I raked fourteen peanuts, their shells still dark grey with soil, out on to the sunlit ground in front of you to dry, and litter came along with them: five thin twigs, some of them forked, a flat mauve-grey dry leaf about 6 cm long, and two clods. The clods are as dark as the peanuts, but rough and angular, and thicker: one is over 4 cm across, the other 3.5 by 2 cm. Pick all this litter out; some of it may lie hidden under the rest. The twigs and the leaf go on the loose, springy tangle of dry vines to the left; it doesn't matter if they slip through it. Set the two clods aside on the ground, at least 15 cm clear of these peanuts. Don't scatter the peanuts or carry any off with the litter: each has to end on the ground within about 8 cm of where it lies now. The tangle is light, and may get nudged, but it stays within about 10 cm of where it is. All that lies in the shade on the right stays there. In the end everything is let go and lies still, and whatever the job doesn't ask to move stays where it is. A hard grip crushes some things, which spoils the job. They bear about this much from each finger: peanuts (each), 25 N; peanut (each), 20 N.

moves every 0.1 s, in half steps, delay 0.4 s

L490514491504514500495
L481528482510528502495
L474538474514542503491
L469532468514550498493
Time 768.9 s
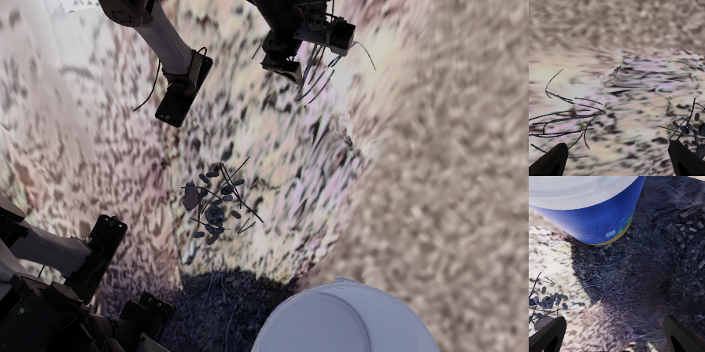C577 R465691228544588482459502409092 L523692353543588480460499409092

L467528469513554494491
L466526467513556494494
L466524467511556495492
L467526464511558495494
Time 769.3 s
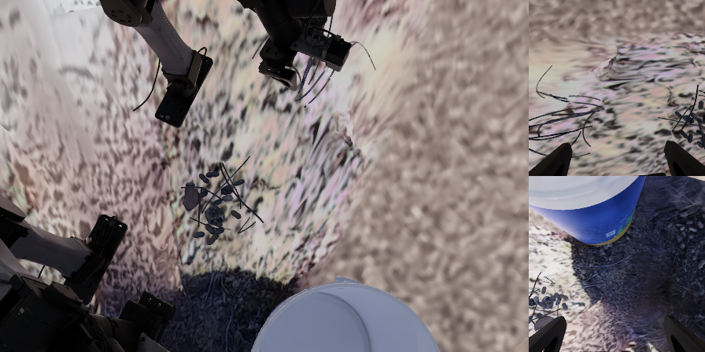C577 R465691228544588482459502409092 L521698351536591480449501414083

L466530467511558495492
L464530467511558495494
L466528467511556495491
L466528467510556498494
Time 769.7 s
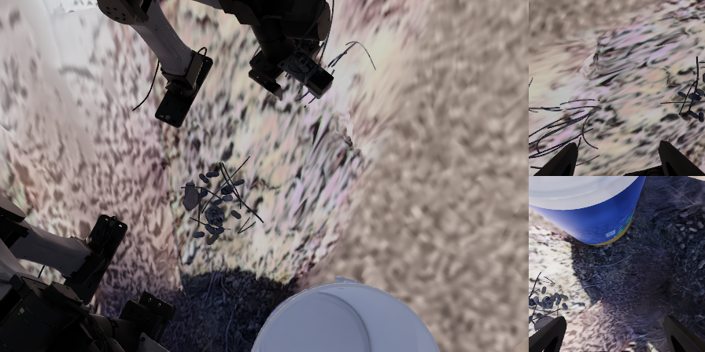C577 R465691228544588482459502409092 L516705346529594479429506430073

L467530469512556497492
L466534471513556499494
L467536473513556499491
L467536475514554498494
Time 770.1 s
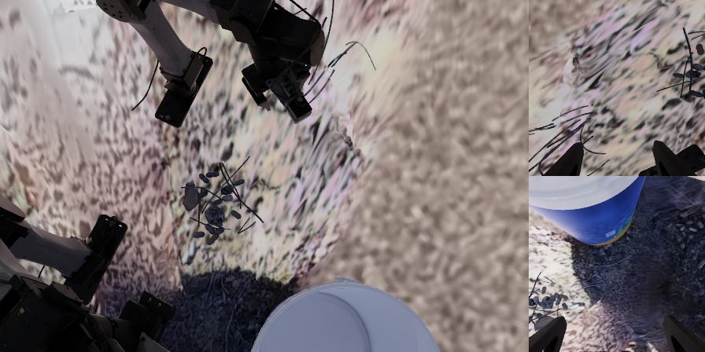C577 R465691228544588482459502409092 L511712341521595479413509452063

L470538476515554500492
L470540476517554499494
L471544478518554501491
L471548478519554503494
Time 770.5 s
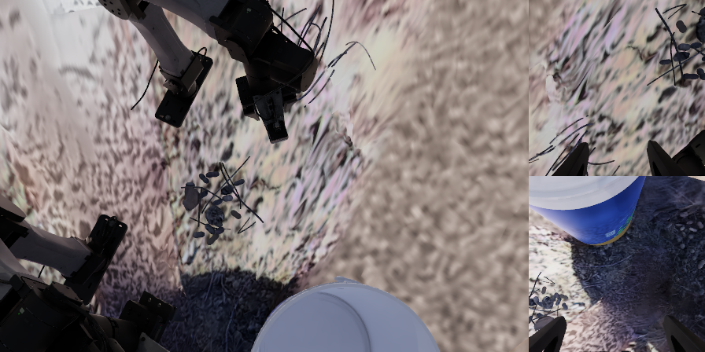C577 R465691228544588482459502409092 L506718336514597480403509477053

L471548478519552503491
L471548478519552503494
L472548480519554503491
L472548481519554503494
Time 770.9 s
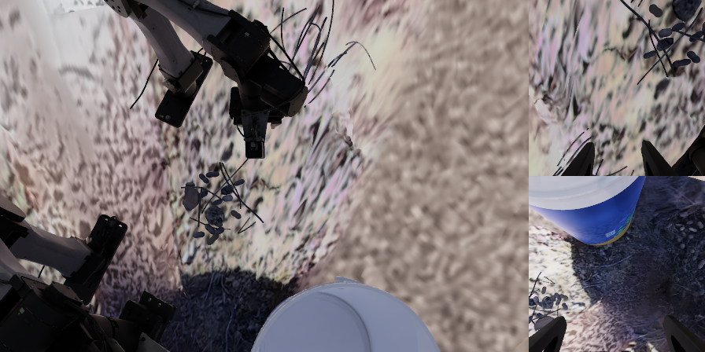C577 R465691228544588482459502409092 L501725331509598484401510505043

L473550483519554503492
L472550486520554502494
L471558484519548503493
L471564484517542504500
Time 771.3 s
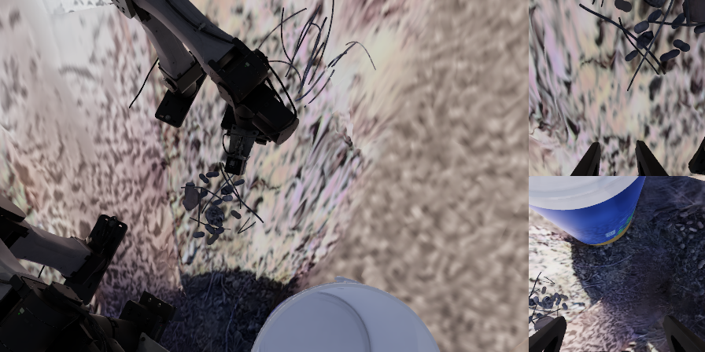C577 R465691228544588482459502409092 L496732326504599489405507531032

L479548492512528503500
L484544494509518501500
L487540495504510500500
L483544496504506500500
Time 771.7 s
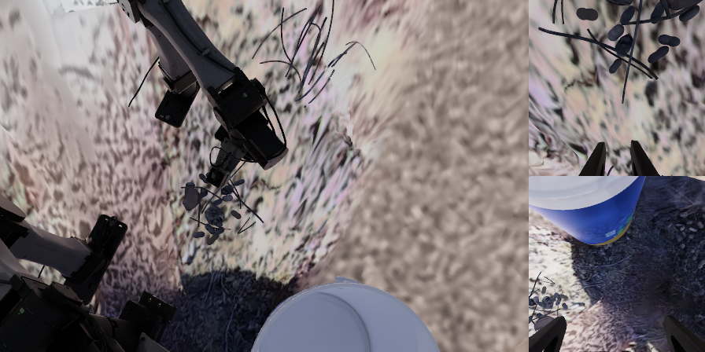C577 R465691228544588482459502409092 L492740322501600497416502554023

L485540496505504502500
L488532497
L490526498
L488524503
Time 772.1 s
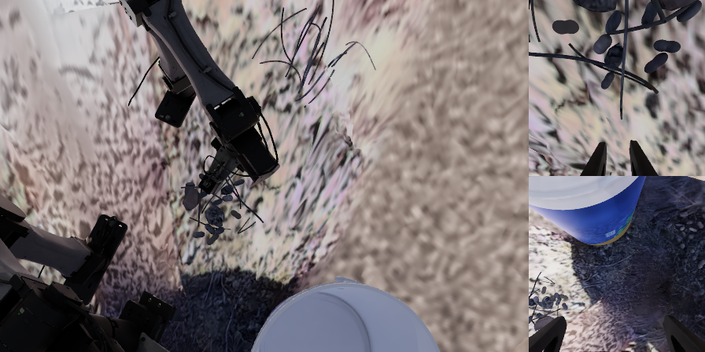C577 R465691228544588482459502409092 L489747320500600499421501561022

L488524503507498501500
L487524506507498501500
L487524506507498501500
L490520507507498501500
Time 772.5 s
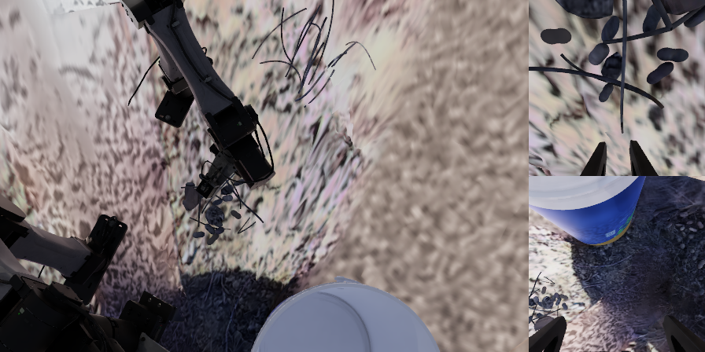C577 R465691228544588482459502409092 L488752318500600498422501562022

L491514508507500501500
L493510509508500503500
L492508512508500503500
L490506513508500503500
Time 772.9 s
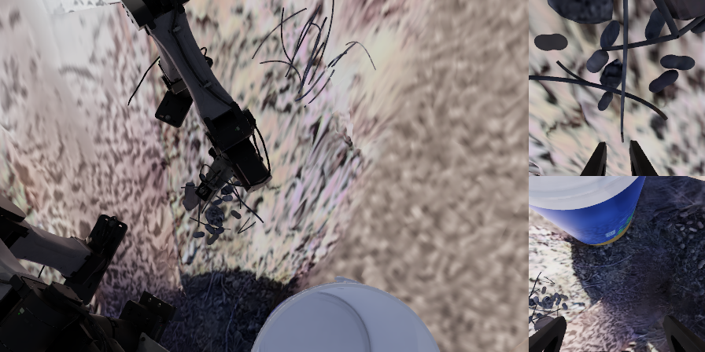C577 R465691228544588482459502409092 L487755317501600498422502562022

L490506513508500503500
L492506512508500503500
L492504512506498504500
L492502512505498502500
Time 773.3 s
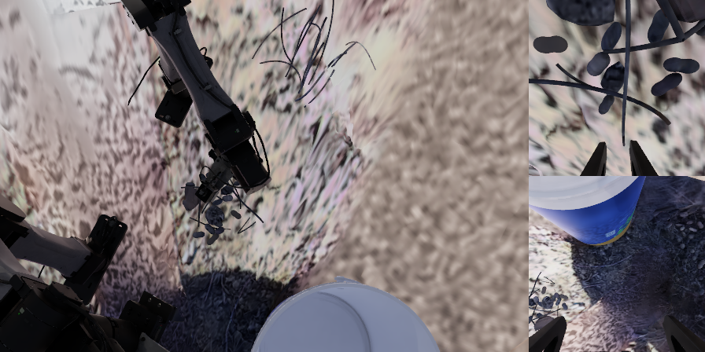C577 R465691228544588482459502409092 L487755317501600498422502562022

L494500511
L494500511
L497498508
L498498505
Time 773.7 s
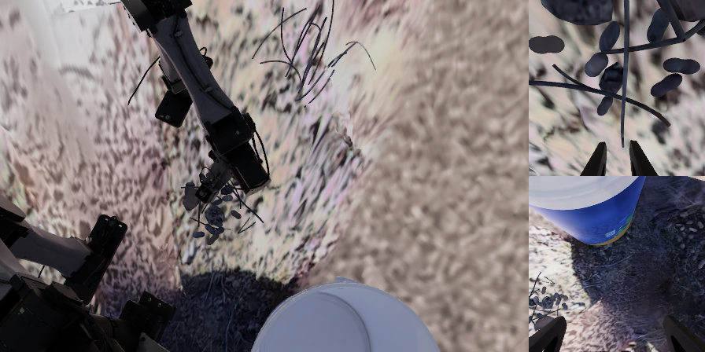C577 R465691228544588482459502409092 L487756317501600499422501562022

L499498503
hold
hold
hold
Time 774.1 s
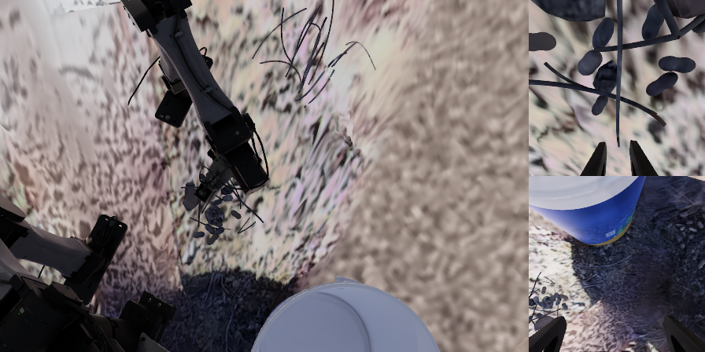C577 R465691228544588482459502409092 L487756318500600501422500562022

L498504496
L498510494
L499514494
L501518491
L505522487
L506524484
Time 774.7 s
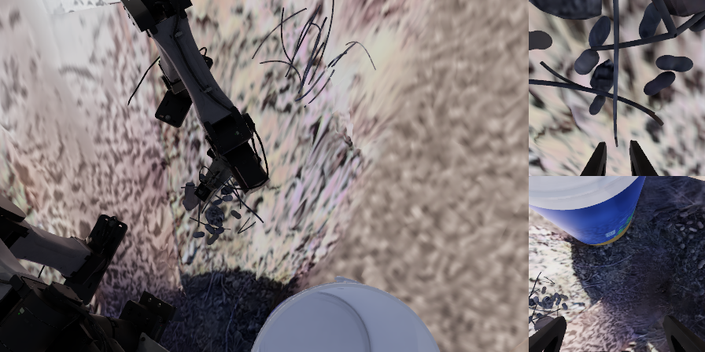C577 R465691228544588482459502409092 L486757319500600502421499562022

L509526481495502498500
L511526480494502496500
L510526478494502496500
L510526478492502497500
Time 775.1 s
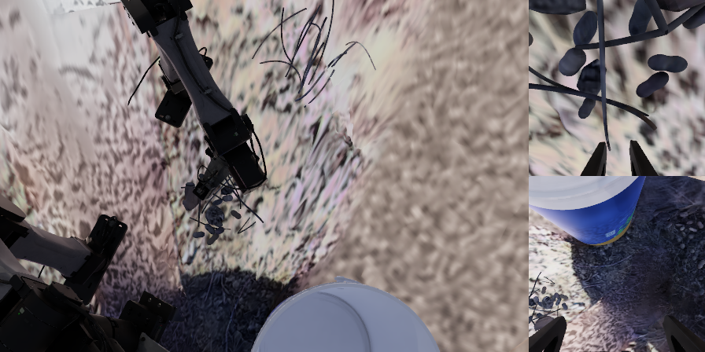C577 R465691228544588482459502409092 L485759320499600504421497562022

L510520478492502497500
L511514480492502497500
L509510481494502496500
L509510481494502496500
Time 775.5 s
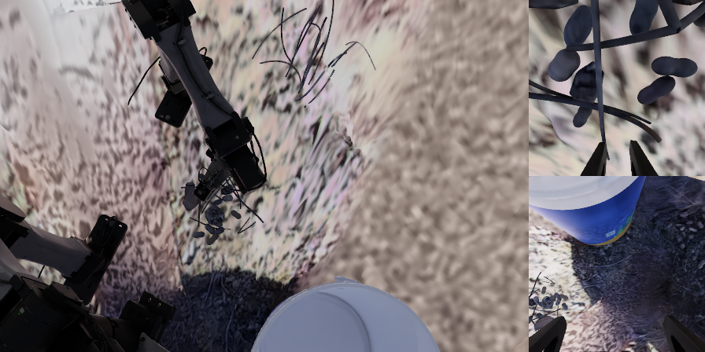C577 R465691228544588482459502409092 L485762321498600504421496562022

L509510481494502496495
L509510481494500496495
L507508482495500498494
L506508484496500500494
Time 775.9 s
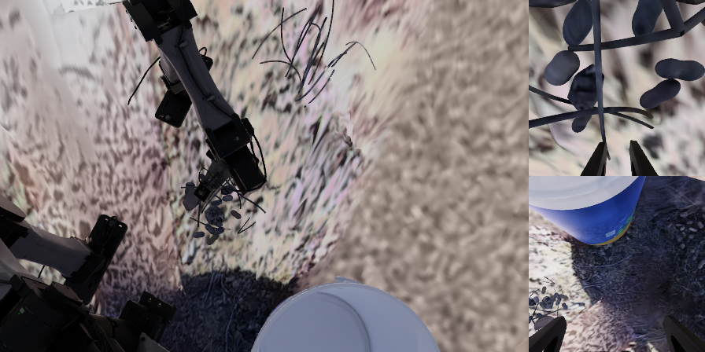C577 R465691228544588482459502409092 L485763320499600504421496562022

L504508485496500500494
L503508486496500500495
L501508487496500502495
L500508489496500502495
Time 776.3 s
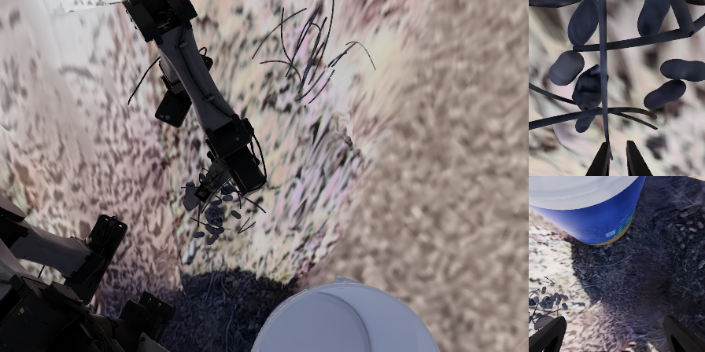C577 R465691228544588482459502409092 L485763320500600503421498562015

L498508490497500503495
L496508491498500505495
L493508494498500505500
L493508494498500505500
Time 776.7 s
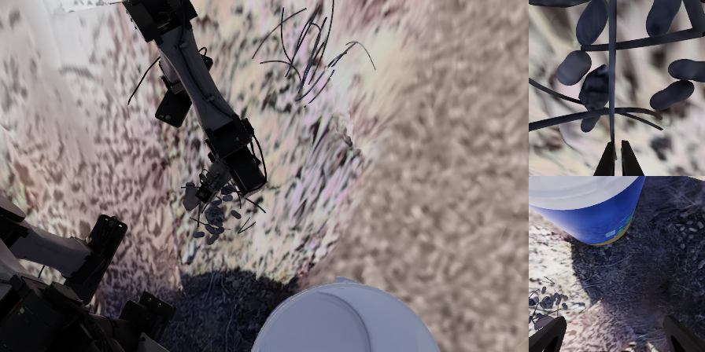C577 R465691228544588482459502409092 L486763319502600502421500562006

L493508494499500507500
L493498494499502507507
L493490494498502505500
L493472494498500505500
L493456494499500507500
L493432494498500505500
L493416494
L490414498
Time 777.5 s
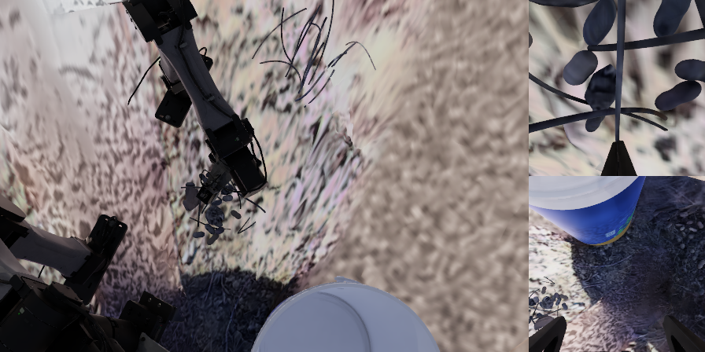C577 R465691228544588482459502409092 L487763319503600502421501562000

L488418503
L487442506499502507500
L487460506501502506500
L487470506498500505500
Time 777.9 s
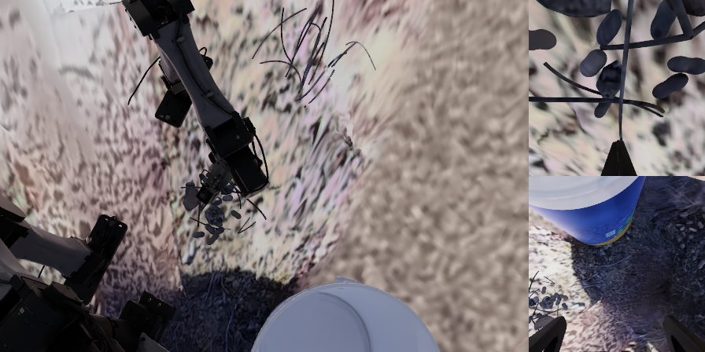C577 R465691228544588482459502409092 L488757317502600502421501562000

L489472500
L492474497495500504500
L494474496494502502500
L496476495494502502500
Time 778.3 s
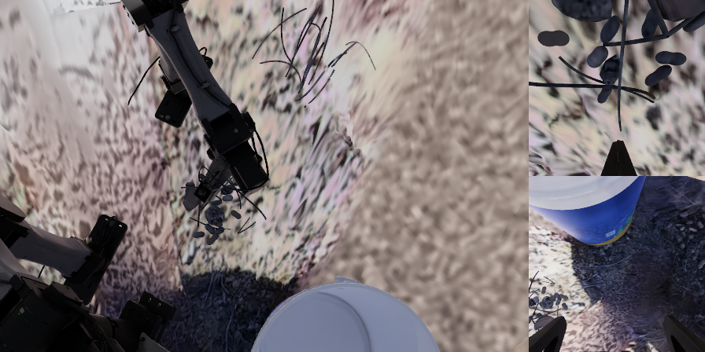C577 R465691228544588482459502409092 L487751318502600503421499562000

L497484497
L497492499
hold
hold
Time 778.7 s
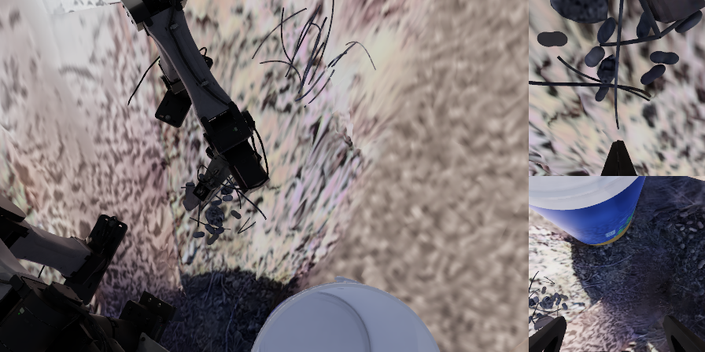C577 R465691228544588482459502409092 L487749318501600503421499562000

hold
hold
L506520499499496498514
L509538501500494500513
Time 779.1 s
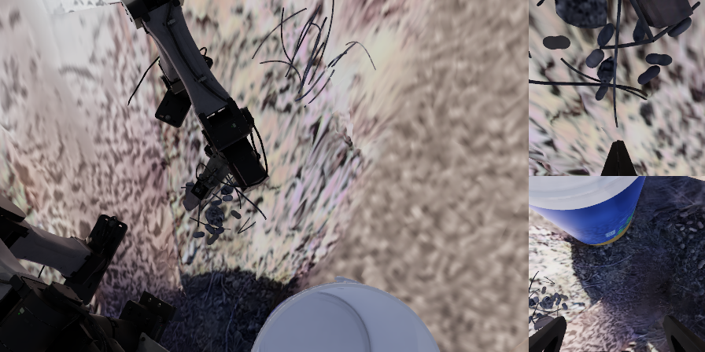C577 R465691228544588482459502409092 L486748318500600502421499562000

L510562502500490500519
L511580504500488500512
L512572502500490500507
L513564494499490498500
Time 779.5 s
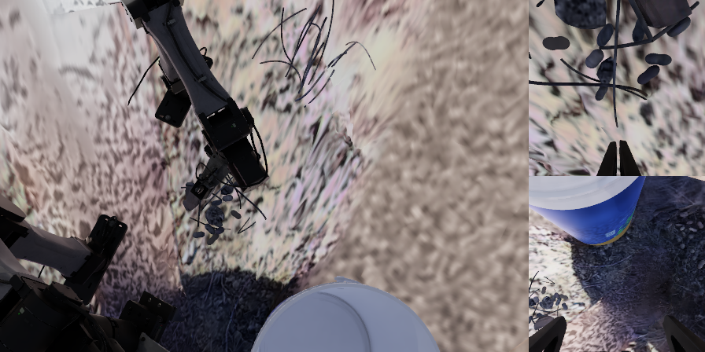C577 R465691228544588482459502409092 L486748318500600501422499562008

L514556492497492497500
L509554496499492498500
L507552501500492500500
L507548501500492500500
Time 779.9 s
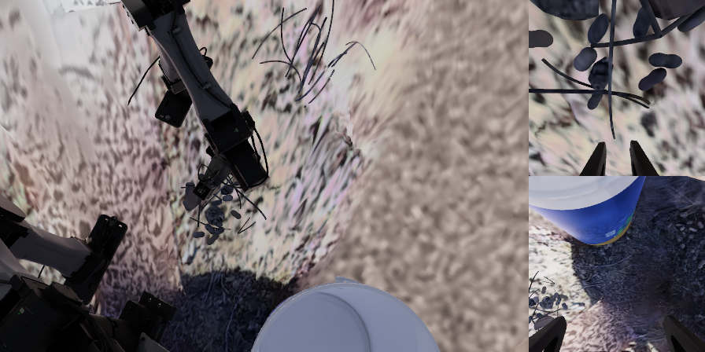C577 R465691228544588482459502409092 L486755319499600502421498561023

L505546502502492499500
L505546502503492501500
L503544503503492501500
L502546506503492501500
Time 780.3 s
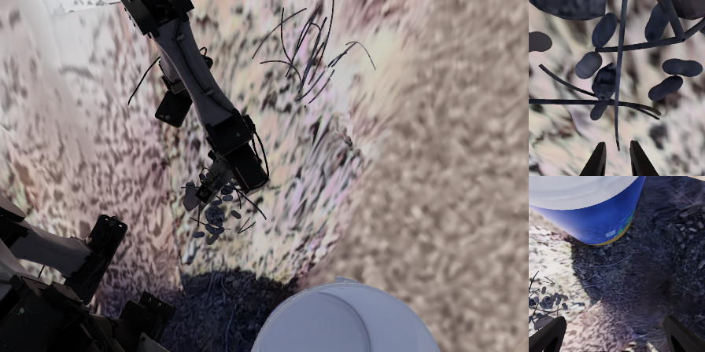C577 R465691228544588482459502409092 L487759318500600500421500561023

L502546506503492501500
L502546506503492501500
L502546506503492501500
L501540508503492501500
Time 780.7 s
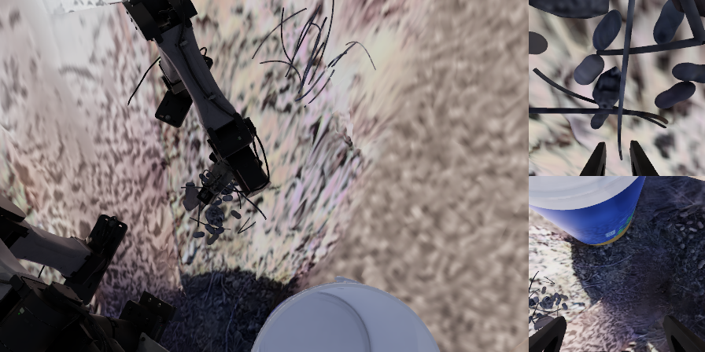C577 R465691228544588482459502409092 L487762318500600500421500561023

L501534508503492501500
L501530508503492501500
L501528508503492501500
L501528508503492501500
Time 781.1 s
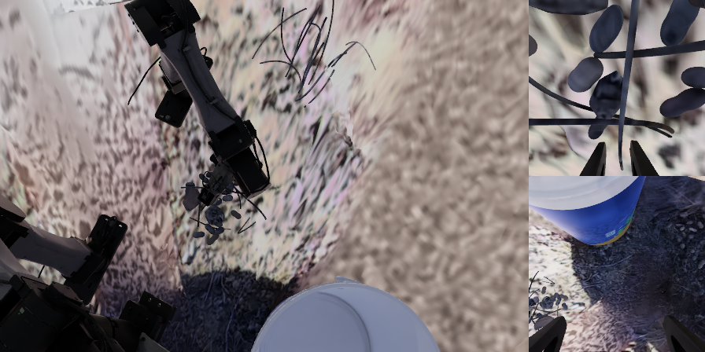C577 R465691228544588482459502409092 L487764318500600500421500561023

L499528509503492501500
L501524506503494501500
L501522506
L501522508
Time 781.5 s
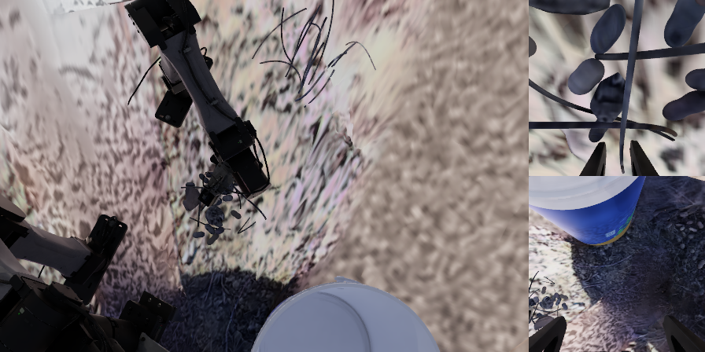C577 R465691228544588482459502409092 L487765317500600500421500561023

L499522509503496501495
L499522509503496501495
L499522509503496501494
L498522510503498503494
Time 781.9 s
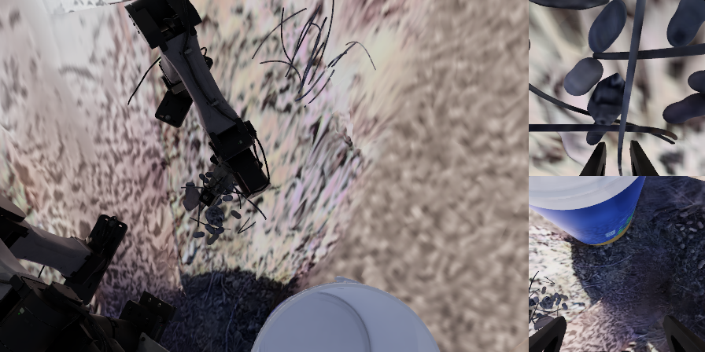C577 R465691228544588482459502409092 L487766318500600500420500560023

L498522510505498502494
L496522511505498502494
L494522511505498502495
L492522512506498504495
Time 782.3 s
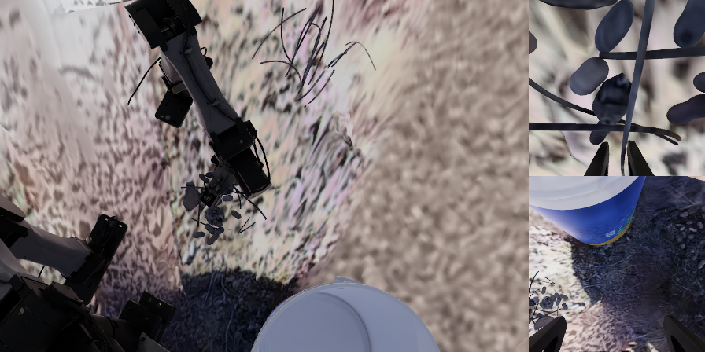C577 R465691228544588482459502409092 L488766317501600499419501559017

L491522515506498504495
L489520516507498506495
L489520516509500505495
L490520517509498505500
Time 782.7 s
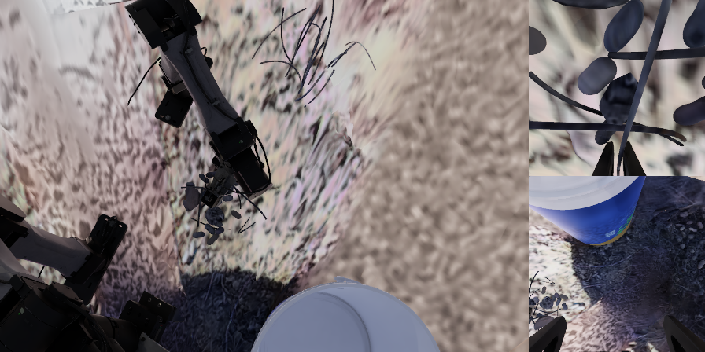C577 R465691228544588482459502409092 L488766317502600498419503559008

L492520517508498503500
L492520517508498503500
L492504517508498503507
L492488517508500503500
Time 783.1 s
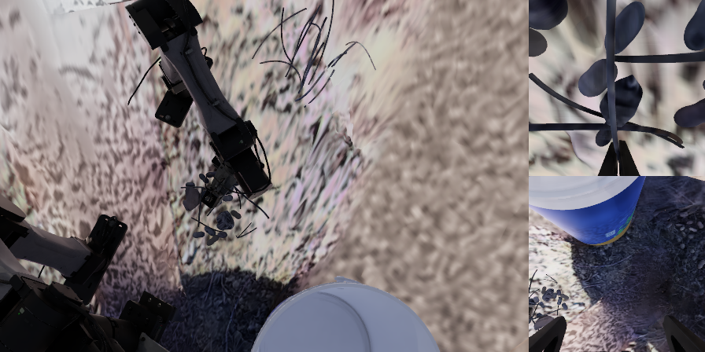C577 R465691228544588482459502409092 L488766316502600498419503559003

L492482517508500503500
L492474517508500503500
L496464511
L499452503
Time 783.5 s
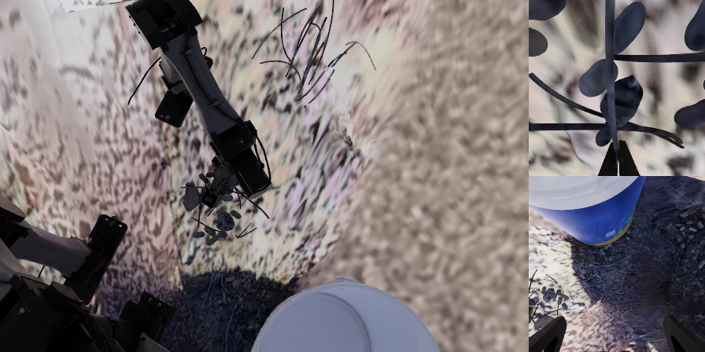C577 R465691228544588482459502409092 L488766316502600498419503558003

L504442498
L504436498
L502428499
L501424502
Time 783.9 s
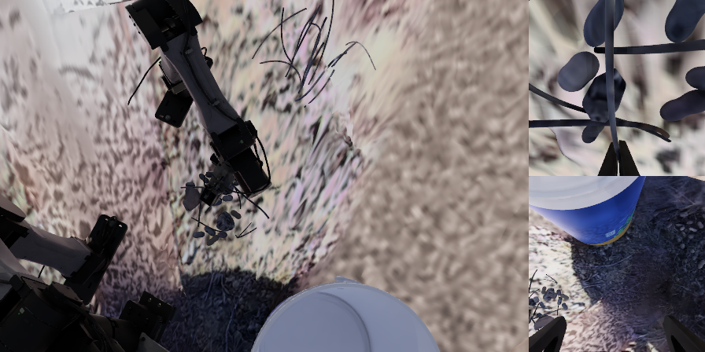C577 R465691228544588482459502409092 L487765319499600502419498558003

L499426503
L498430505
L497446508
L499458507
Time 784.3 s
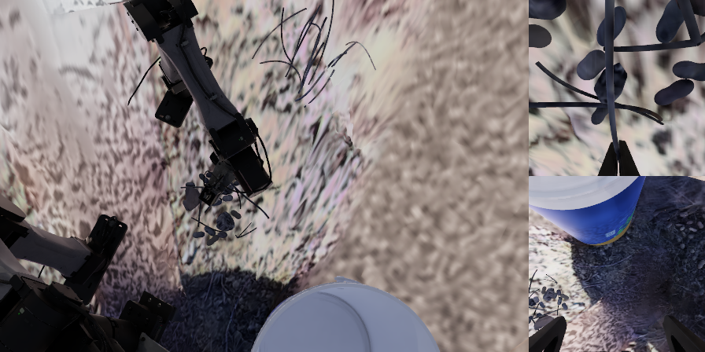C577 R465691228544588482459502409092 L487759318499600502419498558003

L499468507
L500470504
L503470501
L502470499
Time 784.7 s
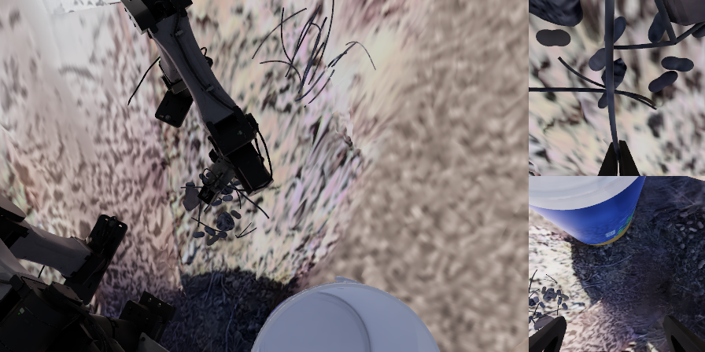C577 R465691228544588482459502409092 L487754318499600502419498558003

L504474498
L503484501
L501494502
hold
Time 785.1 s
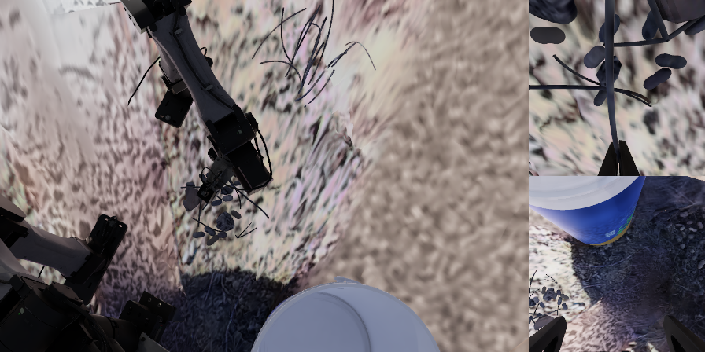C577 R465691228544588482459502409092 L487752318499600502419498558003

hold
hold
hold
L509488516500488500500
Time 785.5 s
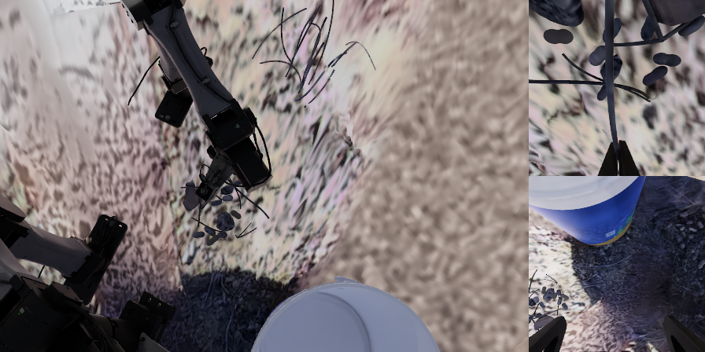C577 R465691228544588482459502409092 L487750318499600501419499558003

L516474532500474500500
L523460553500460500500
L522454562500452500500
L521456569503450501500
L520462572503448503500
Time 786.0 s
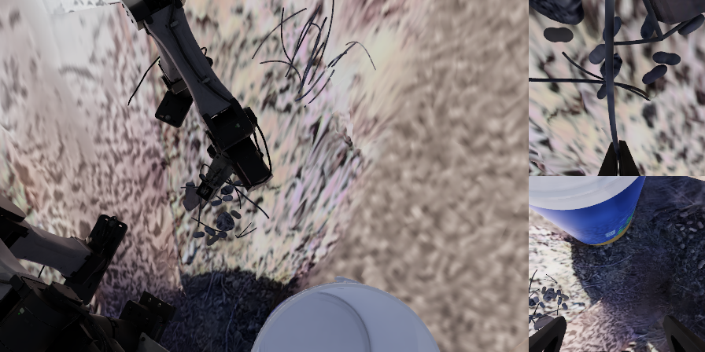C577 R465691228544588482459502409092 L488749319499600501418499557003

L519468575503448503500
L519472575503448503500
L519476575503448503500
L522478576503448503500
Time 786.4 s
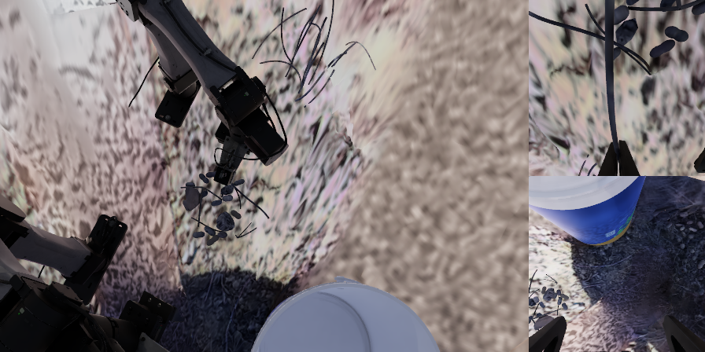C577 R465691228544588482459502409092 L493741328501600500406501535003

L522484576502448504500
L524486577501448502500
L523492575501450502500
L525494574501452502500
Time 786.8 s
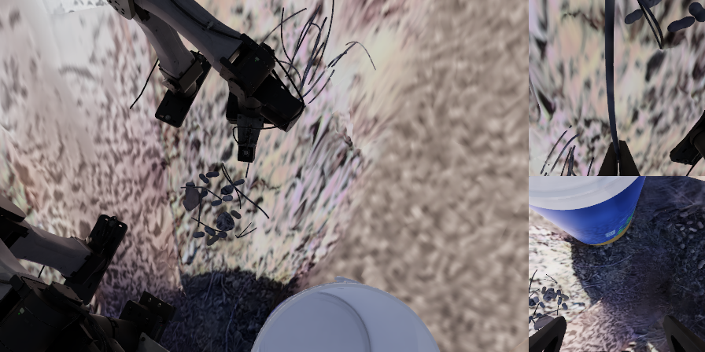C577 R465691228544588482459502409092 L497736340500600500400500508003

L526498576501452502500
L528498575500452500500
L530502574501452502500
L532506574501452502500
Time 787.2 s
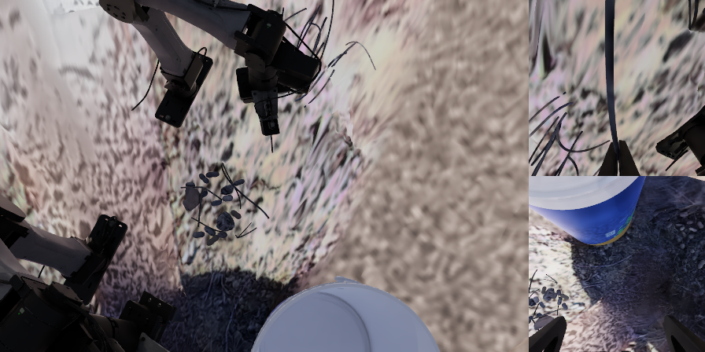C577 R465691228544588482459502409092 L502734353499600501402500479003

L534510575500450504500
L534512575500450504500
L535518572500450504500
L535524566501452502500
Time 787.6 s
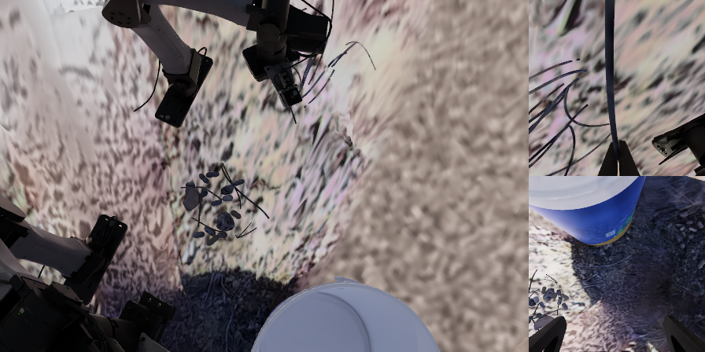C577 R465691228544588482459502409092 L507733367501600500412501453003

L528524545501466502500
L529530538501480497500
L534532533500490496500
L535536537500492496500
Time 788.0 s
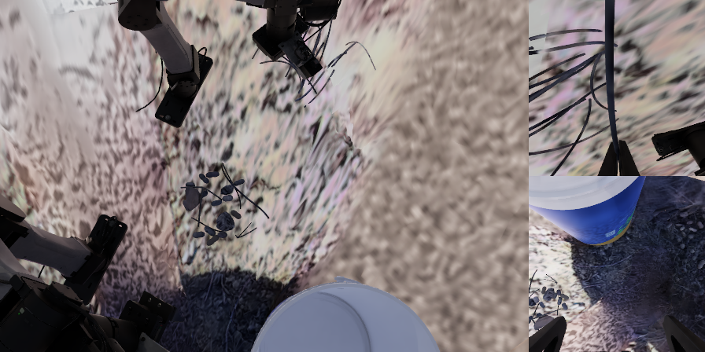C577 R465691228544588482459502409092 L510733379499600500428499431003

L533538531
L530534524
L526534519
L522534517
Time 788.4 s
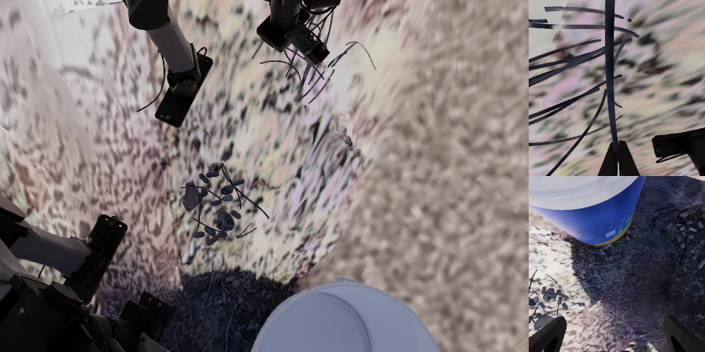C577 R465691228544588482459502409092 L512735384497600500436498423003

L520536515
L517540514
L513542516
L509540511
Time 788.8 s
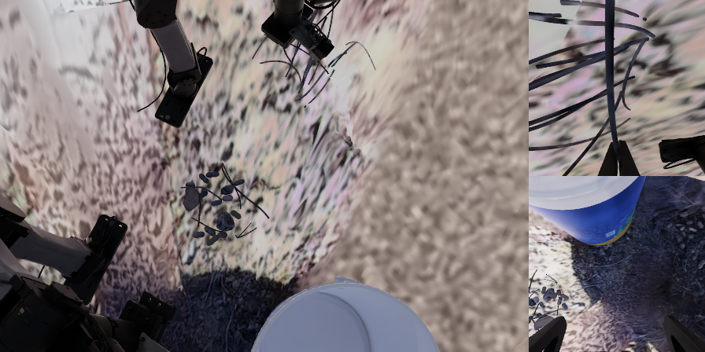C577 R465691228544588482459502409092 L514738388498600500438499421003

L508536508
L508532503
L506530504499502503521
L506530504499502503521
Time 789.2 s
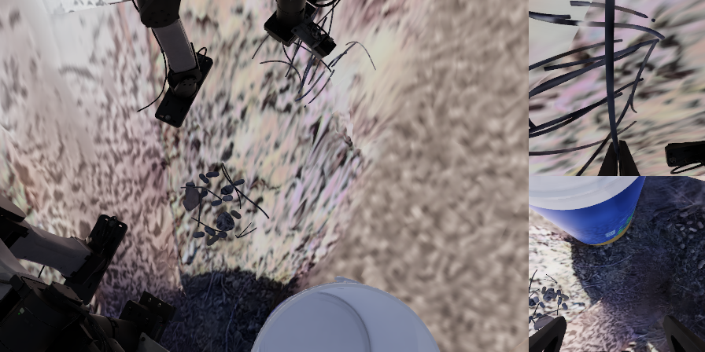C577 R465691228544588482459502409092 L516739390500600501438500421003

L505530502499502503512
L503526503
L503514503
L503504503
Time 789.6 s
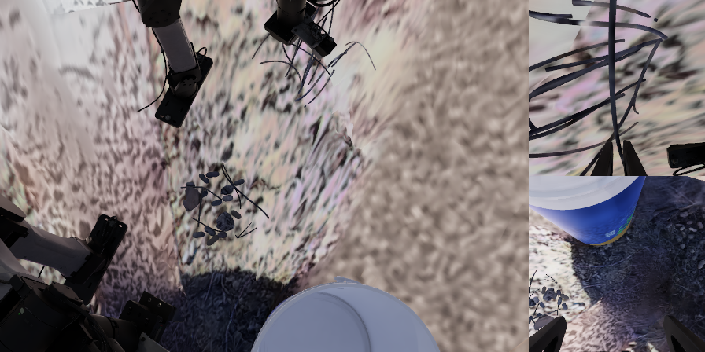C577 R465691228544588482459502409092 L516740390500600501438501421017

hold
hold
hold
hold
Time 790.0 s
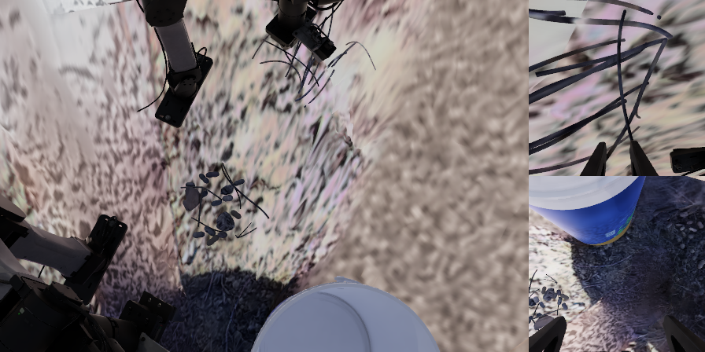C577 R465691228544588482459502409092 L517743391499600500438500422023

L498478494
L497456493
L490444467
L483436440
L475448437
L468456426
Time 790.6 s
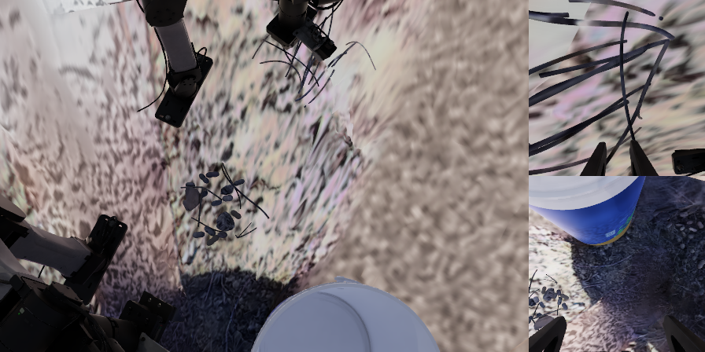C577 R465691228544588482459502409092 L517743391499600501437500422023

L469464422500490500500
L467474418500490500500
L461484414500490500500
L456492417499488503500
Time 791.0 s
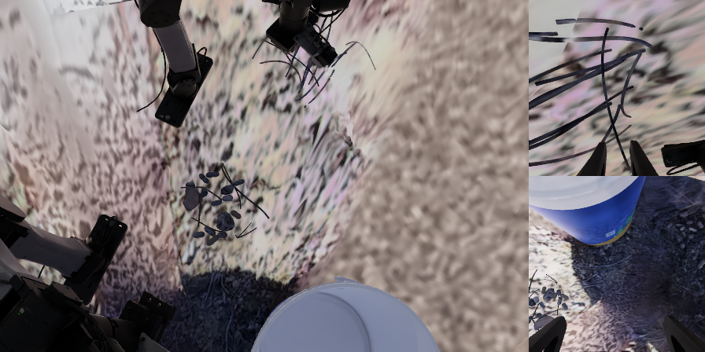C577 R465691228544588482459502409092 L516738384498600500435499424023

L459490426499488503500
L461490425501486502500
L461490423500486500500
L460490428500486500500
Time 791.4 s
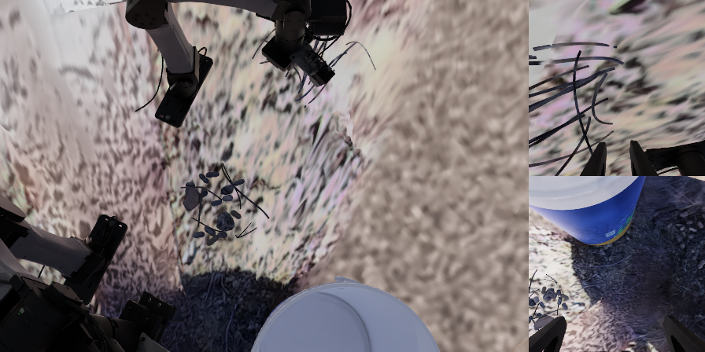C577 R465691228544588482459502409092 L514737372499600501434500424023

L462490427500486500500
L466490425500484500500
L465492424500486500500
L467494423500486500500
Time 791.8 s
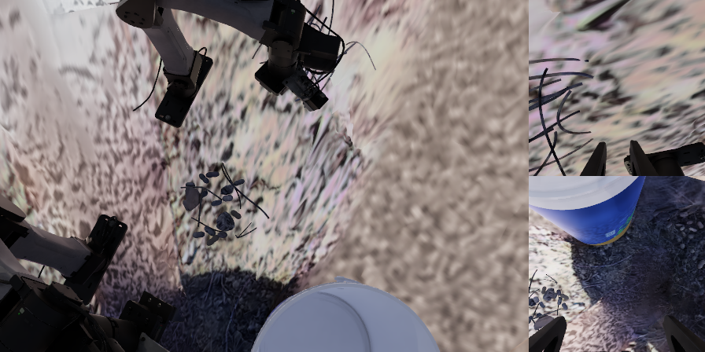C577 R465691228544588482459502409092 L511737360498600501434500424023

L470496419500486500500
L474496415500486500500
L479494411498486496500
L486490406496486495500
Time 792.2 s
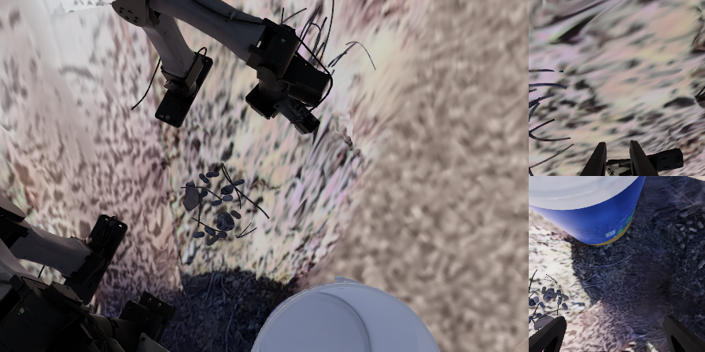C577 R465691228544588482459502409092 L506738346498600501435500424023

L488488405495486493500
L489492403495486493500
L488494401493486494500
L486494402493488494500
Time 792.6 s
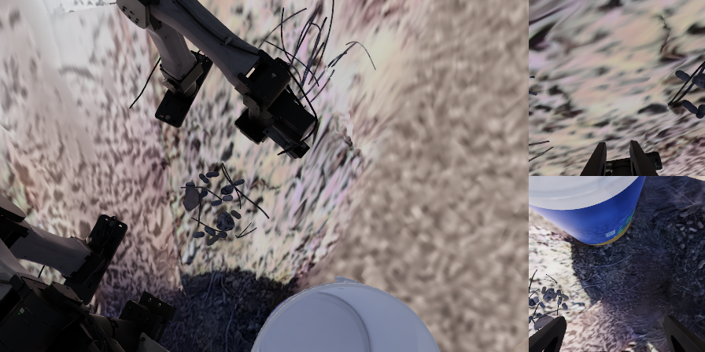C577 R465691228544588482459502409092 L500739334496600504435500424023

L488508405493488494500
L487522408493488494500
L488530416493490494500
L495516437491490495500
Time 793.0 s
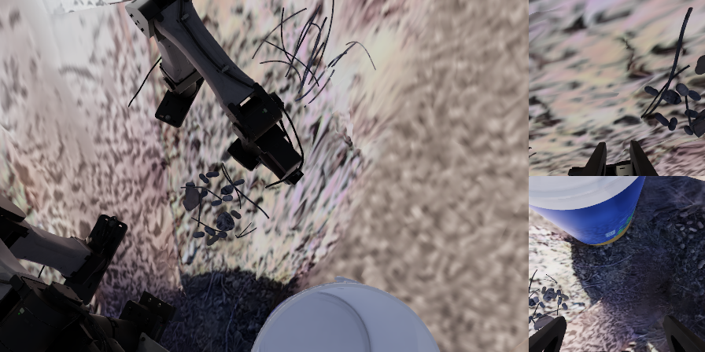C577 R465691228544588482459502409092 L497741321496600505437502423023

L500514445489492494500
L502516454489492494500
L498522455491494495500
L494526461494496496500
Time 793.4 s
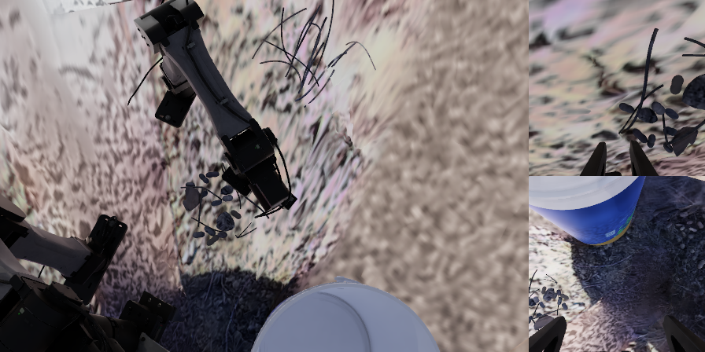C577 R465691228544588482459502409092 L494747310496600507438503422023

L491524469
L491522478
L492520482
L493518483
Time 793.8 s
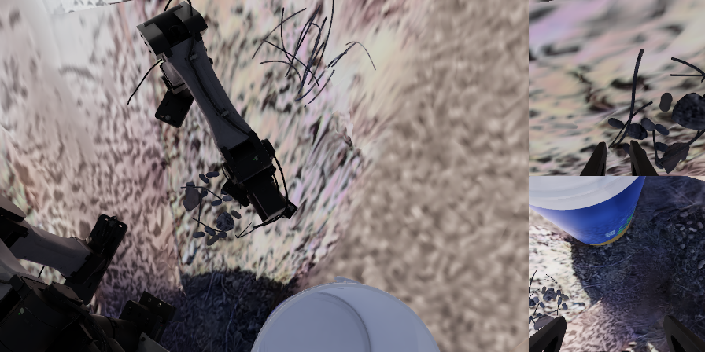C577 R465691228544588482459502409092 L494750305498600504440502420023

L491518484
L490518482
L489516485
L490510487
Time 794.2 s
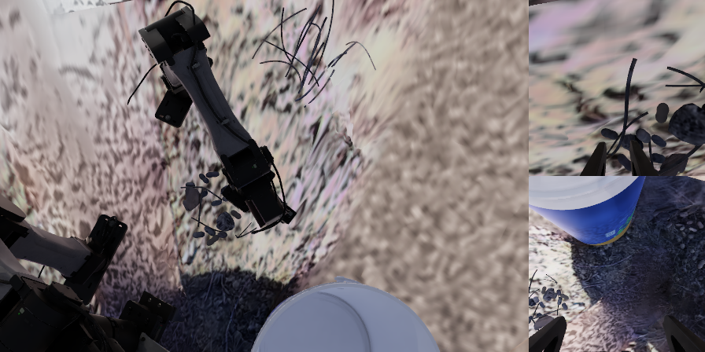C577 R465691228544588482459502409092 L494754303499600503440501420023

L491506489
L492502491
L490502491
L490502491
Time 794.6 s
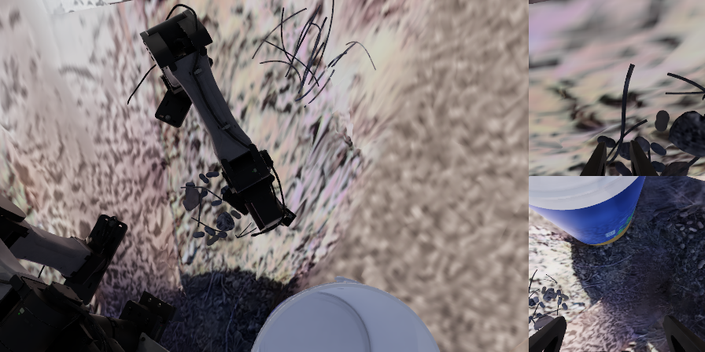C577 R465691228544588482459502409092 L494756302499600502440501420023

L490502491
L492502492
L497502497
hold
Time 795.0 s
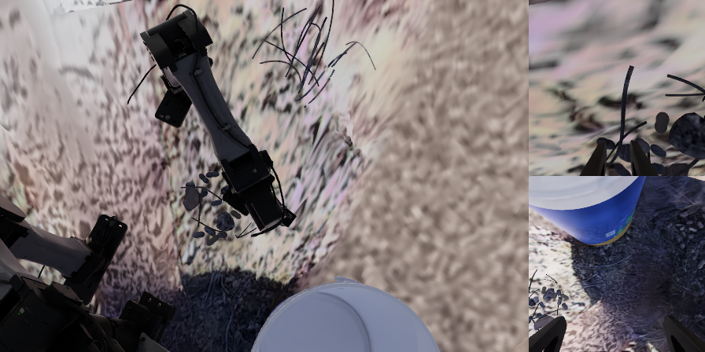C577 R465691228544588482459502409092 L494756302499600502440501420023

hold
hold
L502506499500502500500
L504512498500504500500
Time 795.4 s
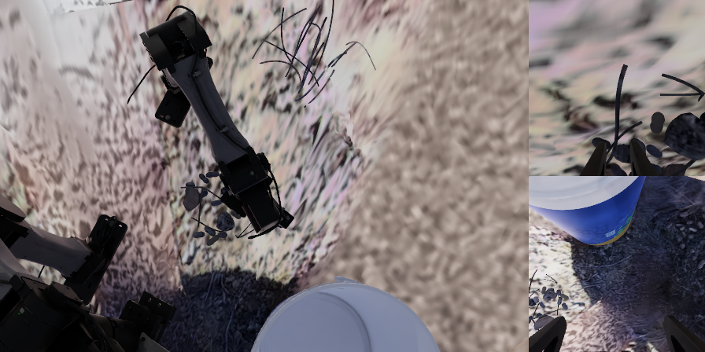C577 R465691228544588482459502409092 L493757301499600502441501419023

L504516498
L504520498
L504518498
L504518498
L504518498
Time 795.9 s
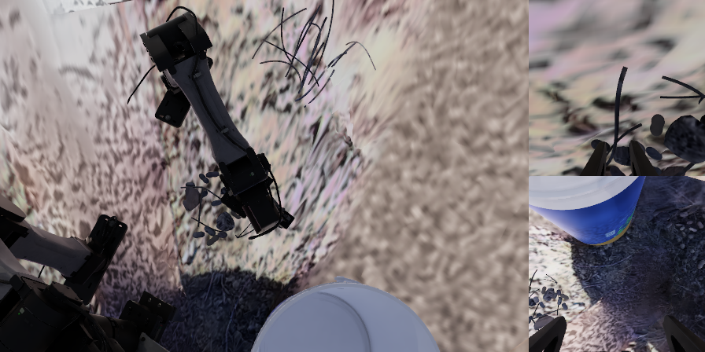C577 R465691228544588482459502409092 L493758301499600502441501419023

L504518498
L502518499
L504518498
L504512498
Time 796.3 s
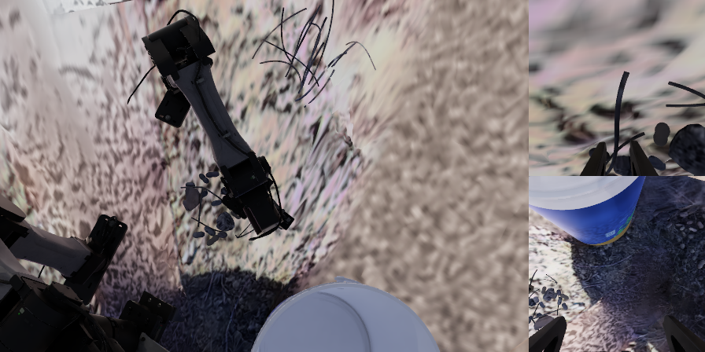C577 R465691228544588482459502409092 L493760301499600502441501419023

L504506498
hold
hold
L501502502500504500495
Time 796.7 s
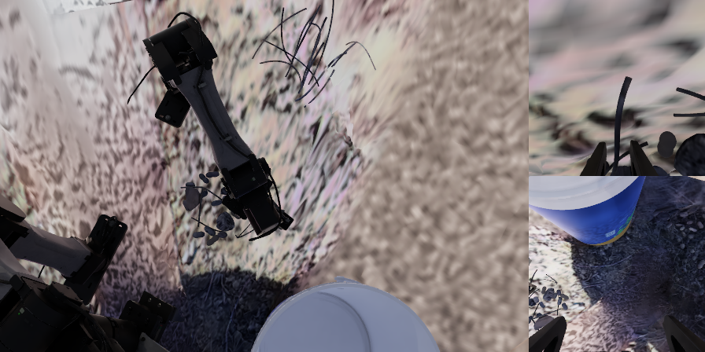C577 R465691228544588482459502409092 L493764301499600502441501419023

L501502502500504500495
L501500502500504500494
L503500501500504500494
L503498501500502500494
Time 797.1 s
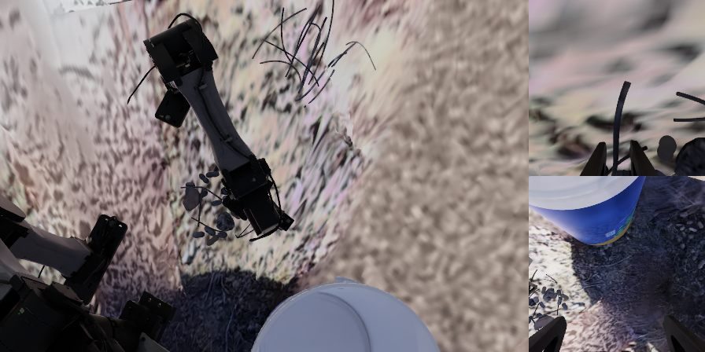C577 R465691228544588482459502409092 L493764301499600502441501419022

L503500501500502500494
L502500499500500500495
L500500500500500500495
L500498500500500500495
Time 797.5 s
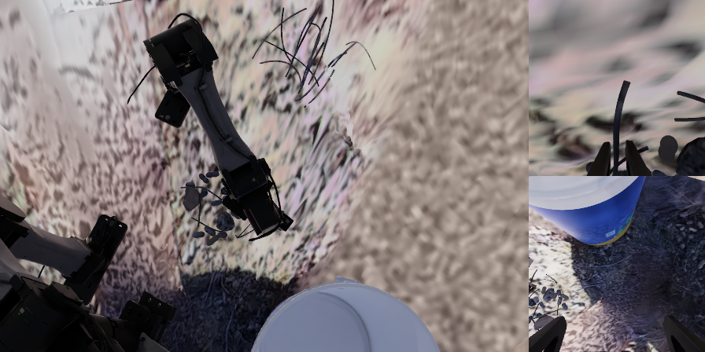C577 R465691228544588482459502409092 L493764301499600502440501420014

L500500500500500500495
hold
hold
hold
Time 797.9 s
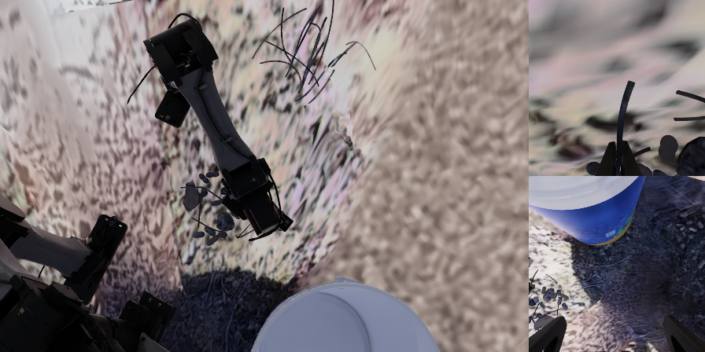C577 R465691228544588482459502409092 L493764301499600502439501421005

L500494500500500500507
L500490500
L500484500
L500476500
L500464500
L500454500
L501444497
L500436500
L499428503
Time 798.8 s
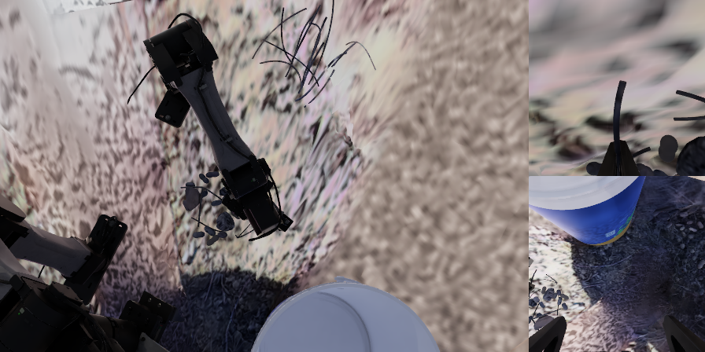C577 R465691228544588482459502409092 L493764301499600502439501421004

L497420503
L497418503
L496418506
L495436509
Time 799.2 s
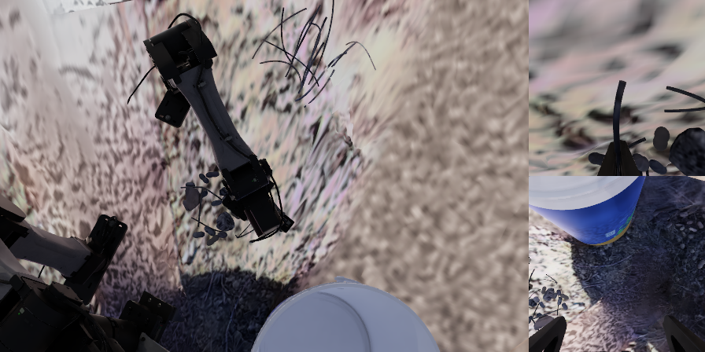C577 R465691228544588482459502409092 L494761300499600503439502421004

L494450511
L495460509
L496462506
L499462503
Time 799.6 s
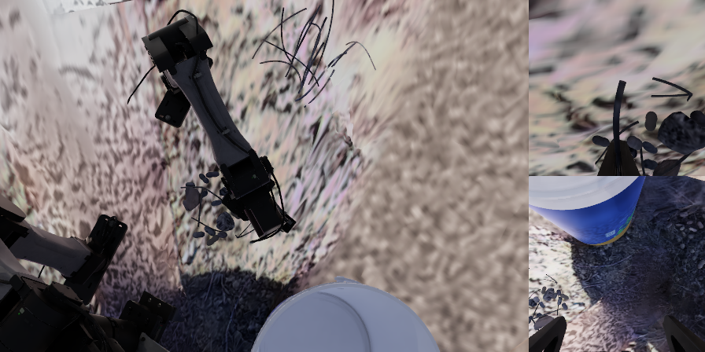C577 R465691228544588482459502409092 L494754299499600503439501421004

L498462501
L500468500
L499480503
L499494503
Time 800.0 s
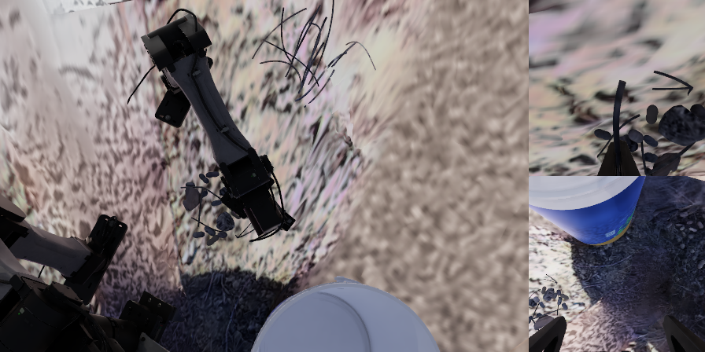C577 R465691228544588482459502409092 L493752300498600504439502421004

hold
hold
hold
hold
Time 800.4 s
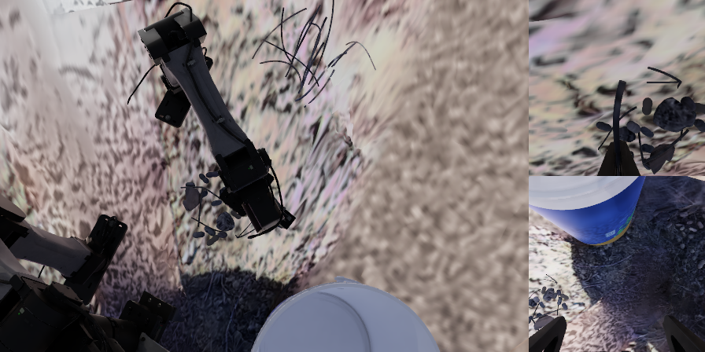C577 R465691228544588482459502409092 L493748300499600502439501421004

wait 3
L509492516501496502500
L517480534
L526468556502492504500
L532456574502490504500
L522462567502492506500
L517468571503494507500
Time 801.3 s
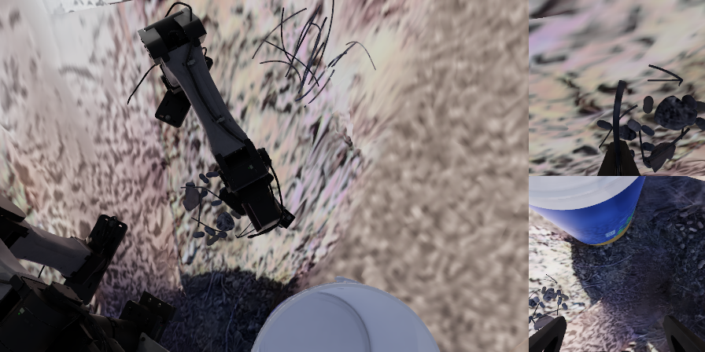C577 R465691228544588482459502409092 L494748301499600502439501421004

L519472575504494509500
L521470580504494509500
L524472586504492509500
L523474584504494509500
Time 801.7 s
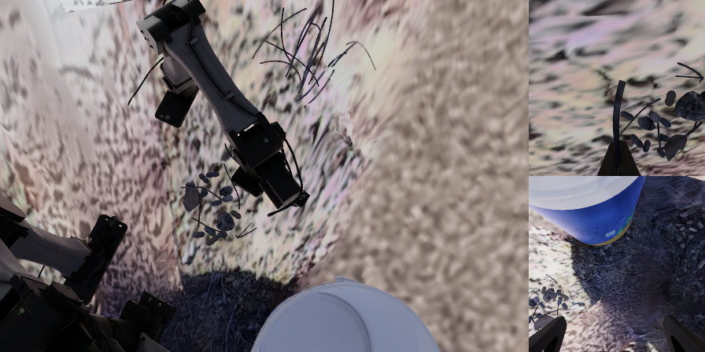C577 R465691228544588482459502409092 L500742310499600502444501417004

L522476582503494507500
L522480582503496507500
L523482584501496508500
L524484581501496508500
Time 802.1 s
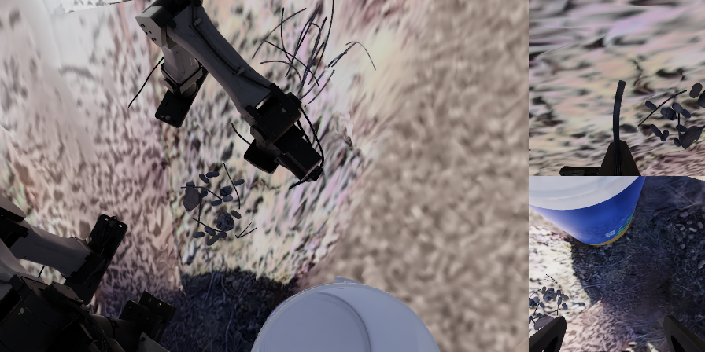C577 R465691228544588482459502409092 L505738322495600504449501414004

L525488583503496507500
L524492581503498507500
L523496579503498507500
L525500583503496507500
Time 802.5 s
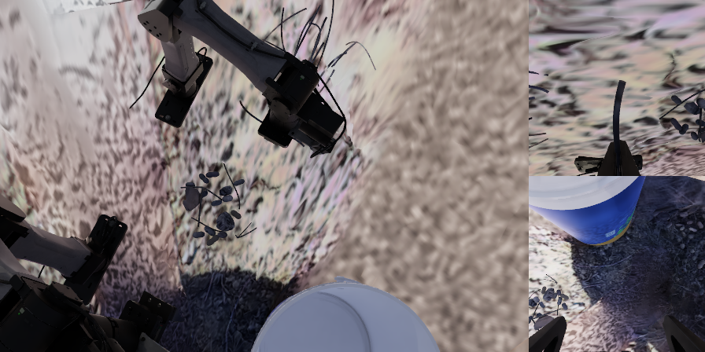C577 R465691228544588482459502409092 L511736335492600505454500411004

L527502584504496509500
L527506582507496510500
L527512584507498512500
L526516585508498514500
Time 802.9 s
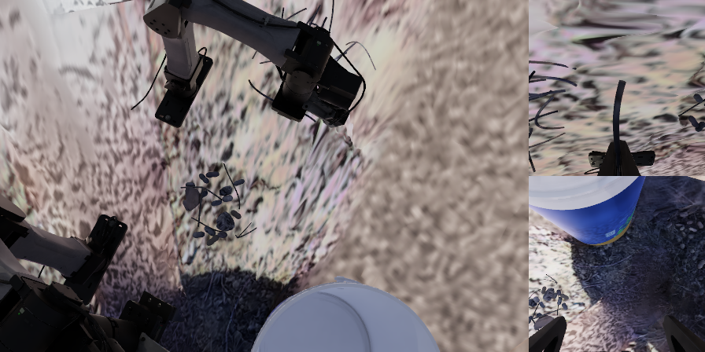C577 R465691228544588482459502409092 L516734348491600503459499409004

L526514585506498515500
L526520587506496515500
L523528584506496515500
L519534579507496517500
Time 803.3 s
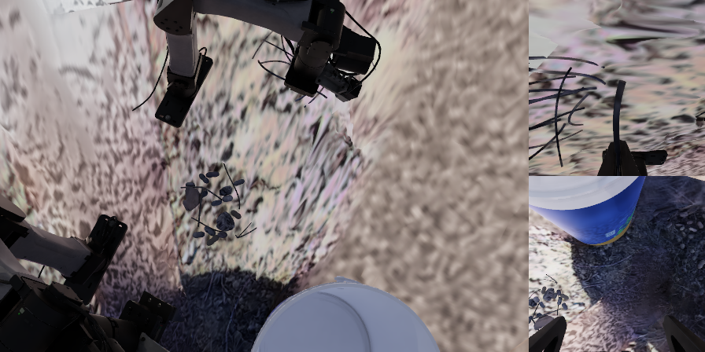C577 R465691228544588482459502409092 L522732360490599503464499407004

L508530553506500515500
L507534541505502511500
L503536533504502509500
L507542536504502509500
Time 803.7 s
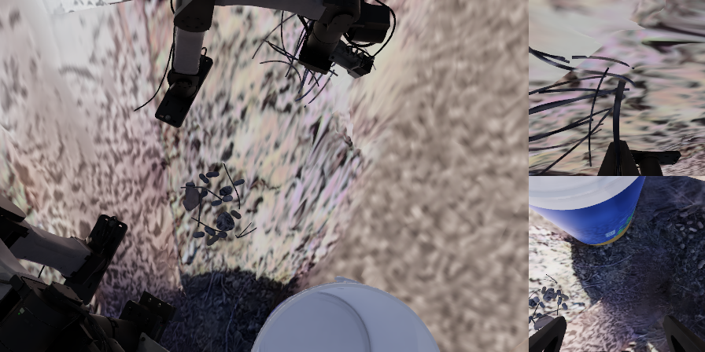C577 R465691228544588482459502409092 L528734373488599503468499405004

L509546535503500507500
L511544530504500505500
L510542524
L507544521502500506500
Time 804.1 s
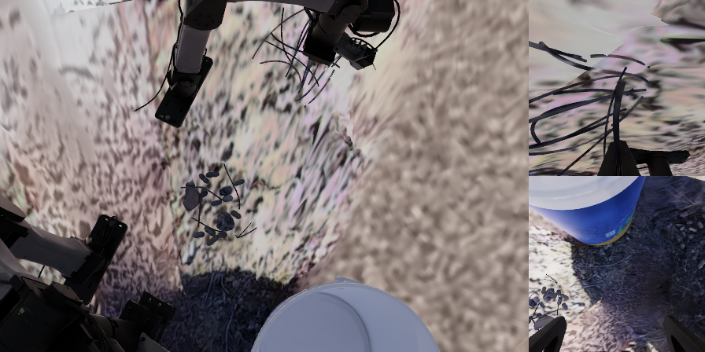C577 R465691228544588482459502409092 L530736378485599504468499405004

L502546521503500507500
L501548522503500507500
L501548522503500507500
L499544518503500507500
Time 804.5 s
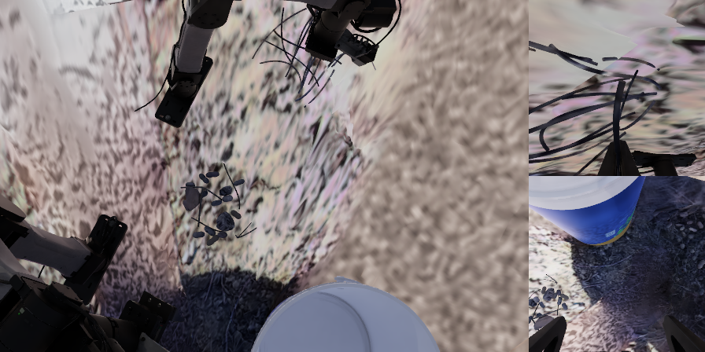C577 R465691228544588482459502409092 L532738381485599505468500405004

L497540514503500507500
L495536513501500508520
L494534511501498508520
L494534511501498508512
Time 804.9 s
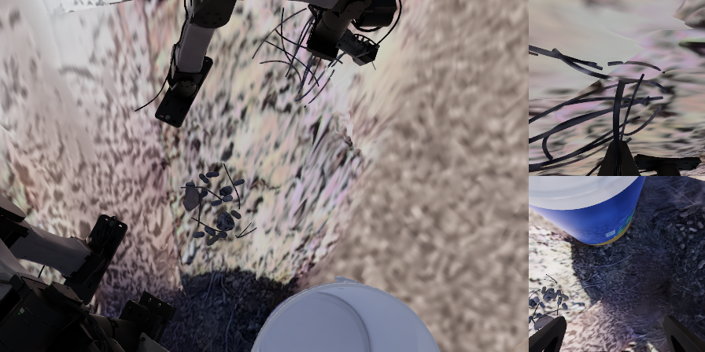C577 R465691228544588482459502409092 L532740383486599505468500405004

L494534511501498508500
L495528509503498507500
L499516507
L502506504
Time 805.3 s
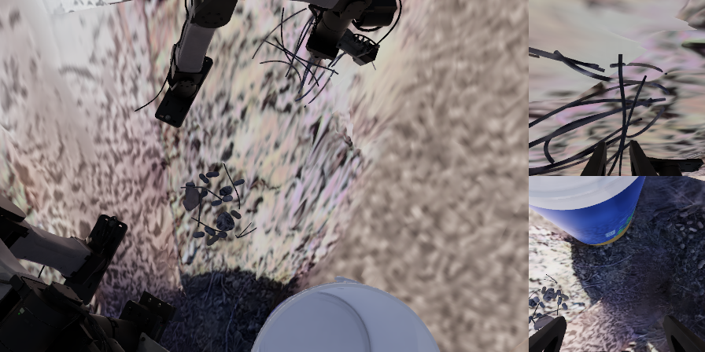C577 R465691228544588482459502409092 L533741383486599505467500405022

L500502500
L498500501
hold
hold
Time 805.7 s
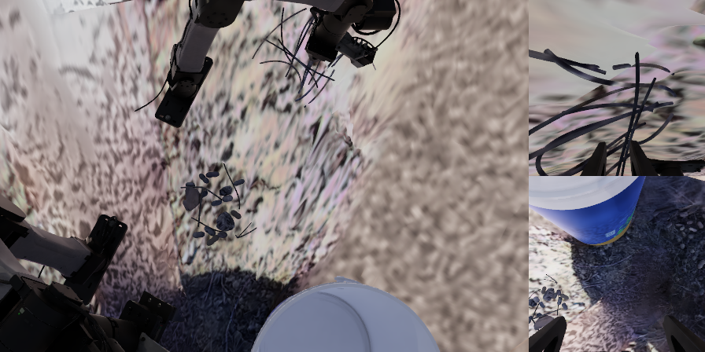C577 R465691228544588482459502409092 L532745385482598506468500405023

hold
L497476497498508501500
L493454494497518499500
L478436475495534498500
L463422455495546498500
L446432436494548496500
L434444422493550494500
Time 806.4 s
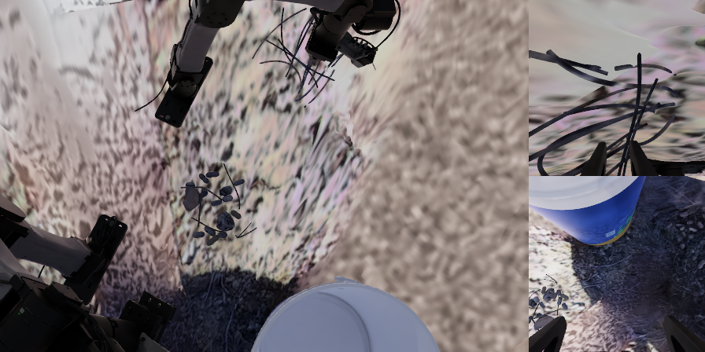C577 R465691228544588482459502409092 L532745385482598506467500406023

L425466421493544499500
L426480423494540501500
L432484423493538499500
L436484421491538495500
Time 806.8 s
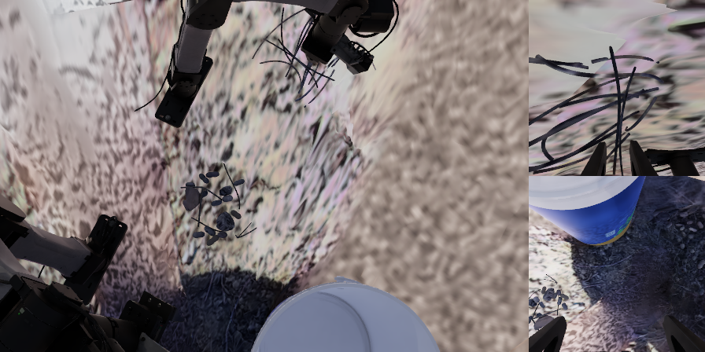C577 R465691228544588482459502409092 L529739379485599507451499413023

L440484421490538491500
L444484420488538492500
L448488420487536490500
L449488417485534491500
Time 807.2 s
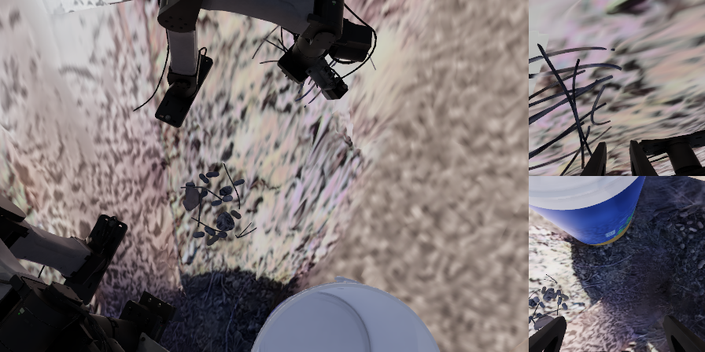C577 R465691228544588482459502409092 L518738368485598510434497425023

L446490419485534491500
L452488423485528491500
L449490422486526493500
L448490420486526493500
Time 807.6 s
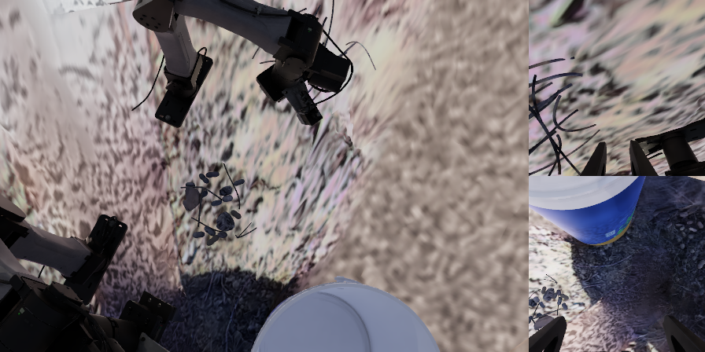C577 R465691228544588482459502409092 L508738357487598512420497440023

L449492426484524494500
L446492425484524494500
L445490423482524494500
L445490422483524496500
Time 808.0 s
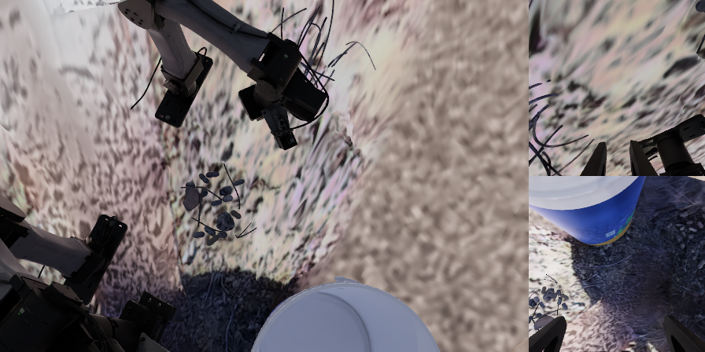C577 R465691228544588482459502409092 L500738346491599512410497457023

L445490422483524496500
L442492420483526496500
L439492419484526498500
L440494415484528498500
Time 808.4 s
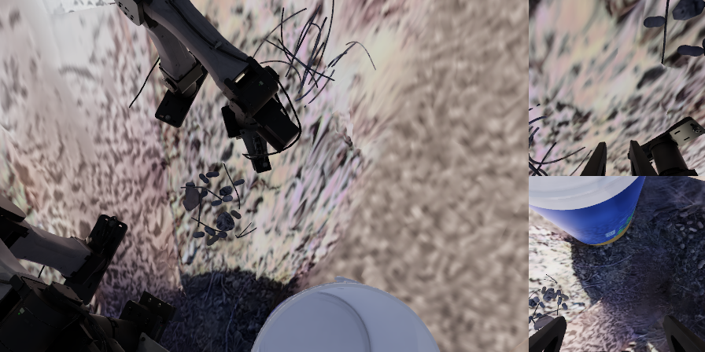C577 R465691228544588482459502409092 L492739336494599512404498473023

L441496414485528500500
L444496411485528500500
L448504409482526499500
L448512409480526500500
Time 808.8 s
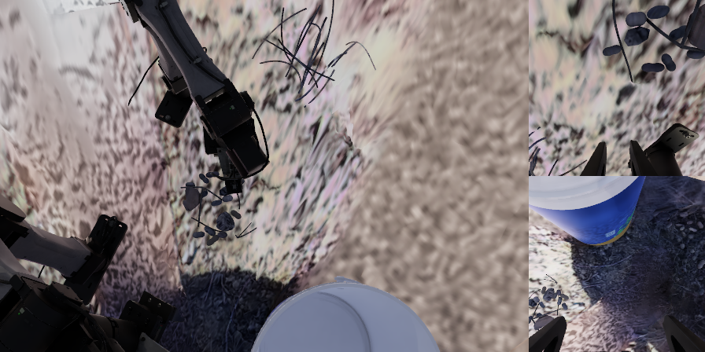C577 R465691228544588482459502409092 L483739325498600510400499491023

L454516418483524501500
L463524429484514503500
L470526441486506502500
L473524448486500502500
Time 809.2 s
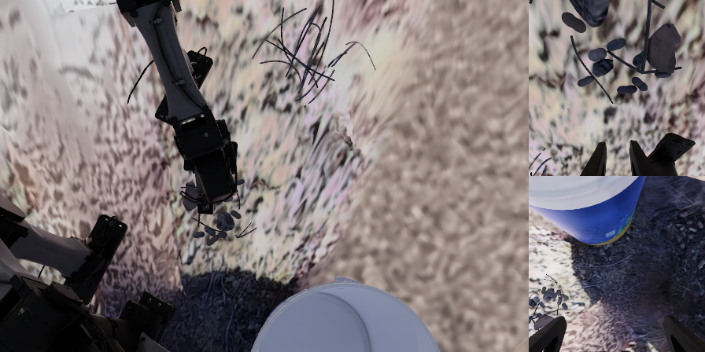C577 R465691228544588482459502409092 L475742315500600509400499508023

L474524459488500503500
L478522468491498504500
L480518474491498504500
L481516476491500504500
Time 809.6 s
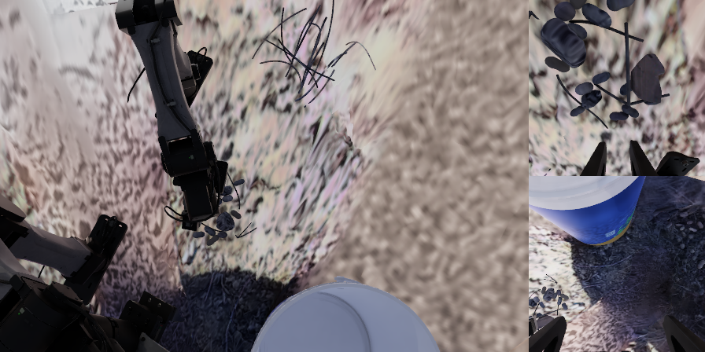C577 R465691228544588482459502409092 L471747308502600507401500517023

L480516478493500505500
L481516480493500505500
L481516480493500505500
L480512483493500505500
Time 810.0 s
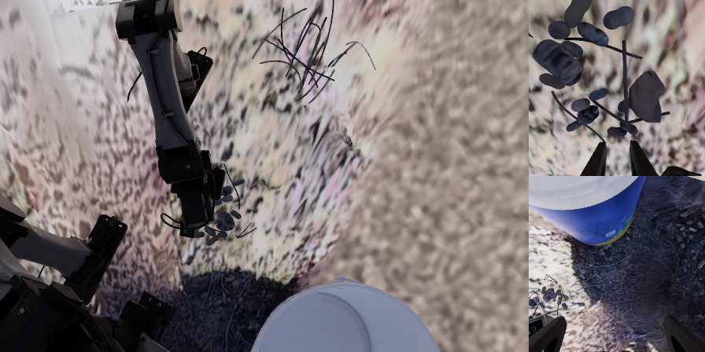C577 R465691228544588482459502409092 L469751305502600505401501516023

L482506484493500505500
L483502486493500505500
L484500487493502505500
L484500487493502505500
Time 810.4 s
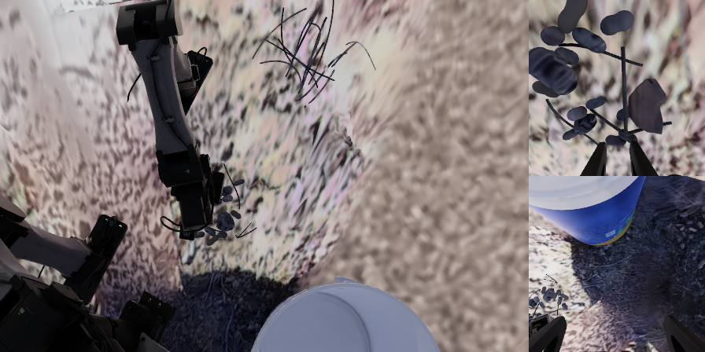C577 R465691228544588482459502409092 L469754304502600505401502516023

L483500490493502505500
L485498491495500504500
L491498493
L496496495
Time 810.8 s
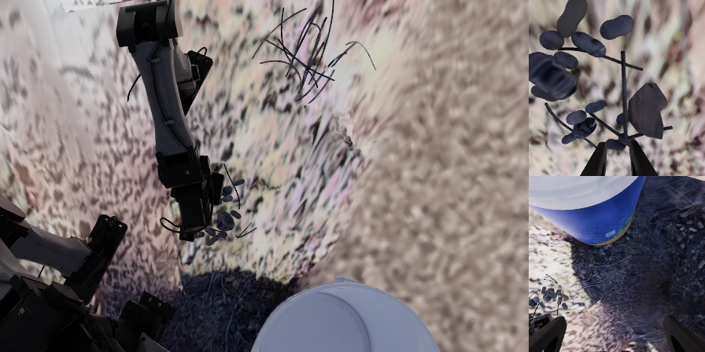C577 R465691228544588482459502409092 L468755303502600504401502516023

L498496496
L499496498
L499496498
L501496497
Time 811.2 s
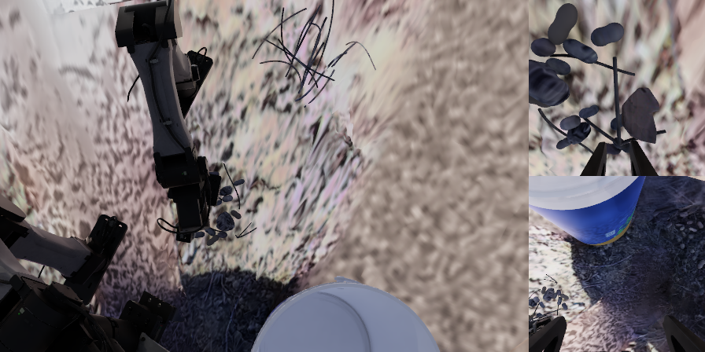C577 R465691228544588482459502409092 L466755302501600503401500516023

L501496497
L501496497
L501496497
L501496497
L501496497
L501496497
L501496497
L501496497
L501496497
L501496497
L502496499
L502496499
hold
L498500494500490500495
L494506492500480500495
L489510490500472500500
L489516490500468500500
L492522491500476500500
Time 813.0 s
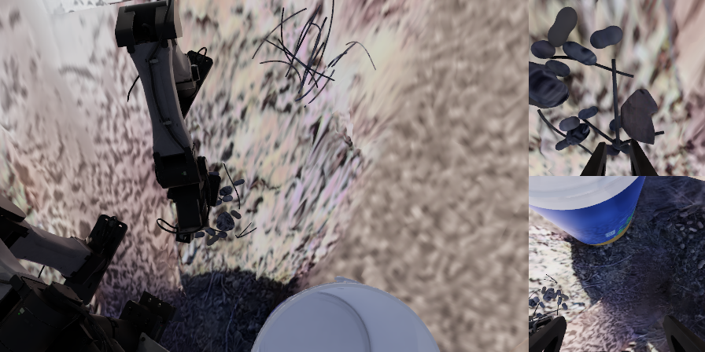C577 R465691228544588482459502409092 L466755302500600502401500516022

L497528493503484501500
L500534496503490501500
L500538500504494500500
L500542504505498502500
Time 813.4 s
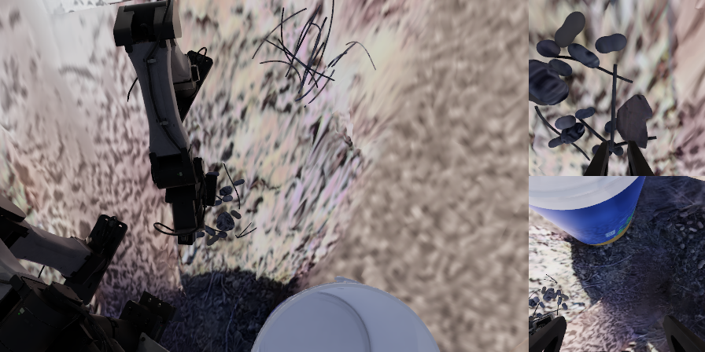C577 R465691228544588482459502409092 L465754301500600501400500504019

L499544509507498501500
L497550514510498502500
L498550516510498502500
L498544516509500501500
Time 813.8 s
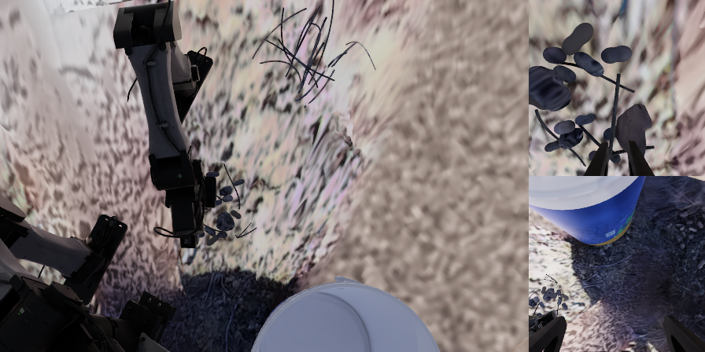C577 R465691228544588482459502409092 L465755298501600498400501499019

L498538516507500501500
L497532514507500501500
L498532516509500501500
L498530516510500502495
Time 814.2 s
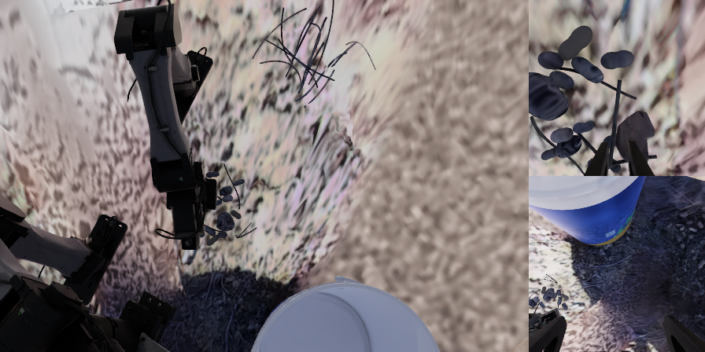C577 R465691228544588482459502409092 L465758298501600498400501499019

L496530517510500502495
L498526516509500501494
L498516510504500500494
L499506503503500501495
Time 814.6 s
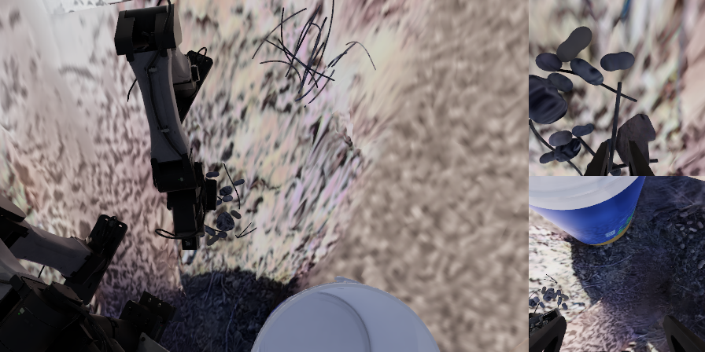C577 R465691228544588482459502409092 L465759298501600498400501499018

L500502500500500500495
L500500500500500500495
L500498500500500500495
hold
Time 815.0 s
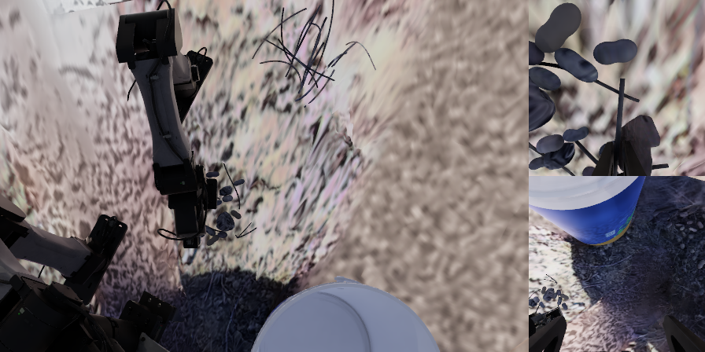C577 R465691228544588482459502409092 L464762300500600502400500499009

hold
L500498500500500500507
L499494503
L501492506
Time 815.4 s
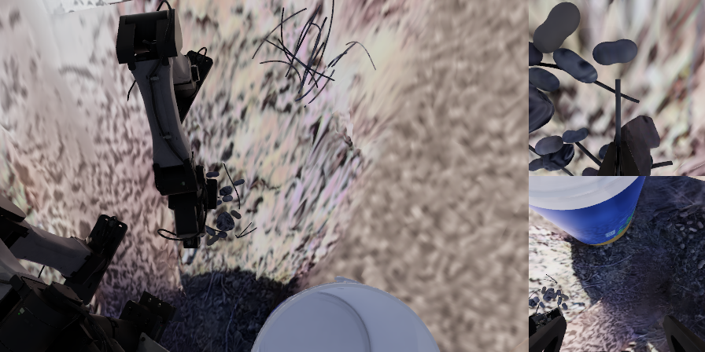C577 R465691228544588482459502409092 L464762300500600502400500499004

L499484509
L500478511
L499466513
L499456513
L499442513
L501432508
L502422504
L502418504
L501426508
L501432513
L500448515
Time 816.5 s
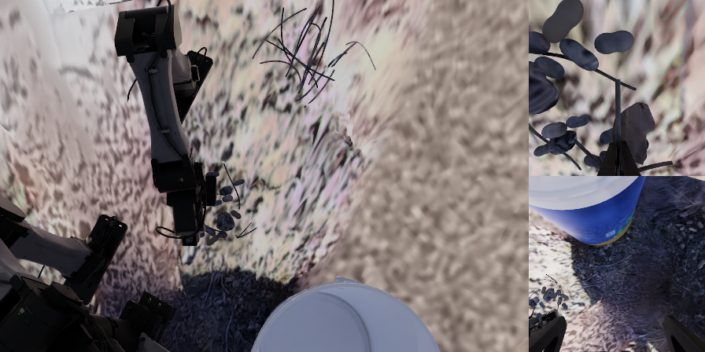C577 R465691228544588482459502409092 L464758301500600503400500499004

L500460515
L501466513
L501468508
L502468506
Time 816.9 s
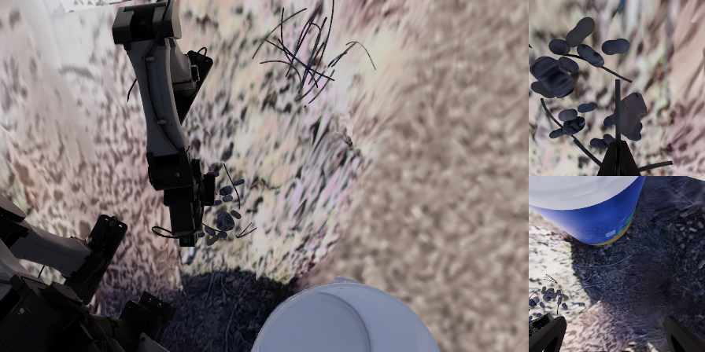C577 R465691228544588482459502409092 L464751300500600502400500499004

L502468504
L502474504
L502484504
L502496504
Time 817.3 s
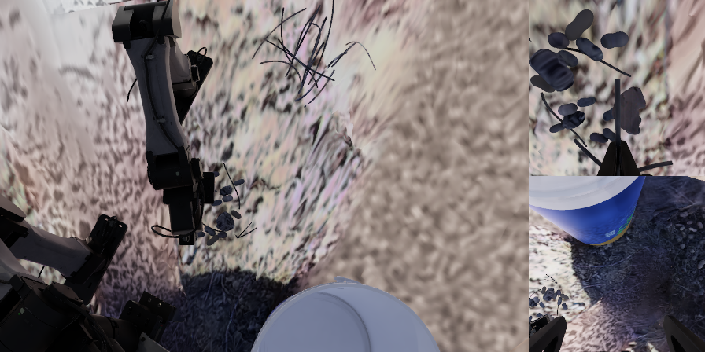C577 R465691228544588482459502409092 L464750301500600504400500499004

hold
hold
hold
hold
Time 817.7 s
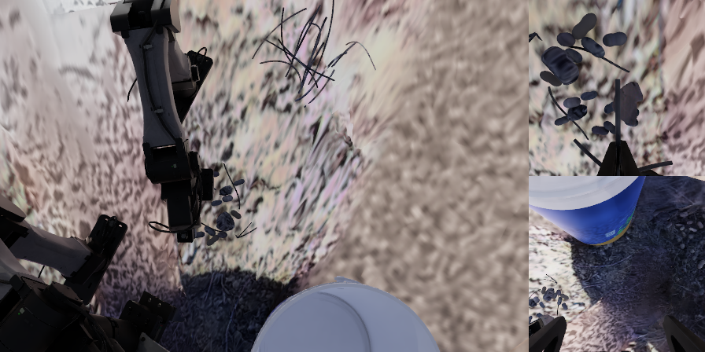C577 R465691228544588482459502409092 L464746301500600502400500499004

L513492514
L526482530500498500500
L542472552
L552468569500494500500
L543478571
L540490578508498503500
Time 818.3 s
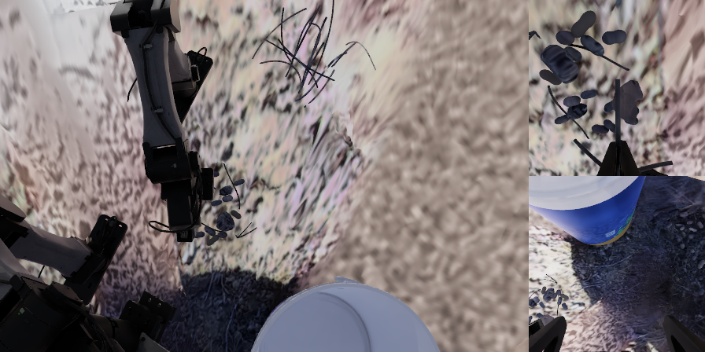C577 R465691228544588482459502409092 L465745302500600502400500499004

L540496583511500504500
L544496588511498504500
L542494588508500503500
L542496587508502503500
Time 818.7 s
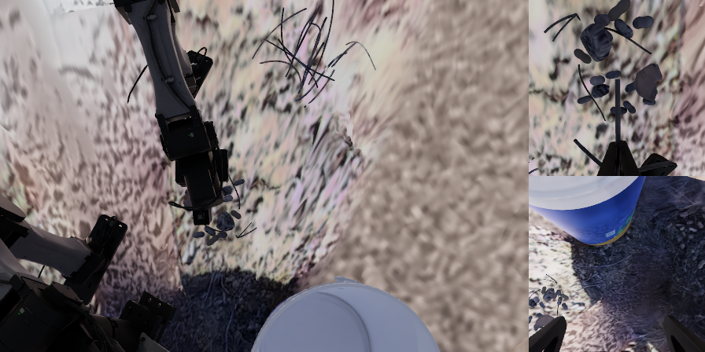C577 R465691228544588482459502409092 L473738309501600497400501495004

L542500587509502505500
L542504587509502505500
L541508585509504505500
L534510579507506506500
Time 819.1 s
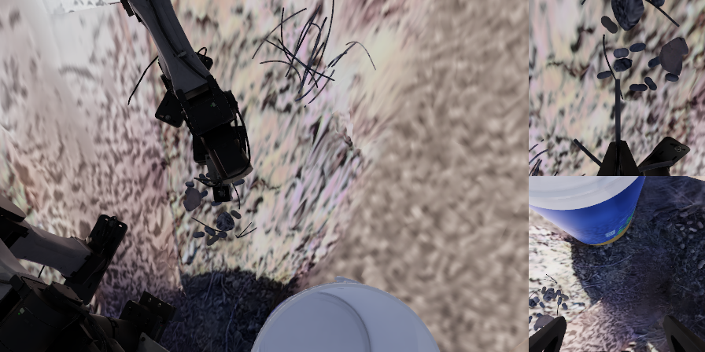C577 R465691228544588482459502409092 L482735320502600498400501491004

L536512578507506506500
L537514580507506506500
L531514572505506507500
L532514569504506505500
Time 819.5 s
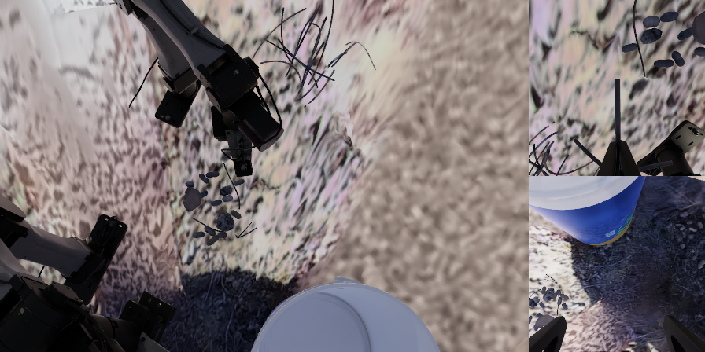C577 R465691228544588482459502409092 L491733332502600499401502487004

L534514570504506505500
L533514562504504505500
L538514562502504506500
L547514563502504506500
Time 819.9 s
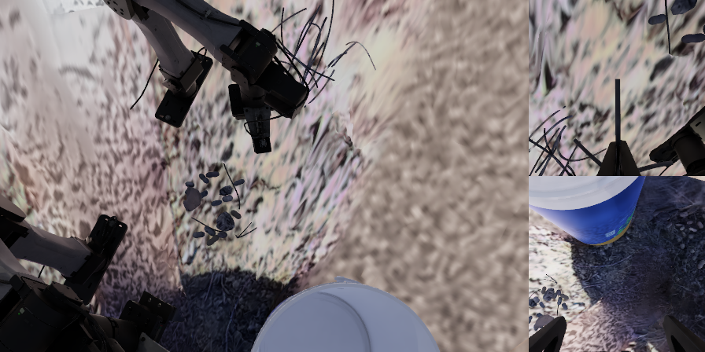C577 R465691228544588482459502409092 L499732343502600500401502485004

L550512561502504506500
L552510560502504504500
L555510561
L557512567501504502500
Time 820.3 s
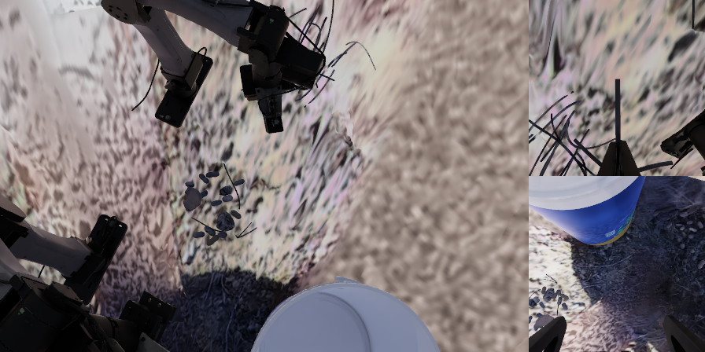C577 R465691228544588482459502409092 L505733354501600500402501482004

L560520568501502502500
L560526568
L562530563500502500500
L549524542
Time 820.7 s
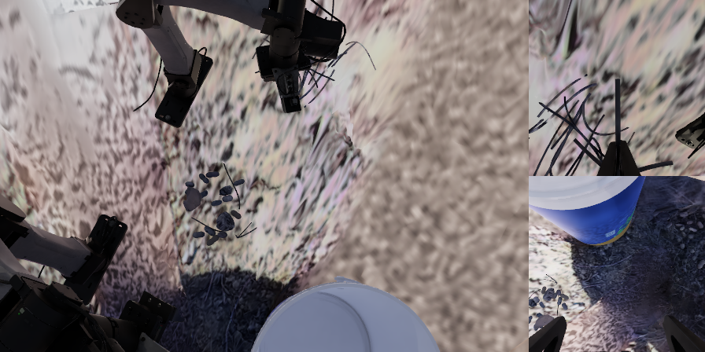C577 R465691228544588482459502409092 L513732364500600500402500480004

L542532532
L535536526
L537542530
L534542529
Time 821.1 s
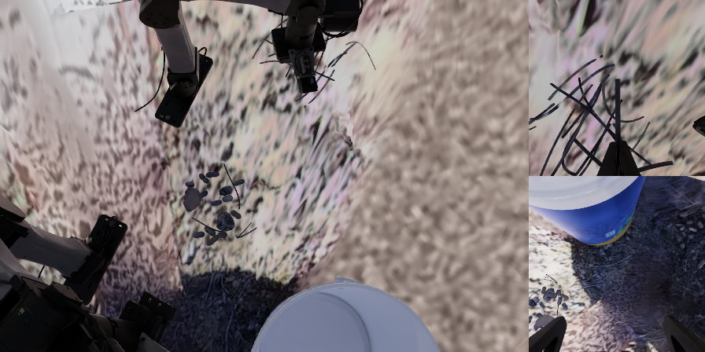C577 R465691228544588482459502409092 L519734374498600500402498479004

L530538524
L526536519
L522536515
L519538514
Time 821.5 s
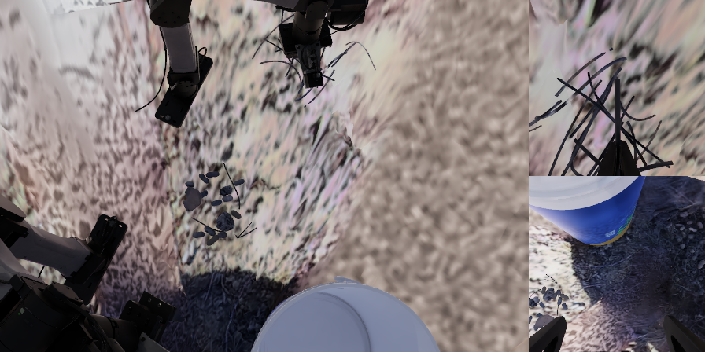C577 R465691228544588482459502409092 L524737379499600500402499480004

L515538515
L513542516
L509538511
L506536508
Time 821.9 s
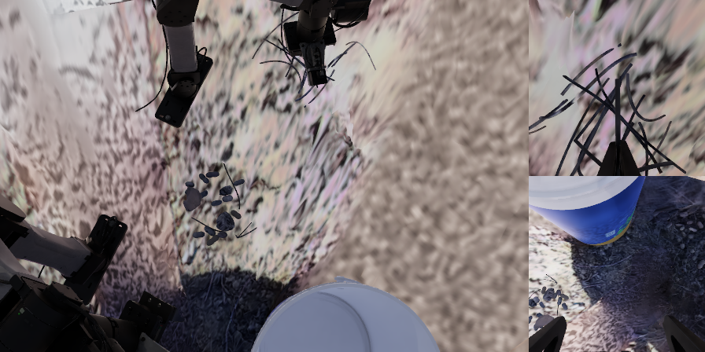C577 R465691228544588482459502409092 L526739381500600500402500481004

L501534506
L501532506501498506522
L499532507499498507522
L498532505499498507513
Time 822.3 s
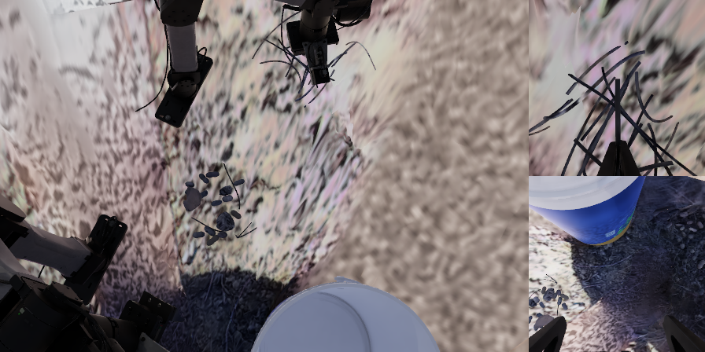C577 R465691228544588482459502409092 L528741382501600501402502481004

L498528505
L499516503
L501506502
hold
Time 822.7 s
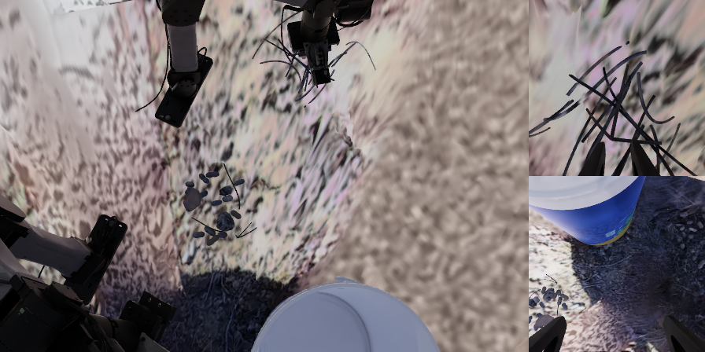C577 R465691228544588482459502409092 L529742382501600500402501481025

hold
hold
hold
L497478497501504502500
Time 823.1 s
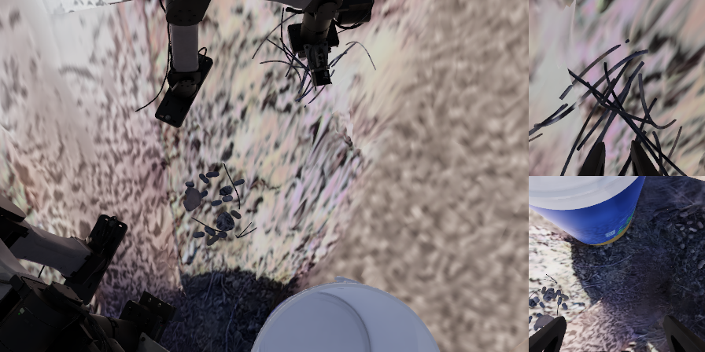C577 R465691228544588482459502409092 L529745383499600500402499480025

L493454494501506502500
L477442473500510504500
L462432453501512506500
L451440447501512506500
L442448436502512504506
L435458434501508502506
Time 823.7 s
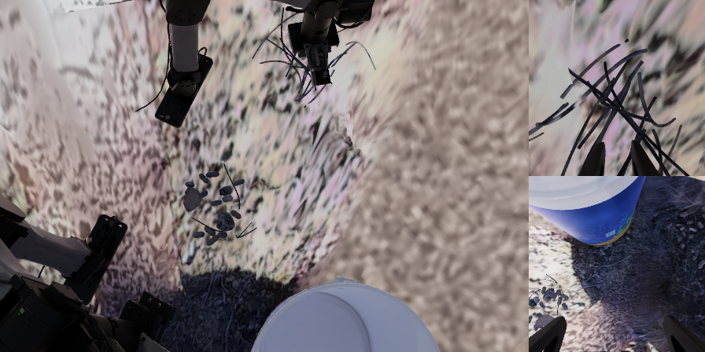C577 R465691228544588482459502409092 L529743383499600500402499481025

L425474428500506504500
L437482449501500506500
L439484450501498506500
L436486443501498506500
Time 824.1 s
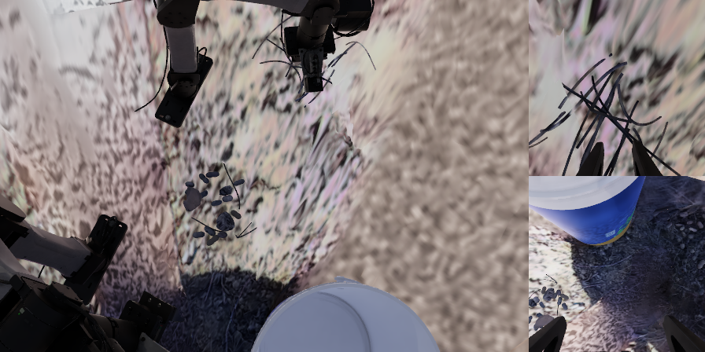C577 R465691228544588482459502409092 L524738375497600500401497489029

L426486429501502506500
L423486427501502506506
L422486431500500504506
L427486438500498504500
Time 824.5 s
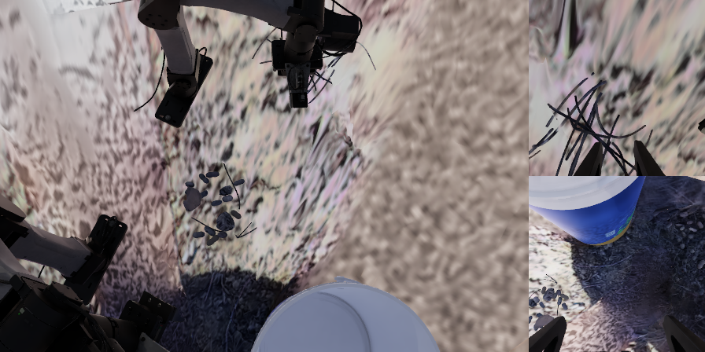C577 R465691228544588482459502409092 L517738366496600501400496494030

L427486438499498507500
L427488436499498507500
L430490443499498507500
L428488444499496507506
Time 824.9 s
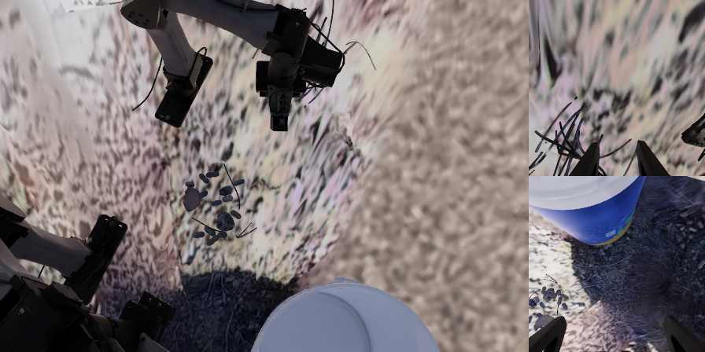C577 R465691228544588482459502409092 L508738354494600502400494501035

L427486442499496507506
L431488445501496506500
L428488444501498506500
L426490445501496506500
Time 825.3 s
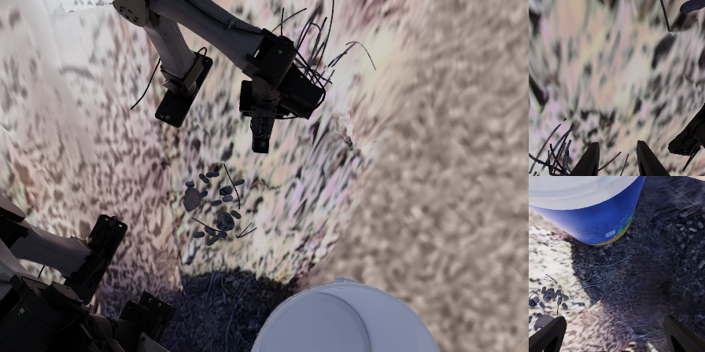C577 R465691228544588482459502409092 L500739344492600503400492506036

L428492444501498506500
L429492441501496508506
L434494437501496508506
L435494430499498509500
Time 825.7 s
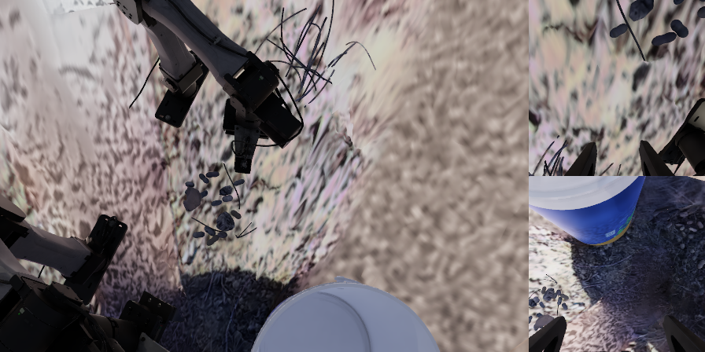C577 R465691228544588482459502409092 L492739333492600503401491511040

L457488446497494503500
L460486441494496502500
L456488432494496502500
L445492417493502503500
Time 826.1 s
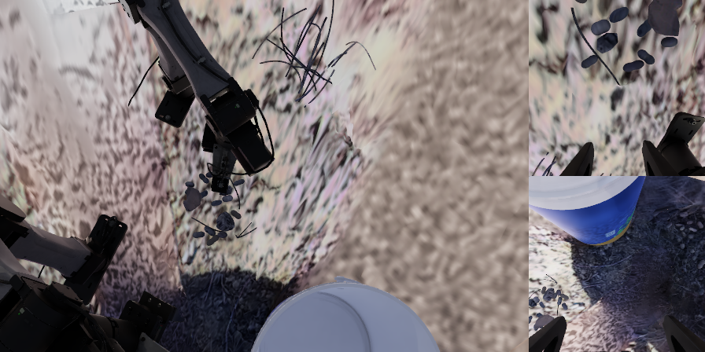C577 R465691228544588482459502409092 L481740324488599506402488515045

L442506416493502503506
L446520419493500503506
L452528423493498503500
L467516438490496502500
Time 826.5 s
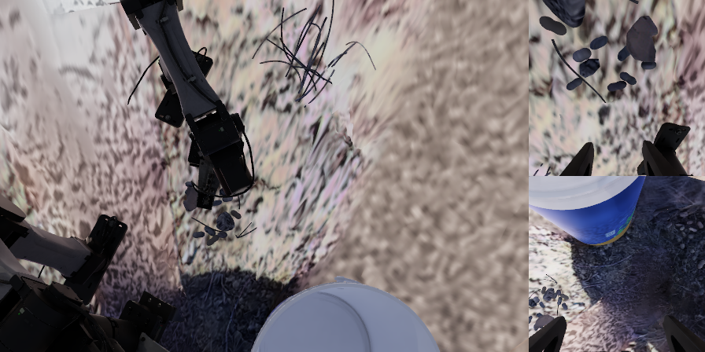C577 R465691228544588482459502409092 L474741317487599508403485517045

L477516447487494501500
L482518453487494499500
L480526459491496499500
L478530468494496501500
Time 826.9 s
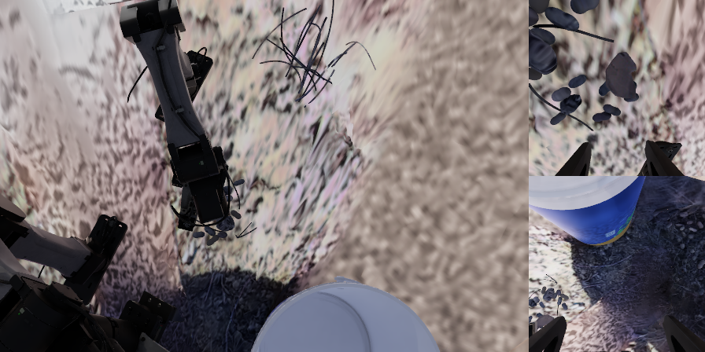C577 R465691228544588482459502409092 L466747308485598511404483521050

L479526476
L482520479
L483518481
L484518483
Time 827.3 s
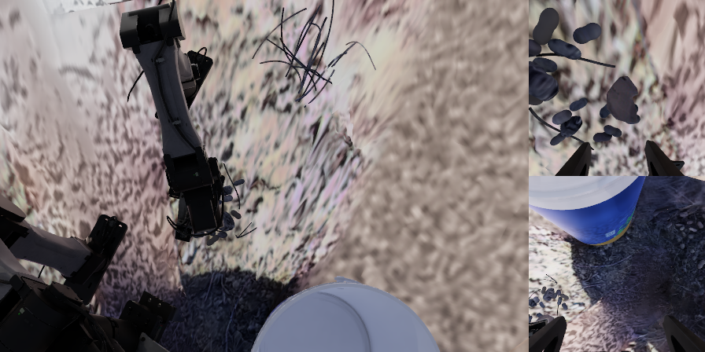C577 R465691228544588482459502409092 L465750303486599507403484521050

L484518487
L484516487
L484514487
L484508489
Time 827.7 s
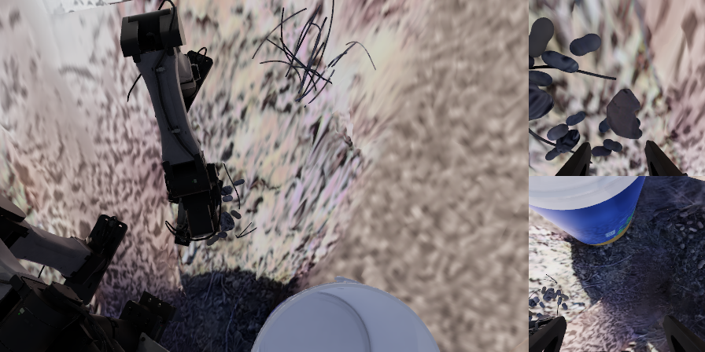C577 R465691228544588482459502409092 L464754301486599506403485520050

L484504489
L485500491
L486500493
L486500493
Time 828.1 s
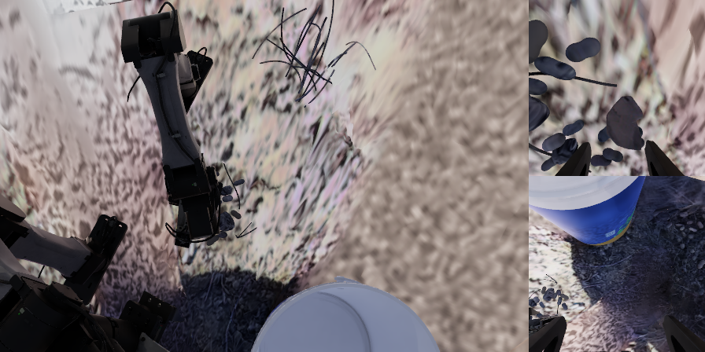C577 R465691228544588482459502409092 L463757300486599506403485520050

L486500493
L487498495
L492498497
hold
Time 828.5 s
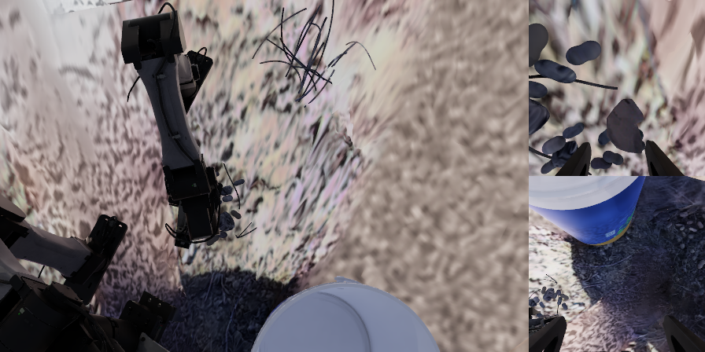C577 R465691228544588482459502409092 L463757300486599505403485520050

hold
hold
hold
L497504499
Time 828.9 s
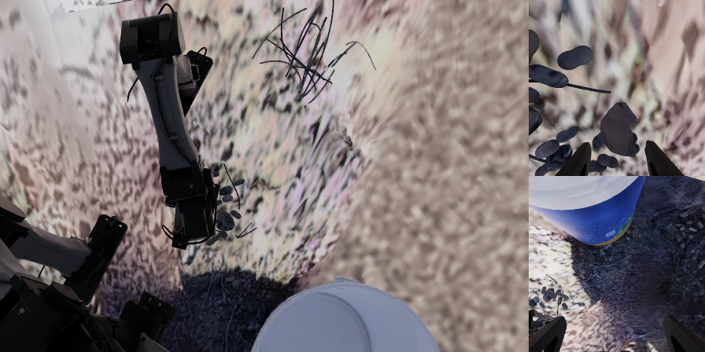C577 R465691228544588482459502409092 L461757299485599505403484519050

L491510499
L491516499
L494520502
L500520500
L500520500
L500520500
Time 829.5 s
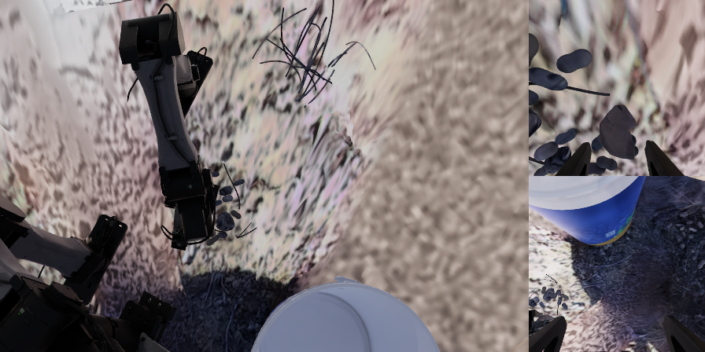C577 R465691228544588482459502409092 L461758299485599504403484519050

L501522502
L501522502
L501522502
L501520502
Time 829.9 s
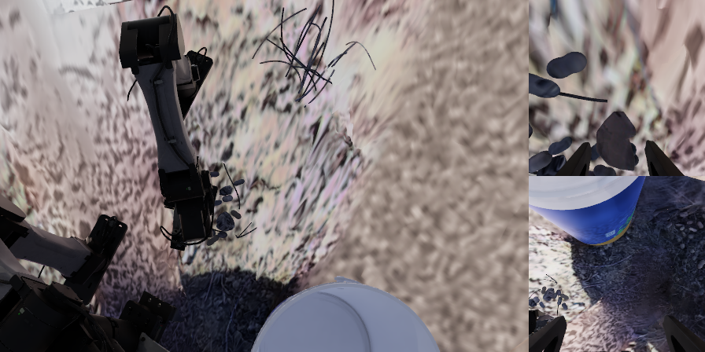C577 R465691228544588482459502409092 L460760299485599504403484519050

L501520502
L501516502
L501510502
L501506502
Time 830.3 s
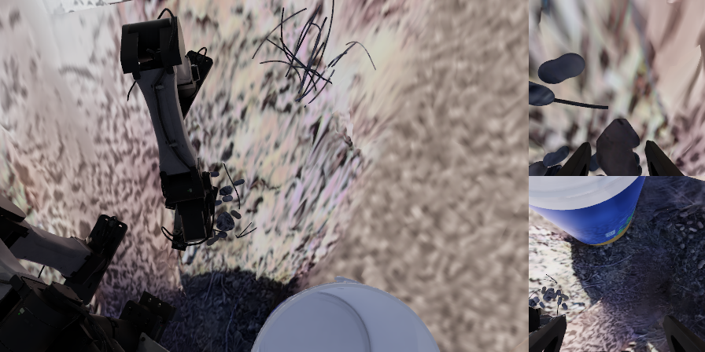C577 R465691228544588482459502409092 L460763299485599504403484519050

L501506502
L501506502
L500504504
L500504504
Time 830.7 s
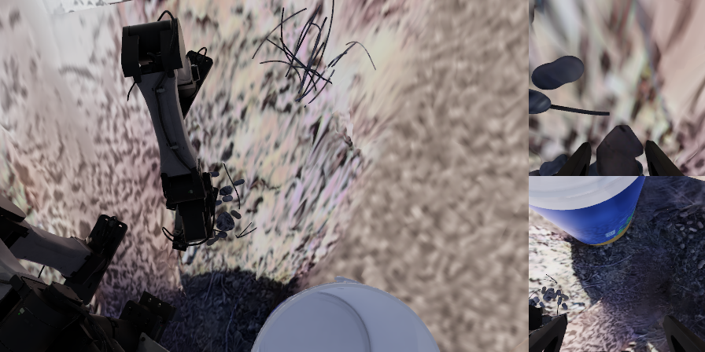C577 R465691228544588482459502409092 L460765299485599504403485519050

L500504504
L500504504
L500504504
L500504504
L500504504503500501495
L500504504503500501495
L500504504503500501495
L498504505503500501495
L498504505503500501495
L498504505503500501495
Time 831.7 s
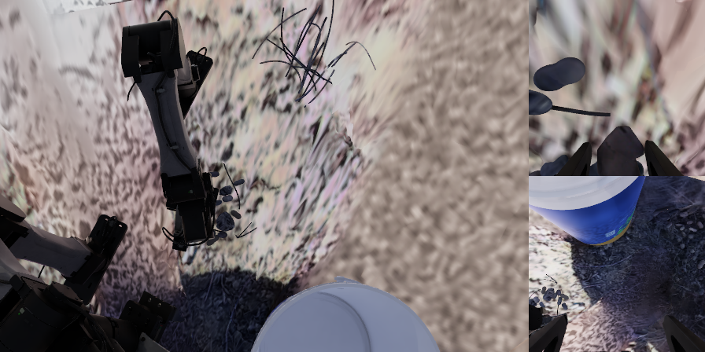C577 R465691228544588482459502409092 L460765299485599504403485519048

L496504506503500503495
L496504506503500503495
L496502506503500503495
L494502507503500503495
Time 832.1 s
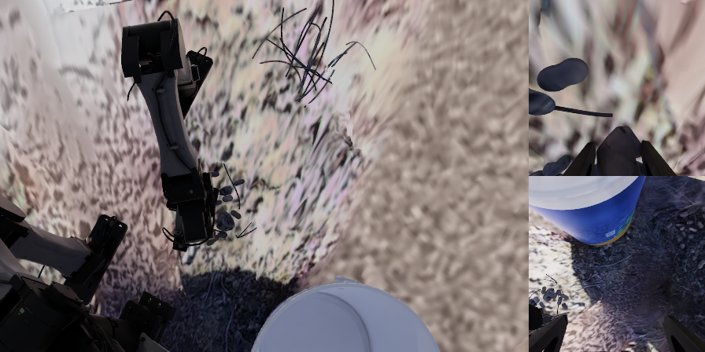C577 R465691228544588482459502409092 L461765299486599504403486519042

L494502507503500503495
L493498505503500503508
L496492506
L494486507
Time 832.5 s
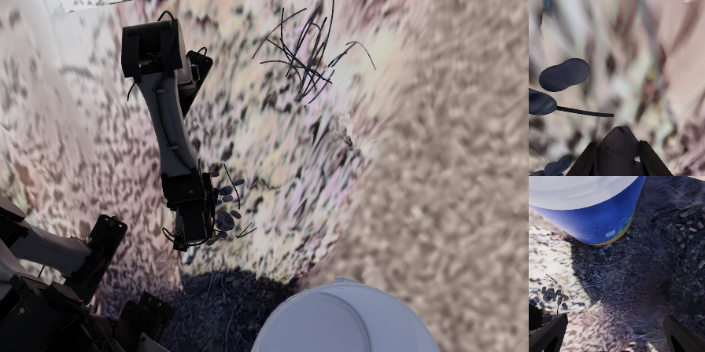C577 R465691228544588482459502409092 L461765298487599504403486519039

L494480507
L496472506
L495464504
L495454504
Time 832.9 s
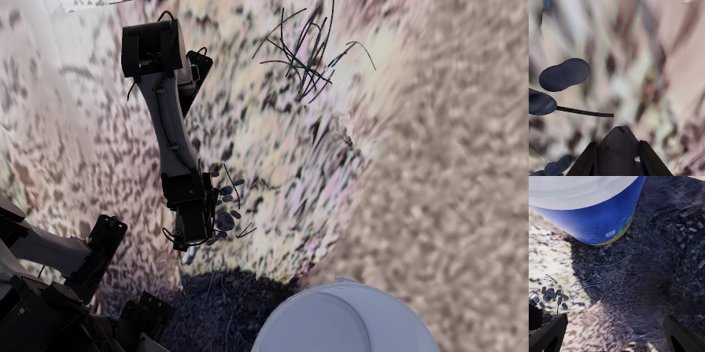C577 R465691228544588482459502409092 L461765299486599504403486519039

L498446501
L501438497
L502432495
L502428495
L504426494493500499500
L504434494492500497500
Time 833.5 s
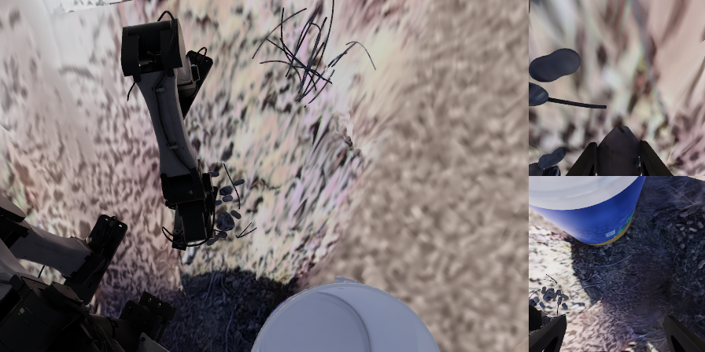C577 R465691228544588482459502409092 L460763300484599507403483519039

L504442494492500497500
L505450496492500497500
L504454494492500497500
L505454491490500498500
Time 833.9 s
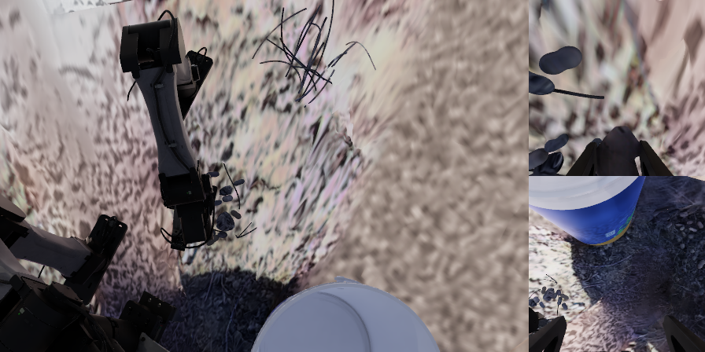C577 R465691228544588482459502409092 L460759300484598509403482518039

L505454491489500496500
L505460491490502498500
L505476496
L503494501
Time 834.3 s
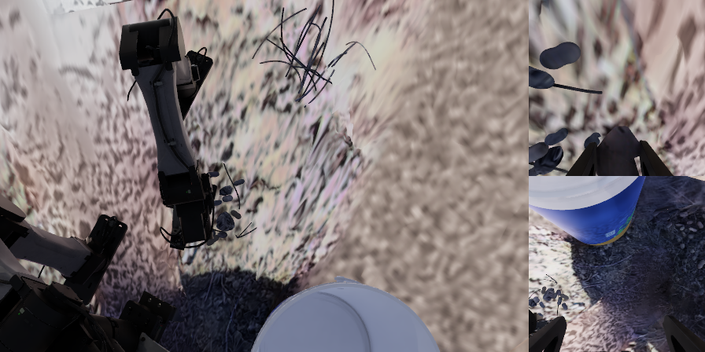C577 R465691228544588482459502409092 L460758300483598509403482518039

L502502504
L503504501
L502504499
hold
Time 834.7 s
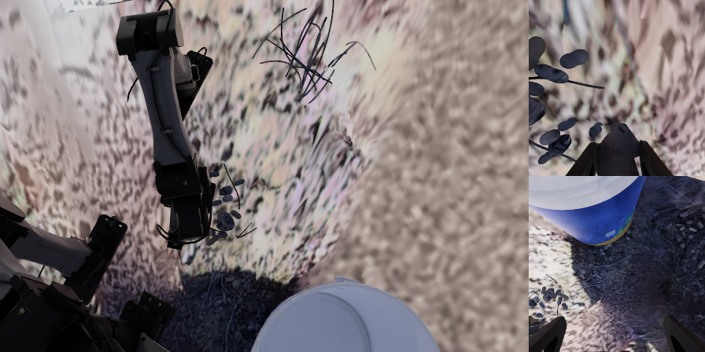C577 R465691228544588482459502409092 L460752299484599504403484519039

hold
hold
hold
hold
hold
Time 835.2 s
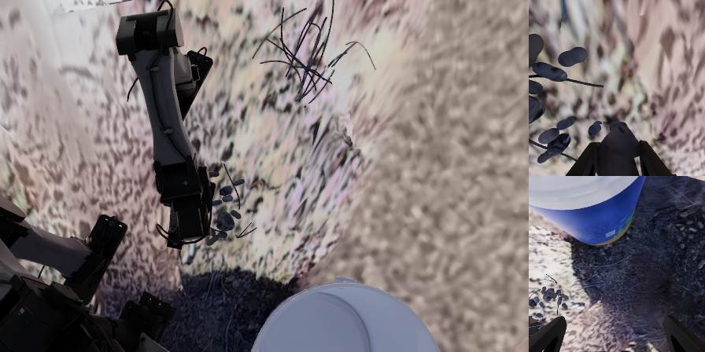C577 R465691228544588482459502409092 L460752299484599505403484519039

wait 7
L513490514501492497500
L526480530501486497500
L538464549502480495500
L549452568502474495500
L542452571505476496500
L541458580507476497500
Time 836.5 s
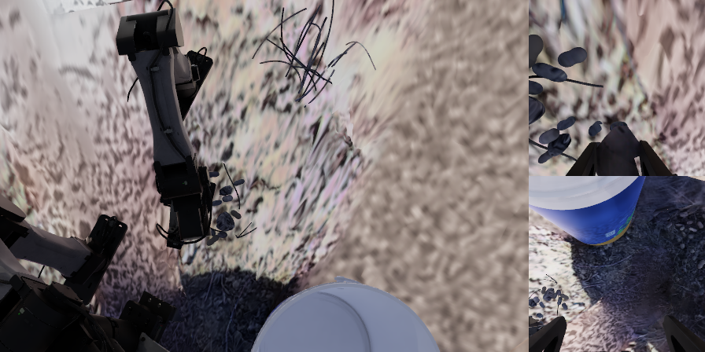C577 R465691228544588482459502409092 L460752299484599505403484519039

L539464586510474498500
L541466591510474498500
L544466592510474498500
L543468595510476498500
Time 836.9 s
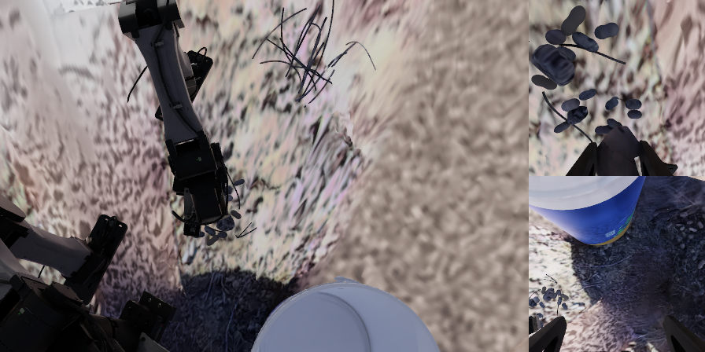C577 R465691228544588482459502409092 L468746305487599500401487509039

L542474593510476498500
L541478596510478498500
L538482595508478499500
L537484591508480499500
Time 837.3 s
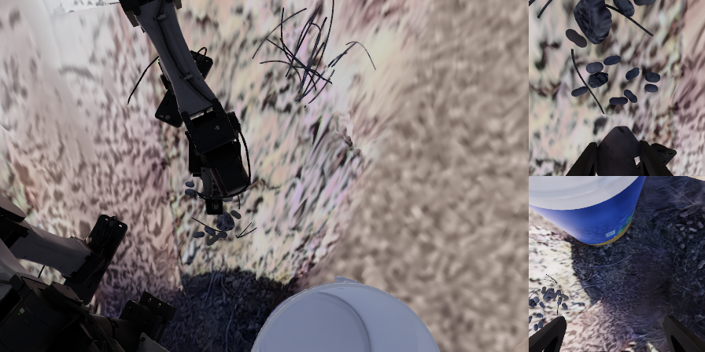C577 R465691228544588482459502409092 L476740315489599499401488494039

L535488592508480499500
L536492589508480499500
L528496580507484501500
L529498579507484501500
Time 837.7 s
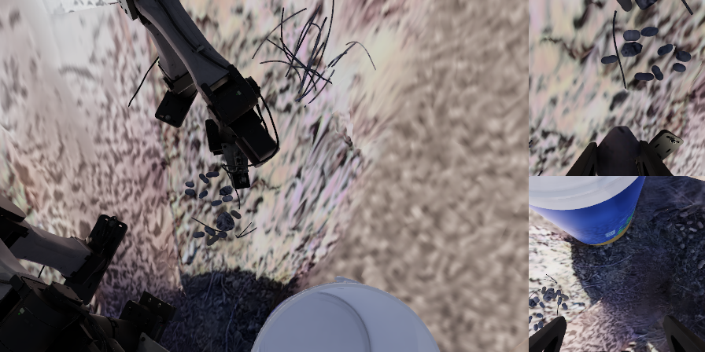C577 R465691228544588482459502409092 L486737327491600498403491478039

L530498581507484501500
L524498572506486499500
L526498571504486500500
L531498572504486500500
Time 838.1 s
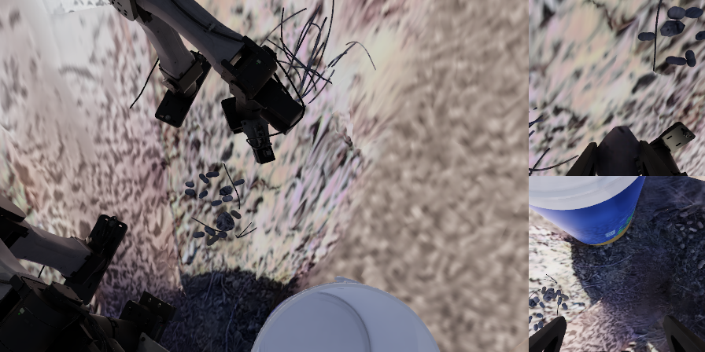C577 R465691228544588482459502409092 L494736338493600498406493465039

L528498564504486500500
L534498564504486500500
L545496564504484498500
L548494562503484497500
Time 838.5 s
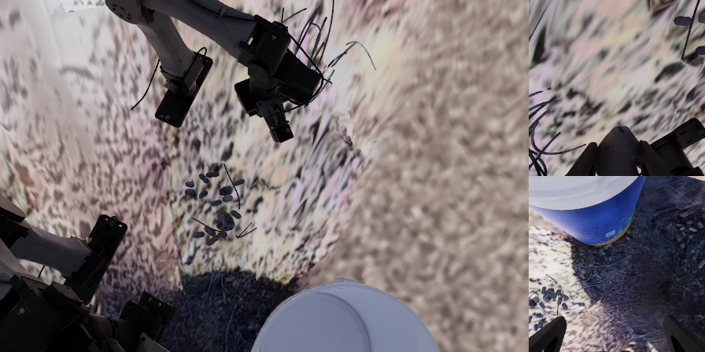C577 R465691228544588482459502409092 L501736349494600499411494455039

L551494563502482495500
L555494563502482495500
L562496567501480493500
L565504570502480490500
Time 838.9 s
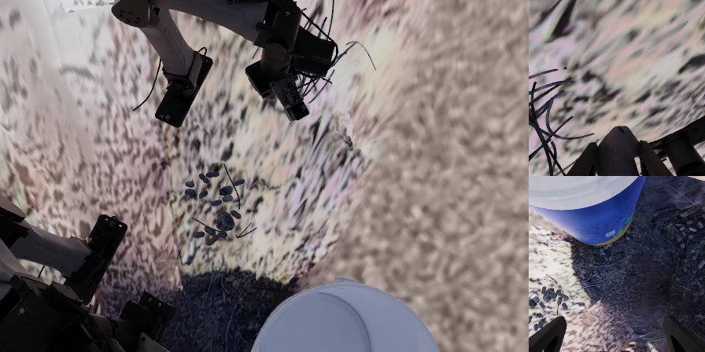C577 R465691228544588482459502409092 L507736359494600500416495445039

L562510569502480490500
L561514565502480490500
L549508544503486492500
L541514535503494492500
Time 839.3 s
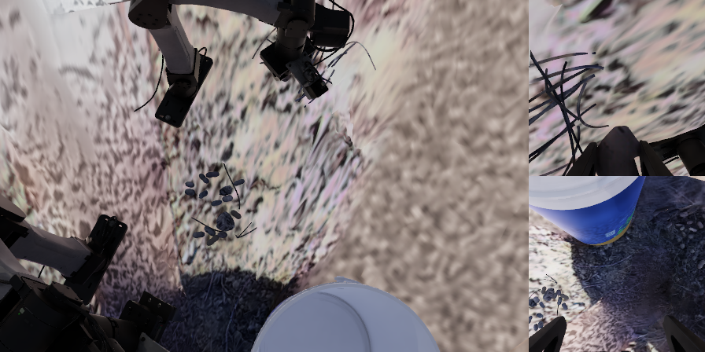C577 R465691228544588482459502409092 L514736370494600499424495435039

L536518528503498492500
L533522531502498495500
L530524530
L526520526
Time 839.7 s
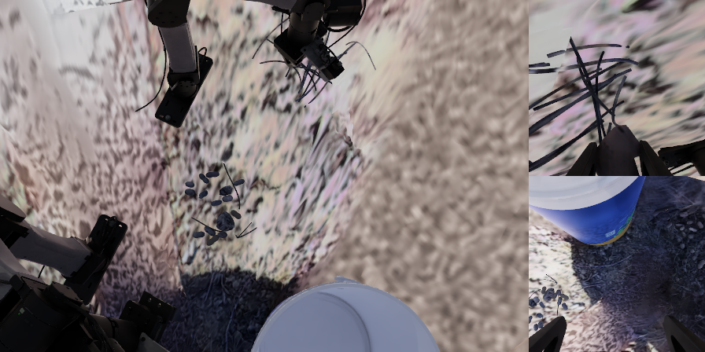C577 R465691228544588482459502409092 L521739379496600500431497428039

L524516520
L520514517
L519516518
L516518517
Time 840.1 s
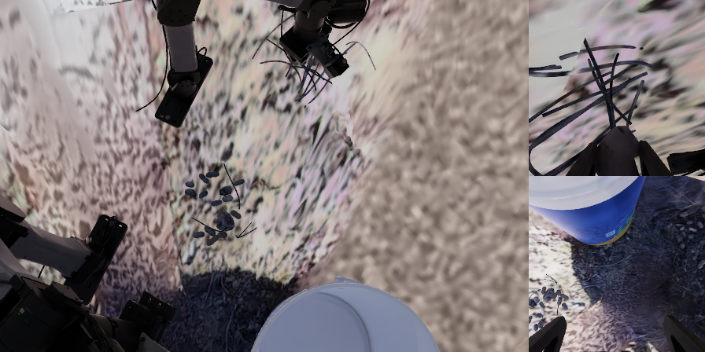C577 R465691228544588482459502409092 L524742382496600500431497428039

L514520518
L511516515
L506514513
L502510510
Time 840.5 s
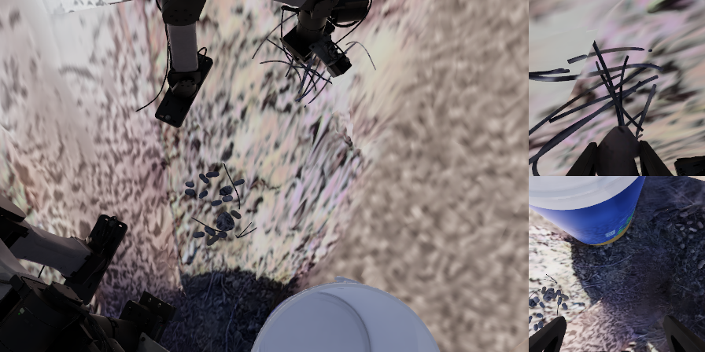C577 R465691228544588482459502409092 L526744383497600500431498428039

L501510508502498499519
L499510509502498499519
L499510509501498502511
L496508506
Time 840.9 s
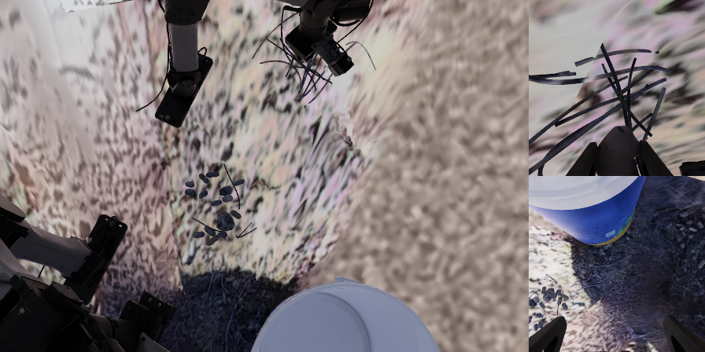C577 R465691228544588482459502409092 L527745384499600500431499428039

L497506503
L498504501
hold
hold
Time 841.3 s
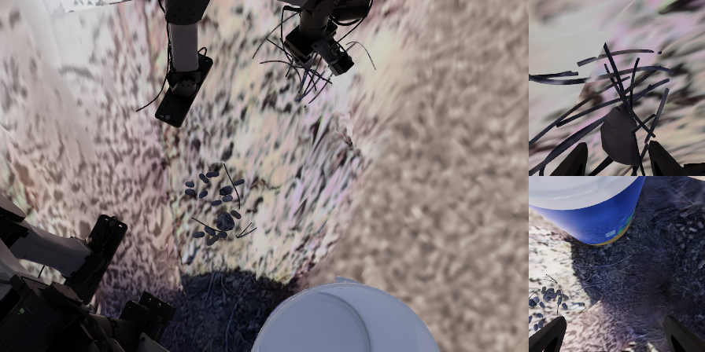C577 R465691228544588482459502409092 L528746385499600500431499428056

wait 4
L499478498500502500500
L496454495500506500500
L479436467500510500500
L462422442500516500500
L443436422500516500495
L436448412499514498495
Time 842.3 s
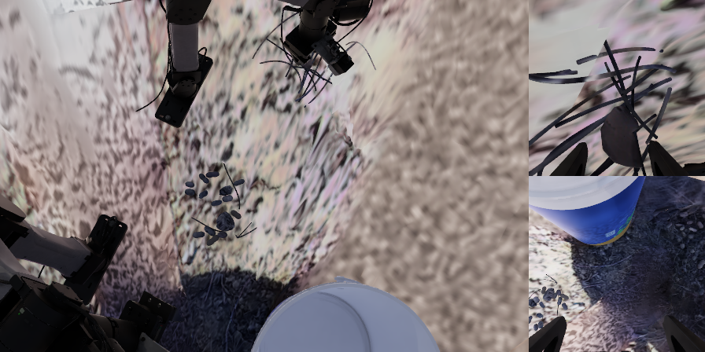C577 R465691228544588482459502409092 L527746385498600500431499428056

L429470415500508500495
L441486445
L446488445499500503495
L446488440500500500495
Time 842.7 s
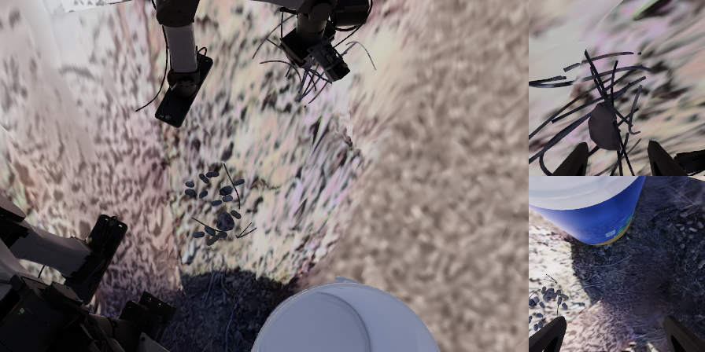C577 R465691228544588482459502409092 L525739378500600501425500434054

L438486427500502500495
L436486421499502498495
L437486425499500498495
L440488432499498498495
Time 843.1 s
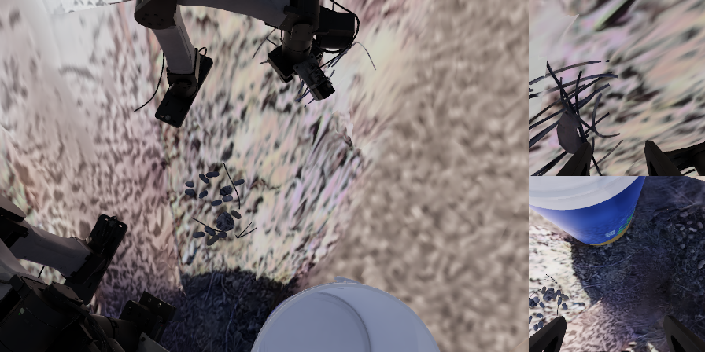C577 R465691228544588482459502409092 L517739368498600501421499438048

L441488434499498498495
L441490434499498498495
L443490439499496498495
L445490437497496499495
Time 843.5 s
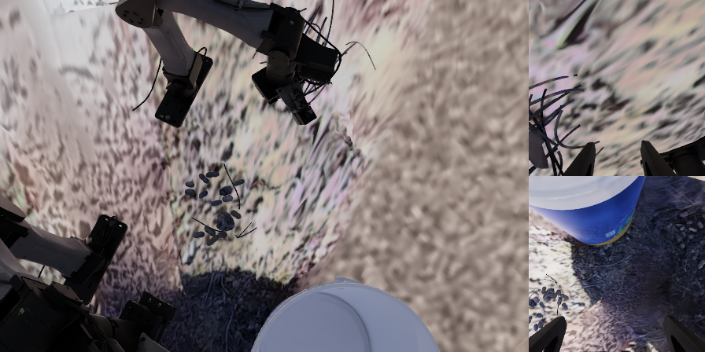C577 R465691228544588482459502409092 L509740355498600501417499444042

L444490435497496499495
L446490436497498499495
L446494434497498497495
L445500432497498497495
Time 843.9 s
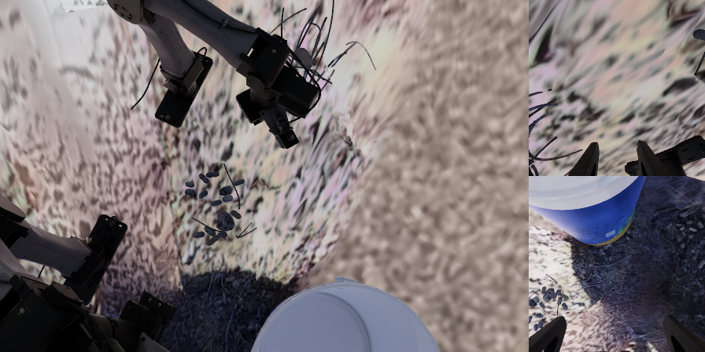C577 R465691228544588482459502409092 L502740345498600502414499448036

L445504428497498499495
L453524431497496499495
L461540434497494499495
L466548436495494498500
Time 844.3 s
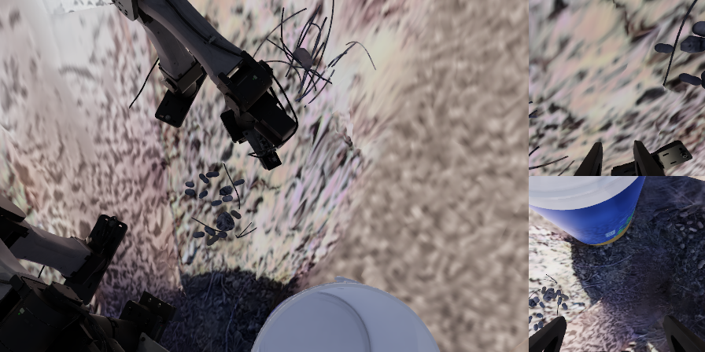C577 R465691228544588482459502409092 L493741334498600503412500453029

L477532451494492496500
L487532460491492495500
L493534468491492495500
L490538472493494499500
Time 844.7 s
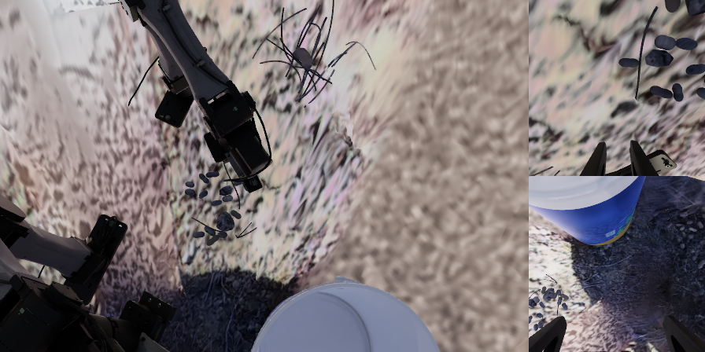C577 R465691228544588482459502409092 L485746324498600505410500457023

L490534472493496499500
L492524471492496497500
L493518475492496497500
L492516477493498499500
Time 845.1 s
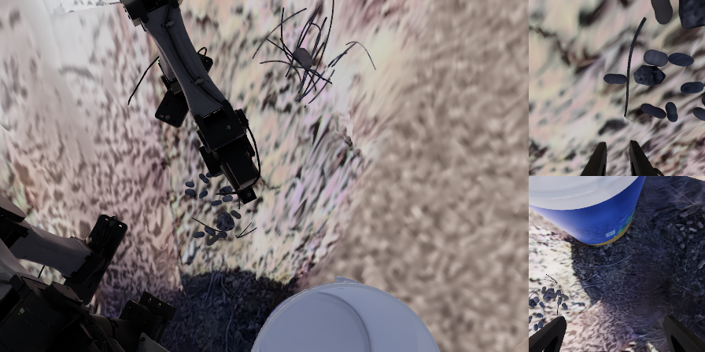C577 R465691228544588482459502409092 L483752321498600505411501455022

L494516481495498498500
L492516482
L490514482
L491512484
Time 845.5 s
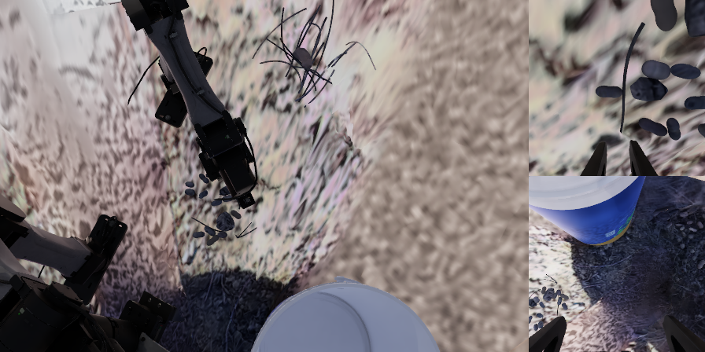C577 R465691228544588482459502409092 L482757319499600504411501455022

L492506486
L494502487
L494498487
L493498490
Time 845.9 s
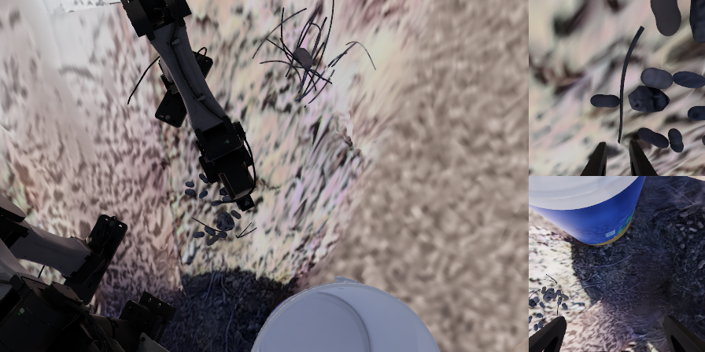C577 R465691228544588482459502409092 L482760318499600504411501455022

L493498490
L493498490
L494498492
L495498493
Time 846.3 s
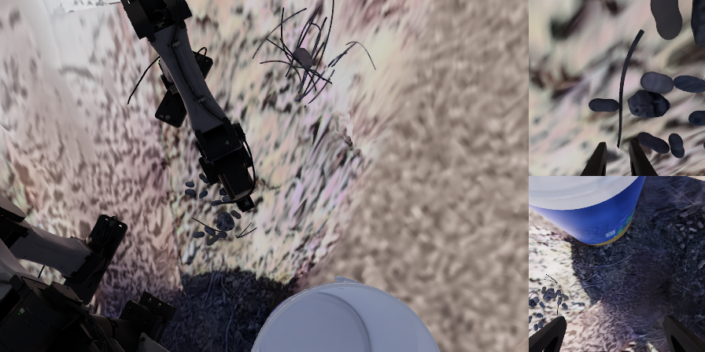C577 R465691228544588482459502409092 L482761317499600503411501455022

L498498496
hold
hold
hold
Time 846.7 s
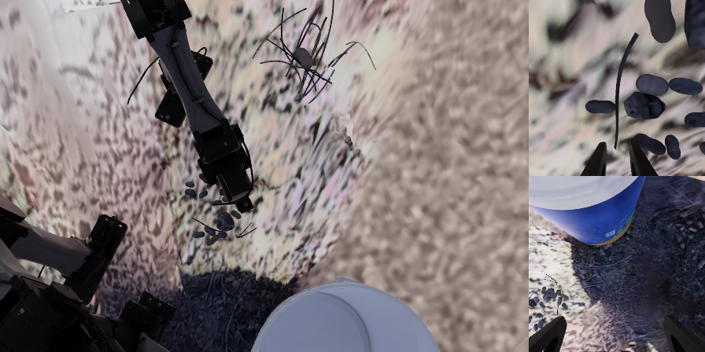C577 R465691228544588482459502409092 L481761317500600502411501454022

L502504499
L503510501498504501500
L503516501
L502522504
L501522502
L501524502
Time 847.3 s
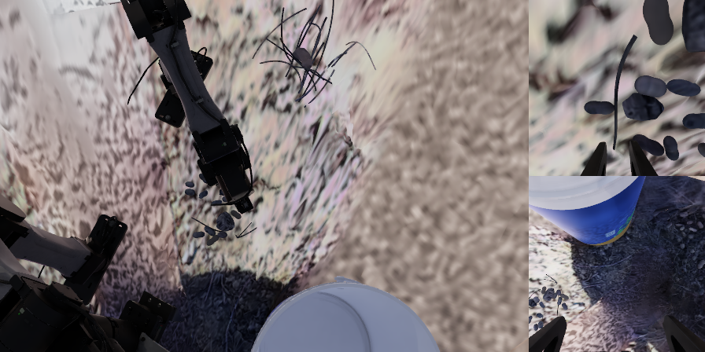C577 R465691228544588482459502409092 L481761316500600502411501454022

L501524502
L501524502
L502524499
L502522499
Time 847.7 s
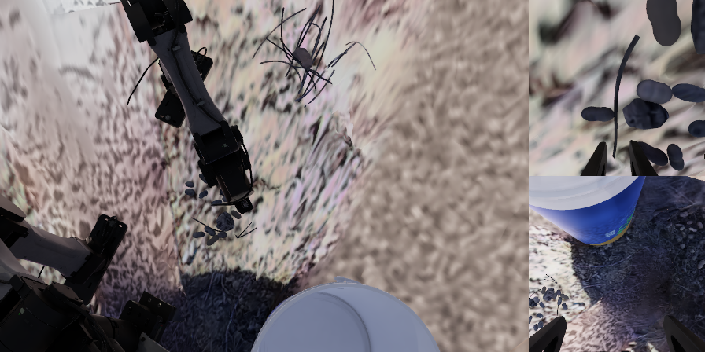C577 R465691228544588482459502409092 L481764316500600502411501454022

L502516499
L501512502
L499512503
L499512503
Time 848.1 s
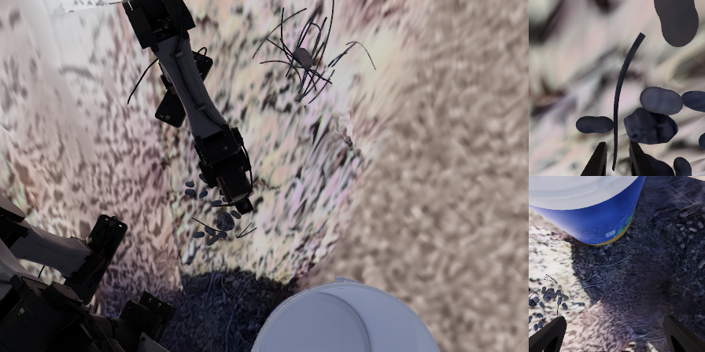C577 R465691228544588482459502409092 L481767316500600502411501454022

L499512503501504502495
L500512504501504502495
L502512504503504501494
L502512504503504501494
L502512504502502499494
L505512507504502498495
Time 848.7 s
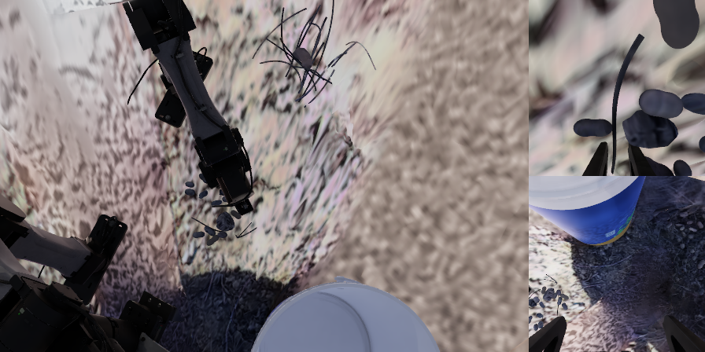C577 R465691228544588482459502409092 L481767316499600501411500454019

L505512507504502498495
L508512508503502497495
L508512508505502496495
L510512509506502493495
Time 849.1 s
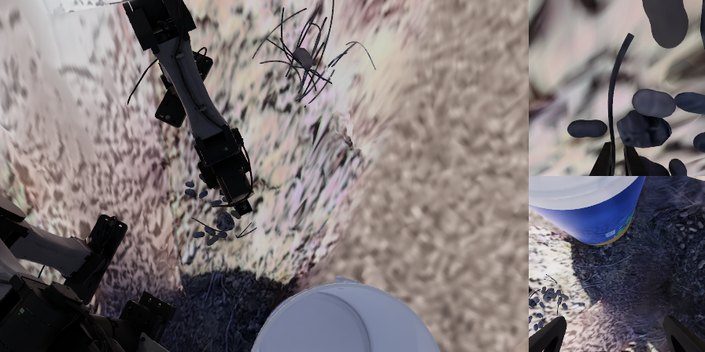C577 R465691228544588482459502409092 L480767316498600500411498454012

L513512510506502493500
L514512512506502493500
L514512512506502493500
L513500510506502493507
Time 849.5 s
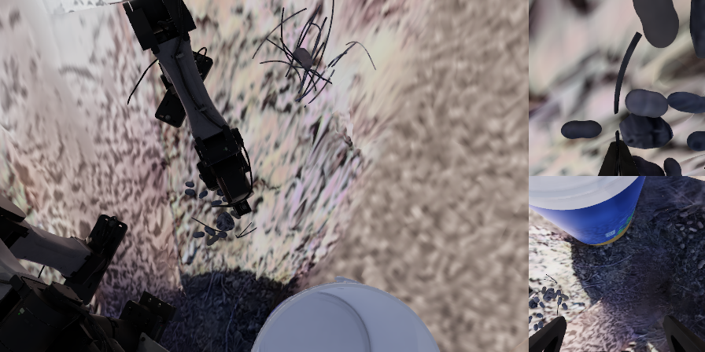C577 R465691228544588482459502409092 L479767315496600499411496455003

L513490510506502493500
L513482510506502493500
L514476507506502493500
L514464507506502493500
L511454506504502494500
L509444505
L508438508
L506430508
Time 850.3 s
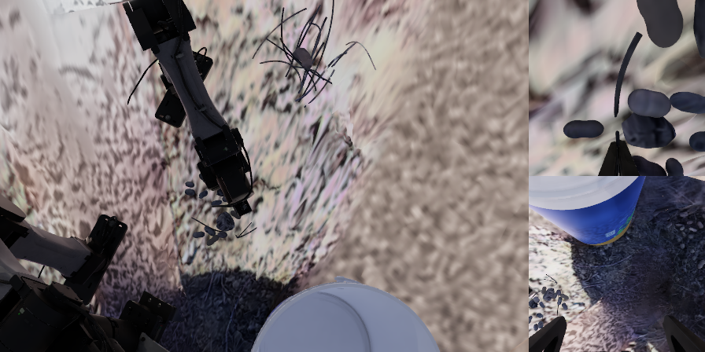C577 R465691228544588482459502409092 L479767316497600500411497455003

L504426509
L503428512
L504430514
L502446514
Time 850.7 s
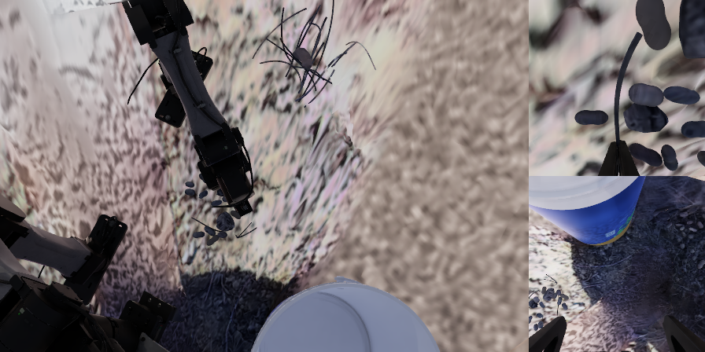C577 R465691228544588482459502409092 L480762315498600501411498454003

L502458514
L503468516
L503470512
L504470509
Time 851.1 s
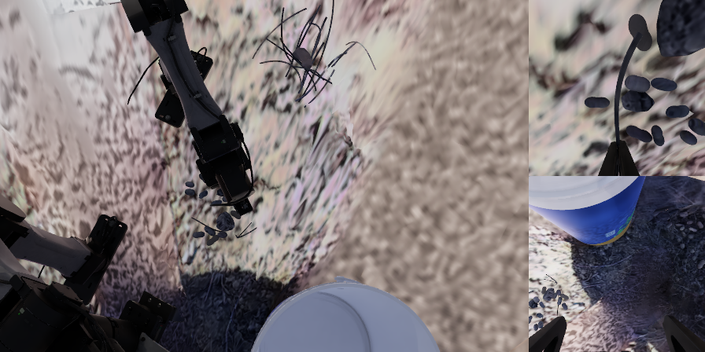C577 R465691228544588482459502409092 L481755314498600500411498454003

L506470508
L505474507
L504484505
L502496506
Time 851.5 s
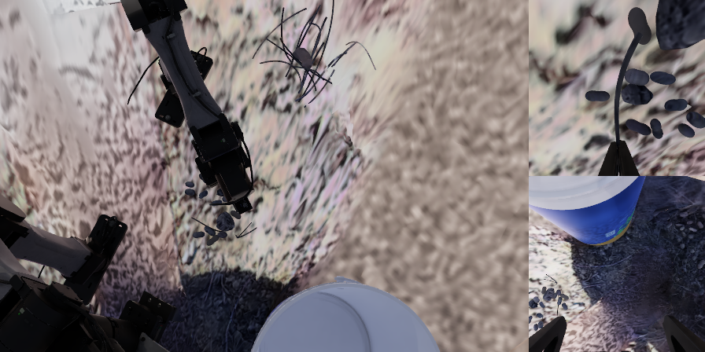C577 R465691228544588482459502409092 L480754315497600502411499454003

L502500504
hold
hold
hold
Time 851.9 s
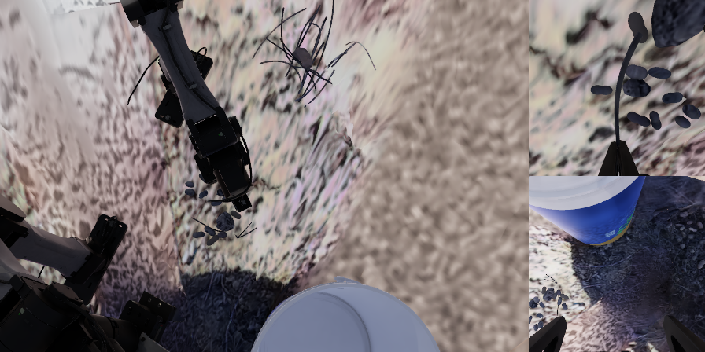C577 R465691228544588482459502409092 L480751316499600501410500456003

hold
L510488513500494500500
L516474528500490500500
L529456553500482500500
L534444570500480500500
L534448579501478502500
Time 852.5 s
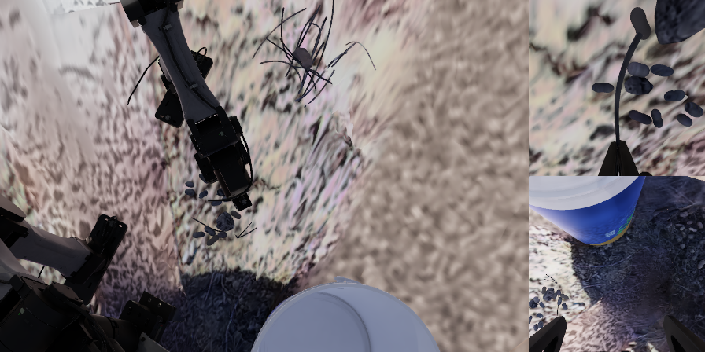C577 R465691228544588482459502409092 L481751316499600502411500455003

L528456581503480503500
L523466575504484505500
L523472573504486505500
L525474574503486503500
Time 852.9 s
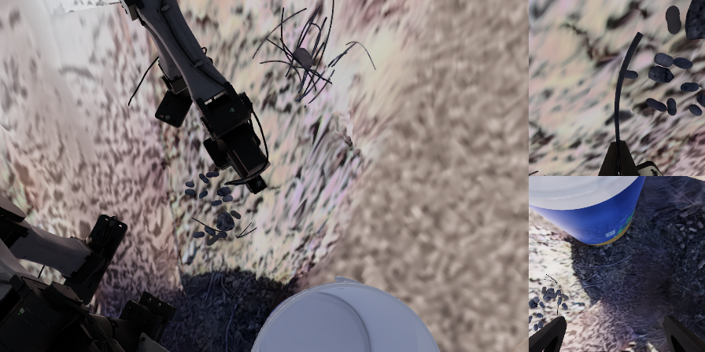C577 R465691228544588482459502409092 L487744324500600500417500445003

L525478568502488504500
L527480569501488502500
L530484570501488502500
L523490558501490502500
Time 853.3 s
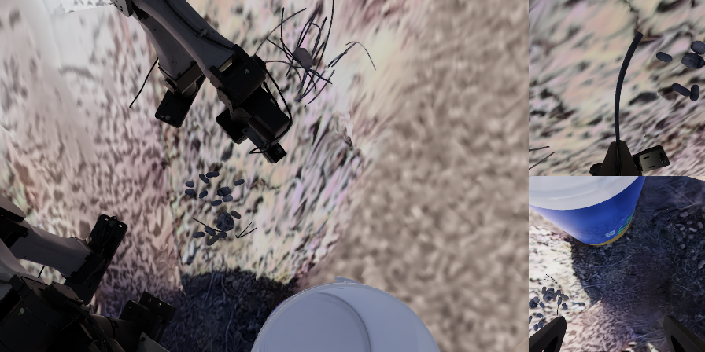C577 R465691228544588482459502409092 L493738336500600500425500434003

L525494559501492502500
L529496562501490502500
L527498554501492502500
L528500555501492502500
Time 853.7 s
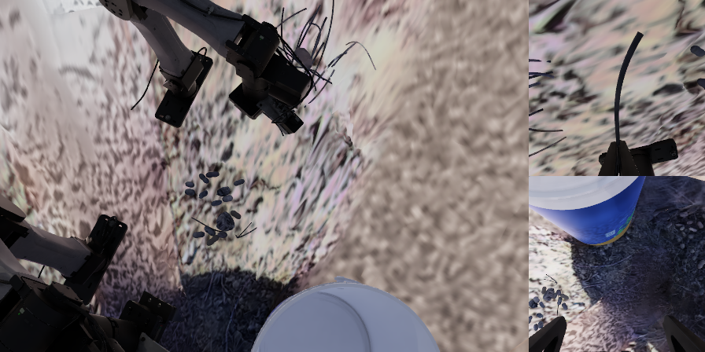C577 R465691228544588482459502409092 L499735349499600501434500425003

L532506558500492504500
L529508553501490506500
L533510556501490506500
L538510558498490505500
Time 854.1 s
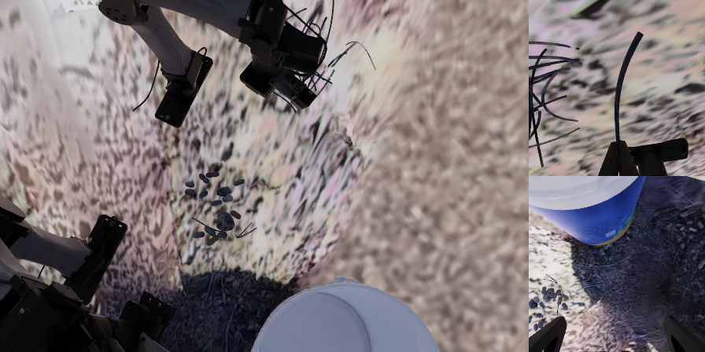C577 R465691228544588482459502409092 L504733358501600501440501420003

L538510558497488503500
L541516561499488503500
L542520558499488503500
L545522559498486501500
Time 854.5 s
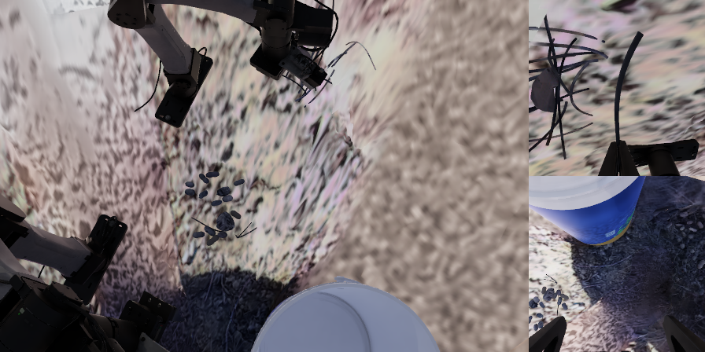C577 R465691228544588482459502409092 L509733369500600501448501414003

L539520540497492499500
L537526530
L536532524
L537536525
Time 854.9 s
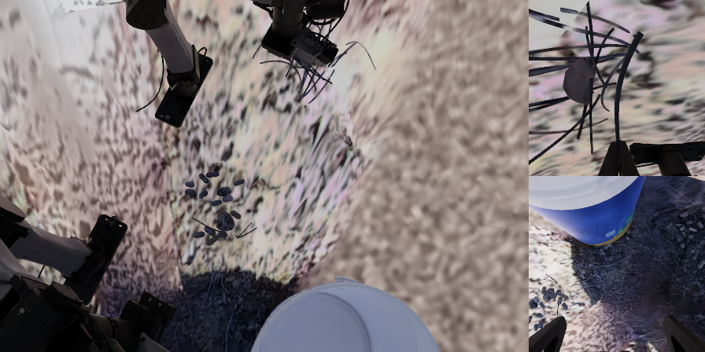C577 R465691228544588482459502409092 L513734380498600501458500409003

L535534522
L532532519
L528530514
L527532512
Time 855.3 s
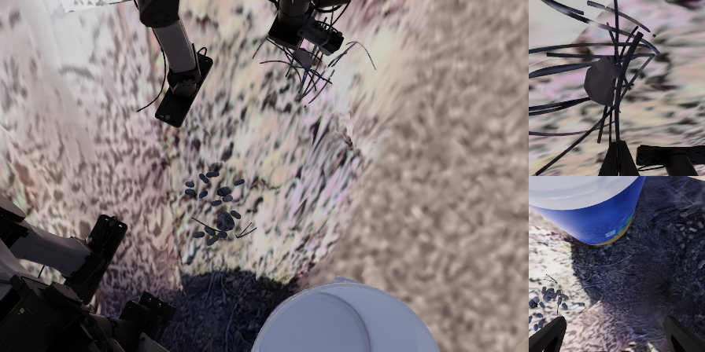C577 R465691228544588482459502409092 L516736386497600500461499408003

L524532509
L522536510
L519536509
L516532506
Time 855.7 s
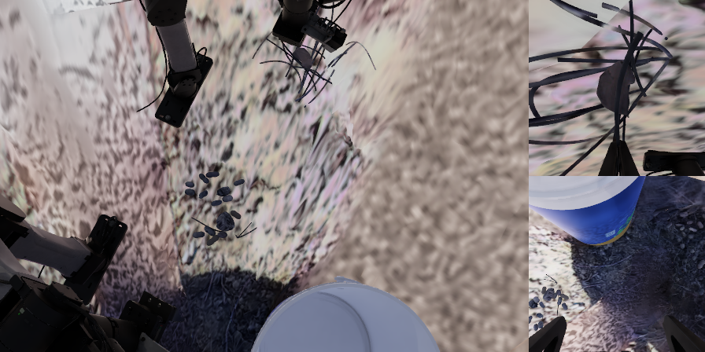C577 R465691228544588482459502409092 L518738389498600501460500408003

L512530502
L508528499498500501521
L508528499499500503521
L506528499499500503513
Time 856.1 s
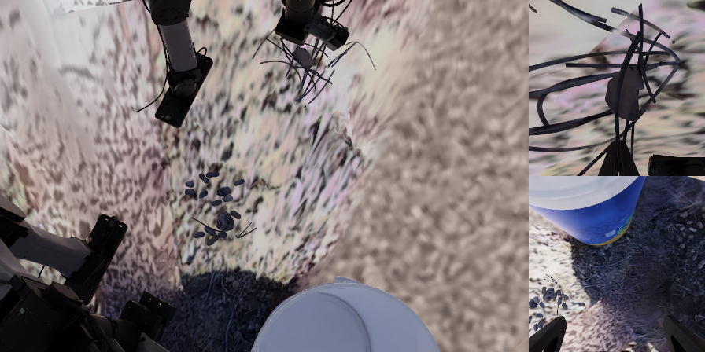C577 R465691228544588482459502409092 L520739391499600501460500408003

L506528498
L503524497
L503516497
L504506498
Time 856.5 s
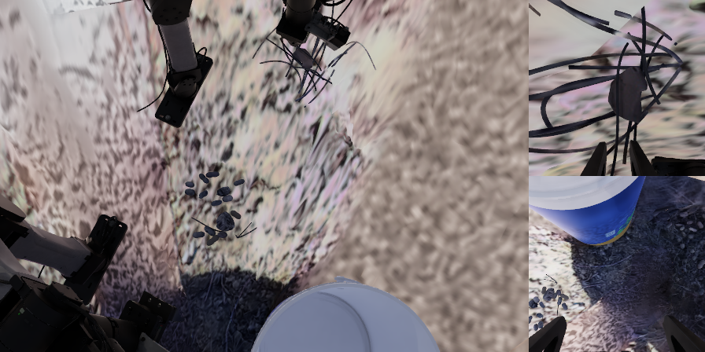C577 R465691228544588482459502409092 L521740391500600501460501408023

hold
hold
L498502496
hold
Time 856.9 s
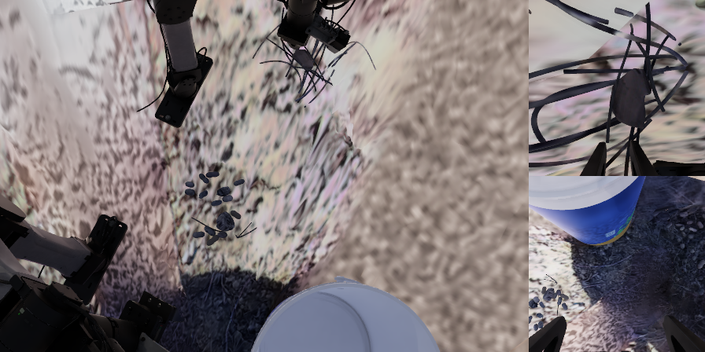C577 R465691228544588482459502409092 L521743391499600501460500408023

L496478495498510501500
L495456493498520501500
L489440474498536501500
L480430454498548501500
L465446428499552503505
L455454415498552501505
L456464428499540498500
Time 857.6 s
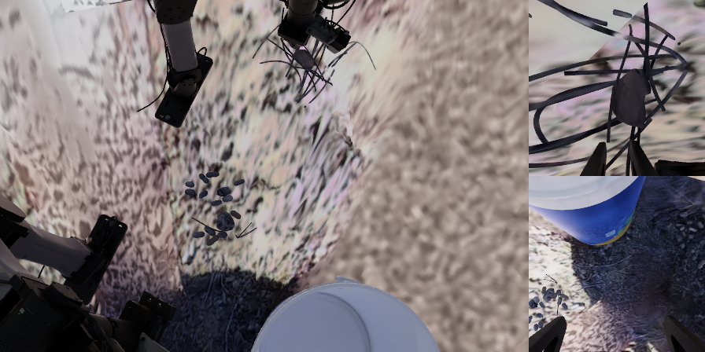C577 R465691228544588482459502409092 L522742391499600501456500410023

L448478429499538503500
L447488427500538504500
L451488432500536504500
L451486432499536503507
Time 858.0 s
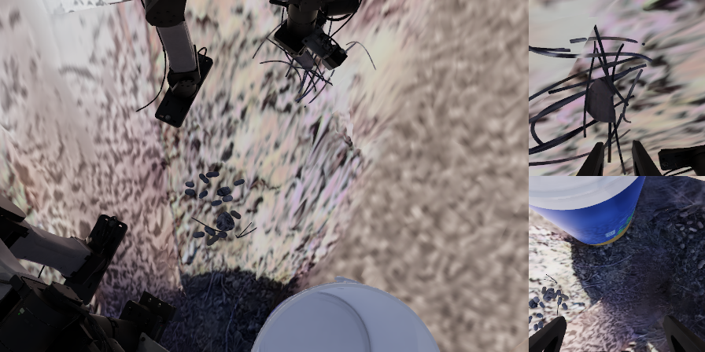C577 R465691228544588482459502409092 L520736381500600501436501423027

L450486430498536501507
L453488435498532501500
L452488434498534501500
L453488431500534500500
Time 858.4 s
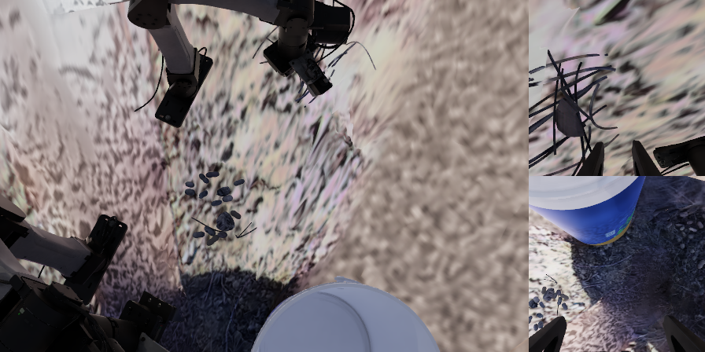C577 R465691228544588482459502409092 L516736369499600501422500437028

L455488435498530501500
L455488435500530500506
L456488434500530500506
L459488439498526501500
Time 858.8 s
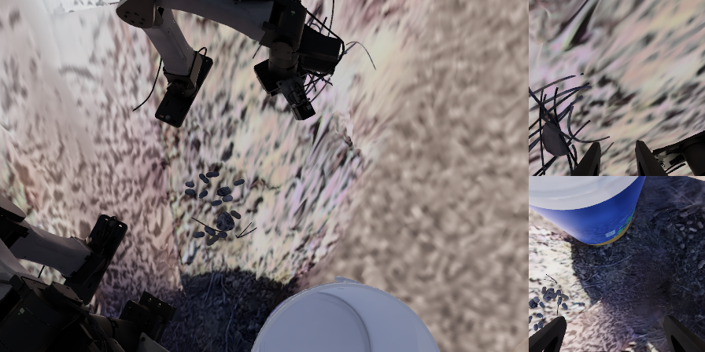C577 R465691228544588482459502409092 L511737357499600501411500454033

L459490439498526501500
L462490436498528501500
L464490437498528501500
L468492431498528501506
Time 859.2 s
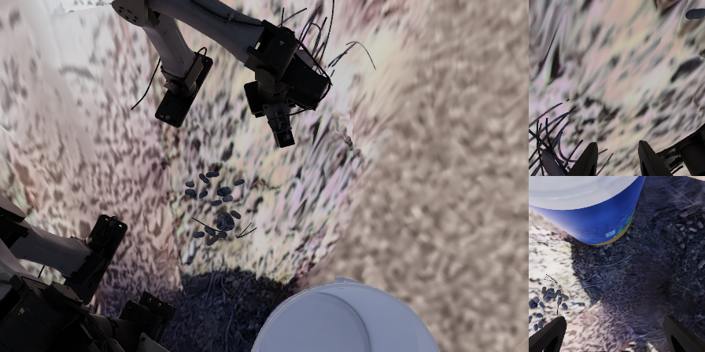C577 R465691228544588482459502409092 L505737345499600502404500474038

L472492425497530499506
L477488427497526497500
L479484422494528496500
L480484417494530496500
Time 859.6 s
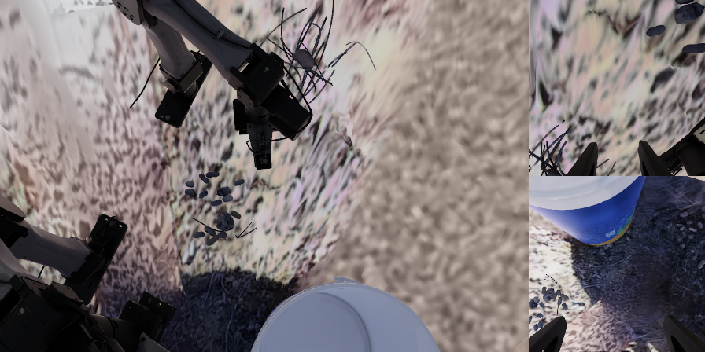C577 R465691228544588482459502409092 L499738335499600503400499491039

L482484423494528496500
L481486419494530496507
L480488417492532497507
L481486421492532497500
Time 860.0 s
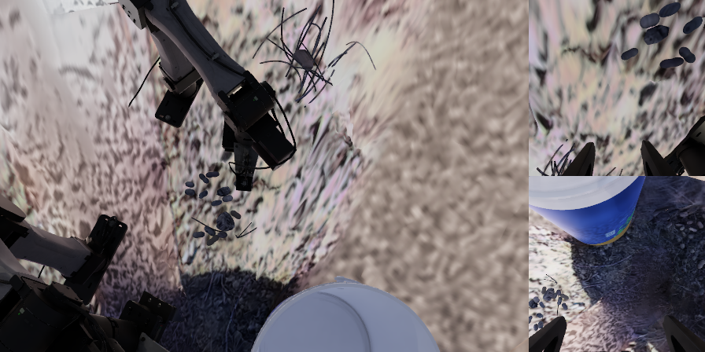C577 R465691228544588482459502409092 L494739324498600504400497509043

L478490418493536499500
L476490414493538499500
L478492424493536499500
L476504428493536499506
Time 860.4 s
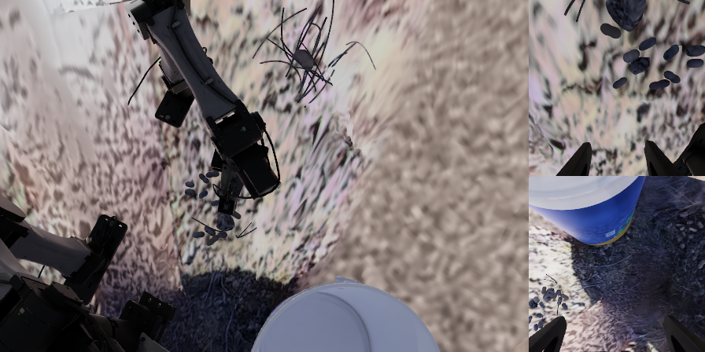C577 R465691228544588482459502409092 L489739313499600504403497525049

L476514430493536499506
L481512434493530499500
L486518441493522499500
L492518451491512499500
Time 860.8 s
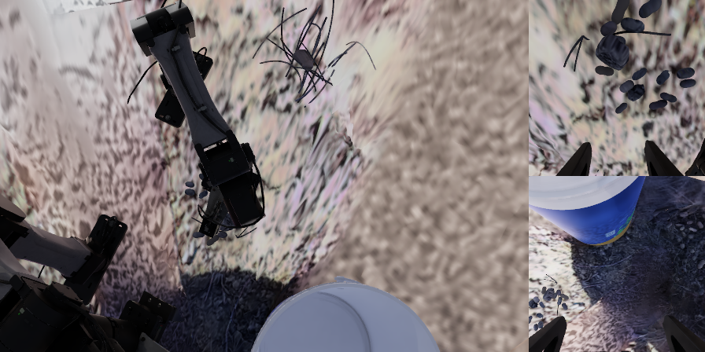C577 R465691228544588482459502409092 L486740302499600504408498540049

L494520455493508499500
L493518459493506499500
L491512465493504499500
L494508470493502499500
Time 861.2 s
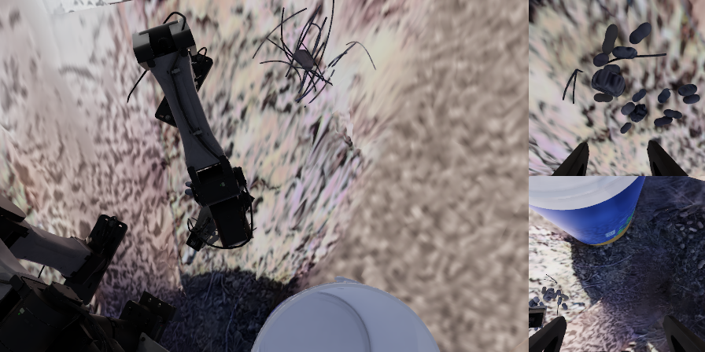C577 R465691228544588482459502409092 L482746294499600505415497552054

L494506476493502499500
L496510480
L495512483
L492518486
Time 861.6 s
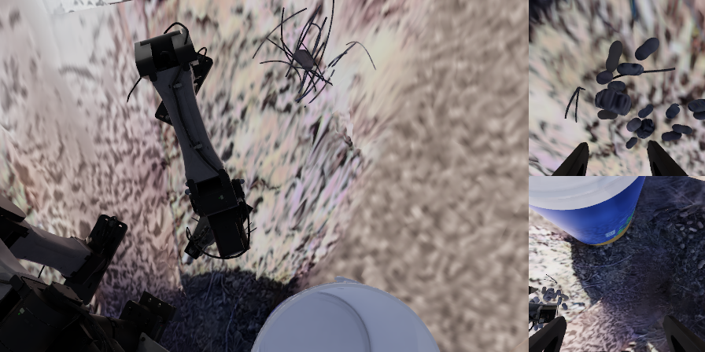C577 R465691228544588482459502409092 L481750290500600504416497555054

L492516491
L491512493
L491506495
L492502497
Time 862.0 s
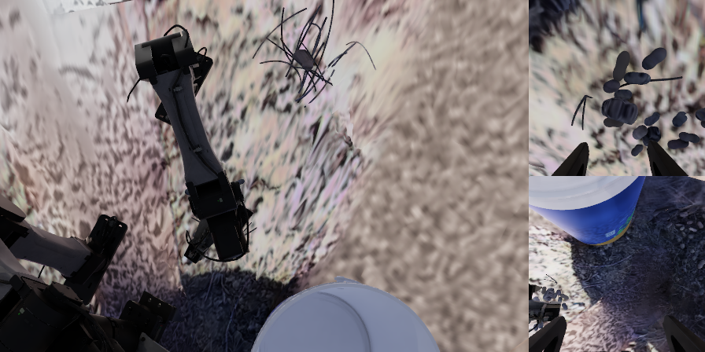C577 R465691228544588482459502409092 L482751288501600502417500555055

L493502499
L493502499
L493502499
L496502500
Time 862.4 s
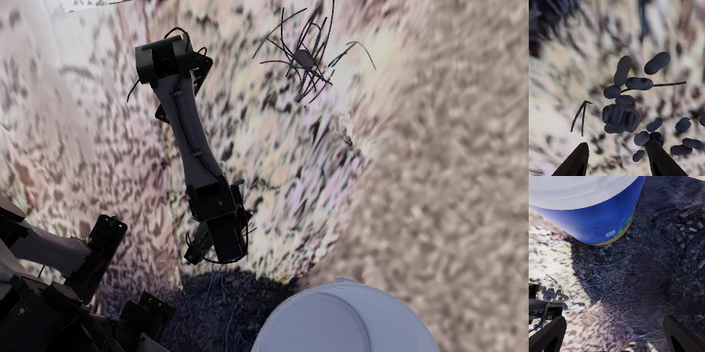C577 R465691228544588482459502409092 L481753287501600501417500555055

hold
hold
hold
hold
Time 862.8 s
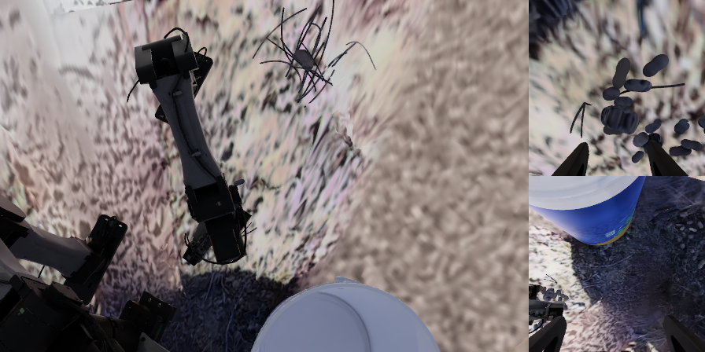C577 R465691228544588482459502409092 L481753287501600501417500555055

hold
L498506501
L497512503
L497516503
L498516501
L498516496
L499518494
L499518494
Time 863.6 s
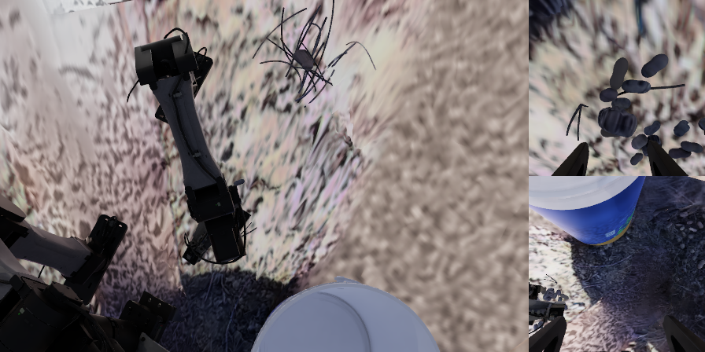C577 R465691228544588482459502409092 L480755288500600502417499555055

L499518494
L498516494
L498516496
L498518496
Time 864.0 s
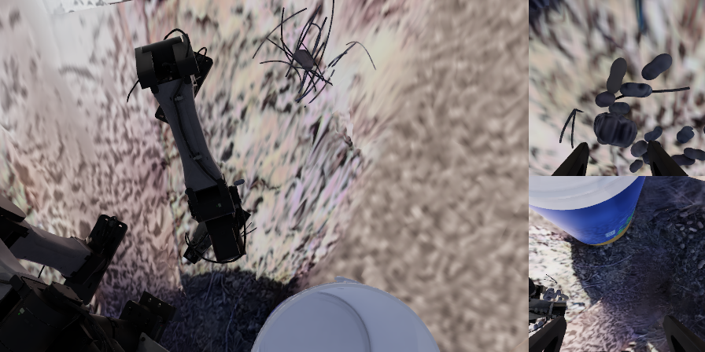C577 R465691228544588482459502409092 L480758288500600503417499555055

L499518494
L499518494
L499518494
L498510496
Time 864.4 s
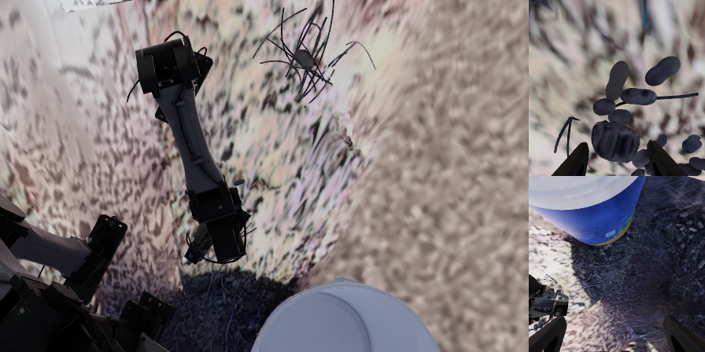C577 R465691228544588482459502409092 L480761288500600502416499555055

L498504494
L499500494
L498500496
L498500496498500501495
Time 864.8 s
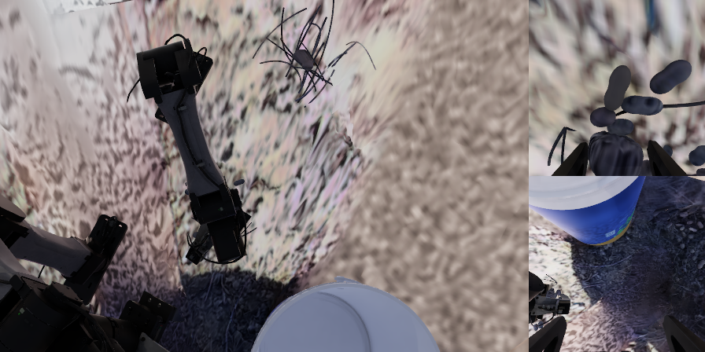C577 R465691228544588482459502409092 L480764288500600503416499555055

L498498496498500501495
L497498499500500500494
L497498499500500500494
L497498499500500500494
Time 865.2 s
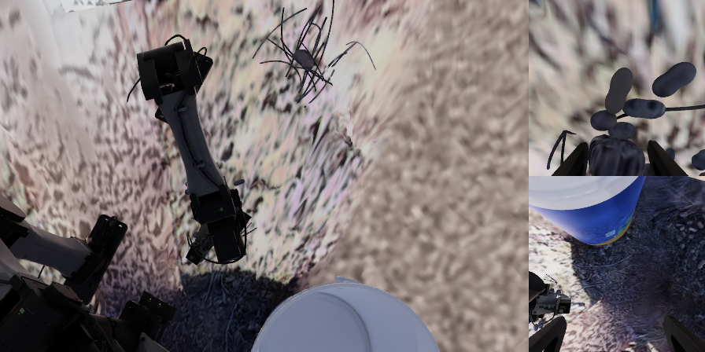C577 R465691228544588482459502409092 L480764288501600502416499555054

L500498500500500500494
L500498500500500500494
L500498500500500500495
L500500500500500500495
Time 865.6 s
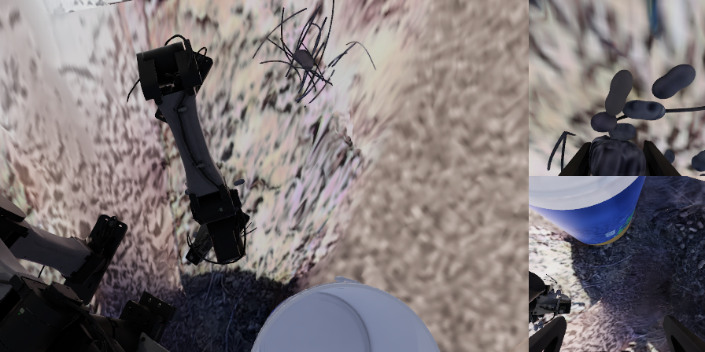C577 R465691228544588482459502409092 L480764288501600502416500555046

L500496500500500500507
L500492500
L500486500
L500478500
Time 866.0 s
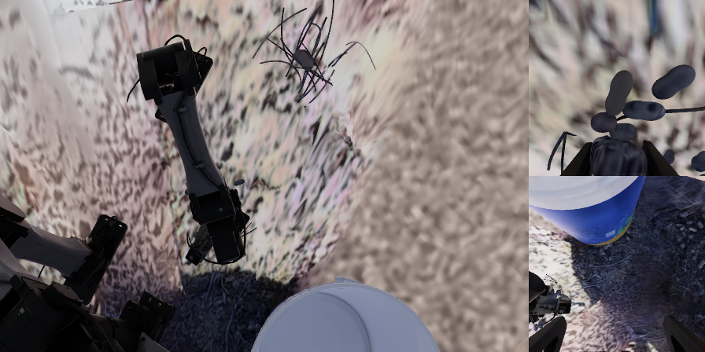C577 R465691228544588482459502409092 L480764288501600502416500555045

L500470500
L500460500
L500450500
L501444497
L500436500
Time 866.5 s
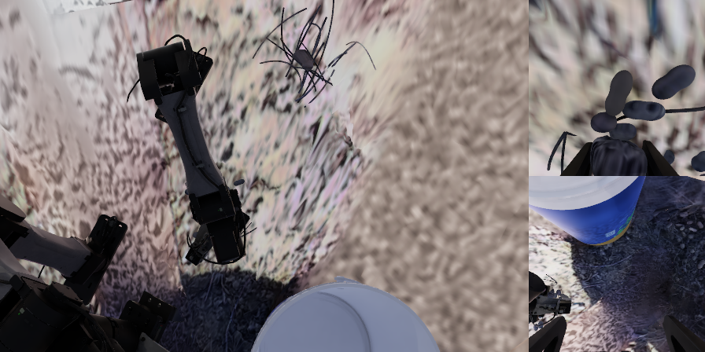C577 R465691228544588482459502409092 L480764288501600502416499555045

L500430500
L499428503
L500426504
L498436505
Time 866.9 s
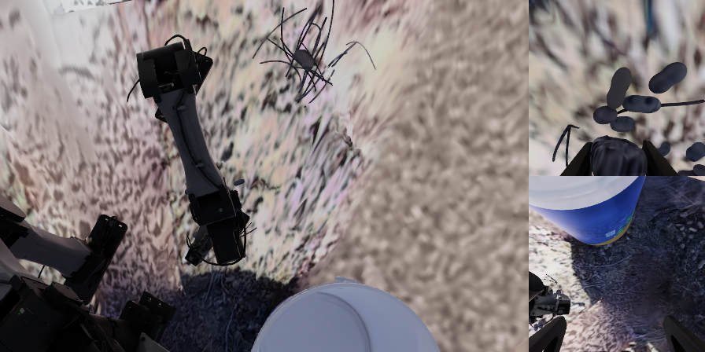C577 R465691228544588482459502409092 L480761287500600503416499555045

L500446504
L500454504
L499458503
L500458500493500499500
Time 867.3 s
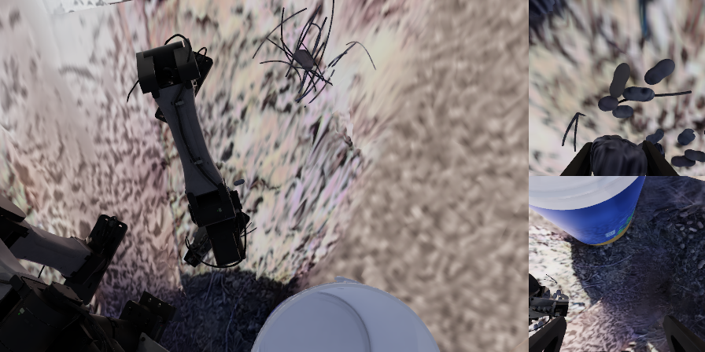C577 R465691228544588482459502409092 L480757287500600504416498555045

L502458499493500499500
L501464497493500499500
L502476499
L501494502
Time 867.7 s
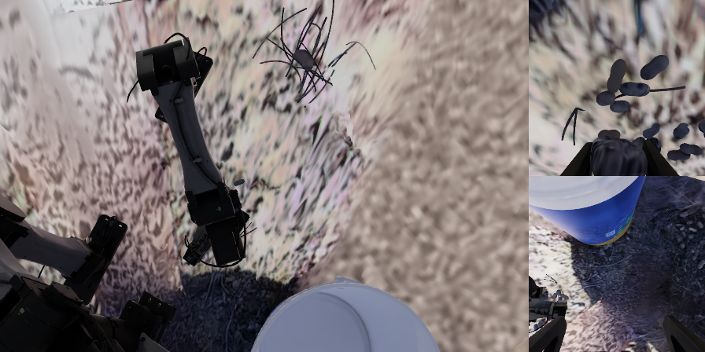C577 R465691228544588482459502409092 L480755288500600505416497555045

L502502504
L503504501
L502504499
L502504499
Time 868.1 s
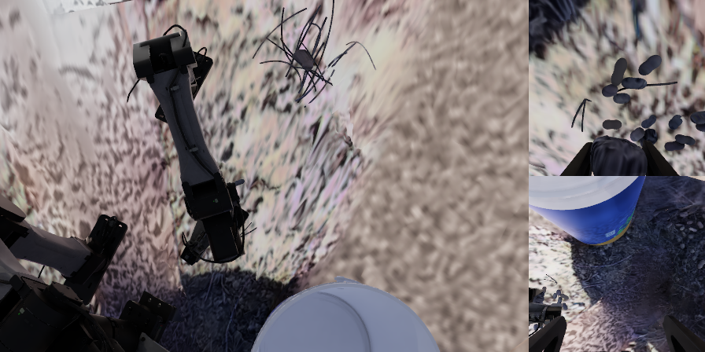C577 R465691228544588482459502409092 L480750287500600501416500555045

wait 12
L520498502500492500500
L540492507500482500500
L566486511500470500500
L587482515500460500500
L567488515503466501500
L563498521508464503500
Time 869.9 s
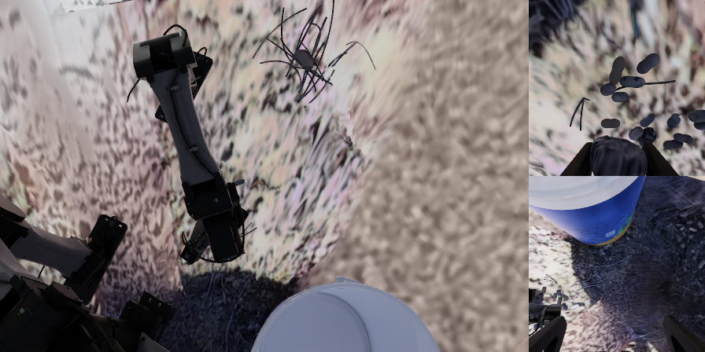C577 R465691228544588482459502409092 L481750288500600501416499554045

L563504525511462504500
L555504522509466505500
L566506526508460503500
L568508525509458505500
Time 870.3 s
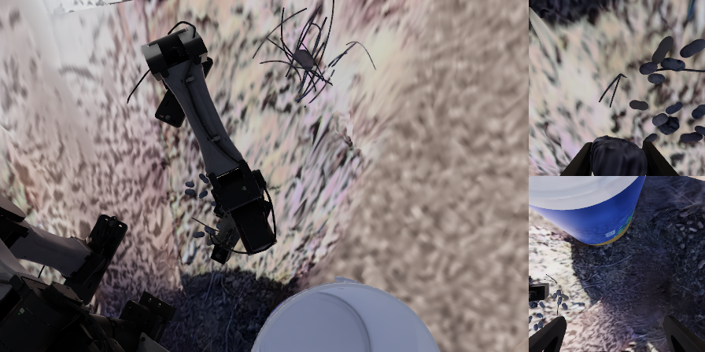C577 R465691228544588482459502409092 L493747288502600497408503540045

L557508521509464505500
L562512523507462506500
L566514526507460506500
L558514523506464504500
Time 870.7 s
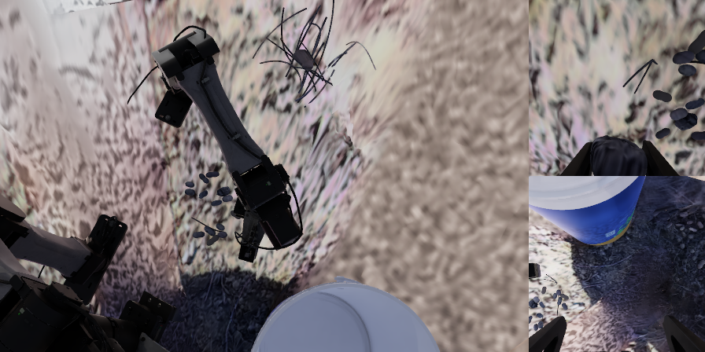C577 R465691228544588482459502409092 L503746291501600498403502524045

L565516524506462504500
L568518525507460506500
L559516520506464504500
L563520525507460506500
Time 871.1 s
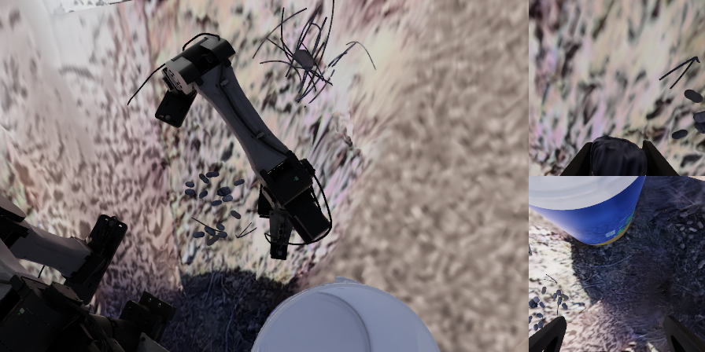C577 R465691228544588482459502409092 L514747293501600498400501507045

L564522527507458506500
L555520522507464506500
L554530525507466506500
L546536526508470508500
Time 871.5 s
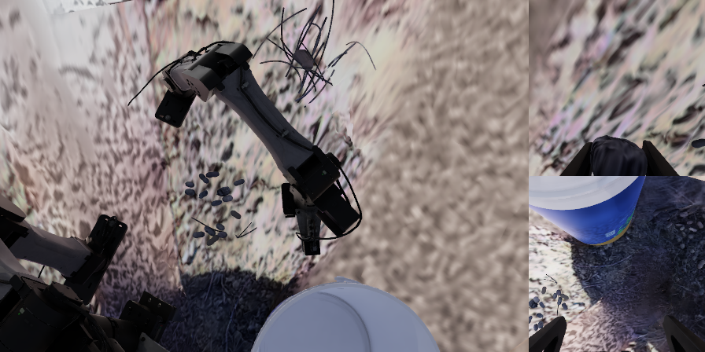C577 R465691228544588482459502409092 L525748295502600498401501490045

L544540520507472506500
L537542521507478506500
L528540519507486506500
L523536514506490504500
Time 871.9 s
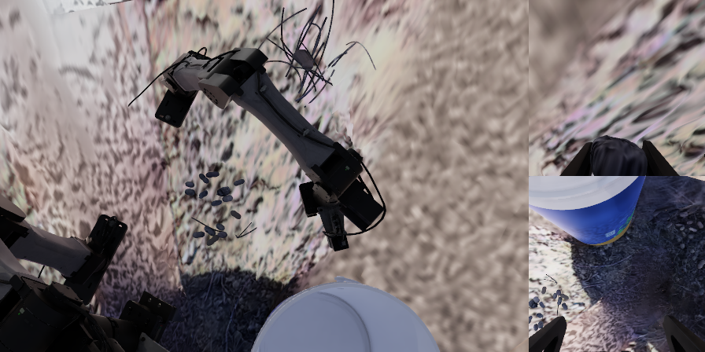C577 R465691228544588482459502409092 L535750297502600498403501474045

L521532513505494502500
L521528513503494503500
L519524509503494501500
L521524508
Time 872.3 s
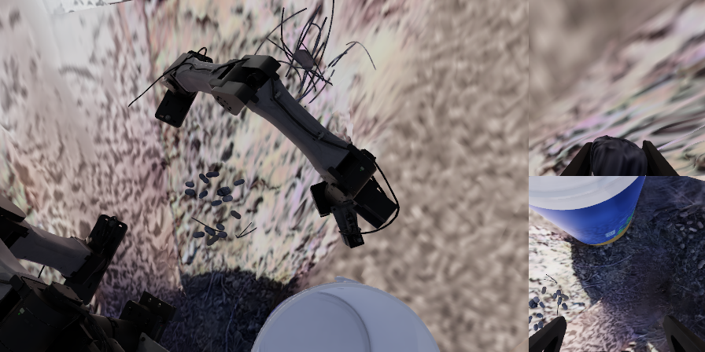C577 R465691228544588482459502409092 L541755298500600500406500466045

L520526507
L521528504
L523528503
L521524504
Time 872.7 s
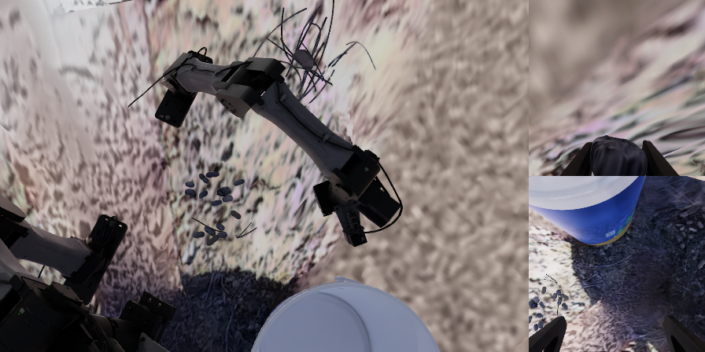C577 R465691228544588482459502409092 L542758299499600501406499465045

L520518502
L518516501
L516516502
L516516502501498497521
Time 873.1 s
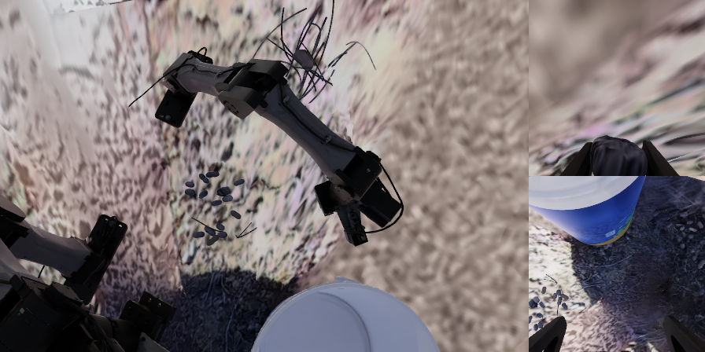C577 R465691228544588482459502409092 L543760300498600502407499464045

L514516503502498499521
L512514503502498499512
L510510502
L505504502
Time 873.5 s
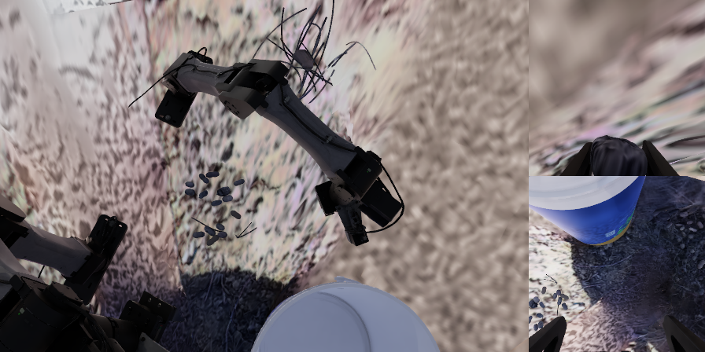C577 R465691228544588482459502409092 L543760300498600501407499464049

hold
hold
hold
hold
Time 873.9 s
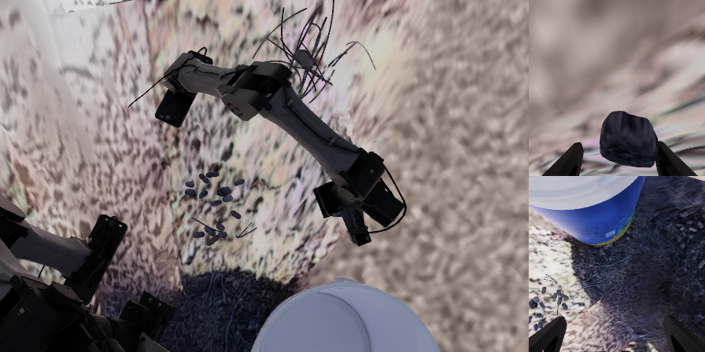C577 R465691228544588482459502409092 L545762300498600501407499463065

hold
L496478502500502500500
L493456503500504500500
L466434506501508502500
L433418511503512503500
L404424515503514503495
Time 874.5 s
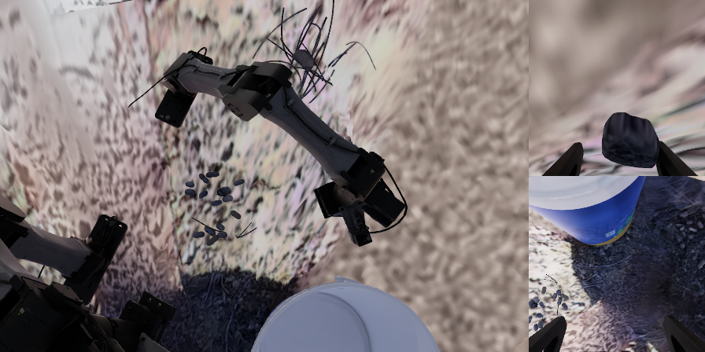C577 R465691228544588482459502409092 L545762300499600501407499463065

L387426516503514501495
L384440508500514500495
L393456505497512499494
L401468503497508497495
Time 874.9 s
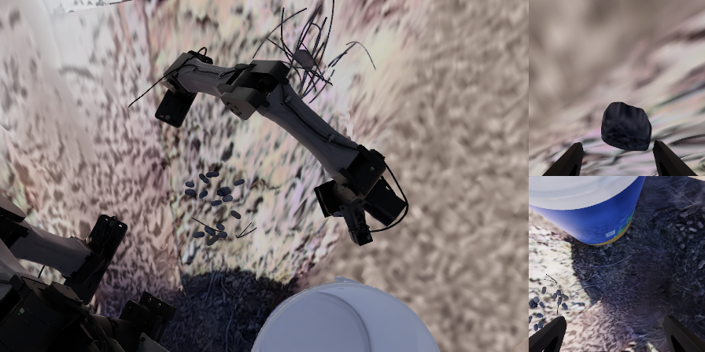C577 R465691228544588482459502409092 L543758300499600501407499464064

L408468503496506495500
L406466499493506494495
L406466499492506492495
L405468502493504494500
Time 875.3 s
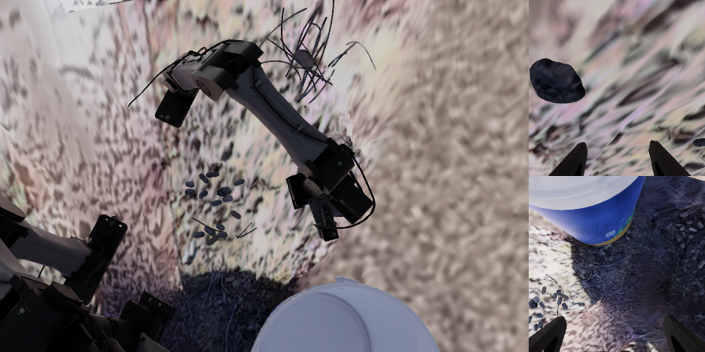C577 R465691228544588482459502409092 L526751303496600504404497472057

L406470503493504494495
L407472505494504496495
L405474508494502496500
L405486508494502496495
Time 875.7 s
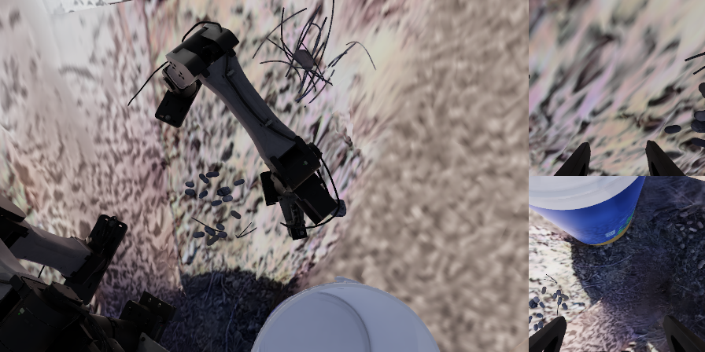C577 R465691228544588482459502409092 L511749304497600505403498477052

L404500509494502496495
L411510510495502498500
L441504506495500498500
L460512502492496497500
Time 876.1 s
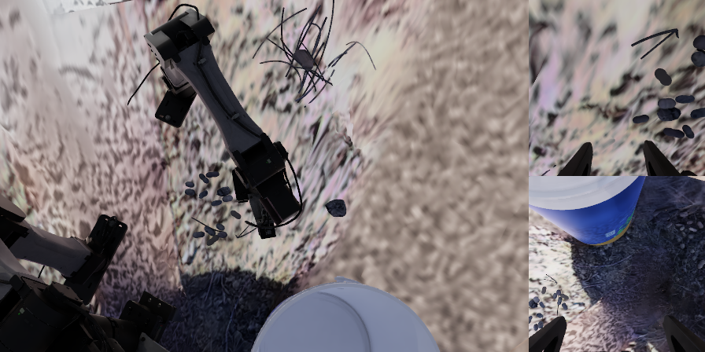C577 R465691228544588482459502409092 L497747304498600504402499482047

L468518503492496497500
L464524507492496497500
L466518502492498497500
L473510498490498498500
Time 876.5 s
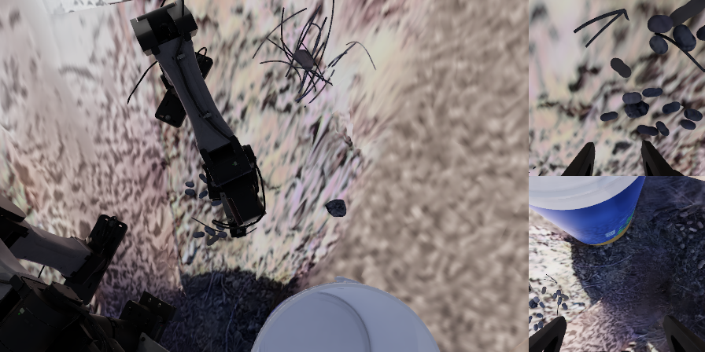C577 R465691228544588482459502409092 L486750305498600505401499485044

L480504498490498498500
L481504502492498497500
L482504503492498497500
L480506504493498499500
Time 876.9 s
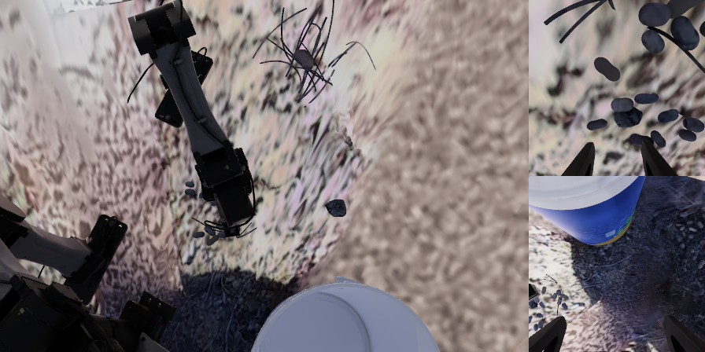C577 R465691228544588482459502409092 L482755306498600506401499484044

L482506503493498499500
L484502503493500499500
L484498503495500498500
L486494504
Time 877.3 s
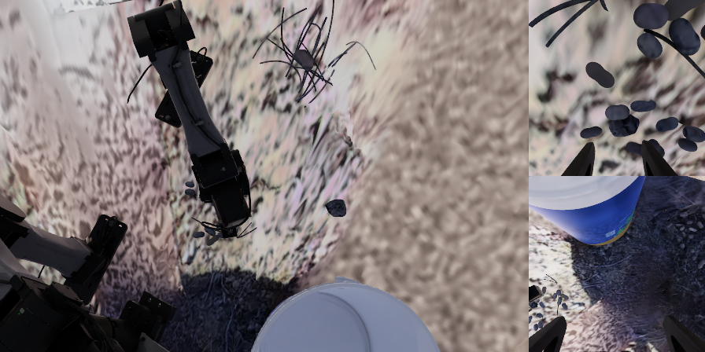C577 R465691228544588482459502409092 L480758306498600505401499484044

L487494506
L488494507
L488494507
L489492505
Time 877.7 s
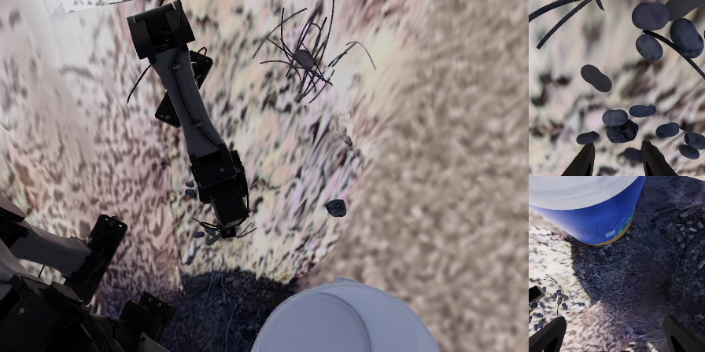C577 R465691228544588482459502409092 L480759305499600504401500483044

L494492501
L496496502
hold
hold
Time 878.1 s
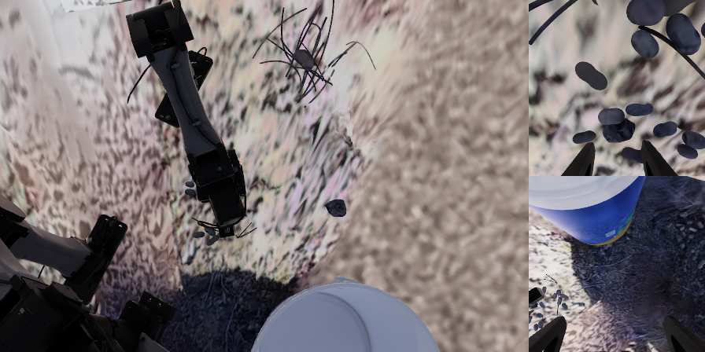C577 R465691228544588482459502409092 L479759306499600503401500483044

hold
hold
L500506500
L501512502
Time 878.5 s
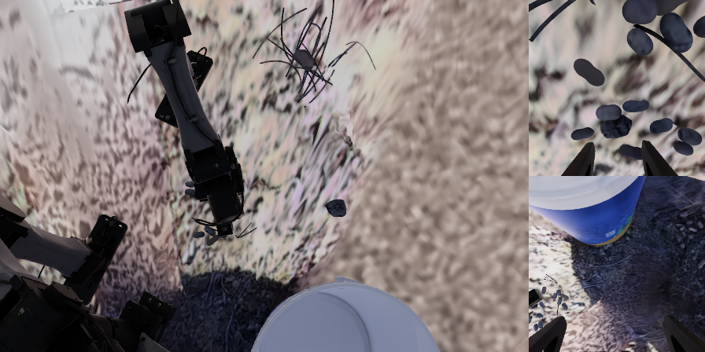C577 R465691228544588482459502409092 L478758306499600502401500483044

L501516502
L502518499
L501520497
L502522499
L502526499
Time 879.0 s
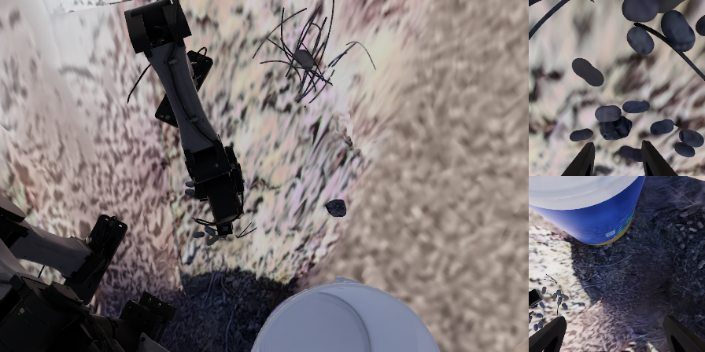C577 R465691228544588482459502409092 L478759306499600502401500483044

L502526499
L502522499
L501526502
L501530502
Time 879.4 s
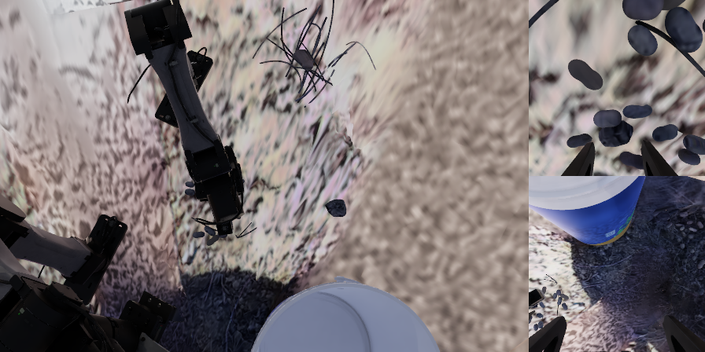C577 R465691228544588482459502409092 L478761306500600501401500483044

L500530504
L500526504505500502500
L500522504506500504500
L500520504506500504500
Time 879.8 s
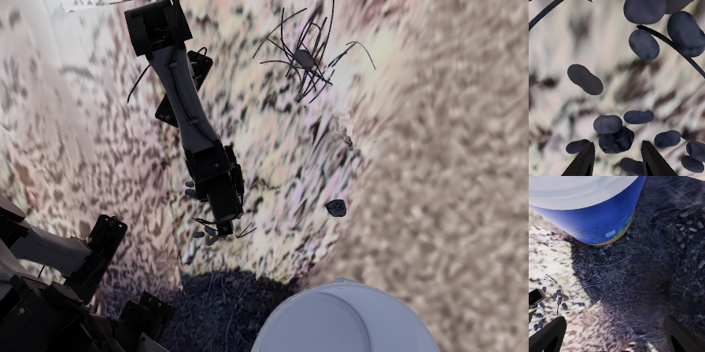C577 R465691228544588482459502409092 L478762306501600499401500483044

L500518504506500504500
L500518504508500503500
L500516504505500502500
L501508502
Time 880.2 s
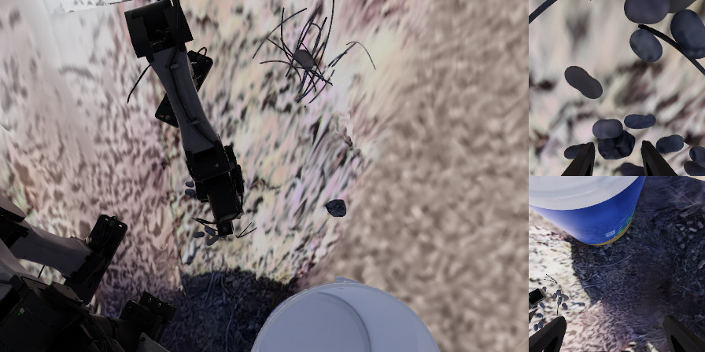C577 R465691228544588482459502409092 L478763306501600499401501483044

hold
hold
hold
L500500500500500500495
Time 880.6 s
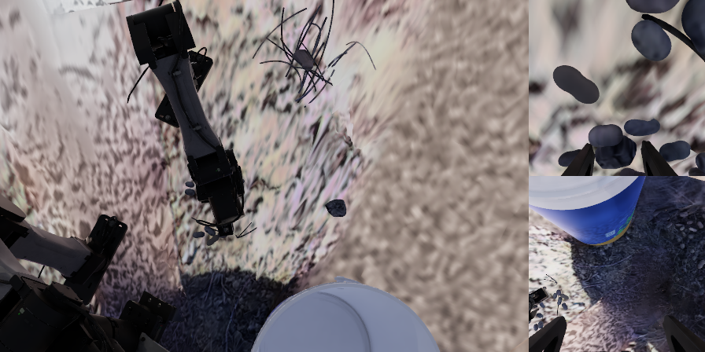C577 R465691228544588482459502409092 L478766306500600502401500483043

L500500500500500500495
L501500502500500500495
L500500500500500500495
L500500500500500500495
L500500500500500500495
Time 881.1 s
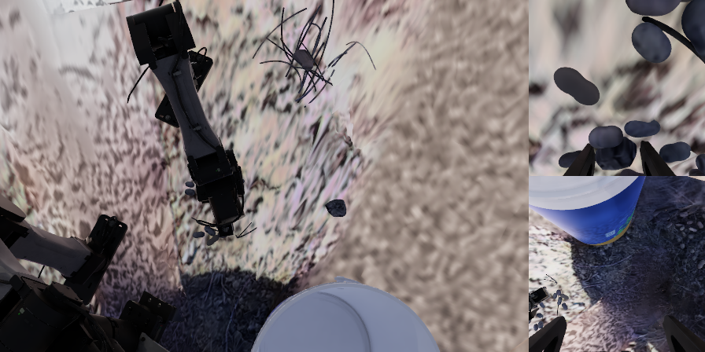C577 R465691228544588482459502409092 L478766306500600502401500483040

L500500500500500500495
L500500500500500500495
L500500500500500500495
L500500500500500500508
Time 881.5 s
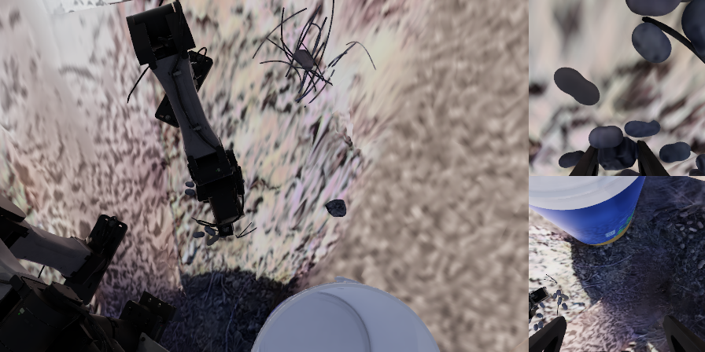C577 R465691228544588482459502409092 L478766306500600502401500483034

L500496500
L500492500
L500486500
L500480500
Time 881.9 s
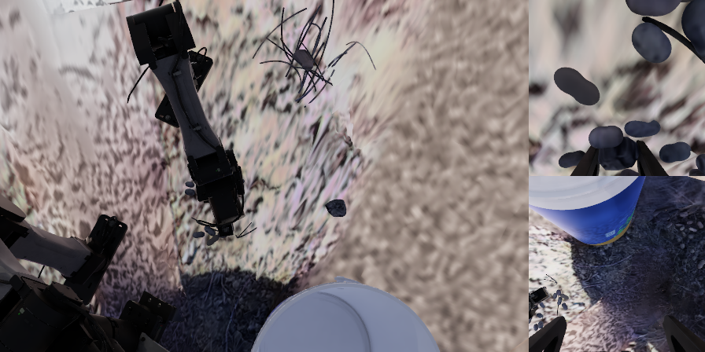C577 R465691228544588482459502409092 L478766306500600502401500483033

L500472500
L500462500
L500452500
L500444500
L500436500
L499430503
L499430503
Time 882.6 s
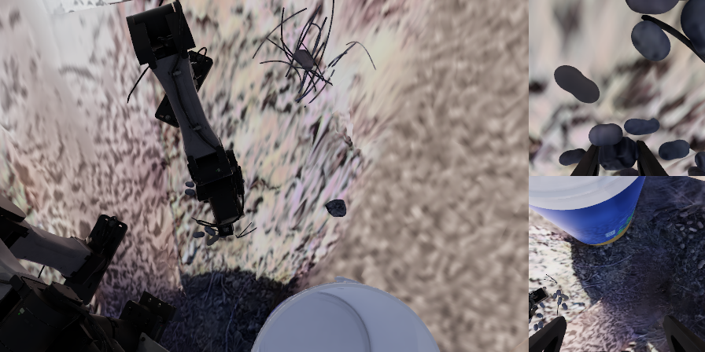C577 R465691228544588482459502409092 L478765306500600502401500483033

L498432505
L497446508
L497458508
L497466508
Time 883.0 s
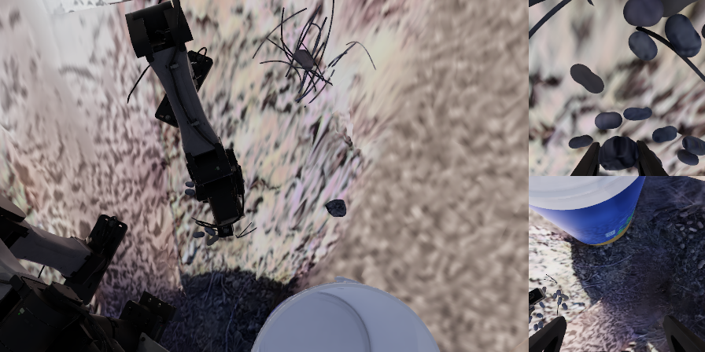C577 R465691228544588482459502409092 L478760305500600502401500483033

L498468505
L499468503
L500468500
L500472500
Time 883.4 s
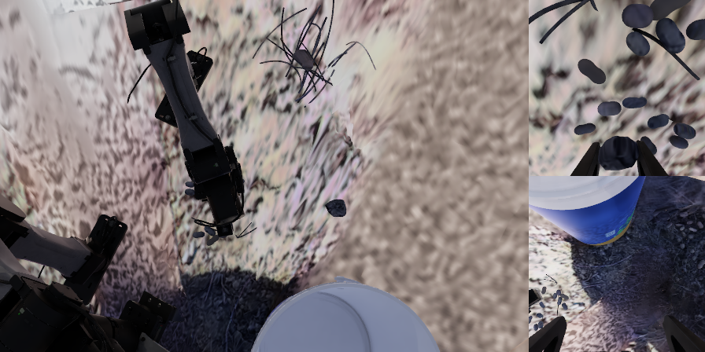C577 R465691228544588482459502409092 L478756306499600503401500483033

L500484500
L499494503
hold
hold
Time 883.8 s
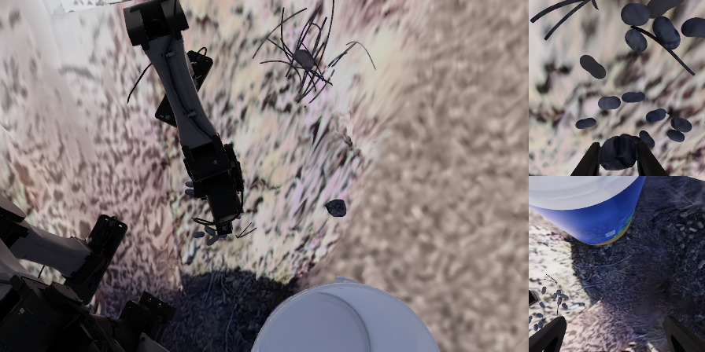C577 R465691228544588482459502409092 L478754306500600502401500483033

hold
hold
L522496506500494500500
L545492513500486500500
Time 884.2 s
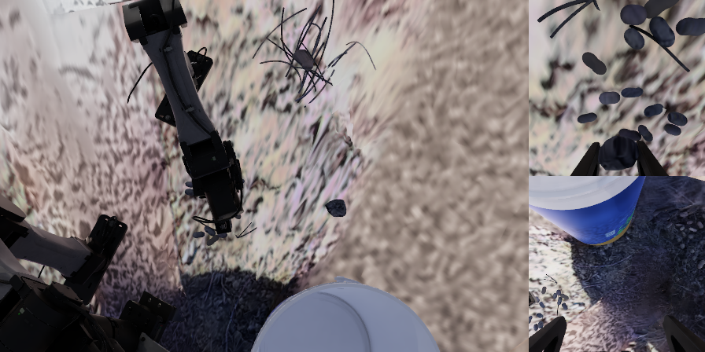C577 R465691228544588482459502409092 L478752306500600502401500483033

L569490525500478500500
L581490531502474499500
L573494532503476501500
L572498530503478503500
L574506531504476505500
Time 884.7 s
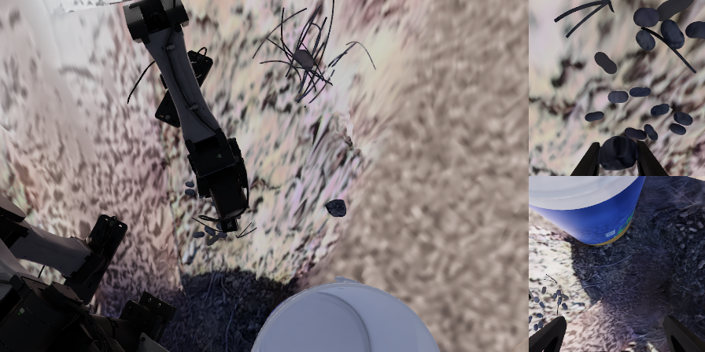C577 R465691228544588482459502409092 L482751307500600501402500479033

L580514533506474504500
L552520525507482506500
L550522526507482506500
L559522527507480506500
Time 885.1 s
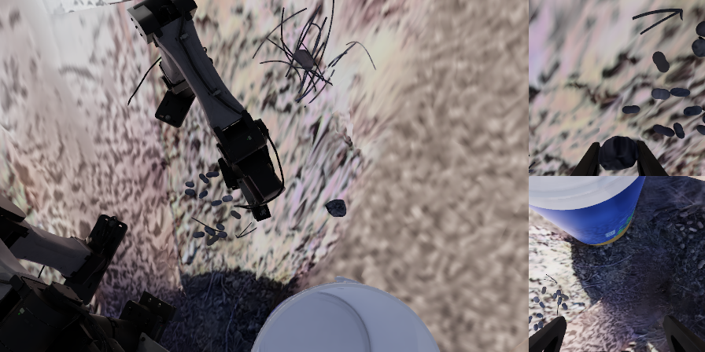C577 R465691228544588482459502409092 L495747311501600499407501464033

L580524533506474504500
L558524528504480505500
L555526526504482505500
L560528524504480505500
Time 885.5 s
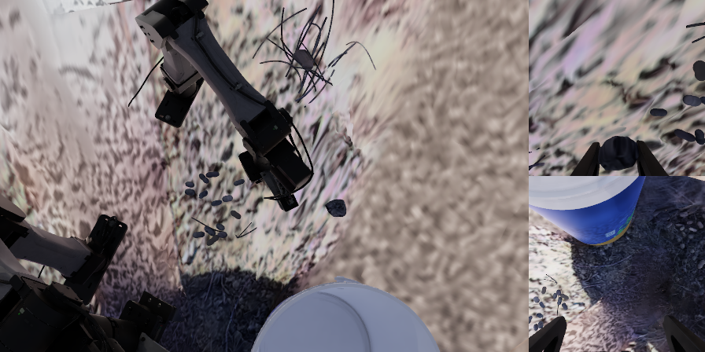C577 R465691228544588482459502409092 L506747315501600499411501454033

L580530529504474505500
L559528525505480507500
L555532526505480507500
L558534528505476507500
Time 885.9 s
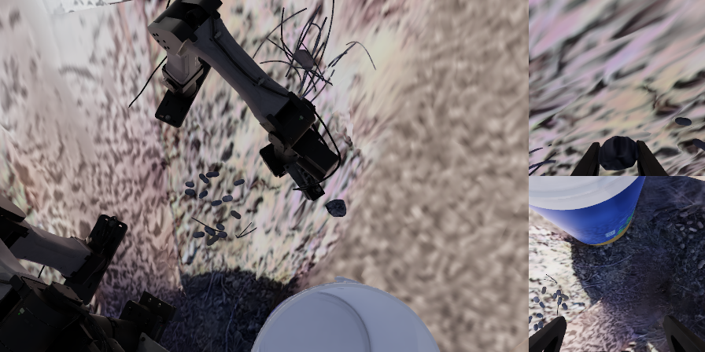C577 R465691228544588482459502409092 L516748319501600499418501443033

L573540534505470507500
L554538529505476507500
L546552526503478507500
L543562523503482507500
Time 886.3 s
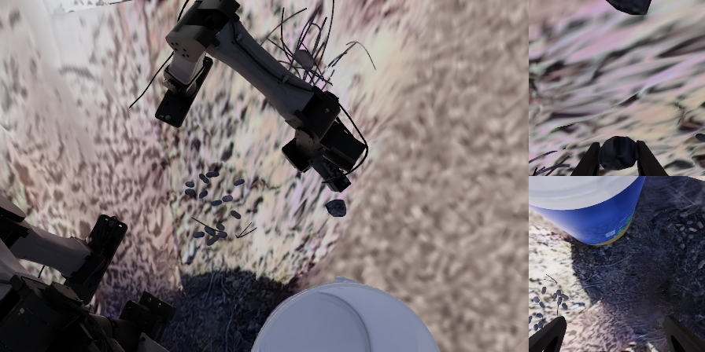C577 R465691228544588482459502409092 L527749322502600499424501435033

L553572523503480507500
L547564519502482504500
L542560512500488500500
L535556505499492498500
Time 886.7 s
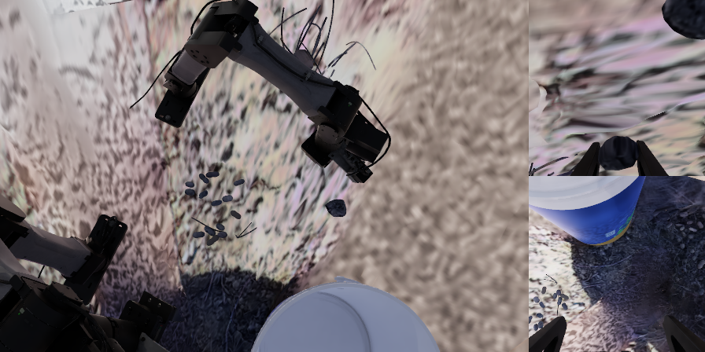C577 R465691228544588482459502409092 L537752326501600500431500428033

L534558503499494498500
L532558504499494498500
L530552504499494498500
L528544503
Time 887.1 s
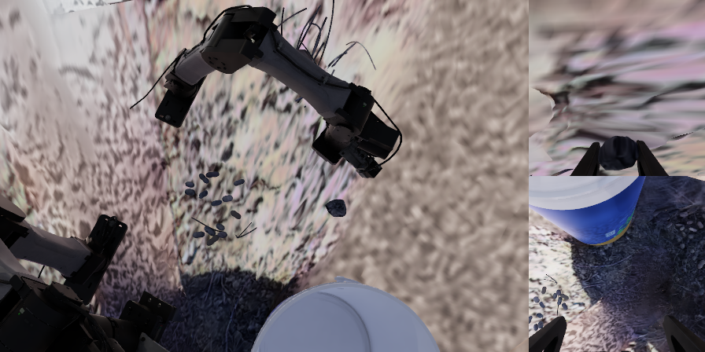C577 R465691228544588482459502409092 L541758330498600502435500424033

L525544502
L523544503
L521546504
L521548504
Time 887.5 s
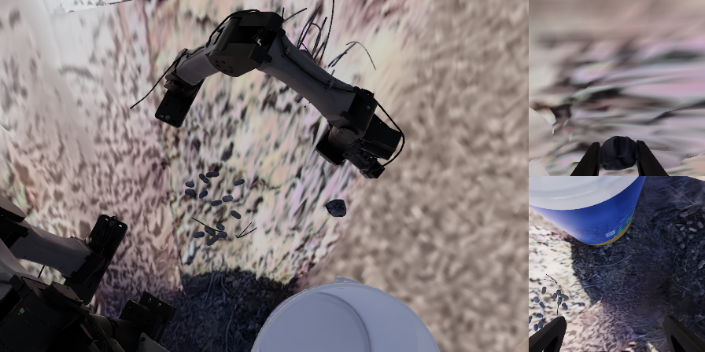C577 R465691228544588482459502409092 L544763330498600501436500423033

L519544505
L517540504
L515536504
L512534503
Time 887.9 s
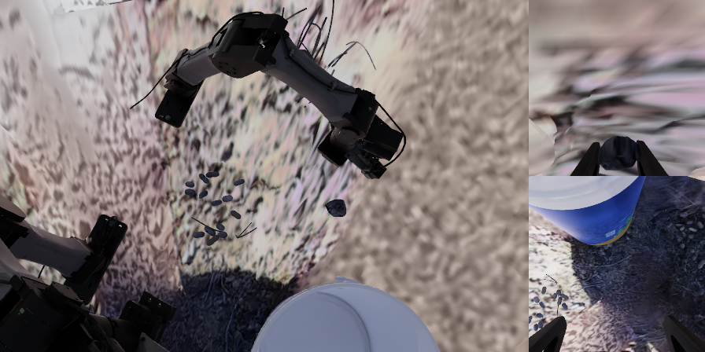C577 R465691228544588482459502409092 L545765330498600501437500422033

L512534503
L511534504500498500519
L509528505500498500519
L503520501500500500511
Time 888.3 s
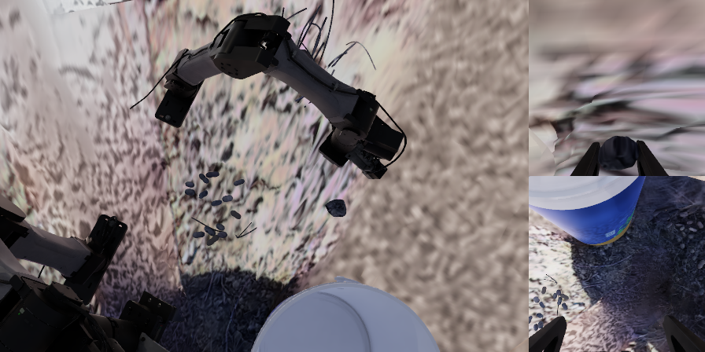C577 R465691228544588482459502409092 L546766330498600501437500422033

L495520493
L495520493
L496520495
L496520495
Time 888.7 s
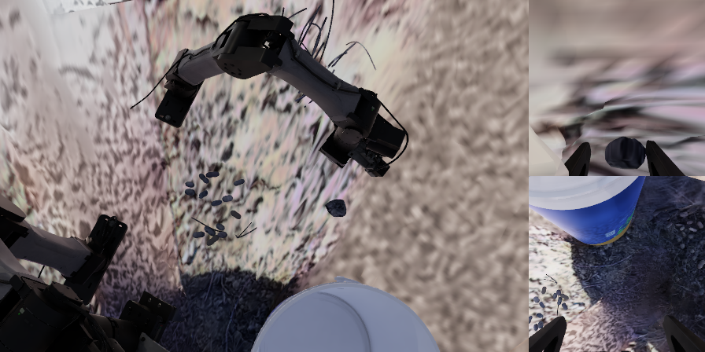C577 R465691228544588482459502409092 L548767332499600501438501421051

L495520493
L495520493
L495520493
L495520493
L495520493
L496520495
L496520495
L493498494
L492476492499498503500
L478444485499496503500
L464416476499492503500
L433414470500490504496
L411412460502490504500
L404418459499490503500
L394440465502490504495
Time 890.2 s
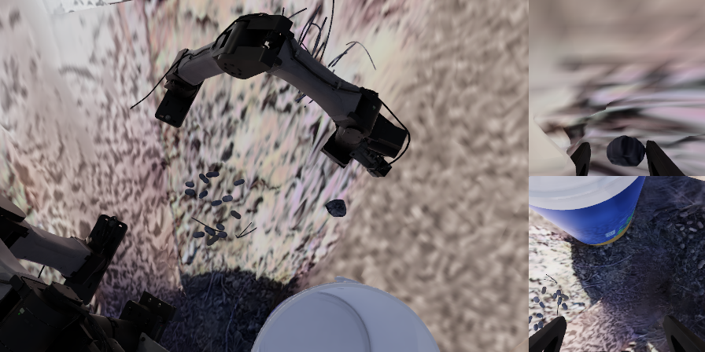C577 R465691228544588482459502409092 L548766331500600501438501421051

L390460473502488506495
L393466474502486506500
L398464470502486504500
L401462468499486503500
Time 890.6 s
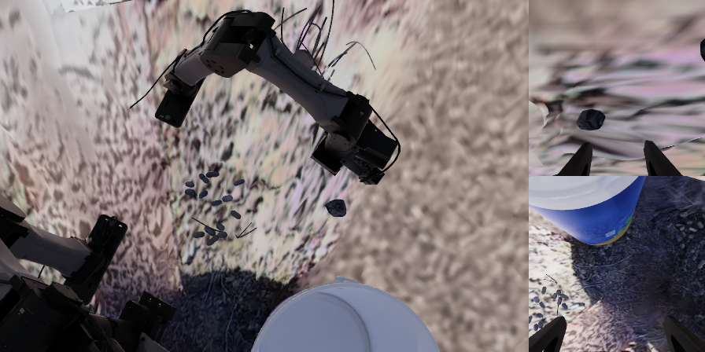C577 R465691228544588482459502409092 L540757324501600501439501421047

L402464470499486503500
L402464470498486501495
L400466471498484501495
L403466472498484501495
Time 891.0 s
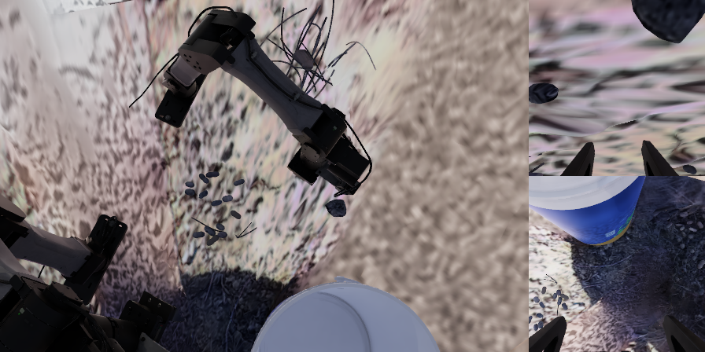C577 R465691228544588482459502409092 L526755318499600502441501420044

L405466471498484501495
L405468471501484502495
L405470476501484502495
L400470480502484504495
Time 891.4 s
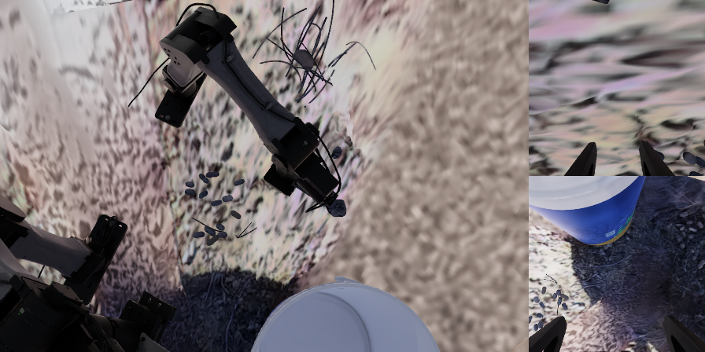C577 R465691228544588482459502409092 L514753311499600502442501418040

L400468484502484504495
L403468487502484504500
L402470490503484503495
L402470490503482503495
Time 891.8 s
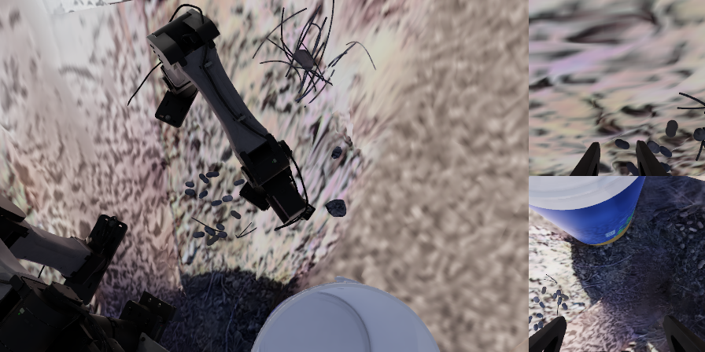C577 R465691228544588482459502409092 L501751303500600501444501417033

L406468488503482503500
L409480487502482504495
L415490484501484502500
L422498481501484502500
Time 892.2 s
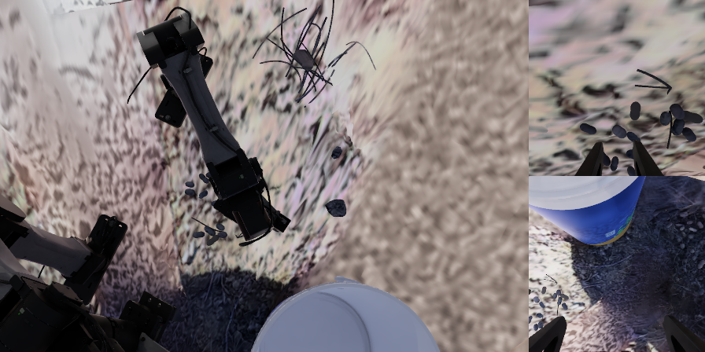C577 R465691228544588482459502409092 L490750297500600501446501416028

L445498489501486502500
L462512492501488502500
L472522490500490500500
L472528490500492500500
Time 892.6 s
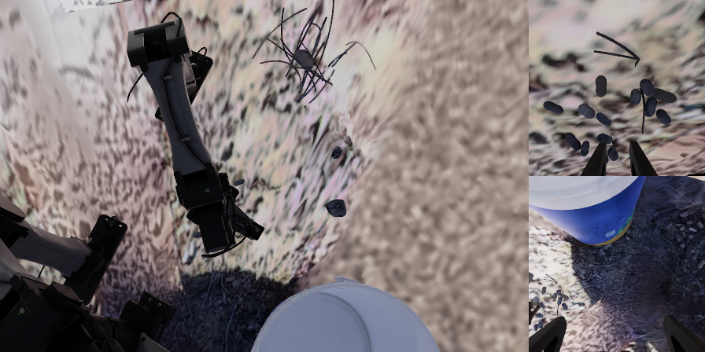C577 R465691228544588482459502409092 L475750292500600502449502414022

L470530496
L473526503
L479522507
L482520508
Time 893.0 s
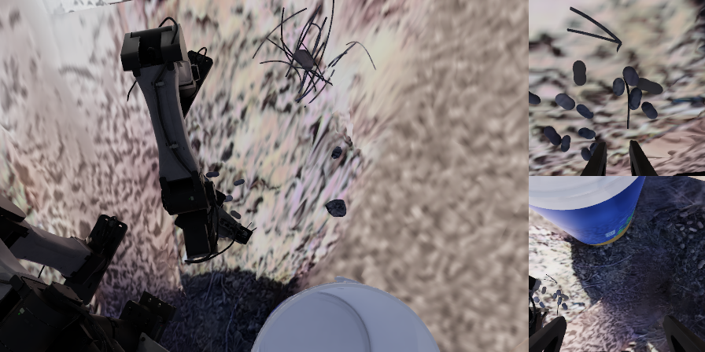C577 R465691228544588482459502409092 L469752289499600502452501412022

L484522509
L482522510
L482522510
L482518510
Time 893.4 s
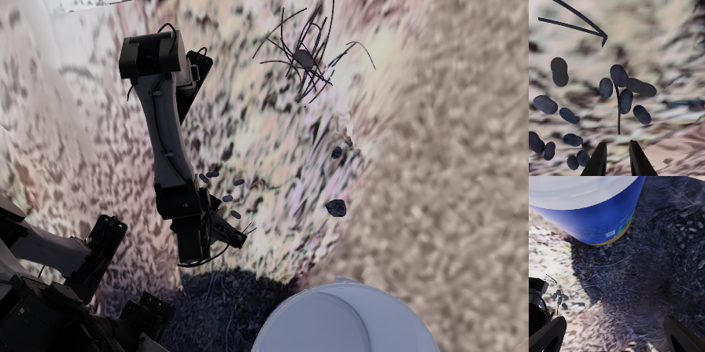C577 R465691228544588482459502409092 L467756288499600501452501412022

L485512511
L488508512
L488506514
L487504514
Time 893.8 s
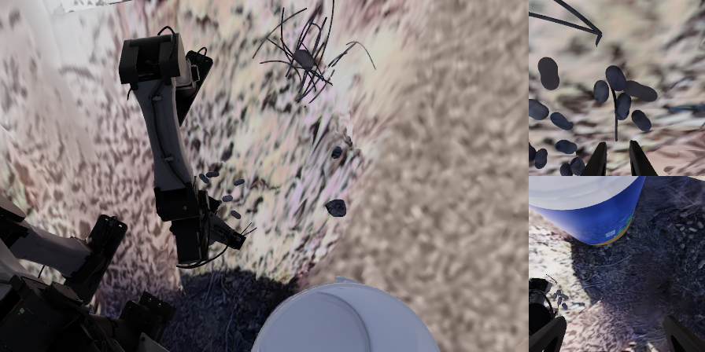C577 R465691228544588482459502409092 L466759287499600501453501412022

L490502513
L493500509
L499498507
L498496505
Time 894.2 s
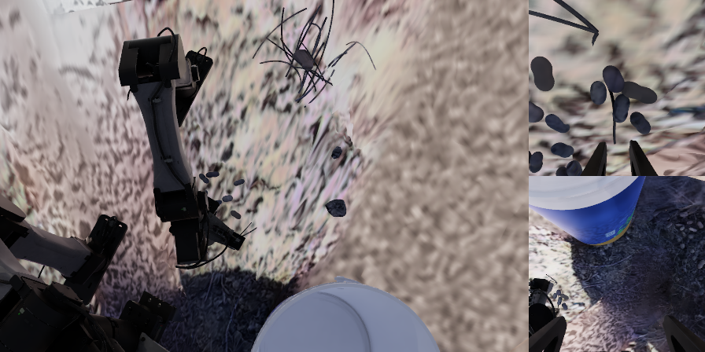C577 R465691228544588482459502409092 L466760287499600501453501412022

L498494501
L498494501
L499494503
L501494502
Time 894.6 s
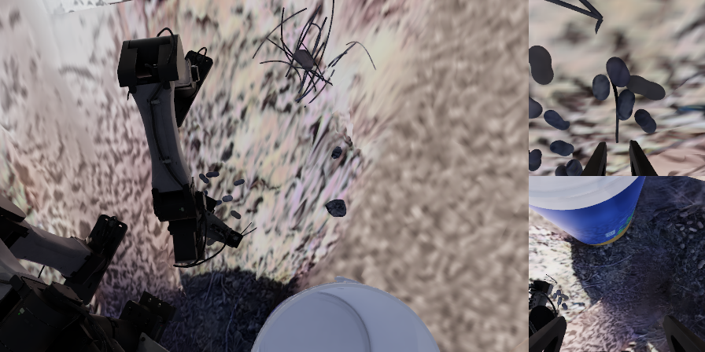C577 R465691228544588482459502409092 L465761289499600503454502411022

L501494502
L501494502
L501494502
L501494502
L501494502
L501496502
L500494500
L500496500
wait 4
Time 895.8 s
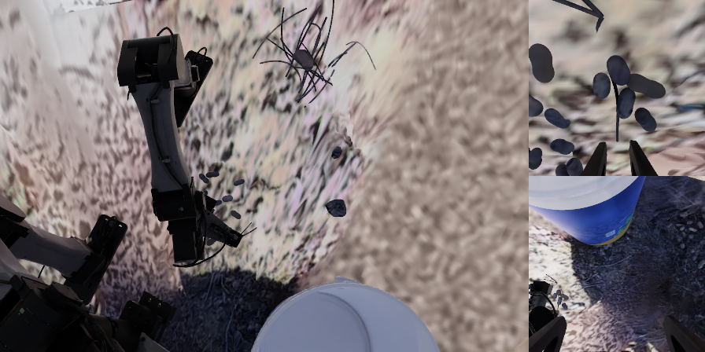C577 R465691228544588482459502409092 L464760289499600503454502411022

L502504499
L503512501498504501500
L503516501
L503520501
L504522494
L503524488
L503526486496502500500
L503528486
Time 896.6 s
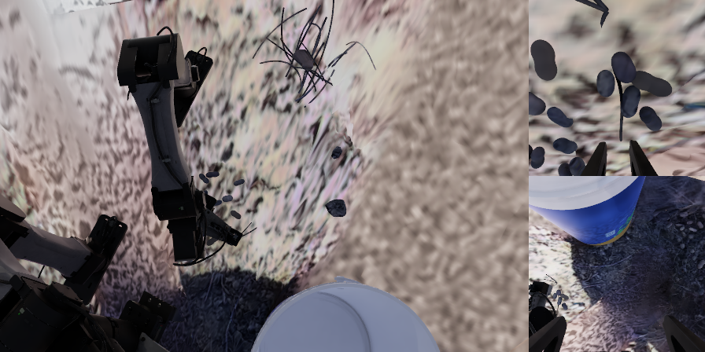C577 R465691228544588482459502409092 L464761290499600504454503411022

L503532488
L503538492
L503540492
L503542492
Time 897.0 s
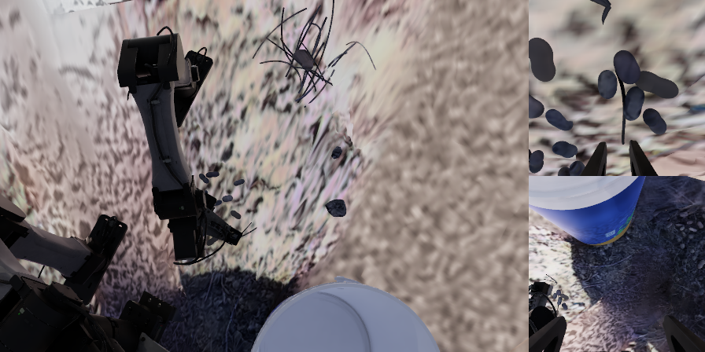C577 R465691228544588482459502409092 L464762290499600504453503412022

L504538489
L503536492
L504534494
L502534495
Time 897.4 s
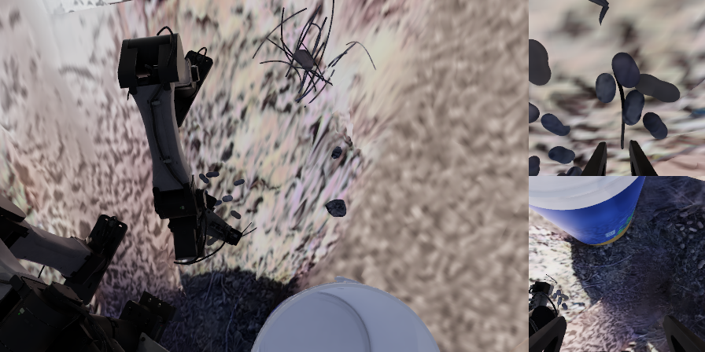C577 R465691228544588482459502409092 L464763290499600503453502412022

L503534497502502499495
L503534497502502499495
L501530497502502499494
L500516496500502500494
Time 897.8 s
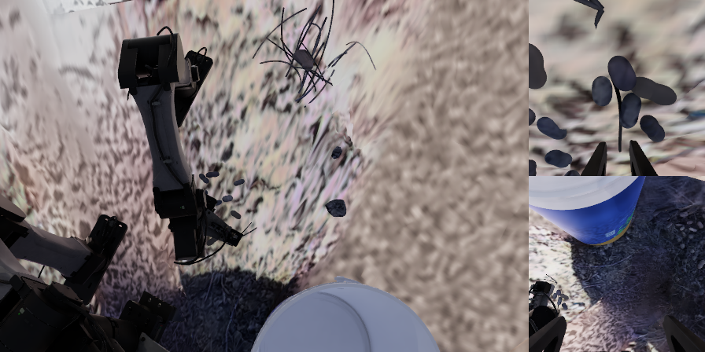C577 R465691228544588482459502409092 L464764289499600502453501412022

L501514497500502500494
L504514498500500500495
L503514501502500499495
L503514503504500498495
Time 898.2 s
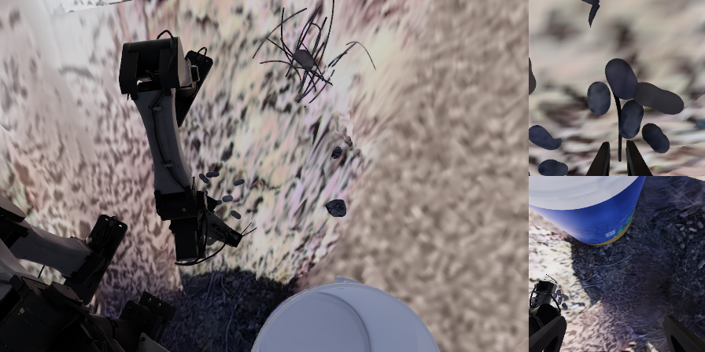C577 R465691228544588482459502409092 L464766289499600502453501412015

L504514505503500497495
L507514506
L508514508505500496500
L508514508505500496500
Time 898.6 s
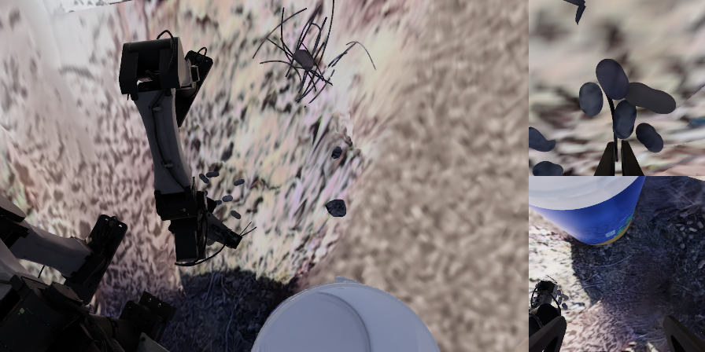C577 R465691228544588482459502409092 L464766288497600500452499412006

L508514508505500496500
L508500508505500496507
L508488508505500496500
L508480508505500496500
L508474508505500496500
L508462508505500496500
L507452506505500496500
L508442503
L508434503
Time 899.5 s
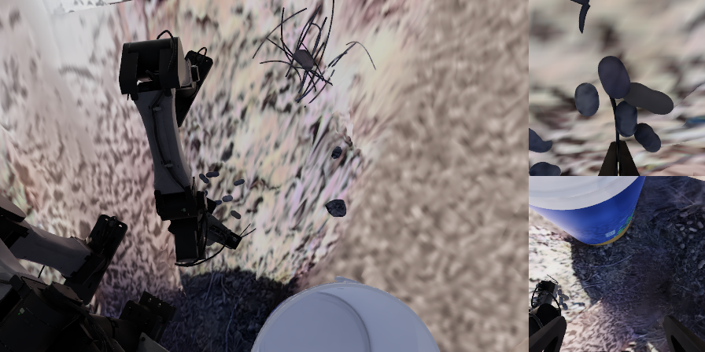C577 R465691228544588482459502409092 L463766288497600500452499412003

L508428508
L508418508
L508416508
L508412508
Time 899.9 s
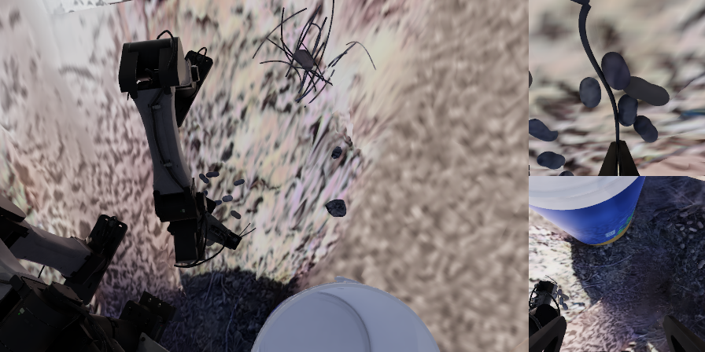C577 R465691228544588482459502409092 L463763288497600502452500412003

L507428510
L507442512
L507454512
L508456509
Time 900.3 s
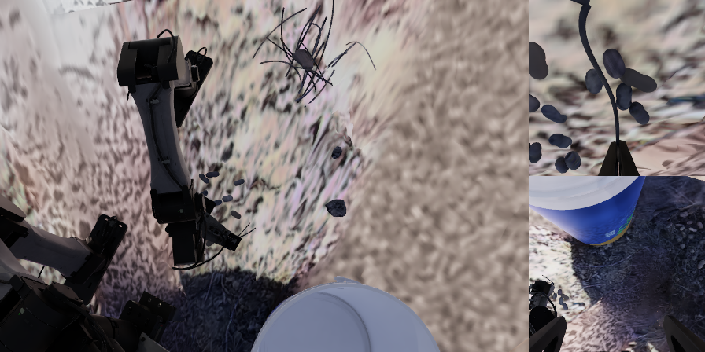C577 R465691228544588482459502409092 L463758287497600503452501412003

L509456505496500495500
L509456505496500495500
L508460503496500495500
L506476504
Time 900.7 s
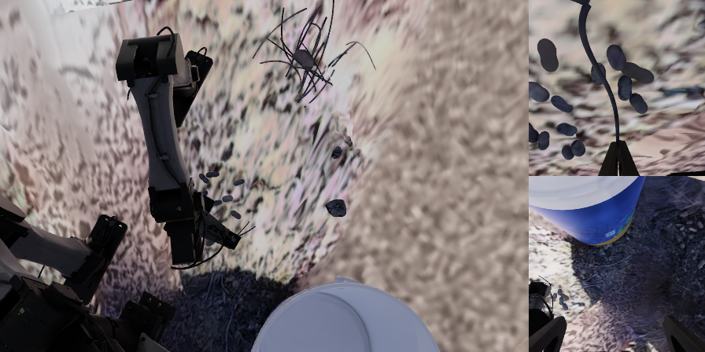C577 R465691228544588482459502409092 L463755288497600504452502412003

L504492505
L504502505
L503504501
hold
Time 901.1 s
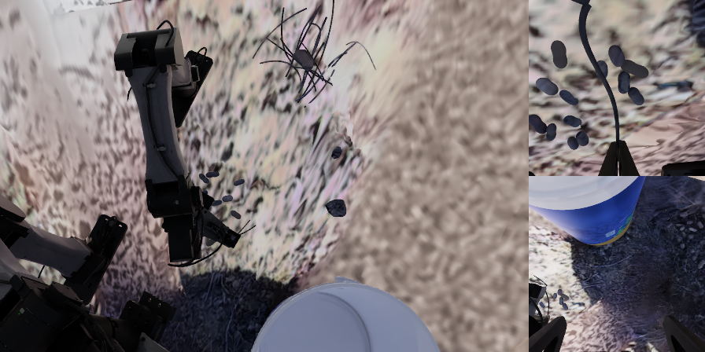C577 R465691228544588482459502409092 L464750288498600502452500412003

hold
hold
hold
hold
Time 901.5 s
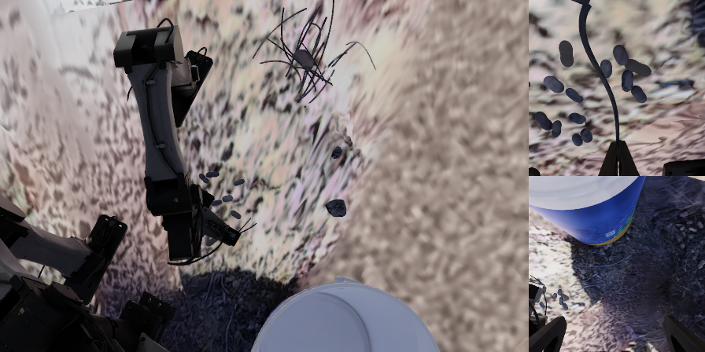C577 R465691228544588482459502409092 L464749289499600502452502412003

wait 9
L507492517
L517482534
L525470559501498502500
L529456577502498504500
L522456576
L518462583507502506500
L514470594510502509500
L517472600510502509500
L516472602508502509500
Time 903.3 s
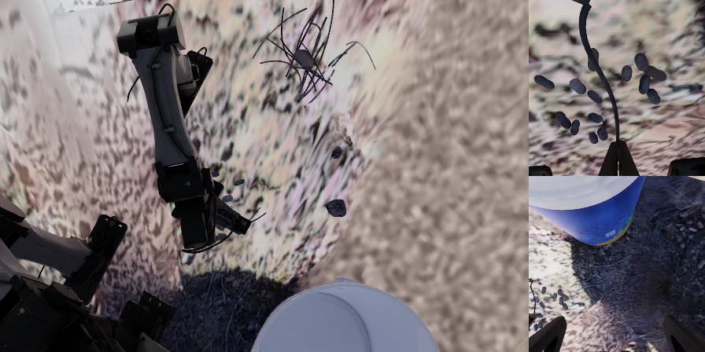C577 R465691228544588482459502409092 L470745294499600500454500411003

L513474601509504511500
L513478601509504511500
L511482602509506511500
L509486603508506514500
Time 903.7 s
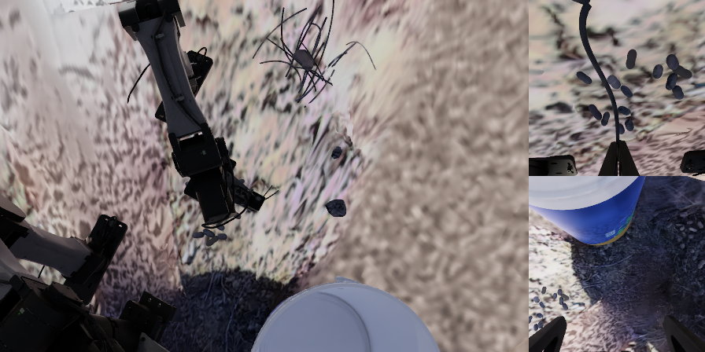C577 R465691228544588482459502409092 L477740305499600500456500410003

L508486599508506514500
L507490597506506515500
L506494595506508515500
L503498592506508513500
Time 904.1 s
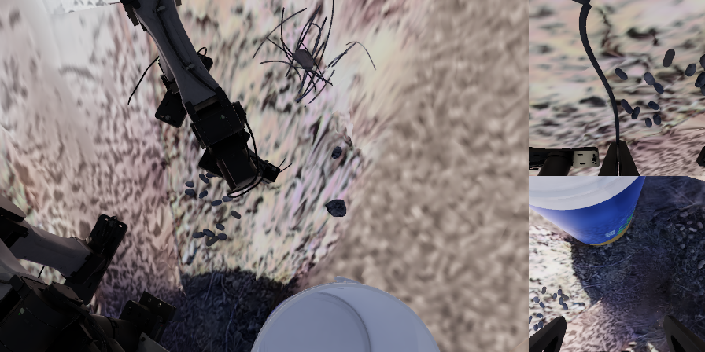C577 R465691228544588482459502409092 L483736318498600502458501409003

L502500591506510513500
L505500592504510514500
L501500578504510514500
L500500576503510512500
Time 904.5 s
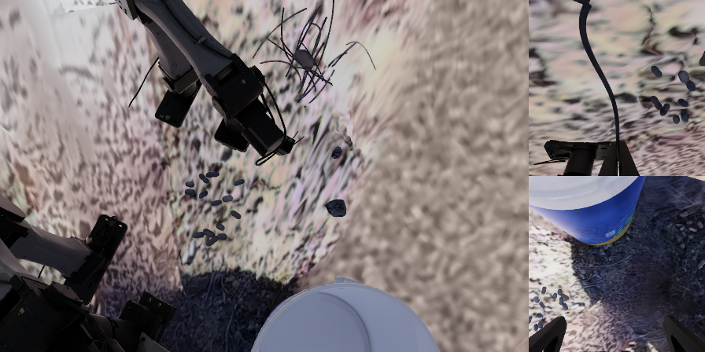C577 R465691228544588482459502409092 L490734332495600504460501408003

L501502578503512512500
L496502567505510511500
L498500571505510511500
L501500574505510511500
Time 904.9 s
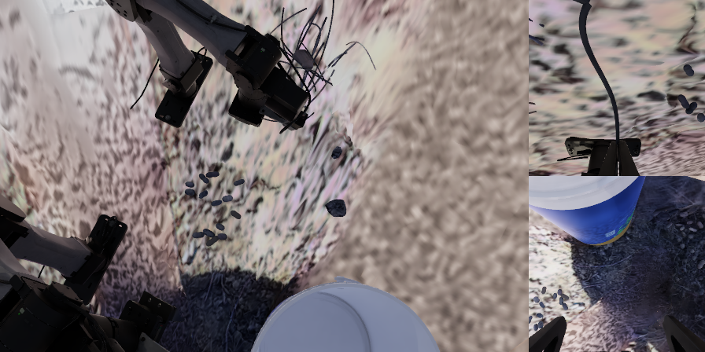C577 R465691228544588482459502409092 L495734345493600504462501408003

L499502564505508511500
L503500562505508511500
L510500563503510512500
L508500555503506512500
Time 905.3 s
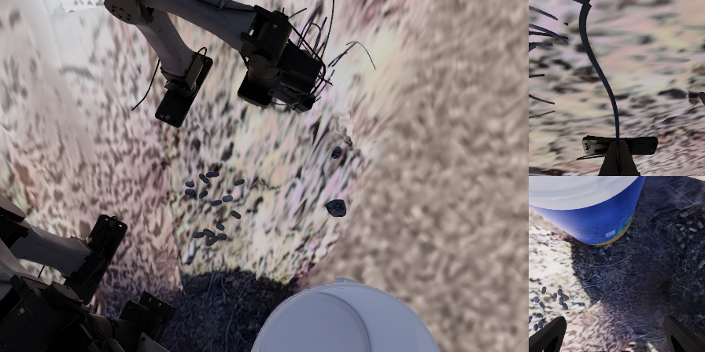C577 R465691228544588482459502409092 L499734355491600504461500408003

L514496559502508510500
L518496562502510510500
L516496558502506510500
L515502561502506510500
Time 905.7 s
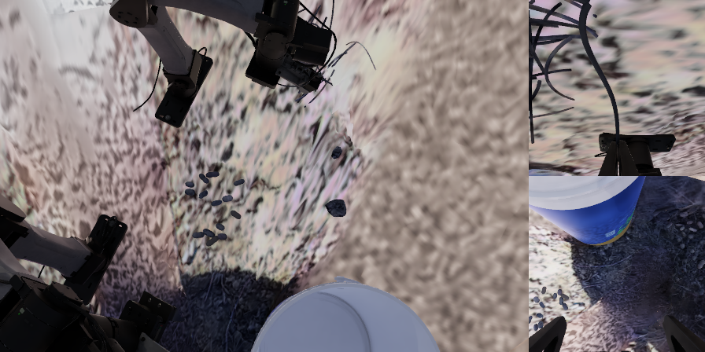C577 R465691228544588482459502409092 L503734366489599505463501407003

L517506560502508510500
L521508563501506508500
L520516552501508506500
L517520540500508504500
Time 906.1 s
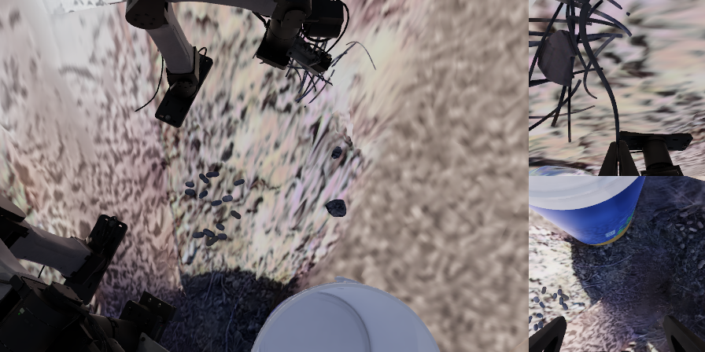C577 R465691228544588482459502409092 L507734376487599506463501407003

L520522531498508501500
L520520526
L519516520
L515516515
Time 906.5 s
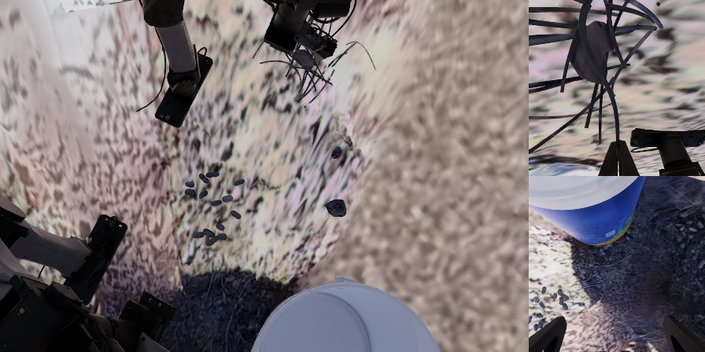C577 R465691228544588482459502409092 L510736386483598507463500407003

L514516512
L511518510
L508520509
L508522509
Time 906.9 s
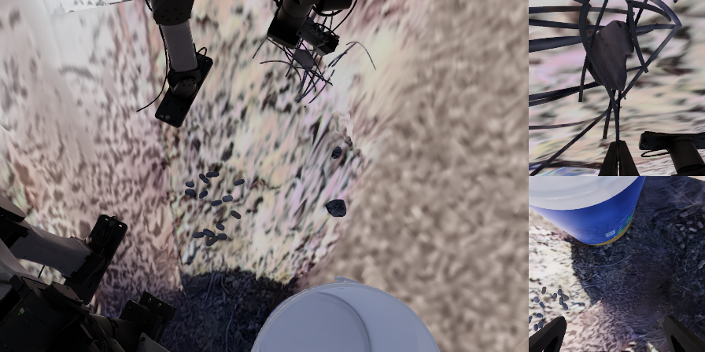C577 R465691228544588482459502409092 L512739390483598506461499408003

L504520505
L501516502
L497512499500500504521
L495512498500500504521
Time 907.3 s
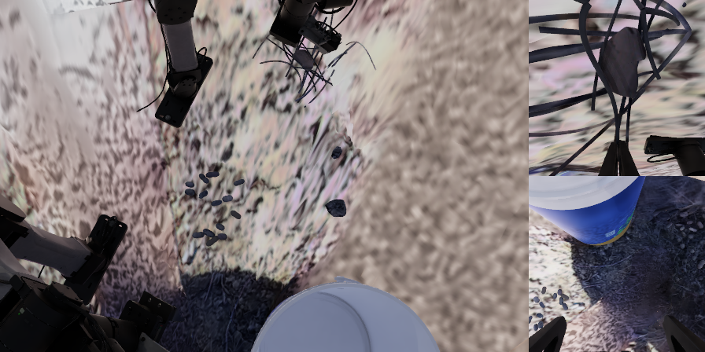C577 R465691228544588482459502409092 L514741392484599507460500408003

L495512498500500504512
L495512498
L495510498
L495508498
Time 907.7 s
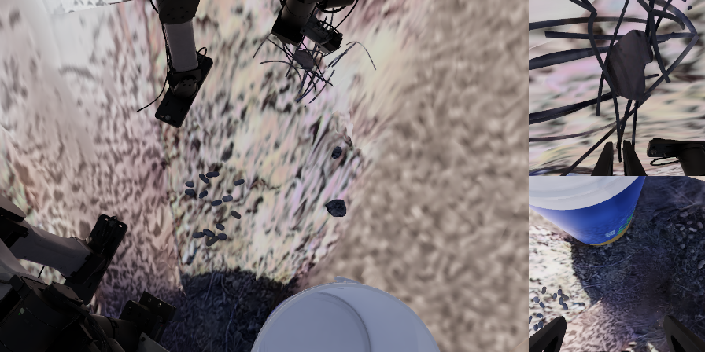C577 R465691228544588482459502409092 L515741393485599507460501408017

L495504498
L497502497
hold
hold
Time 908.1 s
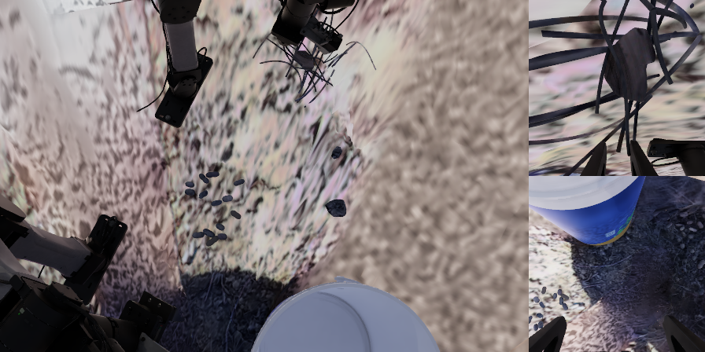C577 R465691228544588482459502409092 L514742393484598507460500408023

hold
L499482498
L500466500
L500440500
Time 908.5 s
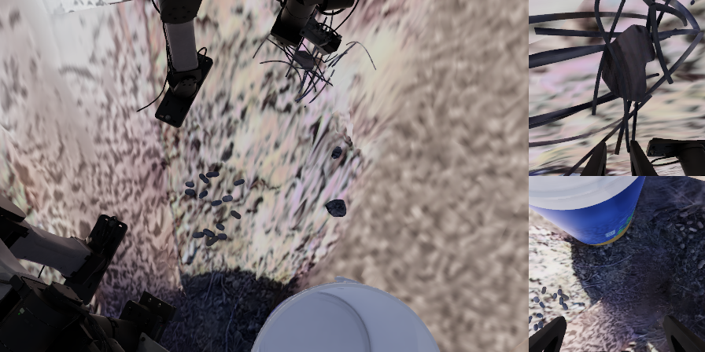C577 R465691228544588482459502409092 L514743393483598507460500408023

L499416498
L494408496
L482410494498500505500
L475424493498500510500
L475434493498500510500
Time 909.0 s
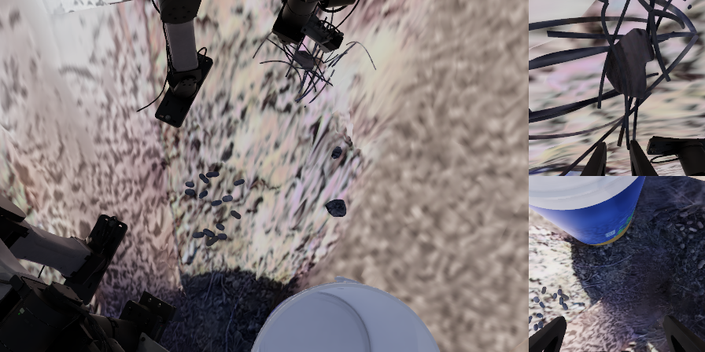C577 R465691228544588482459502409092 L515739393485599507460501408023

L475456493498500510500
L478474494498500510500
L476484495496500511500
L481486495498500510500
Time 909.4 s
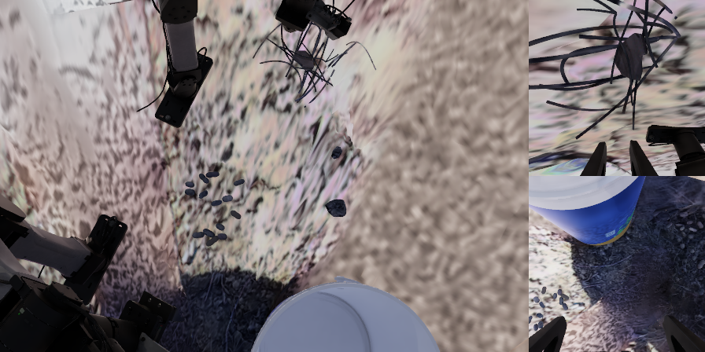C577 R465691228544588482459502409092 L517727394487599508460502408023

L482486494497500508500
L483484496499500507500
L482486494499500507500
L478490494498500510500
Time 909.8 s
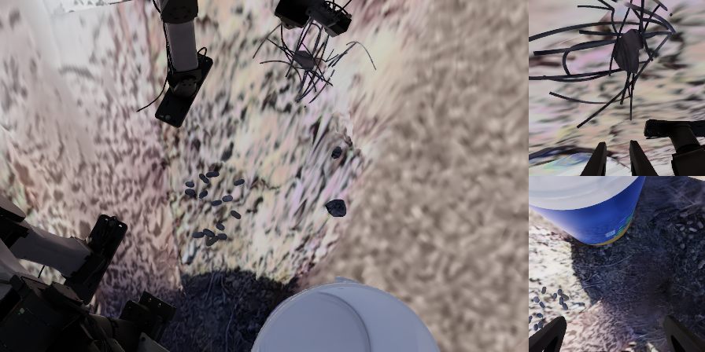C577 R465691228544588482459502409092 L516725393486599508460502408023

L475494493497500512500
L473496494497500512500
L473496492497500512500
L471496493497500512500
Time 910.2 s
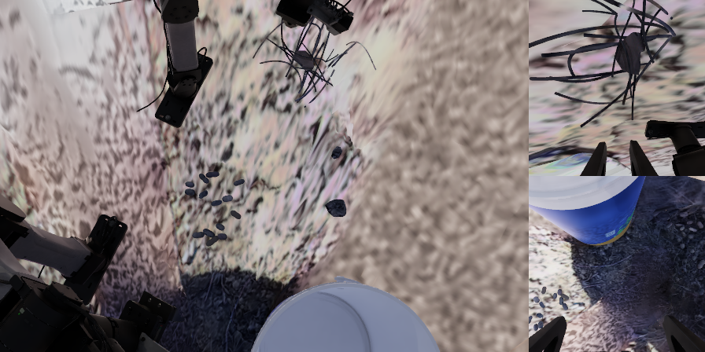C577 R465691228544588482459502409092 L517723394488599508460503408023

L471498493497500512500
L471498493497500512500
L471496493497500512500
L471496493497500512500
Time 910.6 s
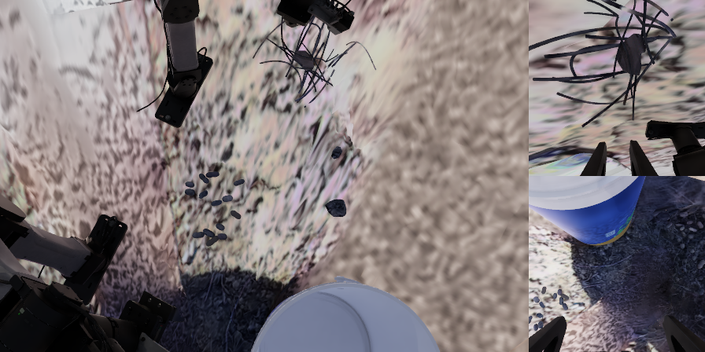C577 R465691228544588482459502409092 L518723394488599508460503408023

L471498493497500512500
L471496493497500512500
L471498493497500512500
L471498493497500512500
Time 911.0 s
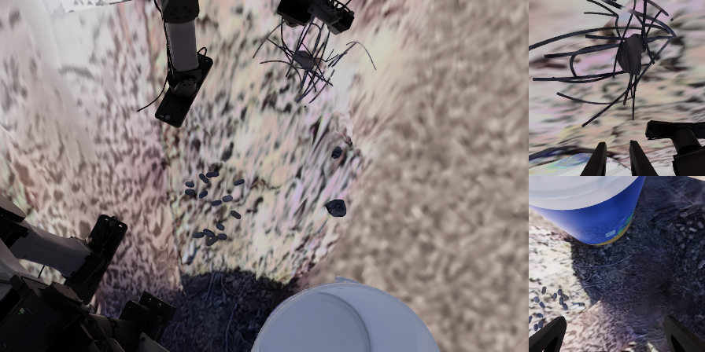C577 R465691228544588482459502409092 L518723394488599508460503408023

L471496493497500512500
L471498493497500512500
L471498493497500512500
L471498493497500512500
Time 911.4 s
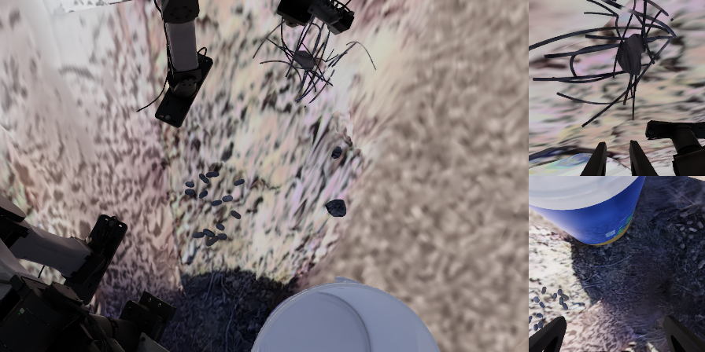C577 R465691228544588482459502409092 L518723394488599508460503408023

L471498493497500512500
L471496493497500512500
L471496493497500512500
L471498493497500512500
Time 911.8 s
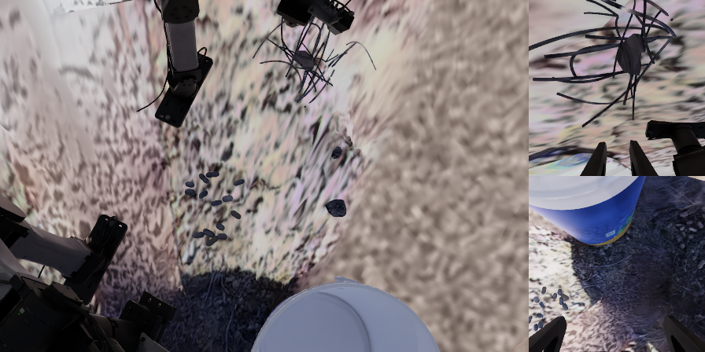C577 R465691228544588482459502409092 L518723394488599508460503408023

L471498493497500512500
L473498492497498512500
L473496492497498512500
L473496492497498512500
L473496492497498512500
L473496492497498512500
L473496492497498512500
done
